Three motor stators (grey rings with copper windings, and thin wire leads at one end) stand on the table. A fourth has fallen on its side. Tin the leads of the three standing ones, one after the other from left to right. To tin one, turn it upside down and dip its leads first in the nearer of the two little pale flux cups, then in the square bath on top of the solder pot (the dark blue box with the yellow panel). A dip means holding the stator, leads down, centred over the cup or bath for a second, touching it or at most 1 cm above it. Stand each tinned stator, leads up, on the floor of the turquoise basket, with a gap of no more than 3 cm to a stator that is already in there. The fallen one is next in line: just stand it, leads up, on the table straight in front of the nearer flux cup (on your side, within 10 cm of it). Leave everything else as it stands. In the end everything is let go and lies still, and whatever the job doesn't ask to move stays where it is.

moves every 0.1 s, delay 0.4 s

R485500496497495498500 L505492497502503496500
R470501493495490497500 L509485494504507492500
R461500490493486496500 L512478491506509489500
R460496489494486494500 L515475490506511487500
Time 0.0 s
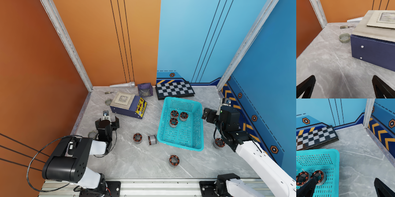C550 R593650349518548586596509474093 L430681357476537590597512521093

R461492489494486494500 L515478490505511486500
R462491489495487494500 L515482490504511486500
R462492489494487493500 L516484489503512485500
R462495489493487493500 L517484488503512485500
R464497490493487493500 L517483488503512485500
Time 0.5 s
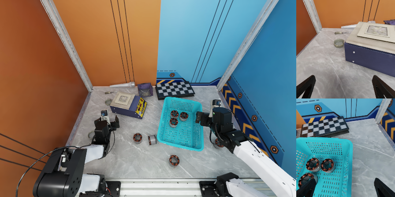C550 R580653346506555583599504490093 L434673355487532594599503512093

R464497489493487493500 L517482488504513485500
R463497489493486492500 L517482488504513485500
R462496489493486493500 L517483488503512485500
R462495489493486493500 L518481488504513485500
R461496488493486493500 L518479488504513485500
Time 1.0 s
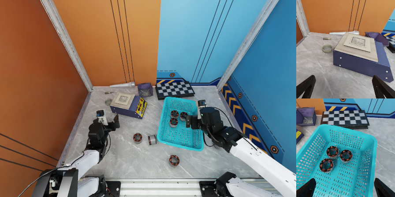C550 R562652342492562578599499511093 L439664351505525597599486498093

R461496488493486494500 L516481488504512485500
R460498487493485494500 L517480488504513485500
R459498487492484494500 L517479487505513485500
R459498487492484494500 L516477488505512485500
R458498486492483494500 L516473487507513485500
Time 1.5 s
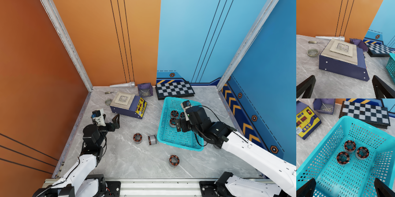C550 R545652338483570570595493530093 L444656347522515596594471483093

R458498485492483494500 L516470488508513485500
R459499484492483494500 L515471488508512486500
R459503484491483494500 L516469487508513485500
R459507484490482494500 L516466485509513485500
R465508485491483494500 L514468486509512486500
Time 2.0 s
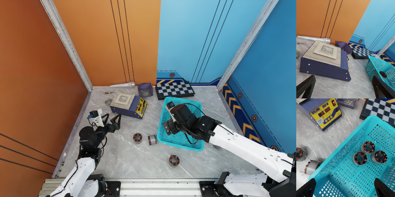C550 R529652334475577559586490549093 L450649344538506592584456468093

R467516485491482494500 L515467486509512486500
R469522485491481494500 L515466485510512485500
R472522487491483495500 L514469486509511486500
R474527488491482495500 L514471486508512486500
R475528488492482496500 L515470486508512486500
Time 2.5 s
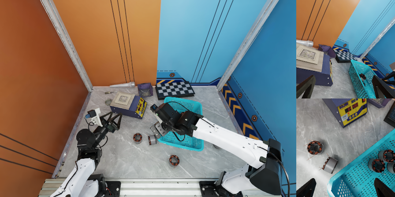C550 R513655330470584545574491567093 L455640340551491586569445453093

R476528488493482496500 L514471486508512487500
R480520491495486498500 L511476488507509490500
R481515495496487499500 L506483491505505494500
R483511498497489501500 L503489494504503496500
R484511499497489501500 L501493496502501498500
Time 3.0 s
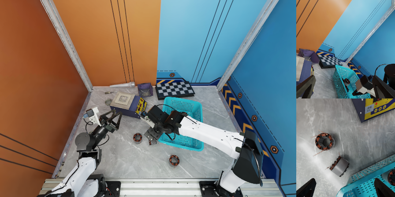C550 R504667327471591529559494580093 L460631337558475577553439441093

R487512499496491500500 L501495497
R489509500497492500500 L501497498
R489506500497493500500 L501498498
R491505499498493500500 L500498499
R491506500498494500500
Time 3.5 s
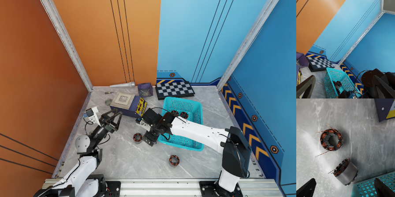C550 R500676325471594520548496587093 L462626335561469573545439435093

R493507499497494500500
R492506500497495500500
R493502500498496501500
R495499501499498501500
R496498500
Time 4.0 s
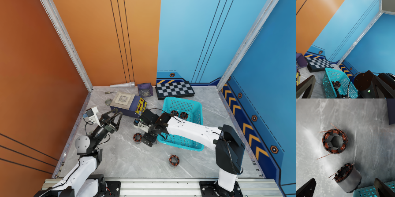C550 R498679325471594516542498591093 L462626334561468572545439435093

R496498501
R496498501
R497499500
hold
R501502499
R501502499
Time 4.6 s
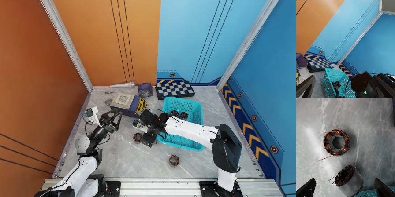C550 R496680325471595514540499592093 L462625334561468572545439435093

hold
hold
hold
hold
R486502503
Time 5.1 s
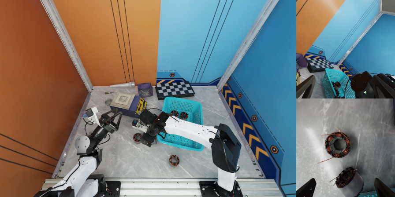C550 R496680325470594513539500592093 L462625334561468572545439435093

R471504506
R469504506
R468511502
R468514498
R476512498
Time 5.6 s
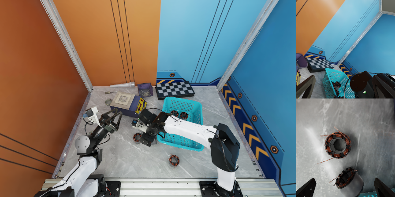C550 R495680325470595513539500592093 L462625334561468572545439435093

R487520498
R499526497
R500533499
R501542498
R500534499
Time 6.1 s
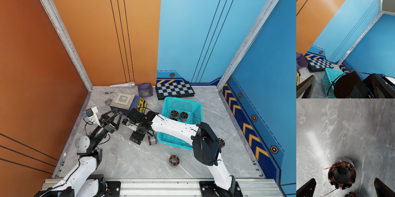C550 R481685328469594512538501593093 L462626334561468572545439435093

R499522500
R497509501
R498504500
R500505499501501500460
R501506498501501499460
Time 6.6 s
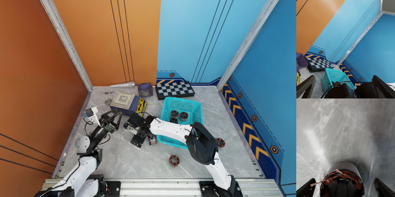C550 R482695328471595511538501592093 L462626334561468572545439435093

R502506497501501499460
R502506498501501499460
R502506498501501499460
R502505498501501498460
R503490499
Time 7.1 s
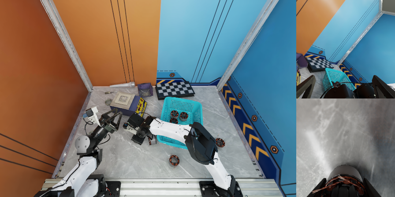C550 R480696328469594511538502593058 L462626334561468572545439435093

R503476499
R503466499
R506457501494503502490
R504448506490507509490
R507446509486511513490
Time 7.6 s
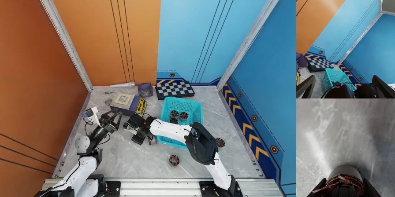C550 R480695328469594512539501592058 L462626334561468572545439435093

R511443511482514516490
R511438511481515518490
R507432508481515521490
R504429505481514522490
R504429502480514522490
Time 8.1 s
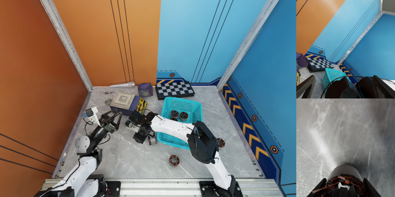C550 R485692328473596503546510588058 L462626334561468572545439435093

R505430502480514522490
R506431502480514522490
R505430502480514522490 L507500501500502500500
R504429502480514523490 L514500502
R502427502480513523490 L519500503500503500500
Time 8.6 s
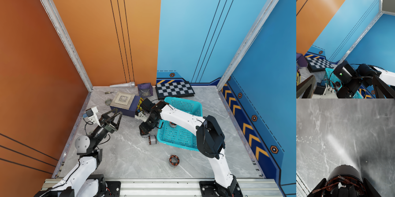C550 R493682333460591488562536570058 L462626334561468572545439435093

R502426502480513524490 L519500506500502500500
R501424502480513524490 L517500508500501500500
R501423501480514524490 L517497509501501500500
R500421501480514524490 L517494509
R499420501481514524490 L517492508502501500500
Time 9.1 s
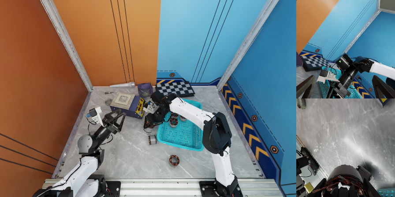C550 R498673337444580477568560542058 L467626333564468569542439433093

R498420502481513525490 L517492508503501500500
R498420503481513525490 L517492508503501499500
R498422503481513525490 L518493508502501499500
R499423502481513525490 L519491507503501499500
R499423502481513525490 L518488506504501499500
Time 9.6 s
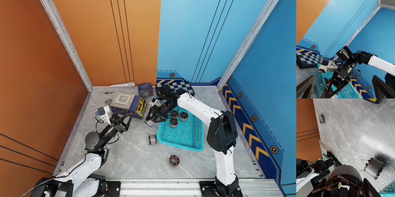C550 R501663340430566474566574512058 L475628334567469567539438432093

R499421503482512525490 L518489507504501499500
R498421504484511525490 L517490507504501499500
R499424504487509523490 L515490506504501499500
R499428502491506521490 L512490505504501499500
R500436500497502518490 L508489504504500499500
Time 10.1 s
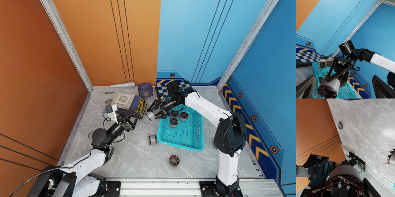C550 R501649344414546479551582473058 L483628336570470564536437431093

R501440498500501517490 L507489504504500499500
R503443496501500516490 L507490503504500499500
R504444495502500515490 L507492504503500499500
R505442496503500514490 L507492504503500499500
R505442496504500514490 L507491504503501498500
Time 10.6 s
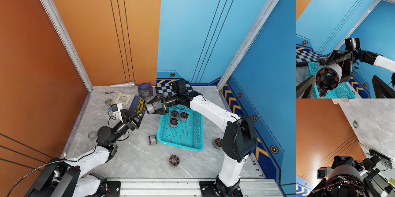C550 R500640347406532487534579449058 L488628337572471563535437431093

R505443495505499514490 L507491503503501498500
R506446494506499513490 L506491503503501499500
R506450493508497511490 L504491502504500499500
R506452492510496510490 L503490503504500499500
R506454491511496509490 L502492502503500499500
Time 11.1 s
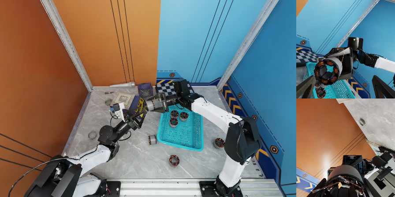C550 R499636349403524492524574437058 L491628338573470562534437430093

R506454491512496509490 L502492502503500498500
R506455491512495509490 L502492502503500498500
R506455490513495509490 L502493502
R505458491512496508490 L501494501
R503468494510497506490 L500496500
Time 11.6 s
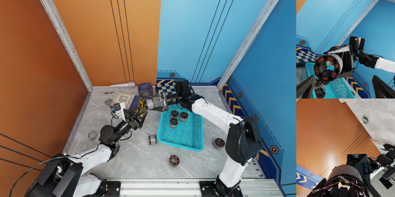C550 R499634350403521493520572433058 L492628338573470562534438430093

R500481497506498504490
R499495501
R499504503
R499506504
R500506503
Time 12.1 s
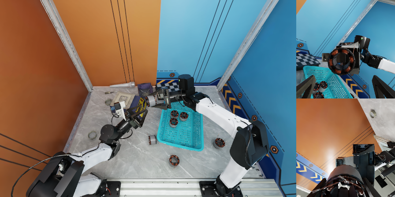C550 R501623347401515491517579441058 L492626338572467561533439428093

R500506503
R500506503
R500506503
R499506503
R499506503
R499506503
R499506503 L507493510
R499505502 L514486520
R499505502 L518484525
R500503501 L519490524
R500502500 L517499519497499502500
L517503517497499503500
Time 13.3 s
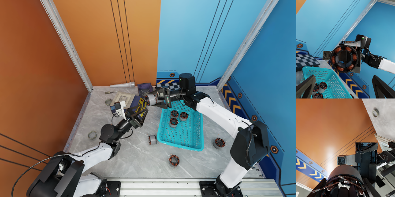C550 R501621347401513491516581443058 L493624339572466560532440427093

L512504513497499503500
L508504510498498502500
L504505506499498502460
L502505504499499502460
L501504503499499502460
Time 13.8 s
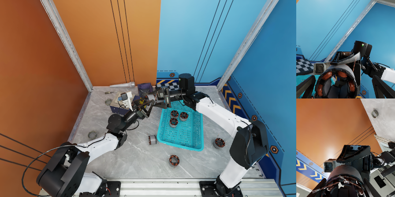C550 R501622348401514491516580442058 L501618347573465559531439427093

L502500499501501502460
L502500499501501502460
L502500499501501502460
R500501501500500500522
R500501501500500500522
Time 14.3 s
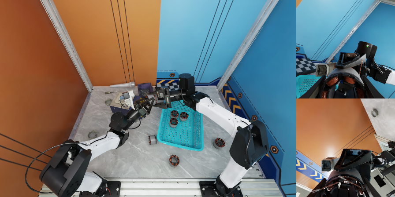C550 R501622347401514491517580442058 L502619349571467562533438429057

R500501500500500500520
L499493498503500499490
L498489497504500497490
L498489497504500497490
R514497497500500499514 L491490495504500497490
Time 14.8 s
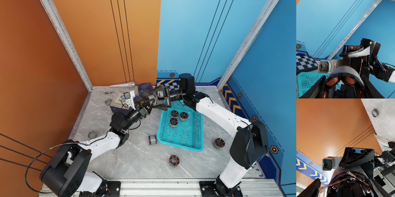C550 R501622348401513491516580443078 L503622350573471562535437431057

R528492494500500499514 L484490492503499498490
R535489492500500499508 L481492490503499498490
R540483485 L471500488498496502490
R540482478500496501500 L465507487493494505490
R537486477499495501500 L466512488491493507490
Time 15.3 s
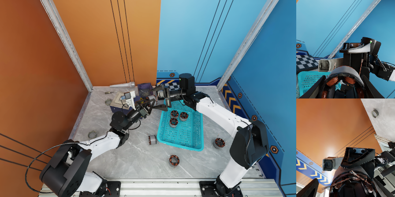C550 R502622348401514492516580442088 L503622349574471561534438430057

R524491481498495501500 L465521489487492510490
R511494483498495501500 L465532492484492513490
R502495485499495501500 L470536494483492513490
R501493487500495501500 L469539493482492513490
R501492488500495502500 L467543492481492514490
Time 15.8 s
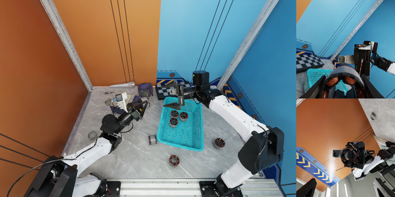C550 R517617348401515496514581443092 L492620345571475566540438433057

R500492489501496502500 L470540493483492512490
R500495491500497501500 L468540491482492513490
R500496493 L468541489481493514490
R500498495 L470537490483493512490
R499498497 L469533489484493512490
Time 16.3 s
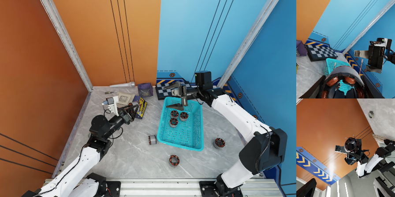C550 R519617347401515494516580442092 L480627342566495575556436447057

R499498499 L469529487484493512490
L472522489487494511490
L470519487488494511490
L468521486487494512490
L472519487488495511490
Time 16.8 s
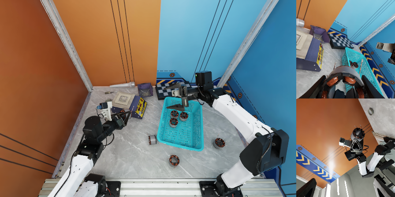C550 R520616345401514492516580442092 L467639339556520580570437467057

L471521486487495511490
L470523485486495512490
L472520486488495511490
L471521486487494511490
L469524485486493512490
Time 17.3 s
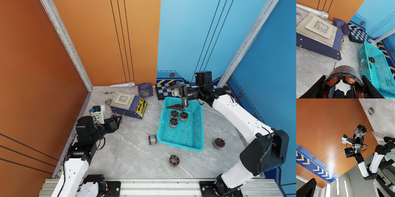C550 R519616345401514492516580442092 L455647336543540581581444484057

L470522487487493511490
L468524486486493512490
L466525485485492513490
L470521487487493511490
L467522486486492512490
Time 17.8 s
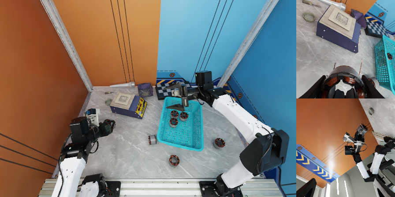C550 R519616345401514492516580442092 L443654332530556577589454499057

L465524485485492513490
L468520486486493511490
L467521485486492511490
L469520485486493511490
L469519485487492511490
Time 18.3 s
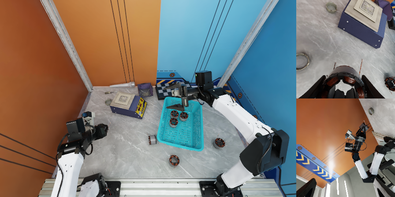C550 R519616345401514492516580442092 L432663329514571569594468513057

L478514487490494508490
L481512488491495507490
L483511488491495506490
L483513488491495505490
L484511489492495505490
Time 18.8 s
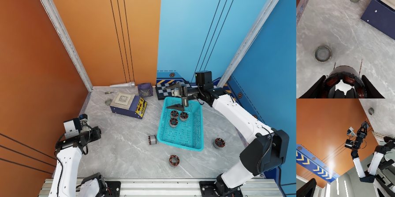C550 R519616345401514492516580442092 L420670326499581559596484524057

L486509490493495504490
L488509490493495504490
L488509491493495503490
L488508491494495503490
L488508491494496503490
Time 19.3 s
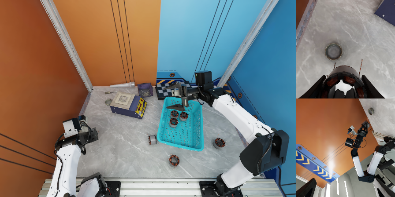C550 R519616345401514492516580442092 L415673324491584554596492528057

L491505492496496503490
L493504493497497502490
L495503494497497501490
L496504494497497500490
L497504493497497500490
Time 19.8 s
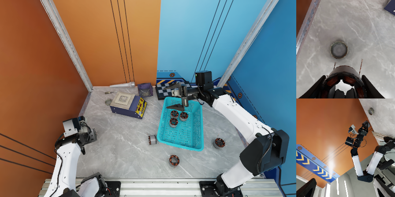C550 R519616345401514492516580442092 L413675323487586549595497531057

L497504493497497500490
L498503494497498500490
L499503495497498500490
L500503495
L501503496
L501502498
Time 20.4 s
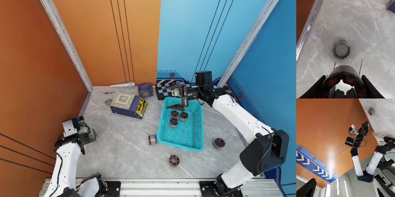C550 R519616345401514492516580442092 L411675323485586549595499532057

hold
hold
hold
hold
hold
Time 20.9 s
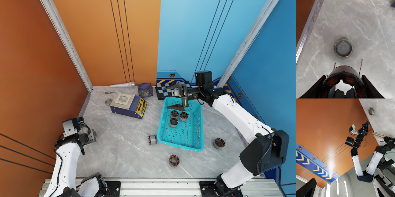C550 R519616345401514492516580442092 L411676321484587546594500533057

L495506513
L490513525
L485517536
L481513544505500502490
L482510541507500503490
L484510536508500503490
L490512525507501503490
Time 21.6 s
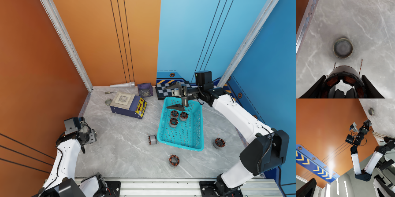C550 R519616345401514492516580442092 L410681323486590541594499534057

L494514517506501503490
L497510511505501502490
L499510505503501501490
L501508502
L502506501
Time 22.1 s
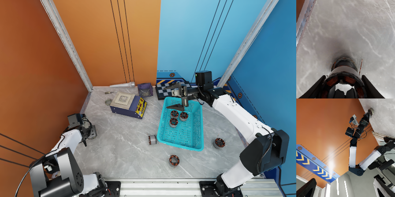C550 R519616345401514492516580442092 L405688333486590542594499534057

L503505500
L503505499
L503505498
L503506498
L503505498
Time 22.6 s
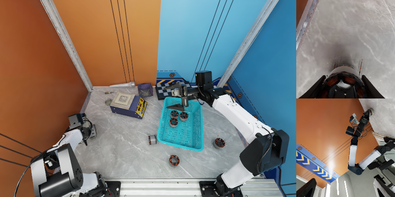C550 R519616345401514492516580442092 L403690336484588545594499534057

L502503499
hold
hold
hold
hold
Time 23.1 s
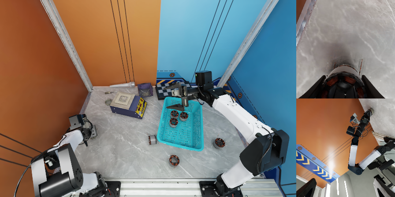C550 R519616345401514492516580442092 L404691336484588545594499534057

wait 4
L502481500
L503462501
L516448513500504500490
L527438528503508501490
L539441538503511501490
L544449536501511500490
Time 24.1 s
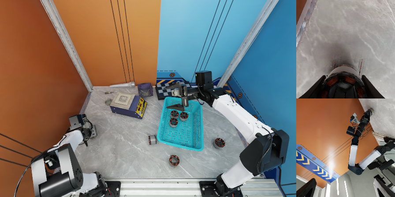C550 R519616345401514492516580442092 L404691335484588545594499534057

L545456534498511500490
L543461534497510500490
L542462534497509500490
L542460535498509500490
L536463530499508500490
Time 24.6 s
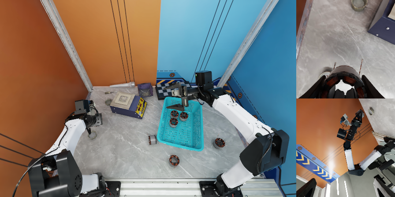C550 R519616345401514492516580442092 L418671349492586550599499517057

L531467526499507501490
L525474519498506501490
L518480513498504501490
L515490511499503501490
L512498510499503501490
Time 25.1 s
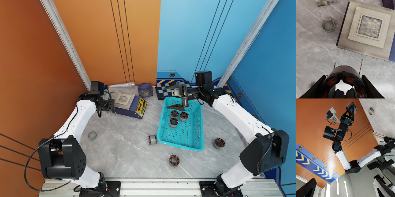C550 R519616345401514492516580442092 L437657365502587550600499499057

L512501511500503501490
L511499512501503501490
L509494512502503500490
L507490513504503500490
L507488513505502500490
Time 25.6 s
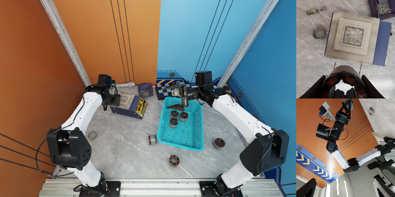C550 R519616345401514492516580442092 L445655371505588547600499492057

L507490512504503500490
L508491513504503500490
L508491514505503500490
L506489512505502500490
L505487510505502500490
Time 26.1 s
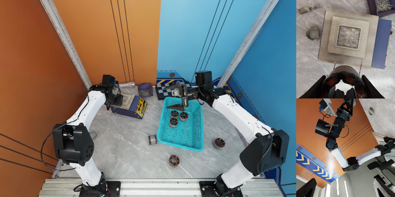C550 R519616345401514492516580442092 L448659373506589545599499489057

L503486509505501500490
L502486509505501500490
L502486509505501500490
L502486509504501500490
L502488508504501500490
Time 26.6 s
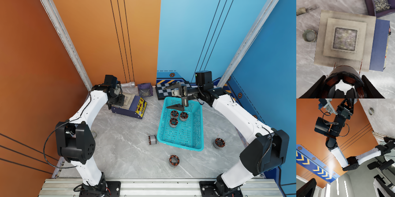C550 R519616345401514492516580442092 L450660374507589544599499487057

L501493504
hold
hold
hold
L502504513
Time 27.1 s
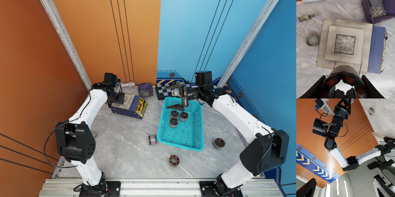C550 R519616345401514492516580442092 L450657376507587548599499487057

L504507527
L506510540
L507513542
L505516532
L504519523
L501521510
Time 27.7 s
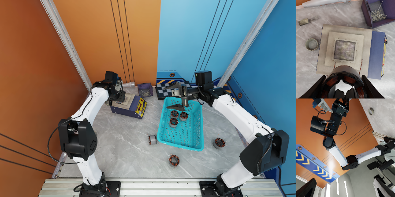C550 R519616345401514492516580442092 L451657382507587549599500486057

L500521505
L500515502
L500514501
L500510500
L500506500
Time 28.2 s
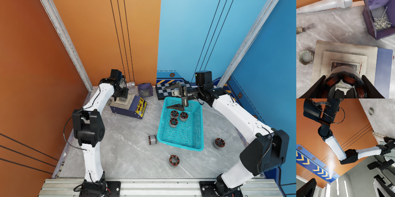C550 R519616345401514492516580442092 L453665394507588548599500485057

L500505500
L500505499
L499505498
L499503499
hold
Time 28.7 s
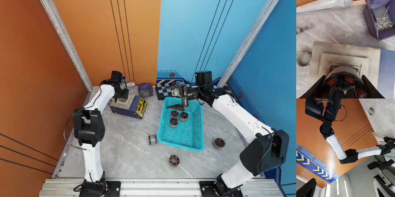C550 R519616345401514492516580442092 L453667394508587548599500485057

hold
hold
hold
hold
hold
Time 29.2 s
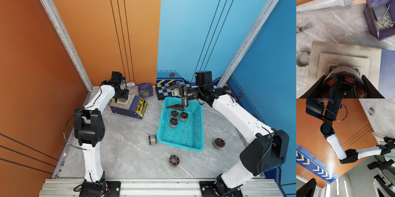C550 R519616345401514492516580442092 L453668394508587548599500485057

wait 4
R500499499 L500486499
R500498499 L500471499
R501498499 L500464499
R501496498 L503455499504501495490
R501495498499500500500 L505454494505502490490
R501495498 L506465491503503490490
R501495498 L508452490507504486490
R501495497 L508435492513504482490
R501496497 L507435493514503484490
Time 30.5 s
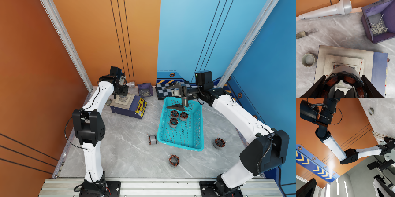C550 R519616345401514492516580442092 L454660395509587549599498485057

R501495497497499500500 L510430491516504482490
R501494496 L515433491516505479490
R501494496 L513450493513505483490
R501497496 L516450491514505481490
R501497496497499499500 L519447488516505479490
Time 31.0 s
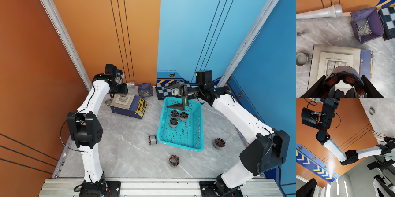C550 R519615345401514492516580442092 L456653392522584550597485483057

R501495496497499499500 L525444482518506476490
R501494496 L529437481521507474490
R501498497 L534436479524507473490
R501500497497499499500 L538439478524508472490
R501499497497499500500 L541445475524508473490
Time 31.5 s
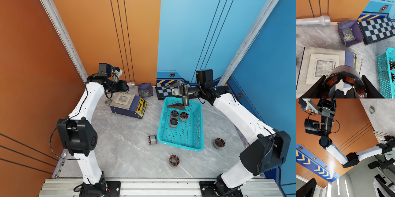C550 R520613344401514492517579441092 L460642389538573556592468479057

R501498498 L545447475524508473490
R501500498 L536449482522507479490
R501499498497499500500 L534447482523507479490
R501497497497499500500 L532445480525506478490
R501497497497499500500 L526450481522505481490
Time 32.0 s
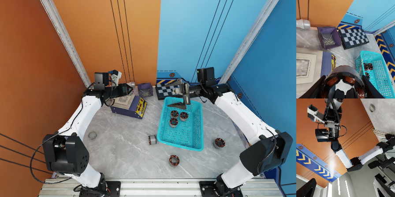C550 R520610343401515491517579440092 L468635378557552563580447472057

R501498497497499500500 L529448477522506480490
R501499497497499500500 L531444475524505478490
R501499498497499500500 L524448477523504482490
R501498497497499500500 L526448475523504480490
R501497497497499500500 L525444475525502478490
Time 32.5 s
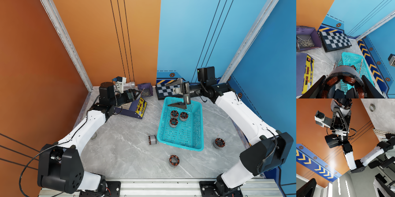C550 R520609343402515491517578440092 L481633370569531565565433463057

R501498498497499500500 L518448478523501481490
R501498498497499500500 L519447476522501480490
R501499498497499500500 L516445477523501480490
R501500498497499500500 L514448477522500480490
R501501498497499500500 L508454482519499484490
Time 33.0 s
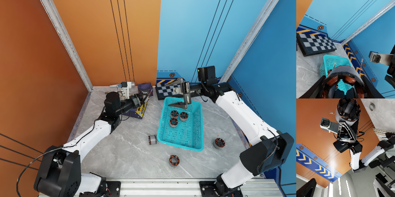C550 R520608342402515491517577439092 L494630361577508563547426451057

R501500498497499500500 L505459486517498485490
R501499499497499500500 L503464489515498486490
L504470489514498487490
L505474489512499489490
R501503499497499500500 L503475490511498490490
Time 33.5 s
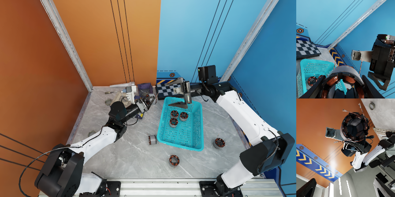C550 R520608342402515491518577438092 L503623353580487559532426440057

R501503499497499500500 L501474491511498490490
R500502500 L500475491511498490490
L501478491510498490490
L500479492509498492490
L498480493509498493490
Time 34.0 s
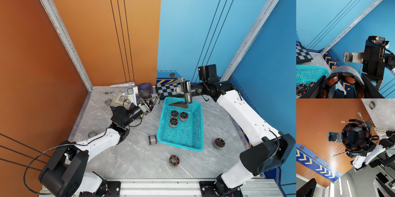C550 R520607342402516491518576438092 L507620350578476557525428436057

L495480495508498494490
L494481496508498494490
L495483497507498495490
L495484497506498496490
L496486497505498496490
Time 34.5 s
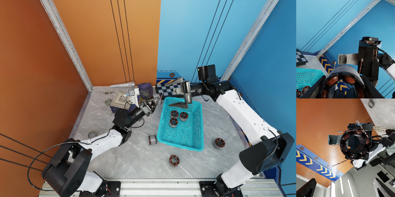C550 R520607342402515490518575436092 L509618348577470556521429433057

L497489497504499497490
L498492498503499498490
L499495498
L500498499
hold
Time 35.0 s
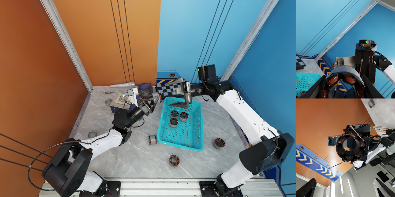C550 R520607341402515489518575437092 L508615348575465556520431431057

hold
R490509505
R480519511
R481519510
R478523511
R478520512499503498500
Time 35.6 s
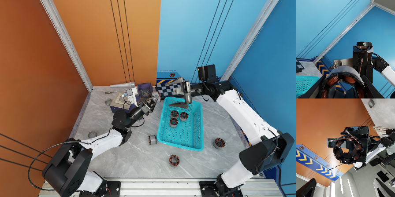C550 R520607341402515489518575437092 L507614348574463556519432429057

R476517510500503498500
R475516509499503498500
R481514508499503498500
R487512508498504498500
R493510507498504499460
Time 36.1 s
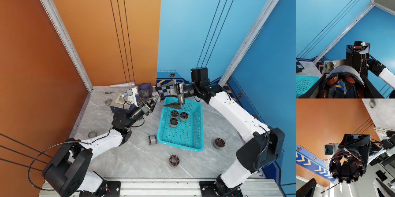C550 R513612344402514487519576438092 L507614348574463556519432429057

R496509506498504499460
R497509504498503498460
R498506505500504499460 L502501498
R498506505500504498460 L502500498
R498506505500504498460 L502500498
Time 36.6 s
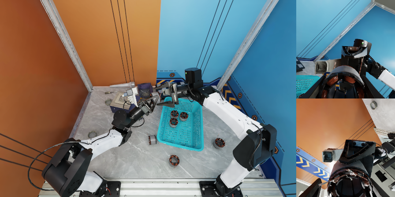C550 R507614345402514487519576438074 L507614348574464556519432430057

R499505504500503499490 L502500498501502501522
R499505504500503499490 L502500498501502501522
R499505503500503498490 L502499498501502500520
R500499500
R500498499
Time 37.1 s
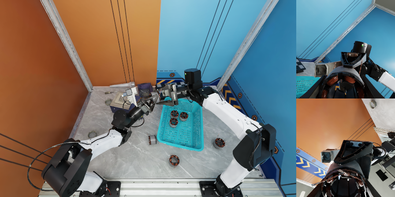C550 R507615345402514486519575437058 L507614348573463557520431430057

R500498499
R508499500501499500490 L490505491501500500514
R516500502502499499490 L479511483501500500514
R518499503 L475513482500500500508
R521501504510497498490 L470515481
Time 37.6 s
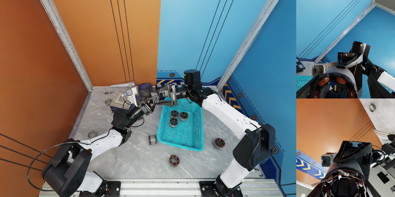C550 R507617346402515489519575436058 L507614348574464557520432430078

R526504507517495495490 L467516481
R524506507517495495490 L471517483
R524510497519491494490 L483519494494499500500
R523513487520488493490 L494521504491499501500
R525513487522487491490 L498524510489499502500
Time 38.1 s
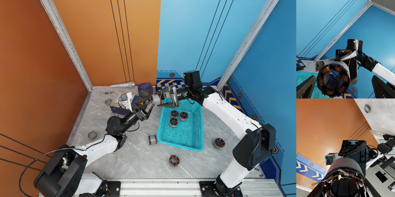C550 R509619346403520488523575438058 L500615340575461554519435426092

R527514488523487491490 L498526511488498502500
R529514489523488490490 L498526512488498502500
R529514490523488489490 L498526512488498502500
R527514491523488488490 L498523512489498502500
R526513493523489488490 L499519511491498502500
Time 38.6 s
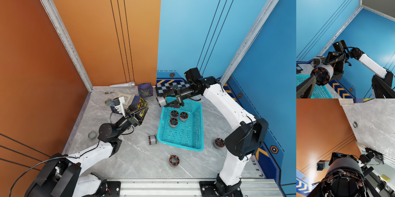C550 R518627348408539489540582459058 L495613334575456550516440422092

R527513494522490487490 L500514509494498502500
R528513493521491487490 L500510507496498501500
R529510491520491486490 L499505504
R529507492521491485490 L499501502
R528506495521491484490 L499498500
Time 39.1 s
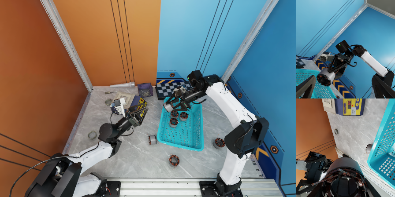C550 R527637347420559490559579484058 L495617336575460552517435426092

R528508496520491483490 L499497499
R527510497518491482490 L500498499
R526512498517491481490 L500498499
R526512498516490480490 L500498499
R525512498515490480490 L500498499
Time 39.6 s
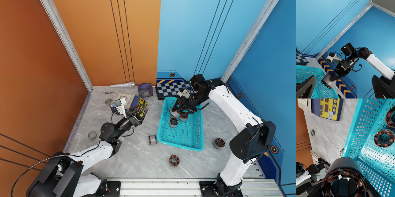C550 R539648346440580498580559509058 L495620337575463555519432429092

R516503498511492487490 L500498499
R515502499510492488490 L500498499
R514501500510492489490 L500498499
R513503498509492489490 L500498499
R509498497507494493490 L500498499
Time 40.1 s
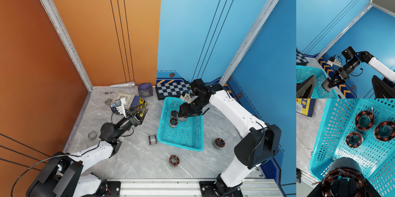C550 R550658345466594507592531525058 L495620337575463556519432429092

R507496499506495494490 L500498499
R506495499506495495490
R506496498505495496490
R506496496505495496490
R506496497505496496490
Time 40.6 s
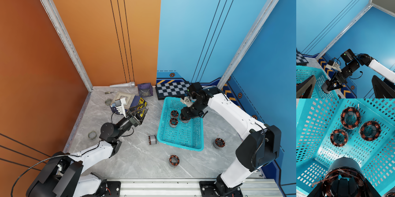C550 R556663345482598511593513534058 L495620337575463555519432429092

R505495497505496496490
R504494498505496497490
R502493498504497499490
R501491497503498501490
R499490497503498502490
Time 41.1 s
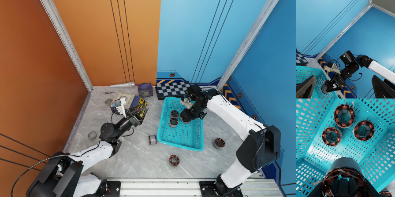C550 R558665345491599514592503538058 L495620337575463555519432429092

R498490497502499503490
R498490496502499503490
R498490496502499503490
R498492496501499503490
R498495497
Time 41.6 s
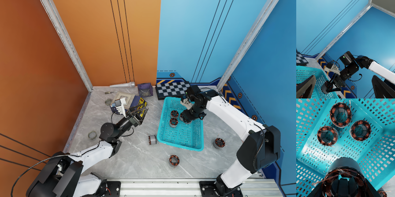C550 R560666345495599516592499540058 L495620337575463555519432429092

R499500498
R499502498
R499502498
R500502499
R500501499
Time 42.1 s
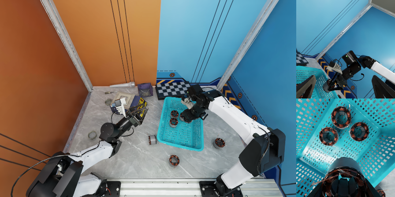C550 R560663345493598519591498541058 L495620337575463555519432429092

hold
hold
hold
hold
hold
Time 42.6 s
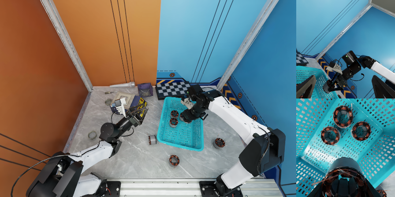C550 R559663344492598518591500541058 L495620337575463555519432429092

R498516503
R496530505
R496537507
R494542509
R492543513503501501490
R492537513504501501490
R493534511503501501490
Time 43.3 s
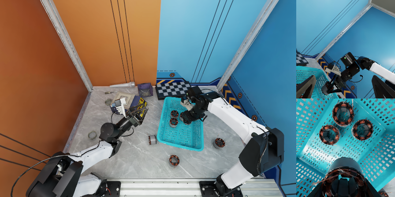C550 R559666344492598517591500541058 L495620337575463555519432429092

R493529511504501501490
R494526509503501501490
R496520507
R496517506
R496516505
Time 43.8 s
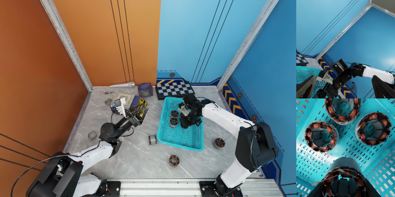C550 R559682345493599515591500542058 L495620337574463555519432429092

R497517503
R498517502
R498516502
R498515502
R498515502
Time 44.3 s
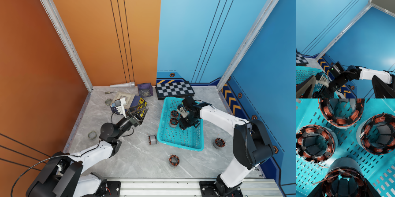C550 R558688346492598517591500542058 L495620337574463555519432429092

R498514501
R498511501
R498508501
R498507501
R498507500
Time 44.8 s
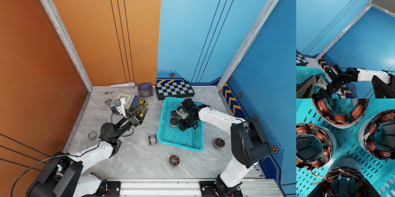C550 R558692346492598517591500542058 L495620337574463555519432429092

R498506500
R499504499
R500504499
R500504499
R501504498
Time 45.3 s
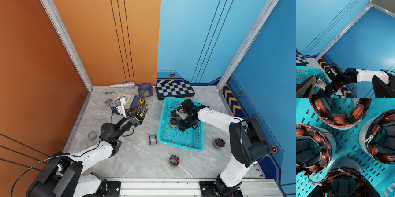C550 R558694347492598518591500541058 L495620337575463555519432429092

R501504498
R501504498
R501504498
R501504498
R500503498
R500503498
R500503498500500500514
R500503498499500500514
R500503498499500500513
R501498500
R502494501
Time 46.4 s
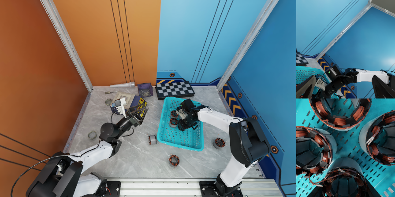C550 R557694347492598518591500541058 L495620337574463555519432429092

R502494501
R502477501
R502459500
R498441493504503500500
R495431484507505501500
R492442470507507501522
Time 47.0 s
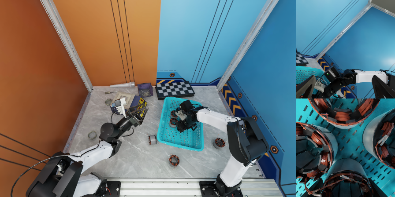C550 R557696346492598517591500541070 L495620337574463555519432429092

R490458462505508500522
R491472459505509500512
R498486467502509499500
R498491467503510499500
R496491467504510499500
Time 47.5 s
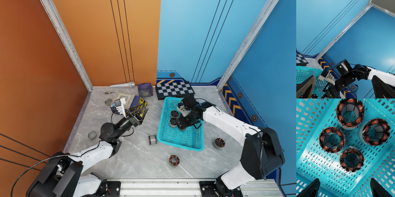C550 R554676342490597524592500538086 L495620337575463555519432429092

R492491459506510499500
R495490468506509500500
R497490470506511500500
R497491470507513500500
R495492463507513499500
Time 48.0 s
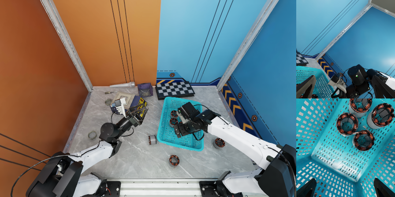C550 R548670327491595529595499532092 L495620337575463555519432429092

R498492470506511499500
R500491472507513499500
R500492471508514499500
R497490465509513499500
R501491474508512500500
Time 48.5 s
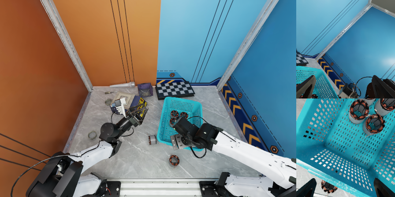C550 R542667312491593536596499527092 L495620337575463555519432429092

R503498478509514500500
R500505478510515501500
R497510474511514501500
R501512481509513499500
R506516495509513499500
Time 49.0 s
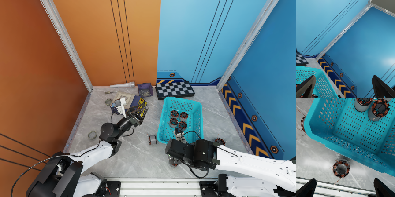C550 R537665298494591542598498519092 L495620337575463555519432429092

R508517505509512500500
R507518508509510500500
R502516507508507500500
R499512506508505501500
R500509506507504501500
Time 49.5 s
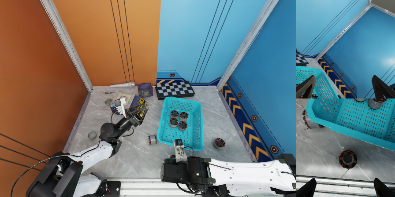C550 R534669287496588548600499510092 L495620337574463555519432429092

R501507506507503500500
R502507506507503500500
R502508505506502499500
R503508505506502499500
R503504506506501499500
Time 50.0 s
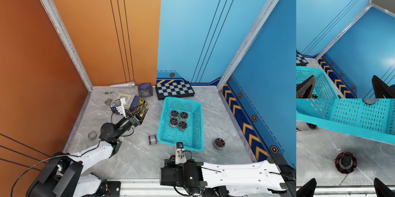C550 R535676288500585552600500500092 L495620337574463555519432429092

R503502506505501498500
R503499506505500498500
R504499505505500498500
R504498505505500498500
R504498505505500498500
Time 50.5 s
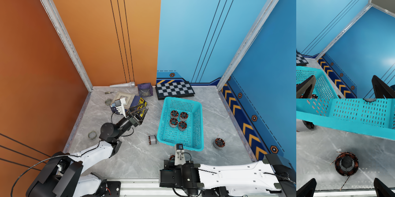C550 R534679288500584554600501498092 L495620337574463555519432429092

R504499504504500498500
R504500503503500498500
R503500502
R502500501
hold
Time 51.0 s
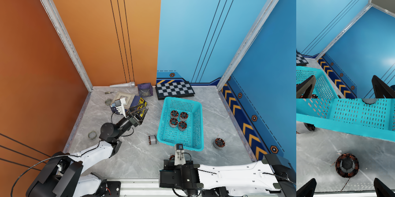C550 R534679289500583555600501497092 L495620337574463555519432429092

hold
R502501499
hold
hold
hold
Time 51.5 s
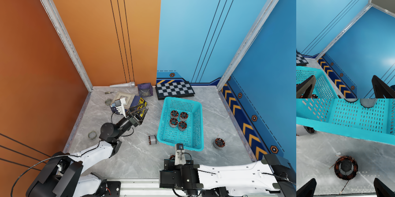C550 R535679290501582558600500497092 L495620337574463555519432429092

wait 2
R500513507
R500525515
R499534517
R493535516
R487531510500498505500
R485529507500498506500
R486519505500499506500
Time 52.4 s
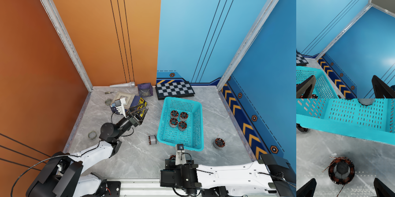C550 R538684291505582558600497497092 L495620337574463555519432429092

R487510504500499506500
R488502504500499505500
R491500503499499504500
R494500503499500503460
R495500503499500502460
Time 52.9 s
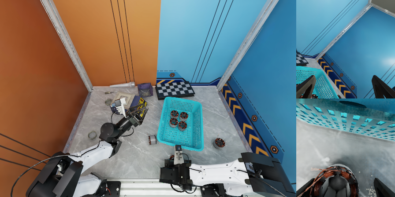C550 R538696294506582558600495497092 L495620337574463555519432429092

R495500502499500502460
R497500501499500501460
R497500501499500502460
R497500500499500502460
R497485500 L500501501
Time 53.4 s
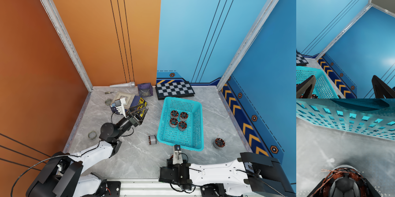C550 R536697294503581558600498498058 L495620337574463555519432429092

R497471500 L501502501500499502500
R497462499 L501502501
R495451503498500507490 L501503502501499503500
R496447505497500511490 L501504501501498503500
R500455505496500510490 L501504501501498502500
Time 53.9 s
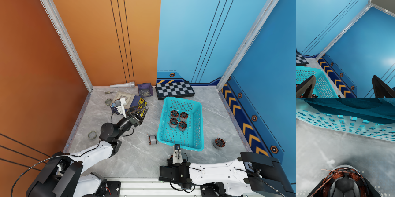C550 R536696295503582557600498498058 L495620337575463555519432429092

R498454504495500512490 L501504502501498502500
R495454503493499515490 L500505503501498503500
R494459503494499514490 L500505503501498502500
R492454503494498518490 L501506503500498503500
R490451503492498519490 L502507503500498503500
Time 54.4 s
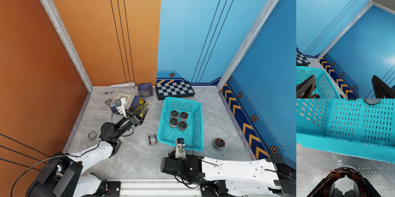C550 R535682296495585552599509495058 L495620338575464556521434428092

R490456502494498517490 L501507503500498503500
R486451505493498520490 L501507504500497503500
R485451505492497522490 L500508504500497503500
R486458505494497519490 L500507504500497503500
R483454508494497523490 L500508504500497503500
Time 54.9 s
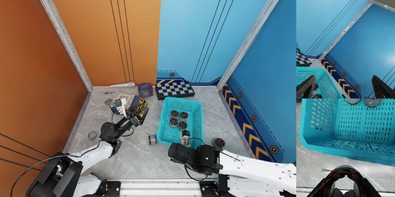C550 R535669299482588543596525490058 L495621338575464556524435427092

R480451510493496525490 L501509505499497503500
R476447517492497529490 L501509505499496503500
R472443522492497531490 L501510505499496503500
R467449524492495532490 L501510505500496504500
R463452527492495533490 L501511505500496504500
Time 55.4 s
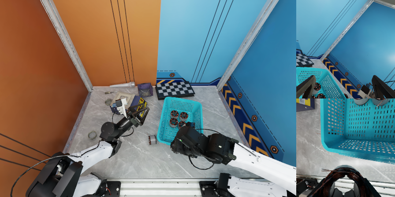C550 R534658302466588533590541483058 L495621338575465556527438426092

R467459519497494527490 L501511505499497503500
R465457521499494528490 L502511505499497503500
R464454526499495529490 L502512505499497503500
R466455525500495527490 L502512505498497503500
R466454531500497528490 L502513505498497503500
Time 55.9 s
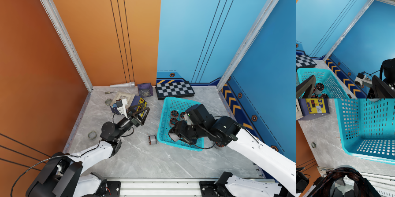C550 R530648313446581523574559468058 L495622339574466558530440426092

R465452531499496530490 L502513505498497503500
R468453528500496528490 L502512505498497503500
R468452531500497529490 L502513506498497504500
R467450531500496530490 L502514506498497504500
R469450527501496528490 L502513505498497503500
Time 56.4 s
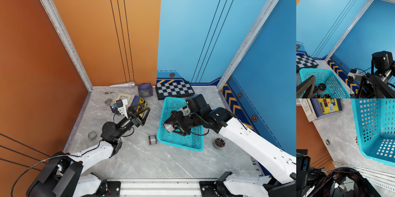C550 R523644323430570516561569461058 L495623339574467559533442426092

R470449529501496528490 L502513505498497503500
R471448526501496528490 L502513505498497503500
R472447526502496527490 L501513505498497503500
R477450517504495522490 L501513505498498503500
R480451514505495520490 L502513505498498503500
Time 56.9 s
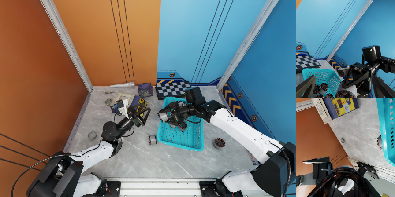C550 R516641336417555513542576450058 L495623339574468560536443426092

R482451511506495519490 L502513505497498503500
R483453511507495519490 L502513504497498503500
R484456510507495517490 L501510503498498502500
R486457508507495516490 L501508502
R487458507507495515490 L500507502
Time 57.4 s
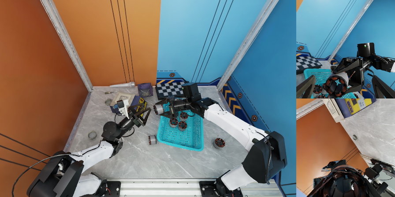C550 R510638345410541512527577442058 L496624340573469560538445426092

R487458506508495515490 L500506501
R488457506509495514490 L500504500
R488458504509494513490 L500503500
R490459502510494512490 L500503500
R492460499510494511490 L499502499
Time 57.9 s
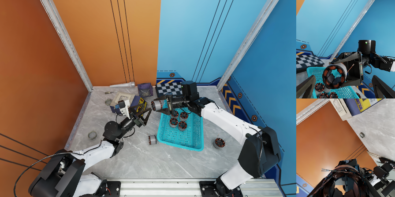C550 R508636349407533512520577439058 L496626341573471562540444427092

R493462497510495510490
R493464497510495509490 L499498499
R493465496510495508490 L500497499
R494468496510495507490 L500498500
R495474497509496506490
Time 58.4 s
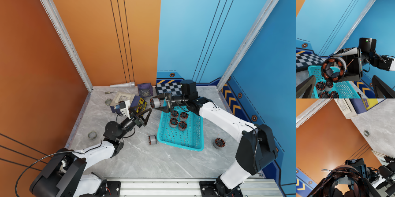C550 R506634352405528512515577438058 L496628341573472563541444428092

R497484497506498503490
R499492498503499501490
R500496499
R501497499
hold
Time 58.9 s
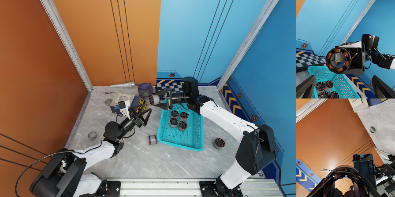C550 R505627352403521510512582444058 L496628341573472563541444428092

hold
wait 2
L507495512
L515491524
L515491524
L516493522
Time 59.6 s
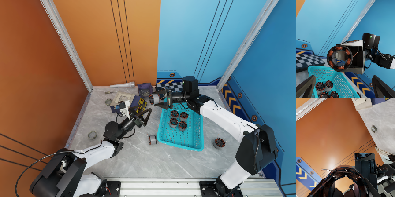C550 R505626352402520510511583445058 L496628341573472562541444428092

L517496520
L520496521
L520497520
L514500514
L510502510498499502500
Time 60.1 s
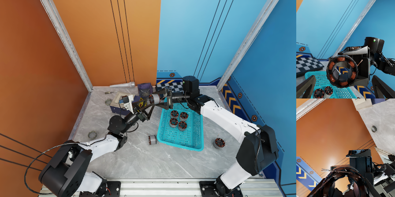C550 R505625351403520510512583445058 L501625348573470562540445427092

L505503507498499502460
L503503506498499502460
L503503505499499501460
L503502503499500501460
L503502503499500501460
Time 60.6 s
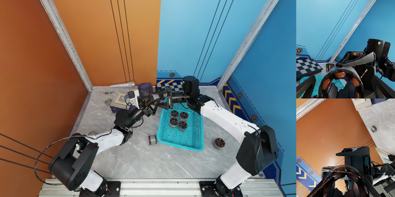C550 R505625351403520509512583445058 L506623353573470561539445426083

L503502503499500501460
R500500501500501500522 L503502503
R499501501500500500522 L502502502
R499501500500500500520 L502502501
R498504499 L499493499
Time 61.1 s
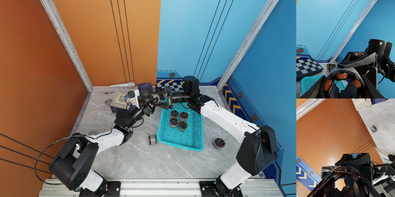C550 R505625351403520510512583445058 L507623353573471562540445427057

R498504499 L499493498
R498504499 L499493498
R513503500498499500514 L491493495
R528501501498499500514 L483493491502499499490
R530502500498499500508 L482492490
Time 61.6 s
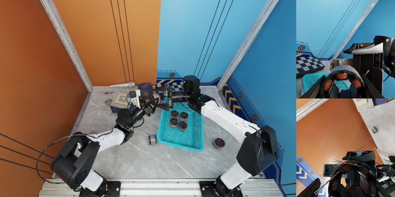C550 R505624352403520511511584446079 L507625355573474563541443429057

R538505501 L471495485499497502490
R542507502 L463503484494494506490
R538511500496500498500 L464506484493494506490
R524516497494499498500 L464508485492493507490
R510518494493497498500 L464514486490493508490
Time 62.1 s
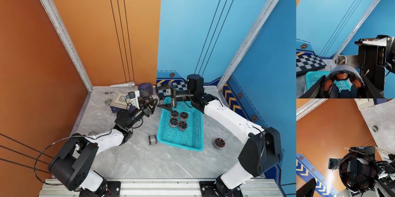C550 R510621352402518510510585448092 L505627354573477565543442431057

R504519494492497498500 L466518488490493508490
R503519495492498498500 L464520488489492509490
R503518497493499498500 L464521487488492510490
R503517497493499498500 L467520487489493509490
R502517498493499498500 L465521487489492509490
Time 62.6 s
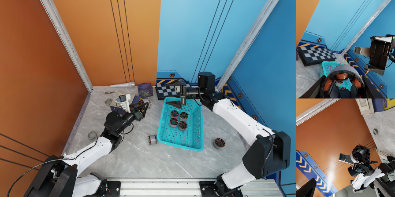C550 R521619354402517513508587451092 L492631349568492573555440442057

R501514498494499498500 L464524487488492510490
R501511500496500499500 L467524488489493509490
R501508501 L466524486488493509490
R500506502 L465524485488492509490
R500502503 L469520486490493508490
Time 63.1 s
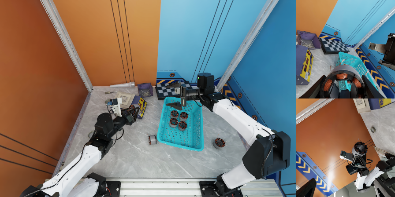C550 R521621352402518510510585448092 L479637345559512580568440458057

R500500503 L468518486490493509490
R500500503 L466518487489493510490
R500500503 L468513489491493508490
R500500503 L467509490492493509490
R500499502 L467507489493493509490
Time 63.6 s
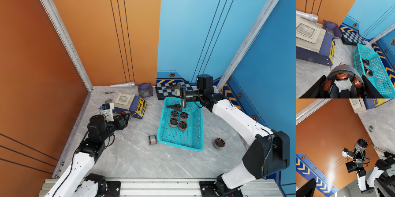C550 R521623352402520509511583445092 L466646341548531582578443476057

R500498501 L470504491494494509490
R500499501 L468506491493493509490
L466508490492493510490
L468506492494493509490
L467510491492493510490
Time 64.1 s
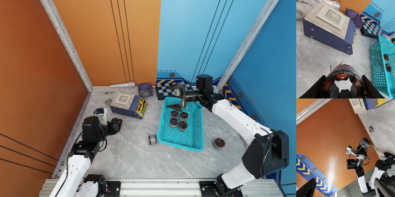C550 R521624352402519509511583445092 L452657336533553578587451496057

L466513490490493510490
L468511492491493509490
L466512492491492510490
L464513491491492511490
L467511492492493510490
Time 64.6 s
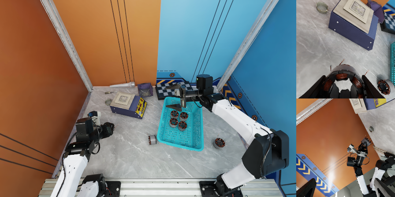C550 R521623352402519510511583445092 L440663331518567572592463511057

L464512492491492510490
L466510492492493510490
L466510493492493510490
L476505495495495508490
L480503497496495507490
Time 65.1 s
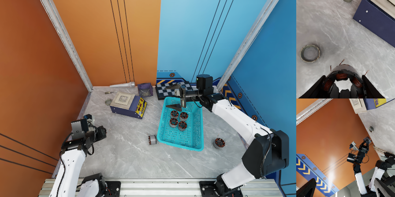C550 R521623352402519510511583445092 L427671327503579561594477525057

L481501498497495506490
L480502498497495505490
L481502497498495505490
L484500498499495504490
L486499499499496504490
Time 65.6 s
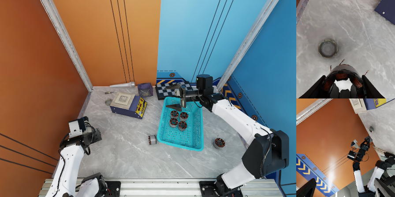C550 R521623352402519510511583445092 L419676324492585552594490532057

L486500500499496503490
L486500500499496503490
L486499500500496503490
L488497502501496503490
L491495503502497503490
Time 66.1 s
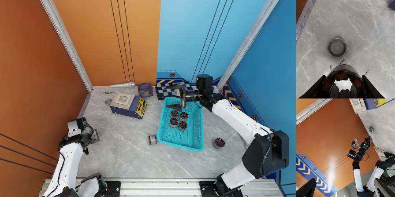C550 R521623352402519510511583445092 L414679322486587546593496536057

L493495504503497502490
L493494504503498502490
L494494504503498501490
L494494504503498501490
L495494504503498501490
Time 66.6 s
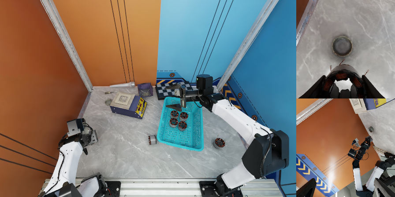C550 R521623352402519510511583445092 L412680321483589543593499538057

L496495503502498501490
L498497502
L499498501
hold
hold
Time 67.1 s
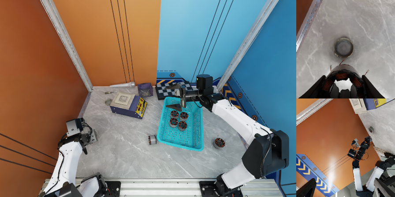C550 R521623352402519510511583445092 L410679322482588544592500539057

hold
L495505511
L490509522
L486513532
L485514536
L487514529503500501490
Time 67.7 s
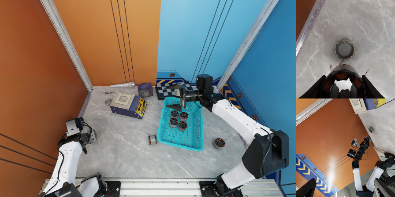C550 R521623352402519510511583445092 L410679323481587545592500540057

L491515522503500501490
L495518512
L498520506
L500519501
L502519496
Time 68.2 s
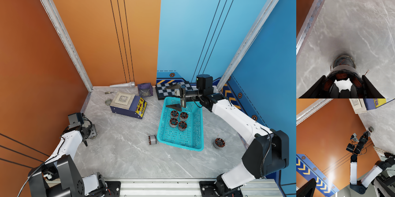C550 R521623352402519510511583445092 L405685333481588543592500540057

L503516494
L503514493
L504512493
L504513492
L504513491497500498490
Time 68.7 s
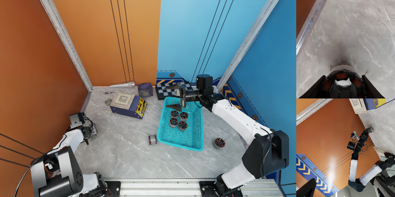C550 R521623352402519510511583445092 L403688337480586546592500540057

L505513491497500498490
L504512491497500498490
L503507495
L501502499
L501502498
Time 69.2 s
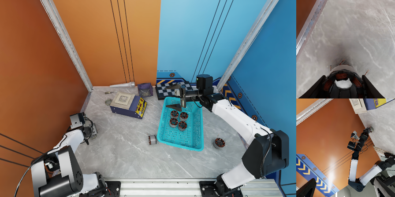C550 R521623352402519510511583445092 L403689337480586547592500540057

L501502498
L501502498
L501502498
L501502498
L501502498
L501502498
L502483499
L502463499
L512445508499505500490
L519429520502510501490
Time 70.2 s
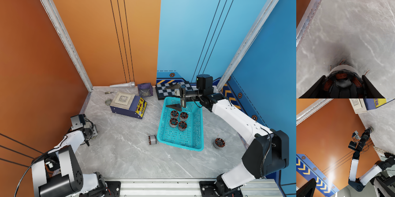C550 R521623352402519510511583445092 L404691336481587546592499540057

L527436529503512502490
L533453528502513501490
L536469523499512500490
L525481514498508500490
L524482519499507500490
L525480524501507501490
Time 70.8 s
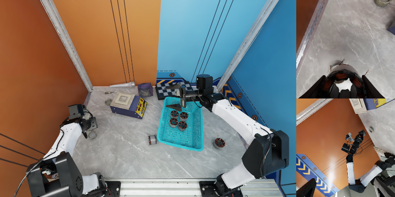C550 R521623352402519510511583445092 L408675341484587546594499534057

L530476532502509501490
L524477528504507501490
L524477527504507501490
L525477526503507501490
L530475532503509501490
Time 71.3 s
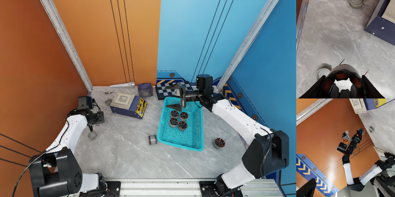C550 R521623352402519510511583445092 L419670348491589545598499521057

L526477527503508501490
L526477526503508501490
L527478526502508501490
L531477530503509501490
L527478525503508501490
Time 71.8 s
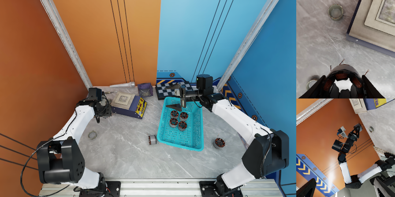C550 R521623352402519510511583445092 L432666359497589546600499508057

L524479520503507501490
L519480517502506501490
L519481517503506500490
L518482515503506500490
L517483512503506500490
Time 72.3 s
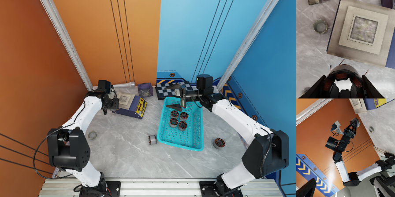C550 R521623352402519510511583445092 L442662369502588547600499498057

L515483510503506501490
L513482510503506501490
L513482510503506501490
L513483510503505501490
L513484510503505500490
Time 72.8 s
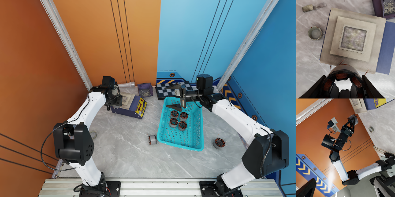C550 R521623352402519510511583445092 L446661374504589546600499494057

L511485507503505500490
L509485506503504500490
L508485504503504500490
L508484504504504500490
L508485505504504500490
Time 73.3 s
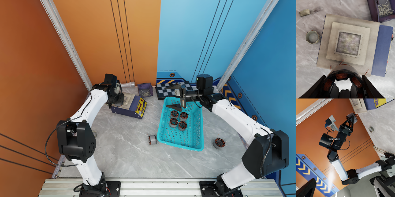C550 R521623352402519510511583445092 L449660377505589546600499491057

L507485505504504500490
L507486504504503500490
L504490503502502500490
L502495500
L500497500
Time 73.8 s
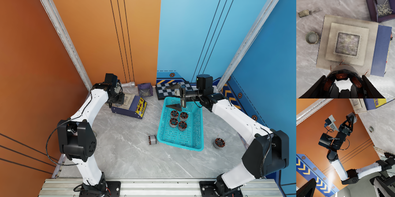C550 R521623352402519510511583445092 L449659377505589546600499490057

hold
hold
hold
hold
L501504513
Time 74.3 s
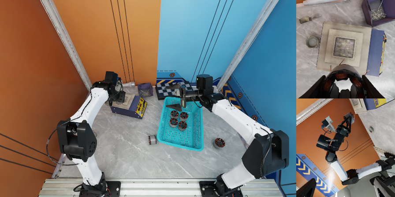C550 R521623352402519510511583445092 L451656378506588548599500488057

L503508526
L504513538
L505518540
L504521530
L503522520
L501522510
L501520508
L501517506
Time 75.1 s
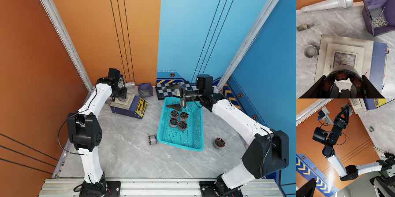C550 R521623352402519510511583445092 L452660390506587548599500488057

L501517503
L500513502
L500508503
L500507502
L500507501
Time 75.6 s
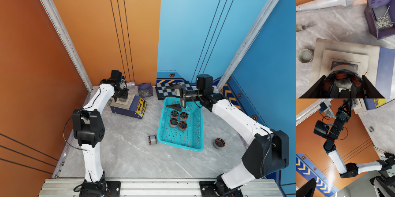C550 R521623352402519510511583445092 L453665393506588547599500488057

L500507501
L500507500
L500504500
L500504500
L500504498
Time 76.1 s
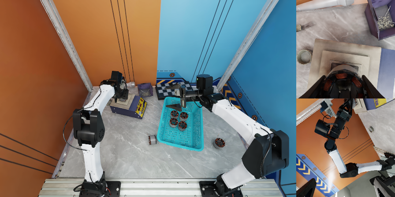C550 R521623352402519510511583445092 L453667393506588548599500488057

L500504498
L500504498
L500504498
L500504498
L500504498
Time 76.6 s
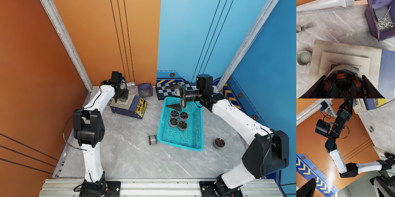C550 R521623352402519510511583445092 L453668394507587549599500488057

L500504498
L500504498
R500499499 L500489498
R500498498500498500500 L500474497
R500497498 L500466497
R500496497500498501500 L503452498505501495490
R499496496499497501500 L505442497510503490490
R499497495499497502500 L505447497510503490490
R499496495499496502500 L508433495514504486490
R499496494499496502500 L507421495519504482490
R499496495499496502500 L503428496518502485490
R499497496500497502500 L502437499516501488490
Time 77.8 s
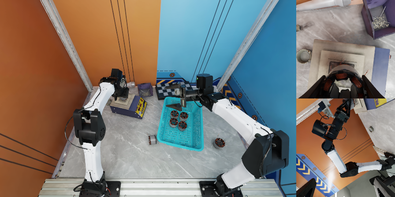C550 R521623352402520509511583445092 L455664393510589545599496486057

R499496496500497502500 L507437500518502486490
R499496495500496502500 L512434497519504481490
R499496495500496502500 L509437496518503483490
R499495495499496502500 L512428494522504481490
R499495494499496502500 L517424493525504479490
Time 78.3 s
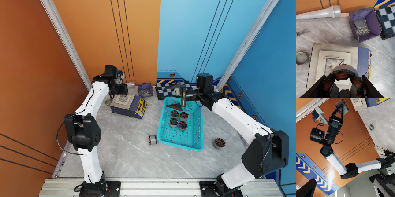C550 R521622351402519507512583445092 L457652390523582552597484482057

R499494494499495502500 L525427486526506476490
R499494493499495502500 L530427484528506474490
R498494493499495502500 L535430481529507473490
R499495493499495502500 L538432480530507473490
R499496494499496502500 L532435487528506479490
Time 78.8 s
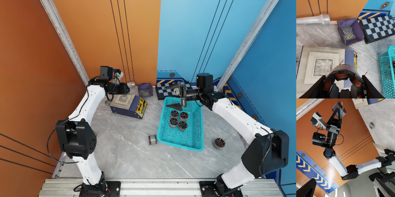C550 R520621351402518505512583445092 L461644386539572558592469477057

R499496494499496502500 L533435487528506479490
R499496494499496502500 L533435485529506478490
R499496494499496502500 L527439485527505481490
R498496494499495502500 L530437481528506479490
R498495494499495502500 L532433480530505478490
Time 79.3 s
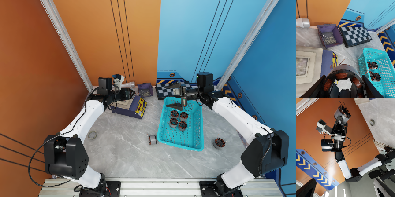C550 R520619350401516502513583445092 L472640376556551565581451469057

R498496494499496502500 L525435482528504480490
R499496493499496502500 L528433479529505479490
R499496492499495502500 L527430479531504477490
R499496493499496502500 L520433480529502479490
R498495493500496502500 L521433478528502479490
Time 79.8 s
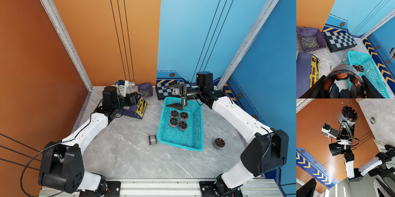C550 R520618349401515500513582445092 L484639369567531568569440459057

R498496493500496502500 L518430479528501478490
R498495493500495502500 L516432480528500478490
R498495494500496502500 L509437484525500482490
R498495494500496501500 L505442488523499483490
R498497494499496501500 L503449490520498485490
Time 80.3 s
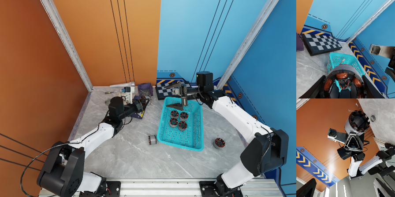C550 R520618348401515498513582445092 L496637361575510565555435447057

R498497494499496501500 L503456490518498486490
R499499494499496502500 L504460490516499487490
R498499494499497502500 L502460491516499487490
R498499495499497501500 L500460492515498488490
R498500495499497501500 L499460491515498488490
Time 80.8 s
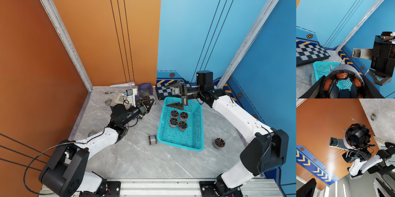C550 R520617348401514497514583445092 L502630356577491564545437437057

R499500495499497501500 L499461491515498488490
R500500497 L498462492514498489490
R500500498 L496464494512498490490
L494465496512498491490
L493465497511498492490
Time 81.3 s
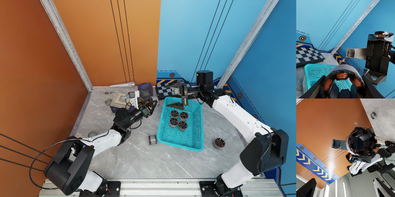C550 R520616347401513495514583445092 L506629353577482562539437433057

L493467497510497493490
L493468497510498493490
L493468497510498493490
L494469496510498494490
L495473497508498495490
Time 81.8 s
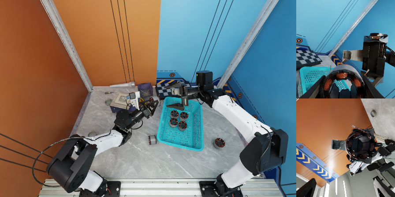C550 R520616346401512493514582445092 L507628352576478561537438431057

L496478497507499496490
L497482498505499497490
L498485498504500498490
L499490498
L500496499
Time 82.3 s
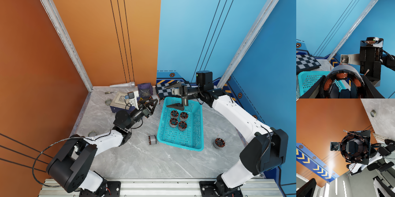C550 R520616346401513493514582445092 L506624352574472561536440429057

L501502500
L501505501
L501505502
L501505501
L501505501
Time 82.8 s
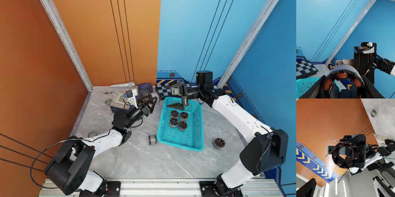C550 R520616346401513493514582445092 L505619351573467560535443426057

L502505501
L502505501
L501504501
L501503501
L501503500
L501502500
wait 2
R487507505
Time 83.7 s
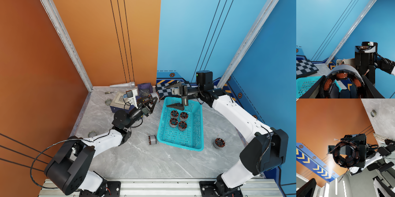C550 R520616346401513493514582445092 L505619351573468560535442426057

R475514510
R468517511
R468517510
R473512508
R476509506500503500500
R482508505499503500500
R487508504499503499500
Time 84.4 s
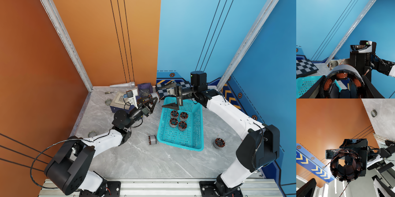C550 R513619348401512491515583446092 L506619351574468560535442426057

R493508504498503499460
R496507503498503499460
R497506502499502499460
R498505503500502500460 L501503500
R498505503500502500460 L501503500
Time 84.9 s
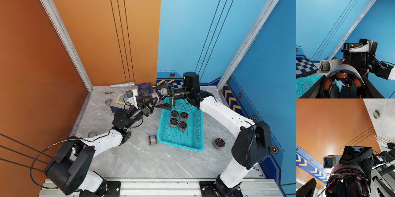C550 R506620349401512491515583446084 L506619351574468560535442426057

R498505503499502500460 L501503500
R498505502 L501503500499500500522
R498504501 L500502500500500500522
R498503501 L500502500500500500520
R499497499 L501506501
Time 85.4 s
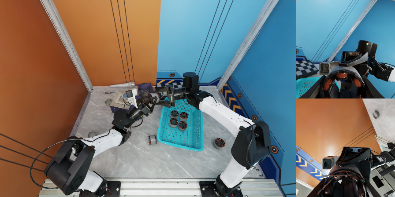C550 R505621349401512491515582445058 L505619351573467560535442426057

R500495498 L501505500
R500495498 L501505500
R507498500503499500490 L490510491498500501514
R514500502503499499490 L479514482498500501514
R516501502503499499490 L477516480498500501508
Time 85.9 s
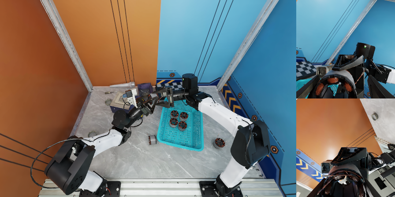C550 R505623350401513493514581443058 L505618351572466560535443426078

R518505499506498494490 L472513477
R519508496509496489490 L469511476
R516506494510495489490 L472513478
R517511491512494486490 L482507486
R519520487512494483490 L493503493
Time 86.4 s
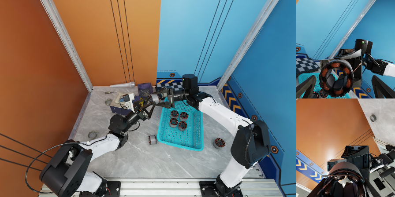C550 R506625351401515494516581444058 L501622346573467560535443426091

R521525486512493479490 L497504497
R523526484513493478490 L497506499497500501500
R523525483513493478490 L497507499496500501500
R523524482513492478490 L496507500496500501500
R523522483514492478490 L497508500496500501500
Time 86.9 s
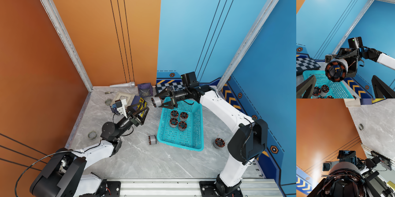C550 R510629350405530493530584456058 L494623341573466559535444425091

R521518483515492478490 L498508502496500501500
R519516482515492479490 L500507502
R520515481515492479490 L500503501
R522514480515492479490
R523513480515493478490
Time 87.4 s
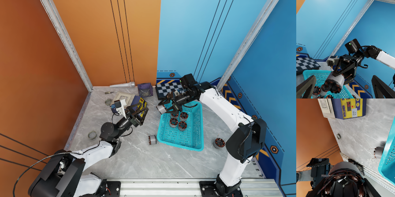C550 R518643348420560496559576473058 L493624340573466559534443425091

R523512481515493478490
R523513483515493478490
R524513486516493479490
R524513488517494479490
R523512490517494479490
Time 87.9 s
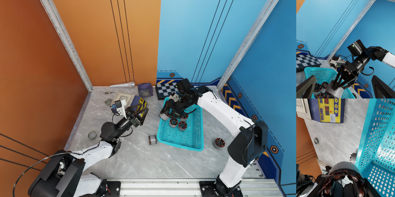C550 R523654344441580502580559491058 L493625340573468560535442427091

R522511492518494478490
R521509494517494480490
R521507496516496482490
R520503498514497484490
R516497501511498489490
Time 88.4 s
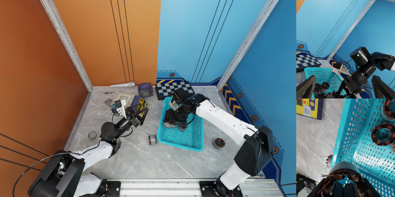C550 R529664338465593512593535507058 L493625340573468560535442427091

R514495501509498491490
R514494500508498492490
R514496497508498492490
R514496495507498492490
R514496496507499492490
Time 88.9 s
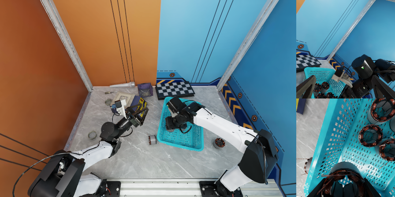C550 R533670336482595523598515517058 L493625340573468560535442427091

R514496497508499491490
R512494498506499493490
R511492499505499495490
R510489500504500497490
R510489500503500498490
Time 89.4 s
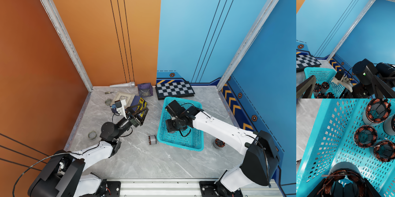C550 R535673335489595529598505520058 L493625340573468560535442427091

R510490498502500498490
R510490498502500498490
R510492498
R508496498
R506500497
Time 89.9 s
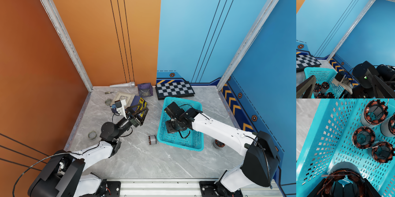C550 R535673335491594532598502521058 L493625340573468560535442427091

R504503498
R502502499
hold
hold
hold
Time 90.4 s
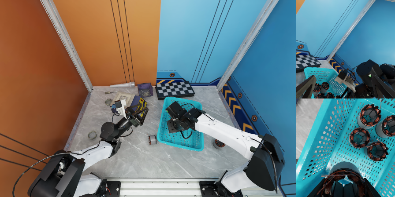C550 R536670334492594534598500522058 L493625340573468560535442426091

R499515505
R499529509
R498538511
R496540512
R493535511
R492529510502500502490
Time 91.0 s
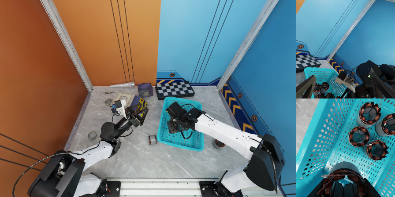C550 R537671334493594534598500522058 L493625340573468560535442426091

R492519509502500503490
R492517508502500502490
R494516506
R495518505
R496518503
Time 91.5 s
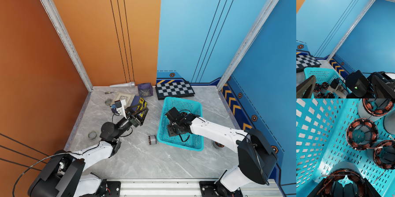C550 R539685335495595532598498521058 L493625340573468560535442426091

R496516503
R496515504
R496515503
R496515503
R497512502
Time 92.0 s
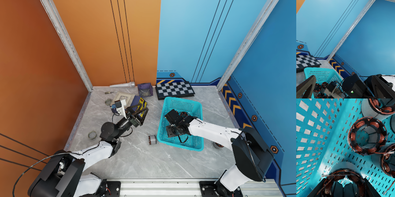C550 R538689336494594533598499521058 L493625340573468560535442426091

R497509503
R497507502
R497507502
R498507501
R498507501
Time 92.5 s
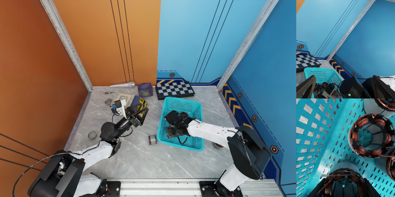C550 R538693336494594534598499521058 L493625340573468560535442426091

R498506501
R498504500
R499502500
R499502499
R500502499
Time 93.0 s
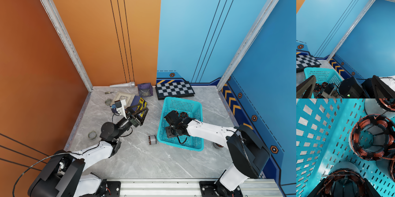C550 R537693337493594534598499521058 L493625340573468560535442426091

R500502499
R501502499
R500502499
R500502499
R500502499
R500502499
R500502499
R500502499499500500514
R500502499499500500514
R500502499499500500513
R500499498
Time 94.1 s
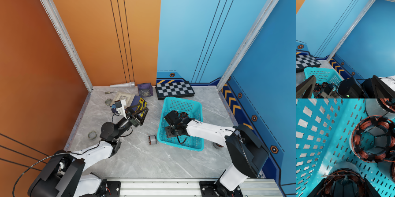C550 R537694337493594534598499521058 L493625340573468560535442426091

R500497499
R500497498
R500481498
R501465497
R504446496501501501500
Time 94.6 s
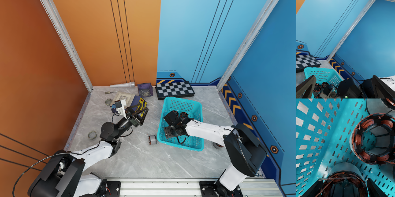C550 R537695337494594534598499521070 L493625340573468560535442426091

R506434496503503502500
R517431490503506501500
R528435484501509499500
R539450480500511497522
R545463480501512497522
R548474479501511496512
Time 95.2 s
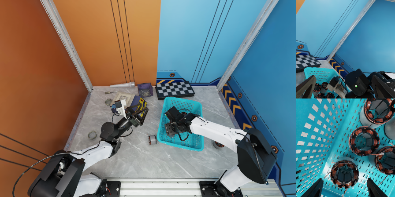C550 R537684337493593535598500521070 L493625340573468560535442426091

R549486478501510496500
R550496477500509496500
R551501477500509496500
R536500485501506497500
R534499486502505497500
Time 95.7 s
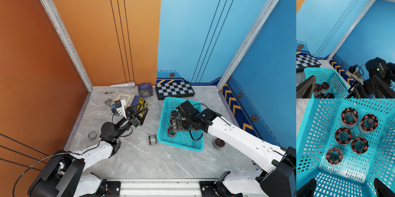C550 R547663332494592540599502511092 L493625340573468560535442426091

R536500485502505497500
R544502481502506497500
R533500486501504497500
R531500485501503498500
R533502484501503498500
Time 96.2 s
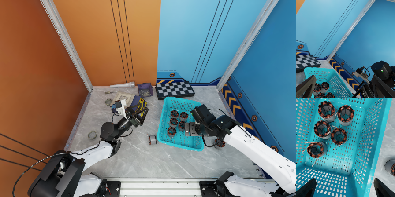C550 R562662326499591541600501500092 L493625340573468560535442426091

R542504479501504498500
R529501483
R526502484500501499500
R528505483499501499500
R537507479499503499500
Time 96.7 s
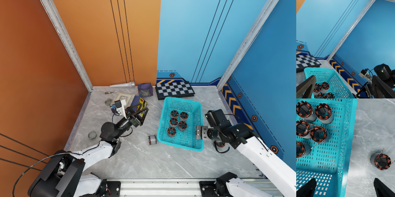C550 R579662320505590544599500489092 L493625340573468560535442426091

R525504483
R519512486500498500500
R518521487500498500500
R524527486501501500500
R516517492
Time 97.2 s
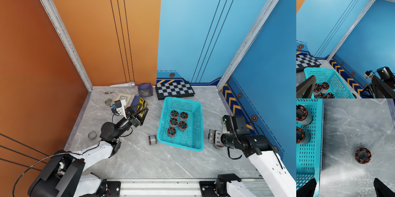C550 R594663314511588545598499478092 L493625340573468560535442426091

R508514502504497500500
R503513508505497500500
R503516509504498500500
R503514508504500500500
R503510508505500500500
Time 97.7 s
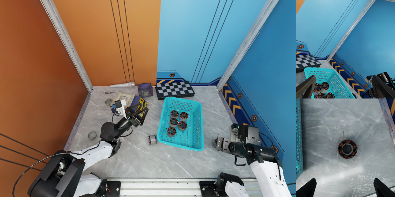C550 R603671307514589543596498472092 L493625340573468560535442426091

R503508508504500500500
R503507507504500500500
R503506507504500500500
R502507506503500500500
R502507505
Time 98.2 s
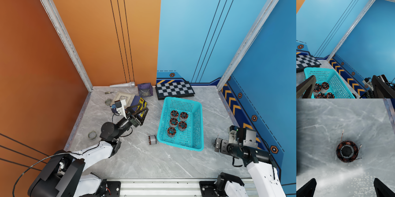C550 R604676308514588544596499473092 L493625340573468560535442426091

R501504505
R501502504
R500500504
R500500503
R499501502
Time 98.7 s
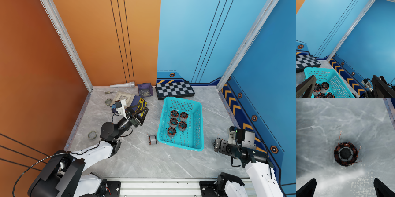C550 R605680309515588546596499471092 L493625340573468560535442426091

R499501502
R499501502
hold
hold
hold
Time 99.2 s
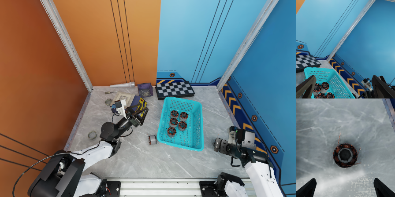C550 R606680309515587547596499471092 L493625340573468560535442426091

hold
hold
R504509511
R508518522
R509518522
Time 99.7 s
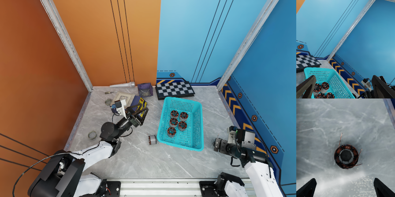C550 R605680310514587548596500472092 L493625340573468560535442426091

R509519525503501499500
R510518528506501498500
R508523524506500498500
R506525518505500498500
R504515512505500498500
R504503512506500498500
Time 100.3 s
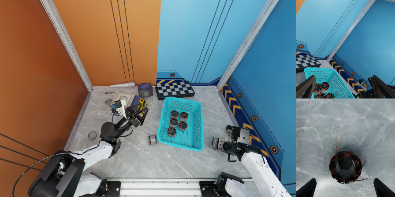C550 R607688314513590542596500471092 L493625340573468560535442426091

R504495512506500498500
R503496508504500499500
R501499503502500499460
R500500501501500500460
R500500500500500500460
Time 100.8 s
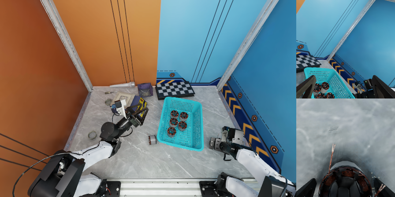C550 R608698318513588545596500471092 L493625340573468560535442426091

R500500500500500500460
R500500500500500500460
R500500500500500500460
R499485500 L500501500
R499470500 L501501500
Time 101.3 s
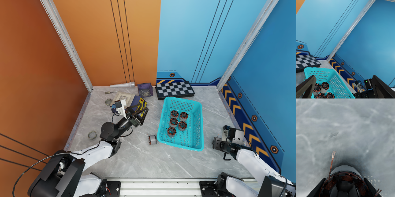C550 R609697320514587547596500471058 L493625340573468560535442426091

R499462501
R496450507500500504490
R492446510500500508490 L502502500500499501500
R488447509498500512490 L502502500
R483450507497500515490 L503502500
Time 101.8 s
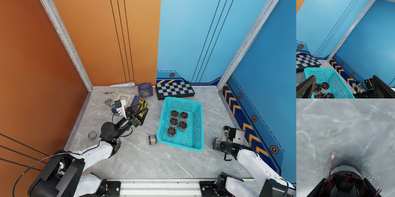C550 R608695318514589545596500471058 L493625340573468560535442426091

R479453503494500518490 L502502501
R477455502493500519490 L502503501
R473454503494500520490 L502503502
R470455503494500521490 L502503502499499501500
R469459502494500520490 L502503502
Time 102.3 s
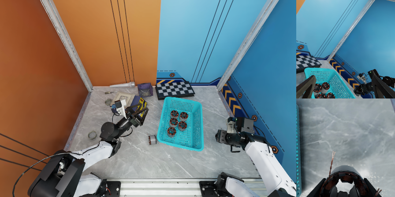C550 R606677322504590543596509473058 L493625340573468560535443426091

R464462503493500521490 L502504502
R458464505493499521490 L502504503499498501500
R457467505494499521490 L502504503
R455469506494500521490 L502504503
R453471507494501521490 L502504503
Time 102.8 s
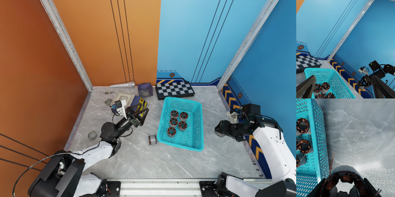C550 R598663325485592535592526471058 L493625340574468560535443426091

R451472508494501521490 L502503502499500501500
R450472510494501522490 L501501501
R450472510494501522490 L501500500500500501500
R450471511495501522490 L502499500
R448470511495501523490 L502499500
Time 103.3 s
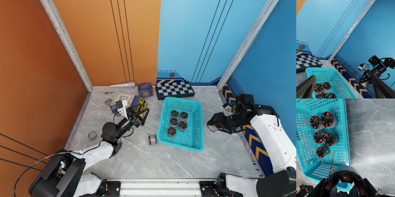C550 R584655328464590526585543470058 L494626340573469561537443427091

R448469512495501523490 L502498500
R449468514495501523490 L501498500501499501500
R449467515496500523490 L501498500
R448466515496500524490 L502498500
R448465514496500524490 L501496500
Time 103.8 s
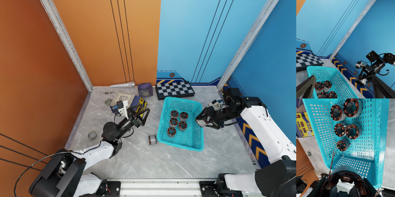C550 R569650332448583519576555466058 L494627341573471562538443427091

R447464515496500524490 L501496500
R448463515496499525490 L501496500
R448462516497499525490 L501496500
R448461516497499525490 L502496500501500500500
R448459516497499525490 L502497500
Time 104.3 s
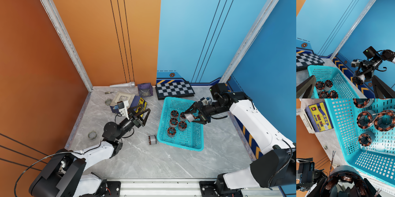C550 R550645337430570512561568459058 L495628341573472562539443428091

R448457515497498525490 L502497500
R448456516498498526490 L501498501501500501500
R448456516498497526490 L501499501
R451457514499497525490
R463464509499496520490
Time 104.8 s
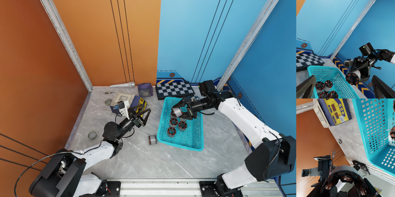C550 R533641342417555508545575452058 L495628341573472562539443428091

R469468506499496518490 L501500500
R474469505500496516490
R474471504501496515490
R476473502502496513490
R479474501503496512490 L502501500500499501500
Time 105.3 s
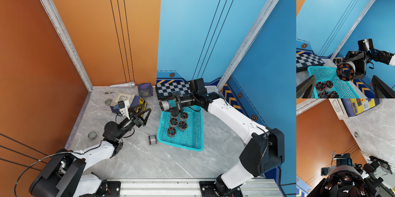C550 R518635348407537507528580447058 L496627341573472562540444427091

R483475500503496511490
R485476500504496510490
R485477499504496509490
R485478498504496509490
R486479498504496508490
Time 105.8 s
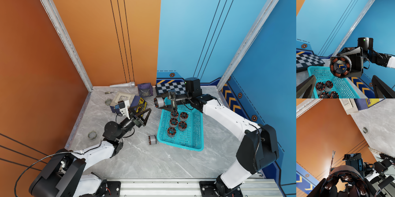C550 R510631351404526506518580443058 L496627341573472562540444427091

R489481497505496507490
R492481497505496506490
R493482496505496505490
R494482495506496505490
R494483496506496505490
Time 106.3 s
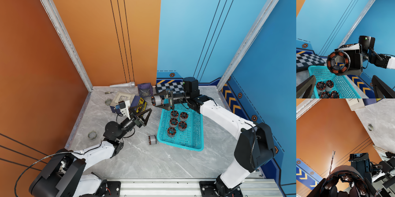C550 R507630352402520505513580441058 L496628341573473563541444428091

R494483496506497504490
R495485496505497504490
R497488497504498503490
R499490499503499502490
R500493501
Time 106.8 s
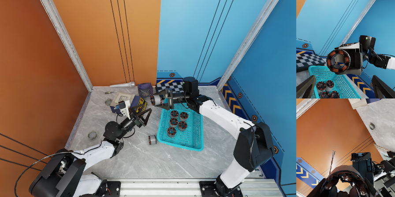C550 R506628352402518504512580442058 L496628341573473563541444428091

R500495501
R500495501
R500495501
R500496501
R501498501
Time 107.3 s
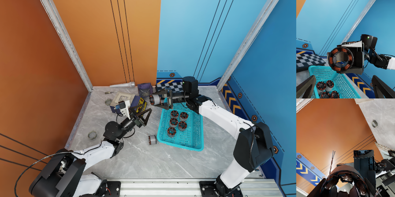C550 R505626351401515502511582444058 L496628341573473563541444428091

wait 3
L508495512
L516490523
L516493524
L517503524497500501500
L518509523496499502500
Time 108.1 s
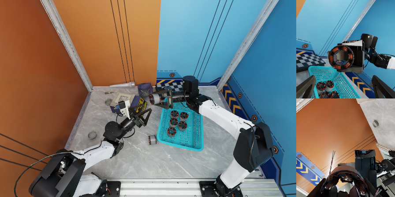C550 R505625351401515502511583445058 L496627341573472563541445428091

L521508524496499502500
L521507522497499502500
L514509517496499502500
L509512513496499502500
L505513509496499502460
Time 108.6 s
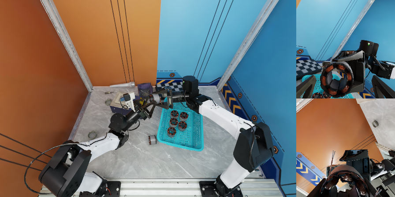C550 R505625351401515502511583445058 L503621349573469561539446426091

L503513507497499502460
L503512505497500502460
L506509500499502501460
L506509500499502501460
L506509501499502501460
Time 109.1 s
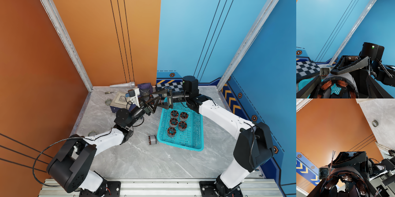C550 R505625351401515501512582445058 L507620354572470563541445427065

R500500501501501500522 L506509500
R499499501500501500521 L505508500
R499499500500501500519 L504508499498502502490
R499500497 L500499498
R499500497 L500499498
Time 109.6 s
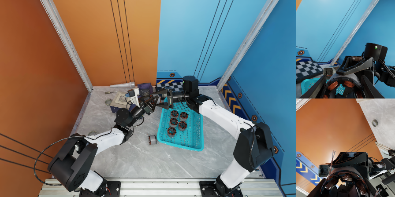C550 R505625351401515501512583445059 L506621354571470564542445428057

R499500497 L500498498
R514498497499499500514 L492499495
R529496497500499500514 L484499492500500501490
R532496496499499500508 L481498491
R542497498 L469504491495494503490
R549498501 L459514493490490507490
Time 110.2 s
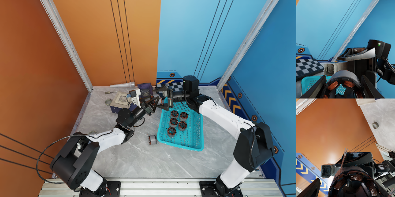C550 R505625352401515504511583445082 L508624355572473563542444428057

R546501502 L459520495488489508490
R529507497 L459518495488489509490
R511515493495496499500 L459511494491488508490
R502517493493495499500 L461505493494488507490
R501517495493496499500 L459506493494488507490
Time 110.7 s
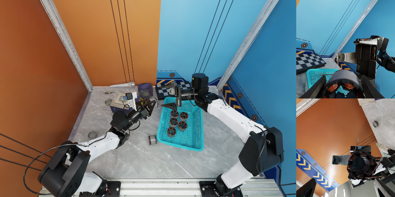C550 R517620352401514506509585448093 L502627350574481565545442432057

R502517496493497498500 L457509494492487508490
R502517496493497498500 L459509495493488508490
R501516498494498499500 L458511493492487509490
R501513500495498499500 L458513492491487509490
R500511501496499499500 L461513493492488509490
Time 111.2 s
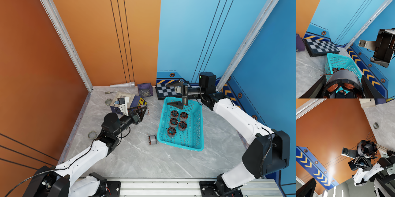C550 R522618352401513506508586450093 L489636346568502573558438447057

R500511502496500499500 L459514493492488509490
R500507502 L458516493491488510490
R500503501 L461512494493489510490
R500502501 L461510492493489510490
L461507492493489511490
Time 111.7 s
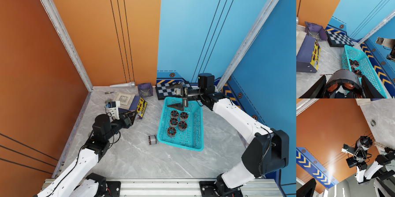C550 R522620350401514503511584447093 L477642342559520578570439463057

L464502494496490510490
L462499495496490510490
L459499496496489511490
L462496497497490511490
L461498496496490512490
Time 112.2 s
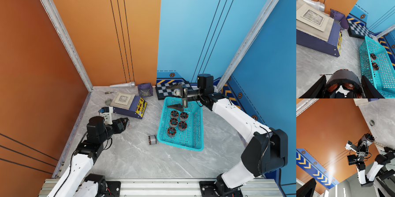C550 R522622350401515502511583446093 L462654337545544578582444485057

L459501495495490513490
L460500496496490512490
L459503496495490513490
L458506495493490514490
L460504497494490514490
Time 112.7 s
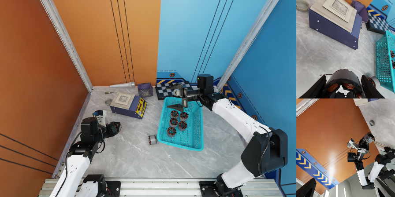C550 R522622350401515502511583445093 L451661333533559574588452499057

L457505496494490515490
L455507495493489515490
L457505496494490514490
L456506495493490515490
L457505496493490515490
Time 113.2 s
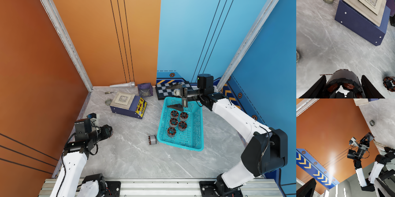C550 R522622351401515502511583445093 L438667329518572567592464514057

L457504496493490515490
L466499499497492512490
L469496499498493511490
L471495500498493511490
L471497500498493510490
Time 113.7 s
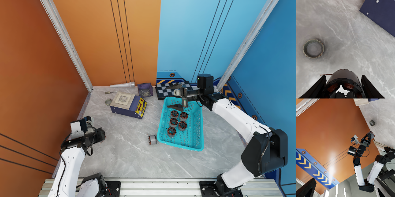C550 R522622351401515502511583445093 L425675325501583555594480528057

L473496500498493510490
L475495501499493509490
L476494502500494509490
L477493502500494508490
L476493502501494509490
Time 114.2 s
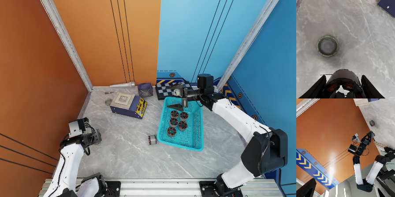C550 R522622351401515503511583445093 L418679323493587549594489533057

L476492503501494509490
L479491504501494508490
L481490505502495507490
L483489505503495507490
L484488506504495506490
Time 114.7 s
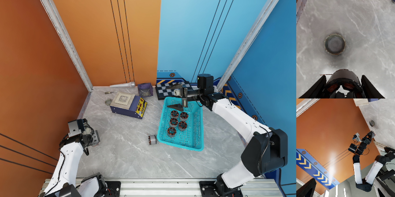C550 R522622351401515503511583445093 L415681321489589544593494536057

L484488506504495506490
L484488506504495506490
L486489506504496505490
L490491504503497504490
L495495502502499502490
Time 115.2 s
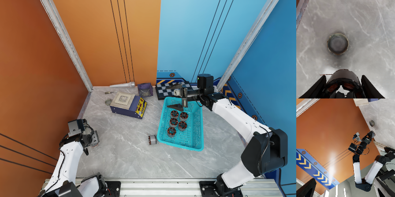C550 R522622351401515503511583445093 L414682321488590543593496536057

L498498500
L500498500
hold
hold
hold
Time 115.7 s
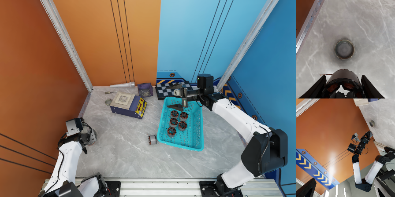C550 R522622351401515503511583445093 L410679322481588544592499540057

hold
hold
hold
L496504513
L490509525
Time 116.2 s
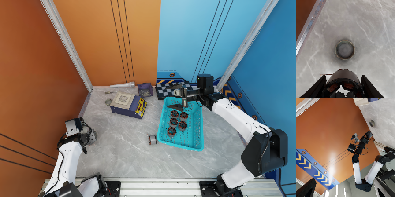C550 R522622351401515503511583445093 L410679323481587545592499540057

L485513536
L483515540
L486516534
L489518528
L494521517
L498524509
L500520504
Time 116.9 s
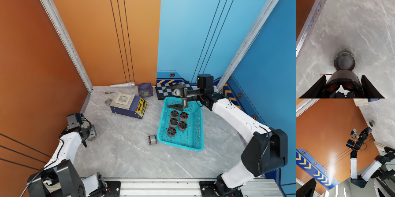C550 R522622351401515503511583445093 L405683332482588543592499540057

L502520499
L504518496
L504516495497500499490
L504515494497500498490
L505516493496500498490
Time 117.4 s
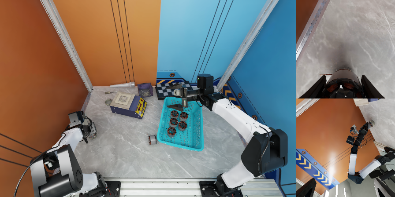C550 R522622351401515503511583445093 L402687338480586547592499540057

L505516492496500498490
L505516492496500498490
L504514493496500498490
L503508495
L502505497
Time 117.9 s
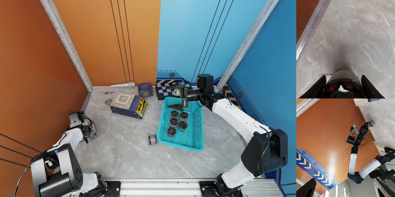C550 R522622351401515503511583445093 L402688339480585548592499540057

L502505497
L501505497
L501505497
L502505497
L502504497
L502504496
L501504496
L503484497
L504465498
L518451510498505499490
L530437527502509501490
L541431542506513502490
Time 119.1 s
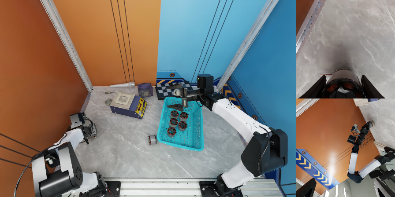C550 R522622351401515503511583445093 L402690338480587546592499540057

L545433545507513502490
L544440542505512501490
L543447540503512501490
L543449539502512501490
L544447539503512501490
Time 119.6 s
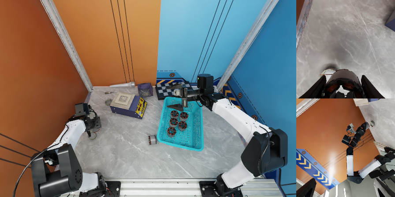C550 R522622351401515503511583445093 L412680344487589543595499530057

L539449534504511501490
L533454529504509500490
L527460522503507500490
L520466516503506500490
L519475514503506500490
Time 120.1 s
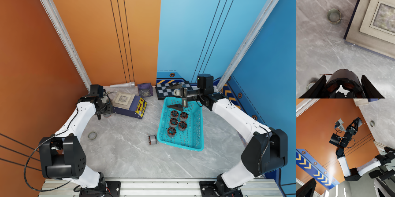C550 R522622351401515503511583445093 L434663363498589546600499507057

L517482513504506500490
L516486514505506500490
L515485514506506500490
L513481515507506499490
L511476516509505499490
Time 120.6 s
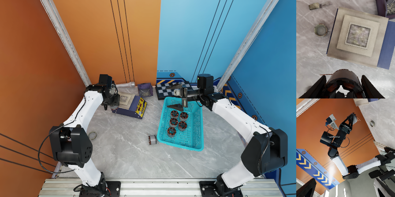C550 R522622351401515503511583445093 L444657371502590544600499498057

L510474516510504499490
L510474516510504499490
L511475517510505499490
L511476517510505499490
L509475516510504499490
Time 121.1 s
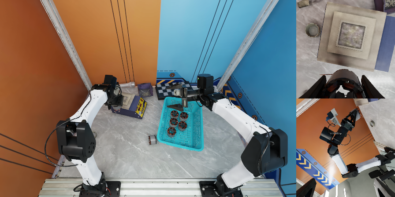C550 R522622351401515503511583445093 L447662373503591541600500493057

L507473514510503498490
L506471513510502498490
L505470512510502498490
L504470512509502499490
L505471512509502499490
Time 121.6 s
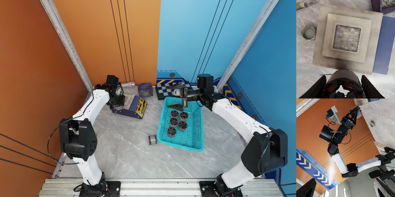C550 R522622351401515503511583445093 L450663375504591541599500490057

L504474510508502499490
L503484504505501499490
L501491500
L500492499
L500492499
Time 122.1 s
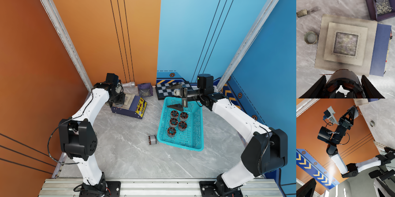C550 R522622351401515503511583445093 L450659377505589545599500489057

L500493499
L500493499
L500494499
L500497500
hold
L500503500
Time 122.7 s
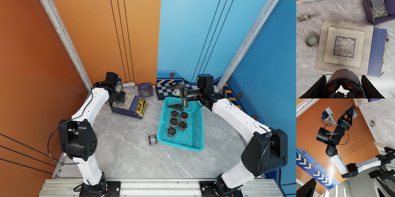C550 R522622351401515503511583445093 L451657378506588547599500488057

L500503500
L500502500
L500503500
L499503500
L499503500
L499503500
L499503499
L501507514
L503511528
L503510528
L503516533
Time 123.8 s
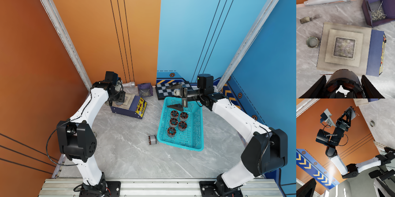C550 R522622351401515503511583445093 L451655378506587549599500488057

L503519533497500500490
L503522534
L503528529
L501533514496500501490
L501532509
L500524506
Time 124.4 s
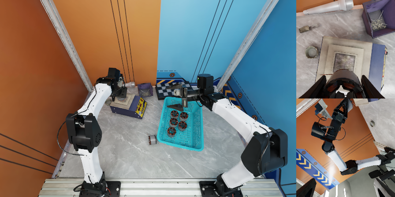C550 R522622351401515503511583445093 L452657390506586551599500488057

L500522504
L500518503
L500516502
L500514502
L500515501
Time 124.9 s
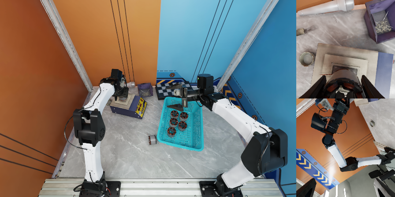C550 R522622351401515503511583445093 L453664395506587549599500488057

L500515500497500500490
L500515500497500500490
L499515500497500500490
L499513500
L499508499
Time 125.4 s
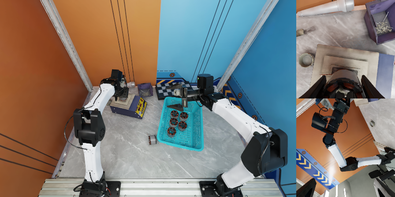C550 R522622351401515503511583445093 L453665396506586550599500488057

L499506499
L499506499
L500506499
L500506499
L501506499
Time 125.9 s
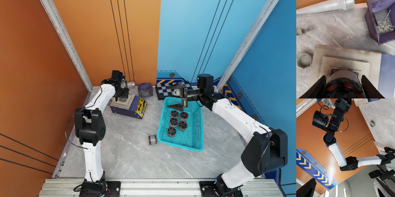C550 R522622351401515503511583445093 L453667396506587549599500488057

L500505499
L501505499
R500498499 L500490499
R500496498499499500500 L501475498
R500495497 L501468498
R499493496 L503454495503501495490
R499489496500498500500 L504440492507502490490
R499488496 L505441493509502490490
R500486496501498501500 L506429492513503486490
R499486495500497501500 L506415492517503482490
R499488496 L504417492517502485490
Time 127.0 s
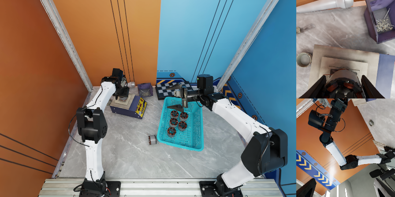C550 R522623350401516502512581443093 L454666396508589545599498487057

R499487496501498501500 L503428494516500489490
R499491497 L503443495513500493490
R499490495501497501500 L508443493513501488490
R499487494501497502500 L510432489516502483490
R498487495501497502500 L508430490516502484490
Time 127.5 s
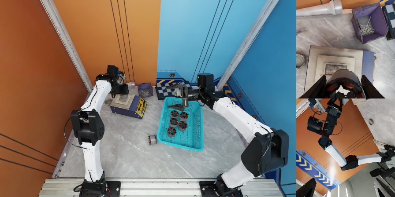C550 R522621350401516501513581442093 L456656395522585548597484483057

R498486494500497502500 L512419488520502481490
R498486494501497502500 L510425493520501485490
R498484493500497502500 L515426488520502482490
R498483492500496501500 L520426484521503479490
R497482491499496501500 L525424479523504475490
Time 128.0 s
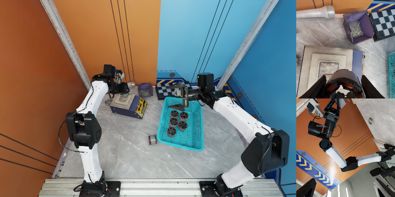C550 R522620349401517501513580441093 L459651392533579551594473481057

R497484492500496502500 L519428483521503480490
R497488491499496502500 L524425482524504479490
R497489491499496501500 L529426480525504478490
R497487490498496501500 L536432471525505475490
R496486491500496501500 L529433478523504480490
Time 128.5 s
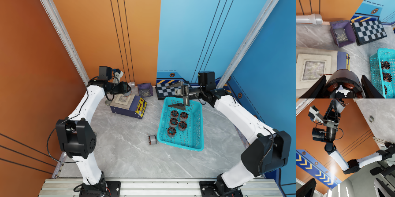C550 R522617348401517500514580441093 L464643386548567557587457477057

R496487491500496502500 L532429479525505479490
R497490493500496502500 L520430488523503484490
R497490493500496502500 L514436488521503487490
R497488493500496502500 L520435482522503485490
R497486492500496502500 L527435473524504481490
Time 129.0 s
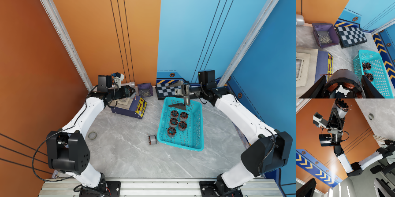C550 R522615347401517498515578439093 L473638379561549562576442470057

R497487493500496502500 L526438472522504482490
R496487492500496501500 L528431472524505480490
R497489493500496501500 L517430482524503483490
R496488492500496501500 L520430476525502481490
R497490492499496502500 L515433479523502484490
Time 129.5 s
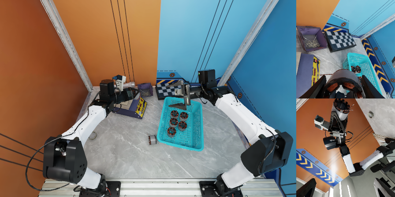C550 R522614346401517497515577438093 L480636373568535564566434464057

R497489492499496502500 L521432472524502480490
R497488491499496502500 L523429470526502477490
R497488492499496502500 L516432475524500480490
R497489493500496502500 L508432481522500484490
R497489493500496502500 L506429480523498482490
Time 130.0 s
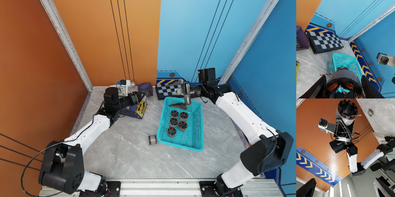C550 R522612345402517495516577438093 L490633367575518563554428456057

R496489493500496502500 L508432477524498479490
R496488492500496502500 L512437472522499479490
R497489493500496502500 L508438476521500482490
R497489493500497502500 L503438481520498482490
R497490493500497502500 L500442484519497483490
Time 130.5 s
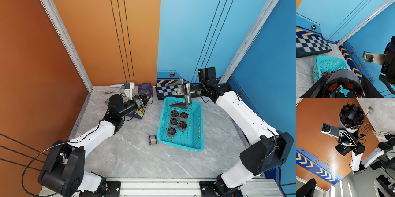C550 R522611344402517494517576437093 L498629361579501562542426448057

R497490493500497501500 L500449485516497484490
R497490493500497501500 L501455485515498485490
R498489494500497502500 L499457486513498486490
R498491494500497502500 L497458488513497487490
R498492494500497502500 L496457488513497487490
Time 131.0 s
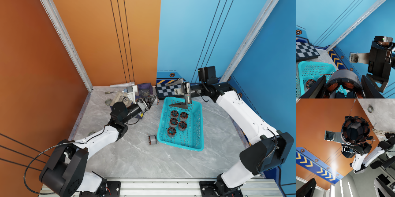C550 R521610344402517493517575437093 L504624355580486559531427440057

R498491494500497502500 L497457487513497487490
R498491494500497502500 L496459488512498487490
R498491495500497502500 L494461490511497489490
R498491495501497502500 L491462492510497490490
R497491495501497502500 L490462492510497491490
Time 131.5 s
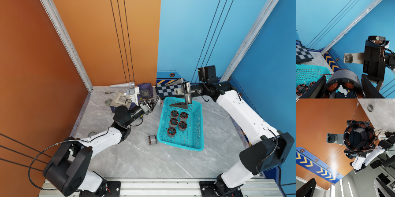C550 R521609343402517492518575436093 L508622352579477557525428436057

R498493495501497502500 L490463492509497491490
R498496497 L491464492509497491490
R499498499 L491466492509498492490
L493470492508499494490
L495476493506500496490
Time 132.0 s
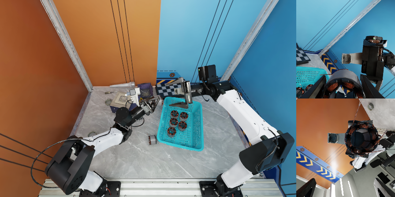C550 R521608342402516491518575436093 L509621351578473556523428434057

L497484496504500497490
L499493499
L501500502
L501502503
L501502503
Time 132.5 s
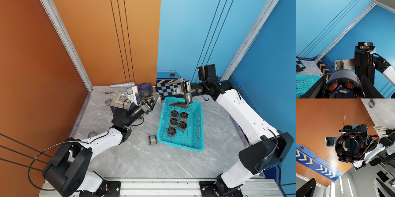C550 R520607342402515489518575437093 L507614349575465556520431430057

L502502503
L502503502
L502504502
L501505502
L501505502
L501505502
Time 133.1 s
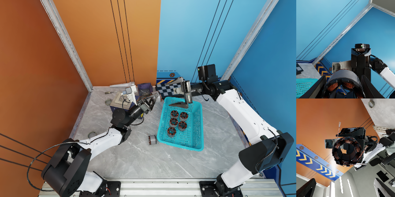C550 R520607342402515489518575437093 L507611348574462555519433428057

L501504502
L501504501
L501503501
L501502501
L501502501
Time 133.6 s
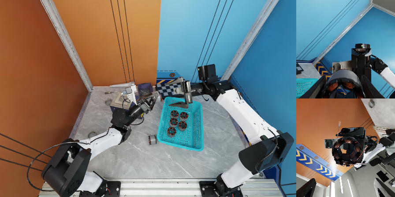C550 R520607342402515489518575437093 L507611349574462555519433428057

hold
hold
hold
hold
R490510506
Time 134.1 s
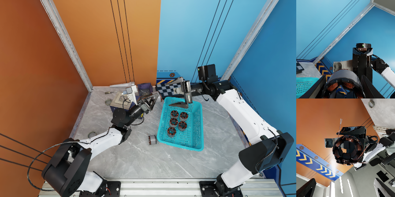C550 R520607342402515489518575437093 L507612349575463555519432429057

R481519512
R475524514
R474527516498502499500
R477520514499503499500
R479514512500504499500
R484509510500504499500
R489508509500504499500
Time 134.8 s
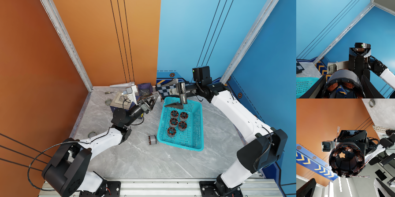C550 R516610342402514487520576438093 L507612349575463555519432429057

R495508508499504499460
R499508507499503499460
R500508505498503499460
R501507506499503499460 L501502498
R500507506499503499460 L501502498
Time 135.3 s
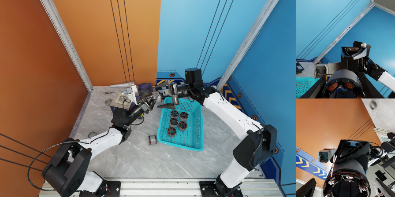C550 R507614345402515487520576438084 L507612349575463555519432429057

R501507505499503499460 L501502498
R501506504 L501501498500500501522
R501505504 L500500498500500501522
R500503503 L500499498501500500520
R500497499
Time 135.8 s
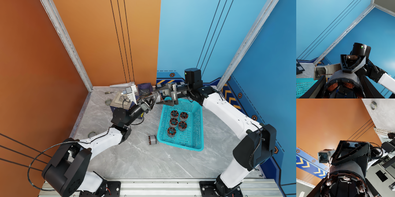C550 R507614345402514487519576437059 L507612350574463556520432429057

R500496499
R500496499
R508498500502499500490 L490507489500500500514
R515499501 L480513481500500500514
R517499500503498500490 L476518478500500501508
R521502500510496498490 L473521477
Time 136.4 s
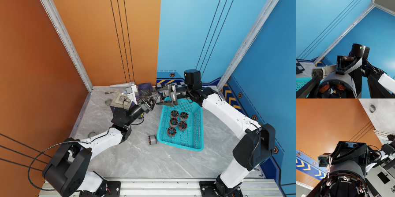C550 R507617346402516490519575436059 L507612350574463556520432430078

R523505499516495495490 L472522476
R518503493518492495490 L475526480496501502500
R518508484520489494490 L485523490495501502500
R520513480522488492490 L494519498494501502500
R523518480524488490490 L499519504493501502500
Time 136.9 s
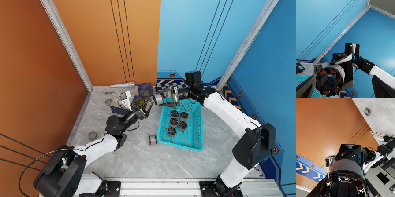C550 R511621347403520490522574436059 L500614341573460554519435426091

R525519481525488489490 L499521506492500503500
R524518481525488489490 L499522507491500503500
R524517482525488488490 L499523508491499503500
R524517482524489487490 L499521507491499503500
R526517480523489486490 L500516506493499502500
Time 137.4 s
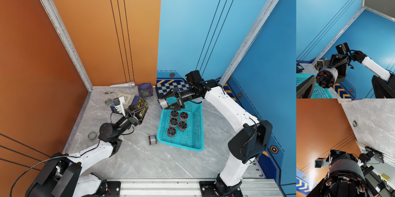C550 R517628346407535488537582455059 L495614336574457552517438424091

R526514479523490486490 L501511505495500502500
R526511480524490486490 L501505503
R526511481523491484490 L500503502
R525512485522491483490
R523514487521491482490
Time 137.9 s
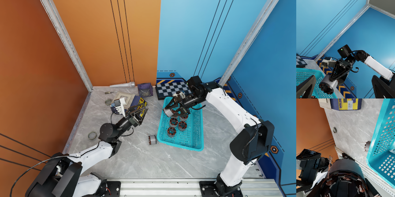C550 R527643341421560490561578485059 L495619337574461555518433428091

R523516488520490481490
R521517487518490480490
R521517488517489479490
R522516489516489479490
R523517490515490478490
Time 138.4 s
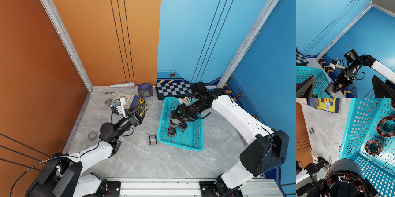C550 R538653336440580499579560507059 L494620337575463556519432429091

R516508494512492485490 L500498500
R515506495511493486490
R513504496510493488490 L500498500
R513505494509493488490 L500497500
R509501495507494491490 L500497500
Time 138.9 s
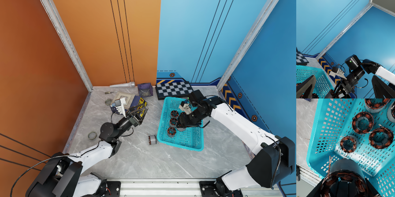C550 R547664331465594506592532524059 L495620337575463555519432429091

R508500496506494493490 L500497500
R507498497506495494490 L500497499
R507499495506495494490 L500498500
R506498494505495494490 L500498500
R505498495505495495490
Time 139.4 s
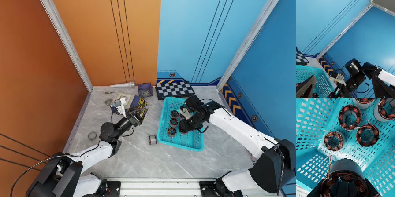C550 R552669329481598512594514532059 L495620338575464556519432429091

R506498496505496495490
R506499495504496495490
R504496496504497497490
R502493497503497499490
R501492498503498500490
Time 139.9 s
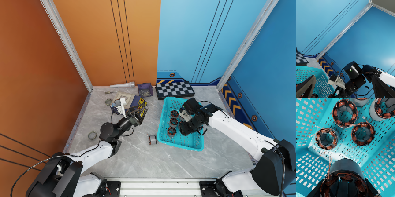C550 R554672328489598514593505537059 L494620337575463555519432429091

R500491497502498501490
R500492497502498501490
R499492496
R500493496
R500496497
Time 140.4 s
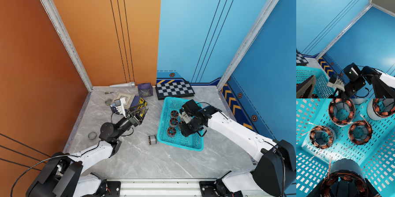C550 R555673328493598516592500539059 L495620337575463555519432429091

R501500497
R501502497
R500501498
hold
hold
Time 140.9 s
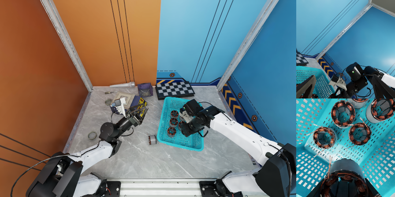C550 R555671328492598519592500540059 L495620337575463555519432429091

hold
hold
R497515504
R494529508
R493539511
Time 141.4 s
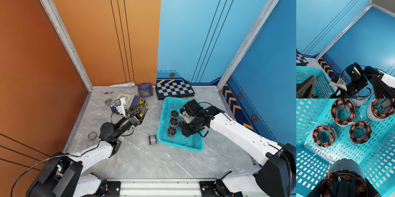C550 R555671327492598518592500540059 L495620337575463555519432429091

R492541512
R493535513
R493528512504501502490
R493518512504501502490
R494515510503501502490
R496515509
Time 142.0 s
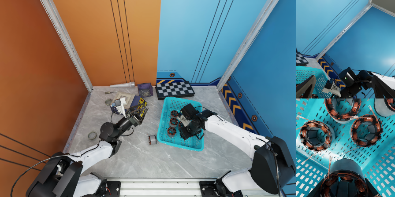C550 R555682327494599514591500541059 L495620337575463555519432429091

R498516506
R498516504
R498515504
R498514505
R498514505
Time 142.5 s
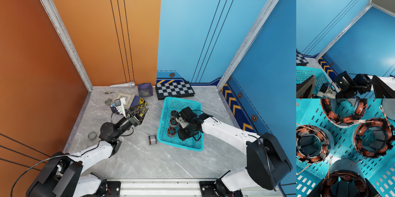C550 R554689329492598517591500541059 L495620337575463555519432429091

R498513504
R499510504
R499507504
R499505504
R499505503
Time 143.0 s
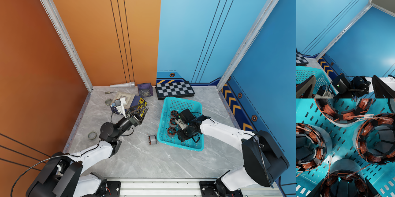C550 R554692329492598517591500541059 L495620337575463555519432429091

R499505503
R499505502
R500504502
R500502501
R500502501
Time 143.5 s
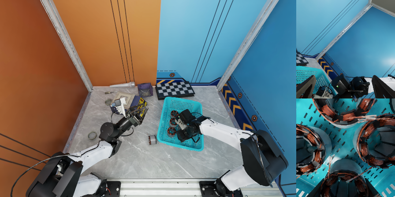C550 R554694330492598518591500541059 L495620337575463555519432429091

hold
hold
hold
R501502499
hold
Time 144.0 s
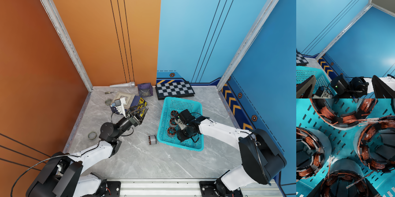C550 R553695330492598518591500541059 L495620337575463555519432429091

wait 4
R501501499500500499514
R501501499500500499513
R501501499500500500512
hold
R501499499
R501498499
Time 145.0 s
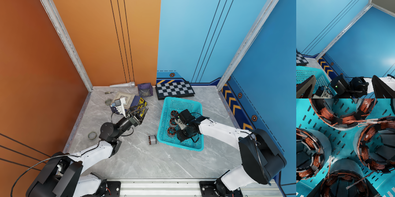C550 R553695330492598518592500540065 L495620337575463555519432429091

R501485499 L498514495503502506500
R501472498 L496529491506505513500
R500472500 L496528491506505512500
R499461501 L497536486506507515500
R501457499 L498539482509509517500
R501464498 L497532484508507514500
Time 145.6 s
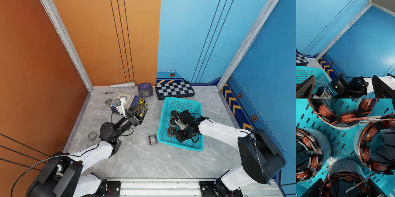C550 R553695330492598518592500540070 L495620337575463555519433428091

R503461495 L498533484508507514500
R505458491 L498531481509508515500
R505458490 L497531483508507514500
R505452490 L496536483508508516500
R507451488 L497539482508509517500
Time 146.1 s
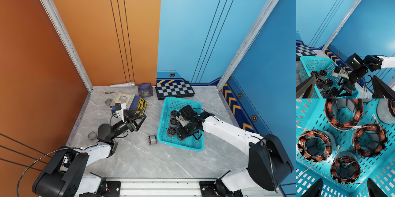C550 R553684330492598518592500540070 L492633335585475547526443422091

R507457488 L497537483507508515500
R506470489 L497542482507508517500
R505483491 L496548481507509519500
R504490493 L496540485505507516500
R501491497 L495543483504508517500
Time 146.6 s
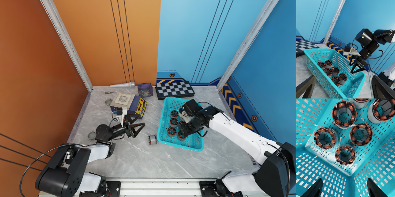C550 R554669328491598519592500540070 L490643331591485538528456414091

R500490499 L495547481505509518500
R500490500 L496538483504507514500
R500490501 L495540481505508516500
R499492501 L494543480506509517500
R499496501 L495535483505507514500
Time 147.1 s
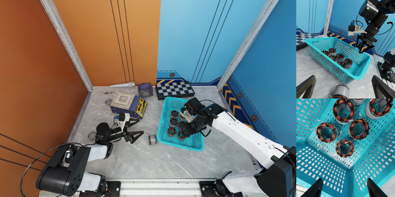C550 R556666325493598516592500540070 L488656328595500530529471409091

L497534484505508514500
L499532484505508514500
L499531485505508514500
L499524487503506510500
L504522490501504509500
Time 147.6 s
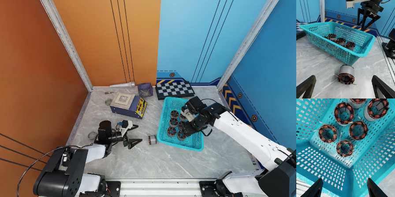C550 R556663326492598518592500540070 L486669324596517524527483405091

L507519493501504509500
L509517495501503508500
L508514497501503507500
L507514496500502507500
L507513497499502507500
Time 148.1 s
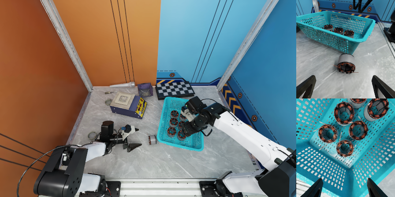C550 R556663326492598518592500540071 L486676322594527519522494403091

L507512497499502506500
L506513497499501506500
L504511496498501505500
L502508495498500503500
L500506496498500502500
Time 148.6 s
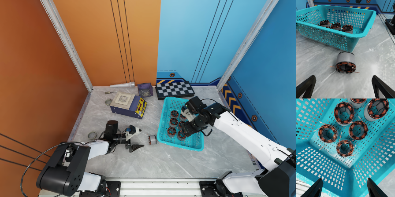C550 R556663326492598518592500540071 L490679322593534517518500402091

L500506495
L501505495
L501505494497501501500
L500505494
L500505495
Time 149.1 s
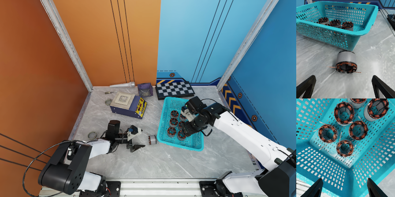C550 R556663326492598518592500540071 L491681322591537517518501402091

L500504496
L500503497
L500501498
L500501498
hold
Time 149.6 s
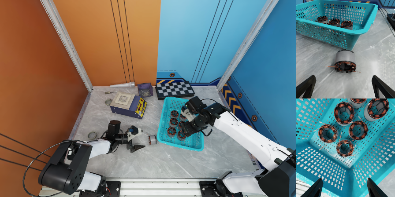C550 R556663326492598518592500540071 L491682322591538516518500402091

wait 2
L509509501500500500491
L518517503500500500491
L525523507501499500495
L526520513502497499500
L523509518505495498500
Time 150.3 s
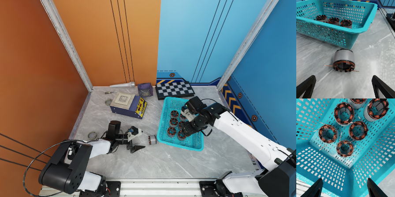C550 R556663326492598518592500540071 L491683321591538515517499401090

L521501520506495497500
L520495520507495497500
L520495519506496497500
L517494517505497497500
L513494516504497497500
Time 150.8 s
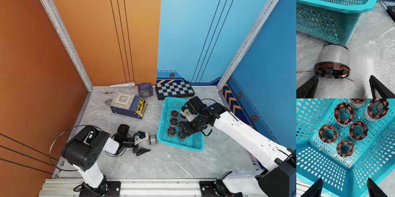C550 R556663326492598518592500540071 L500694319590542511514495401083

L508493513503497497460
L505492512503497497460
L504492509502498497460
L504493509502498498460
L503494508502498498464
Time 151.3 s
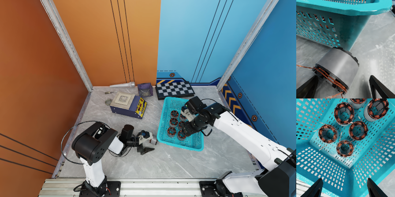C550 R556663326492598518592500540071 L505696322590541513516498401074

L503494508501498498484
L502495507501499498485
L502495506502499499485
L502495505
L490479502
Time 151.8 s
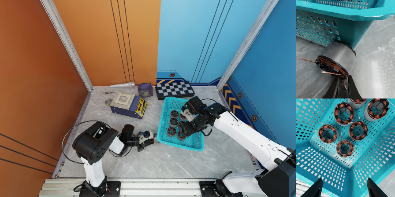C550 R556663326492598518592500540071 L506695322591540515517498401015

L479464499
L467460496499498504490
L459464493496498508490
L466482486492500509490
L465494482487500512490
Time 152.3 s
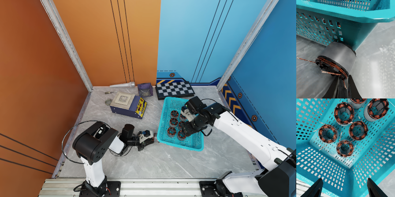C550 R556663326492598518592500540071 L505694323590541516519497402015

L462497481486500513486
L464493484488499512486
L462488487490498513486
L461488485489498514490
L464489484490499512490
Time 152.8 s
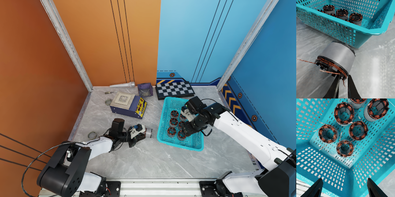C550 R556663326492598518592500540071 L491684325583551522529494404014

L462488483490498513490
L460487482489498513490
L464487483490498512490
L463485484489498512490
L462486481488498512490
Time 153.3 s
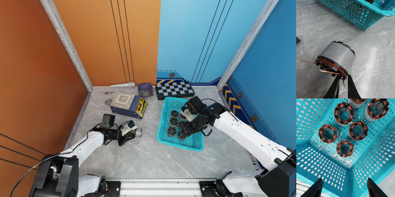C550 R556663326492598518592500540071 L475681325570568521539487409014

L466486481488498511490
L464488481487497512490
L463490479485497512490
L466491480486497511490
L464490480486497511490
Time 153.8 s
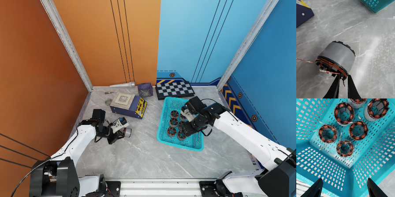C550 R556663326492598518592500540071 L459677324555581518550486414014

L463489479485497512490
L467489479485497510490
L465489479485496511490
L463489478483495512490
L468490478484496511490
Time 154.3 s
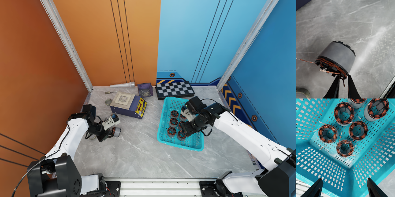C550 R556663326492598518592500540071 L444673324538591513560486421014

L465495478483495512490
L463499476482494514490
L472499477484495510490
L471504478483494512490
L470509478482492514490
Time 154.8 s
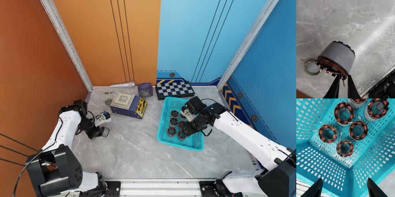C550 R556663326492598518592500540071 L428671323521598504569489429014

L467519479481490517490
L466525479481489518490
L475519482485491515490
L479523480485491514490
L482523479485492513490
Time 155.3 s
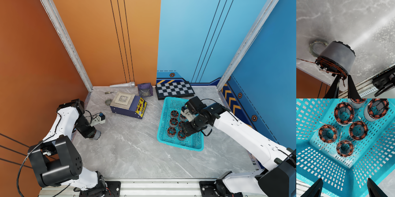C550 R556663326492598518592500540071 L415675321503599490576491436014

L483526480485492512490
L486528481486494510490
L489532484488496507490
L490535487491497505490
L492537492494498504490
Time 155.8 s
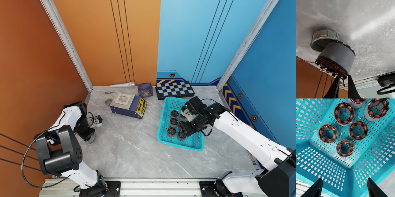C550 R556663326492598518592500540071 L407682320488597478584498446014

L495525498498498502500
L497512494
L500508487495499500500
L500500500500500500500
L500500500
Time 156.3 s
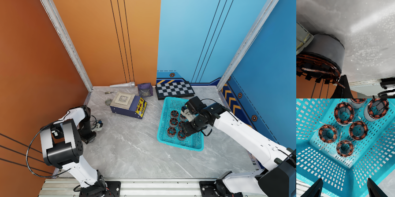C550 R556663326492598518592500540071 L404691317483593469586499449000

hold
L501499495
L502500492496500499500
L503500490496500499500
L503500490496500499500
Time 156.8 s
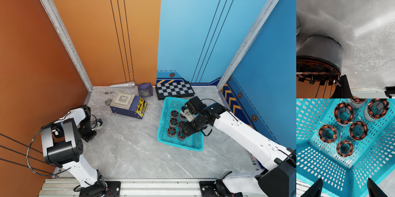C550 R556663326492598518592500540071 L403693321480595475586504449000

L503489488496500499500
L504479487496500499500
L503471487497499499540
L501464490500498499540
L500470491507493498540
L500479491512488496540
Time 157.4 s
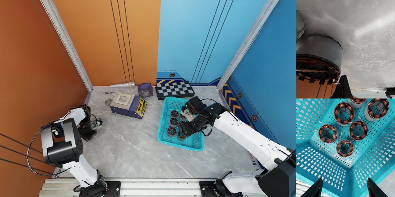C550 R556663326492598518592500540071 L403692322480595475586504449000

L501487491516484494540
L504494493518482492528
L504497498520482492511
L503497502522482492500
L503497504523482493500
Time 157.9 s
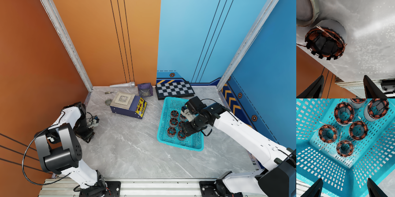C550 R556663326492598518592500540071 L401684321482596478588506454064

L502496506523482493500
L502496507523482493500
L500496508524482494500
L500496508524482494500
L500495509525482494500
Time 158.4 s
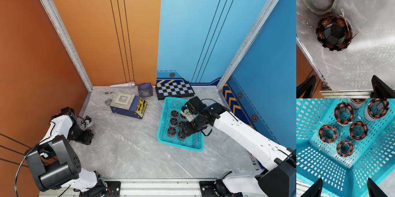C550 R556663326492598518592500540071 L401683318493600496597506477091

L500494510519488496500
L501494510513494497500
L501494510509498499500
L501496506506499499500
L501496504505499500500
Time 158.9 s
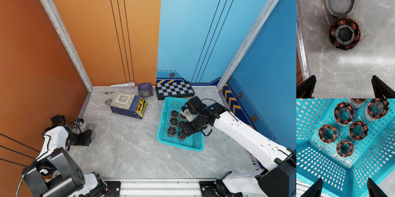C550 R556663326492598518592500540071 L400683317498598519600502502091

L501497503504500500500
L501497502504500500500
L501498501
hold
hold
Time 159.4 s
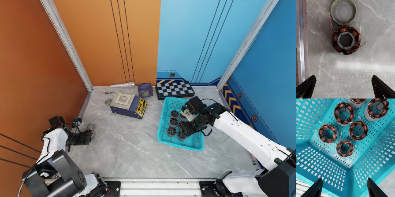C550 R556663326492598518592500540071 L400682319499596528600499508091

hold
hold
hold
L499508512
L499515525
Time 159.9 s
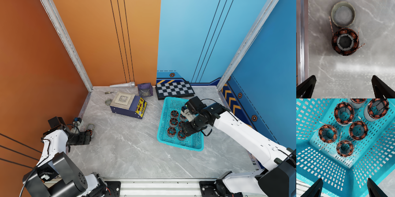C550 R556663326492598518592500540071 L400681319499595531600498508091

L499517528
L498523532
L493523534501498502500
L491517529501498503500
L491520521501498504500
L491522514502498504500
L492519510501499504500
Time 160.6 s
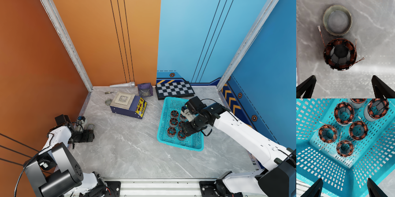C550 R556663326492598518592500540071 L402687325502596529600496507091

L496517504
L497509503
L497506503
L499507500498500501460
L500507499497500501460
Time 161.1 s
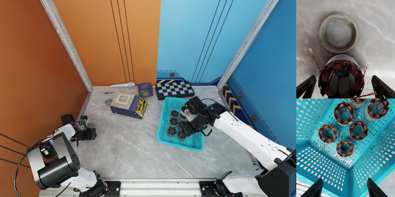C550 R556663326492598518592500540071 L400696331501595531600497508091

L500506499497500501460
L500505499497500501460
L501505499498500500460
L500505498498500500460
L501494493
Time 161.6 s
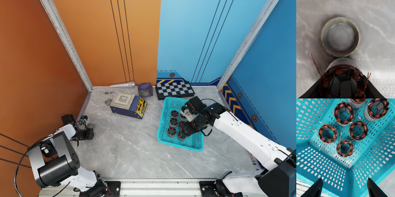C550 R556663326492598518592500540071 L400696332499595532600498508058

L502483490
L506480477
L508477466
L510479462
L507482467
L505486475504501501490
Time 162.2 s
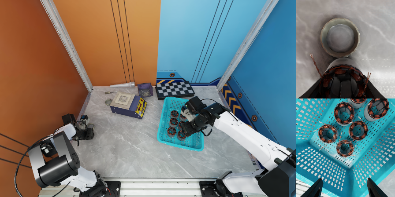C550 R556663326492598518592500540071 L400696331499595531600498509058

L502487487504502501490
L500492493505502502490
L500494497506503502490
L499497497506502502490
L497494501507502502490
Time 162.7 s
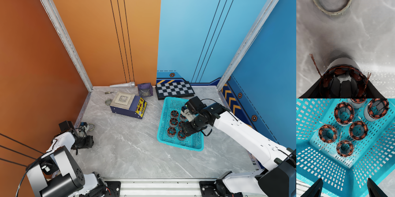C550 R556663326492598518592500540071 L404694317500597526599498511058

L496494504507502502490
L497497504506502502490
L497500504505501502490
L498502503505501501490
L499503502504501501490
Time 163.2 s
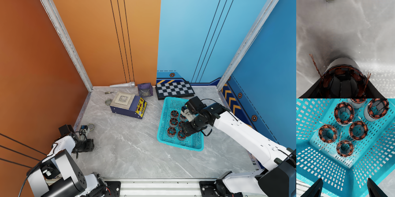C550 R556663326492598518592500540071 L406696314500597525599497510058

L499502500
L500502499
L500502498
L500502498
L500502498
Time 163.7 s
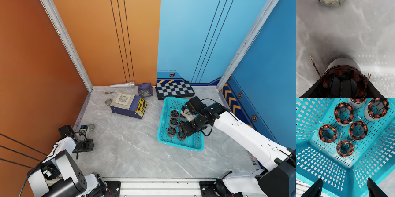C550 R556663326492598518592500540071 L405696315499596530600499509058

L500502498
L500502498
L500502498
L500502498
L500502498
L500502498
L500502498
L500502498
L500502498501501500520
L500502498501501500520
L500502498501501500519
L499498500
L498495502
L499496502
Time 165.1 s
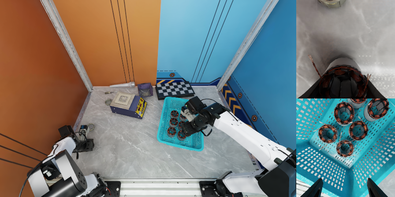C550 R556663326492598518592500540071 L405697315499596530600498509067

L499481502
L500467502
L498454505
L498450507
L498467516
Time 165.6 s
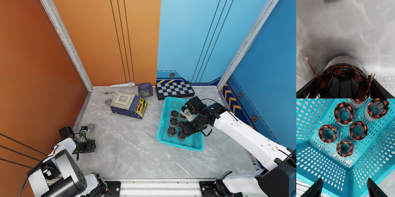C550 R556663326492598518592500540071 L405698314499596529600499509077

L499484523497500496500
L498496527496500496500
L500501520497499497500
L498499517498498498500
L496497517499497499500
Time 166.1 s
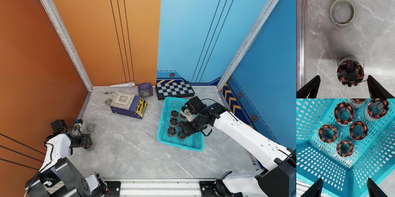C550 R556663326492598518592500540071 L401683319496594533600502508077

L494497520
L495498518
L496498515
L496498514
L496498513
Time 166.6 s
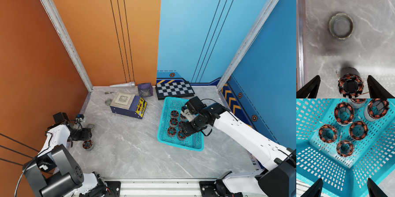C550 R556663326492598518592500540071 L400683327500595530600498507077

L496498513
L496498514
L496498512
L497498509
L497498506
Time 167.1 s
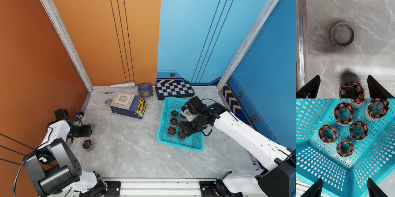C550 R556663326492598518592500540071 L399683331500595530600497507077

L498498505
L498498505
L499498505
L499499503
hold
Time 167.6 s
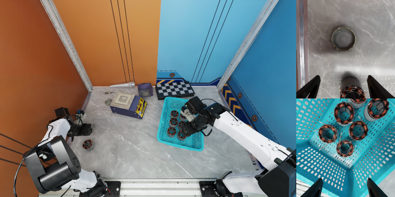C550 R556663326492598518592500540071 L399683333500595530600497507077

hold
hold
hold
L500508512
L499516524
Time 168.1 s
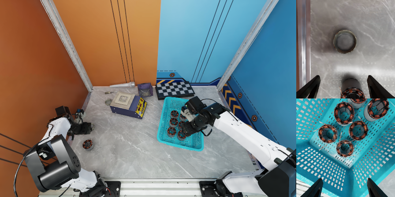C550 R556663326492598518592500540071 L398683334499595530600498509077

L499523531
L498522530
L496517525503499502500
L495507518503499502500
L496507512503499502500
L497509509
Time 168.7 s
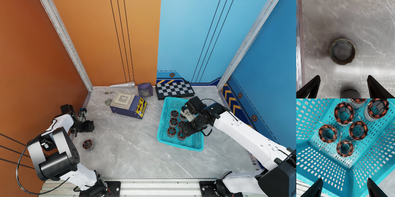C550 R556663326492598518592500540071 L399689340501596527600497508077

L498512507
L500512504
L500511501
L501511499
L501513497
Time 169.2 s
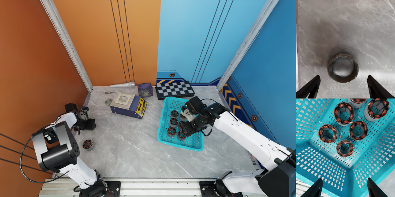C550 R556663326492598518592500540071 L398693346499595530600499509077

L503516495
L503517494
L503513494
L503509495
L503507495
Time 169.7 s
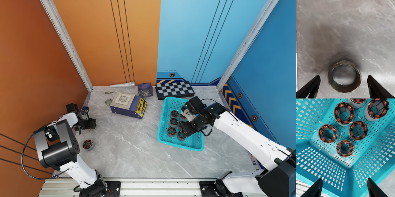C550 R556663326492598518592500540071 L397695348498595531600499509077

L503507495
L503507494
L503507494
L503506494
L502504497
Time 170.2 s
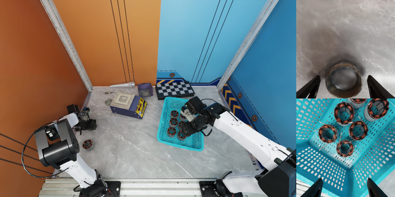C550 R556663326492598518592500540071 L397697348498595531600499509077

L501502498
hold
hold
hold
L499500505
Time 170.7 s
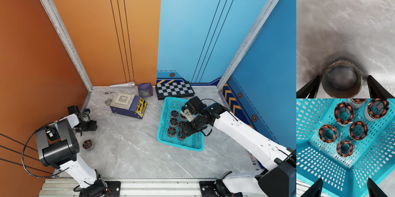C550 R556663326492598518592500540071 L398699347498595530600499509077

L498500510
L498499510
L498499508
L499499503500500499472
L499499502500499499472
L500499502500500499484
L500499502500500499495
L500499502500500499495
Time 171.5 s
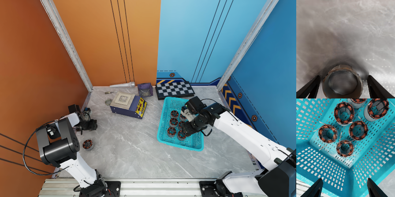C550 R556663326492598518592500540071 L397699349498595530600500508071

L500499502500500499495
L502492498500500499505
L504484494
L509482484
L513480476
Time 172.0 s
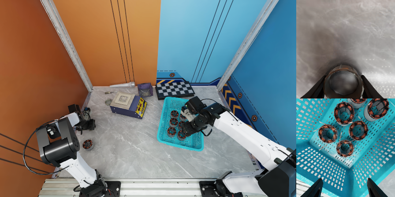C550 R556663326492598518592500540071 L397699349498595530600500508054

L515481470
L514485472
L511489477
L508492486
L506495490
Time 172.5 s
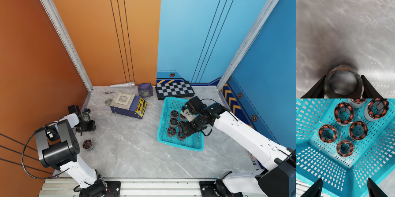C550 R556663326492598518592500540071 L400697344499596528600498509054

L504497492503500501500
L504499492504500501500
L502497495504500502500
L500497500505500502500
L498497503506500502500
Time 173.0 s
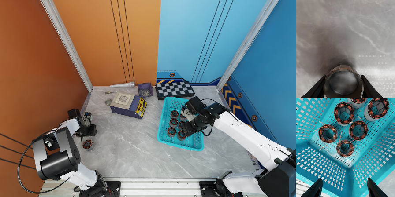C550 R556663326492598518592500540071 L404697336500596527600498509054

L498499503505500502500
L498499502505500502500
L498499502504500502500
L499499500503500502500
hold
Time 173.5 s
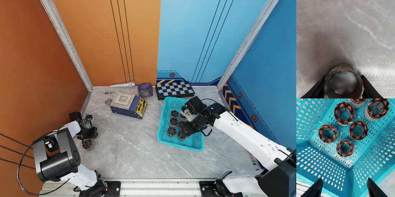C550 R556663326492598518592500540071 L405699334500596526600497508054

hold
L500498499
L500498498
L500498498
L500498498
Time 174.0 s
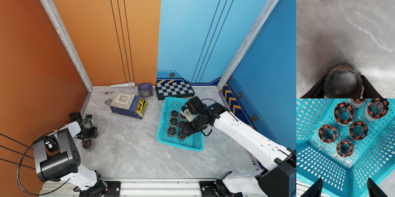C550 R556663326492598518592500540071 L405699335499596528600498508054

L500498499
L500498499
hold
hold
hold
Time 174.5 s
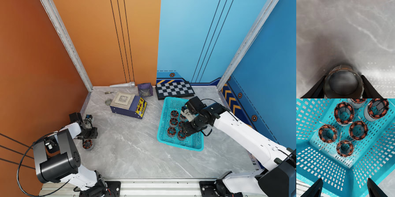C550 R556663326492598518592500540071 L405699335499595530600499508054

hold
hold
hold
L499499501501500500523
L499499501501500500523
L499500501501500500515
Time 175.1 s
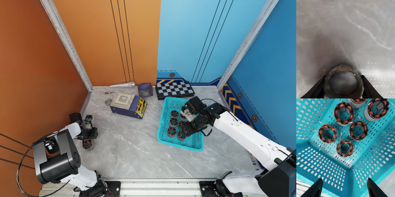C550 R556663326492598518592500540071 L405699334499596529600499508054

hold
hold
hold
L499488501
L499475501
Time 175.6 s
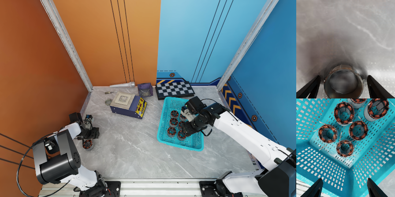C550 R556663326492598518592500540071 L405699334499595530600499508076

L499463502
L499455504
L501453495499500499516
L505454484497500498516
L509452470496500498509
L511450462496501498500
L510466470496502498500
L508482481496502497500
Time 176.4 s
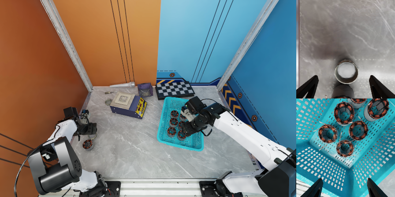C550 R556663326492598518592500540071 L404684336497594533600500509087

L507498491496503496500
L505502495496502497500
L503500499498502498500
L502500501
L501499502
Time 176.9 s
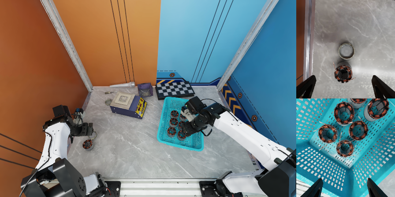C550 R556663326492598518592500540071 L406669326496595532599501510091

L500499503
hold
hold
hold
hold
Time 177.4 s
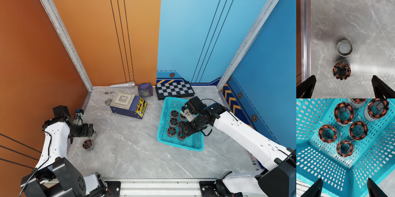C550 R556663326492598518592500540071 L406670325498595530600499509091

hold
hold
hold
hold
hold
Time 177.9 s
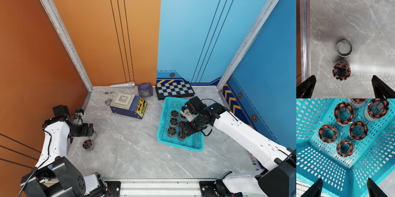C550 R556663326492598518592500540071 L406670326499595530600499508091

hold
hold
hold
hold
hold
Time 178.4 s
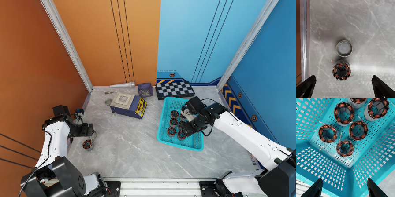C550 R556663326492598518592500540071 L406670326499595530600499508091

done
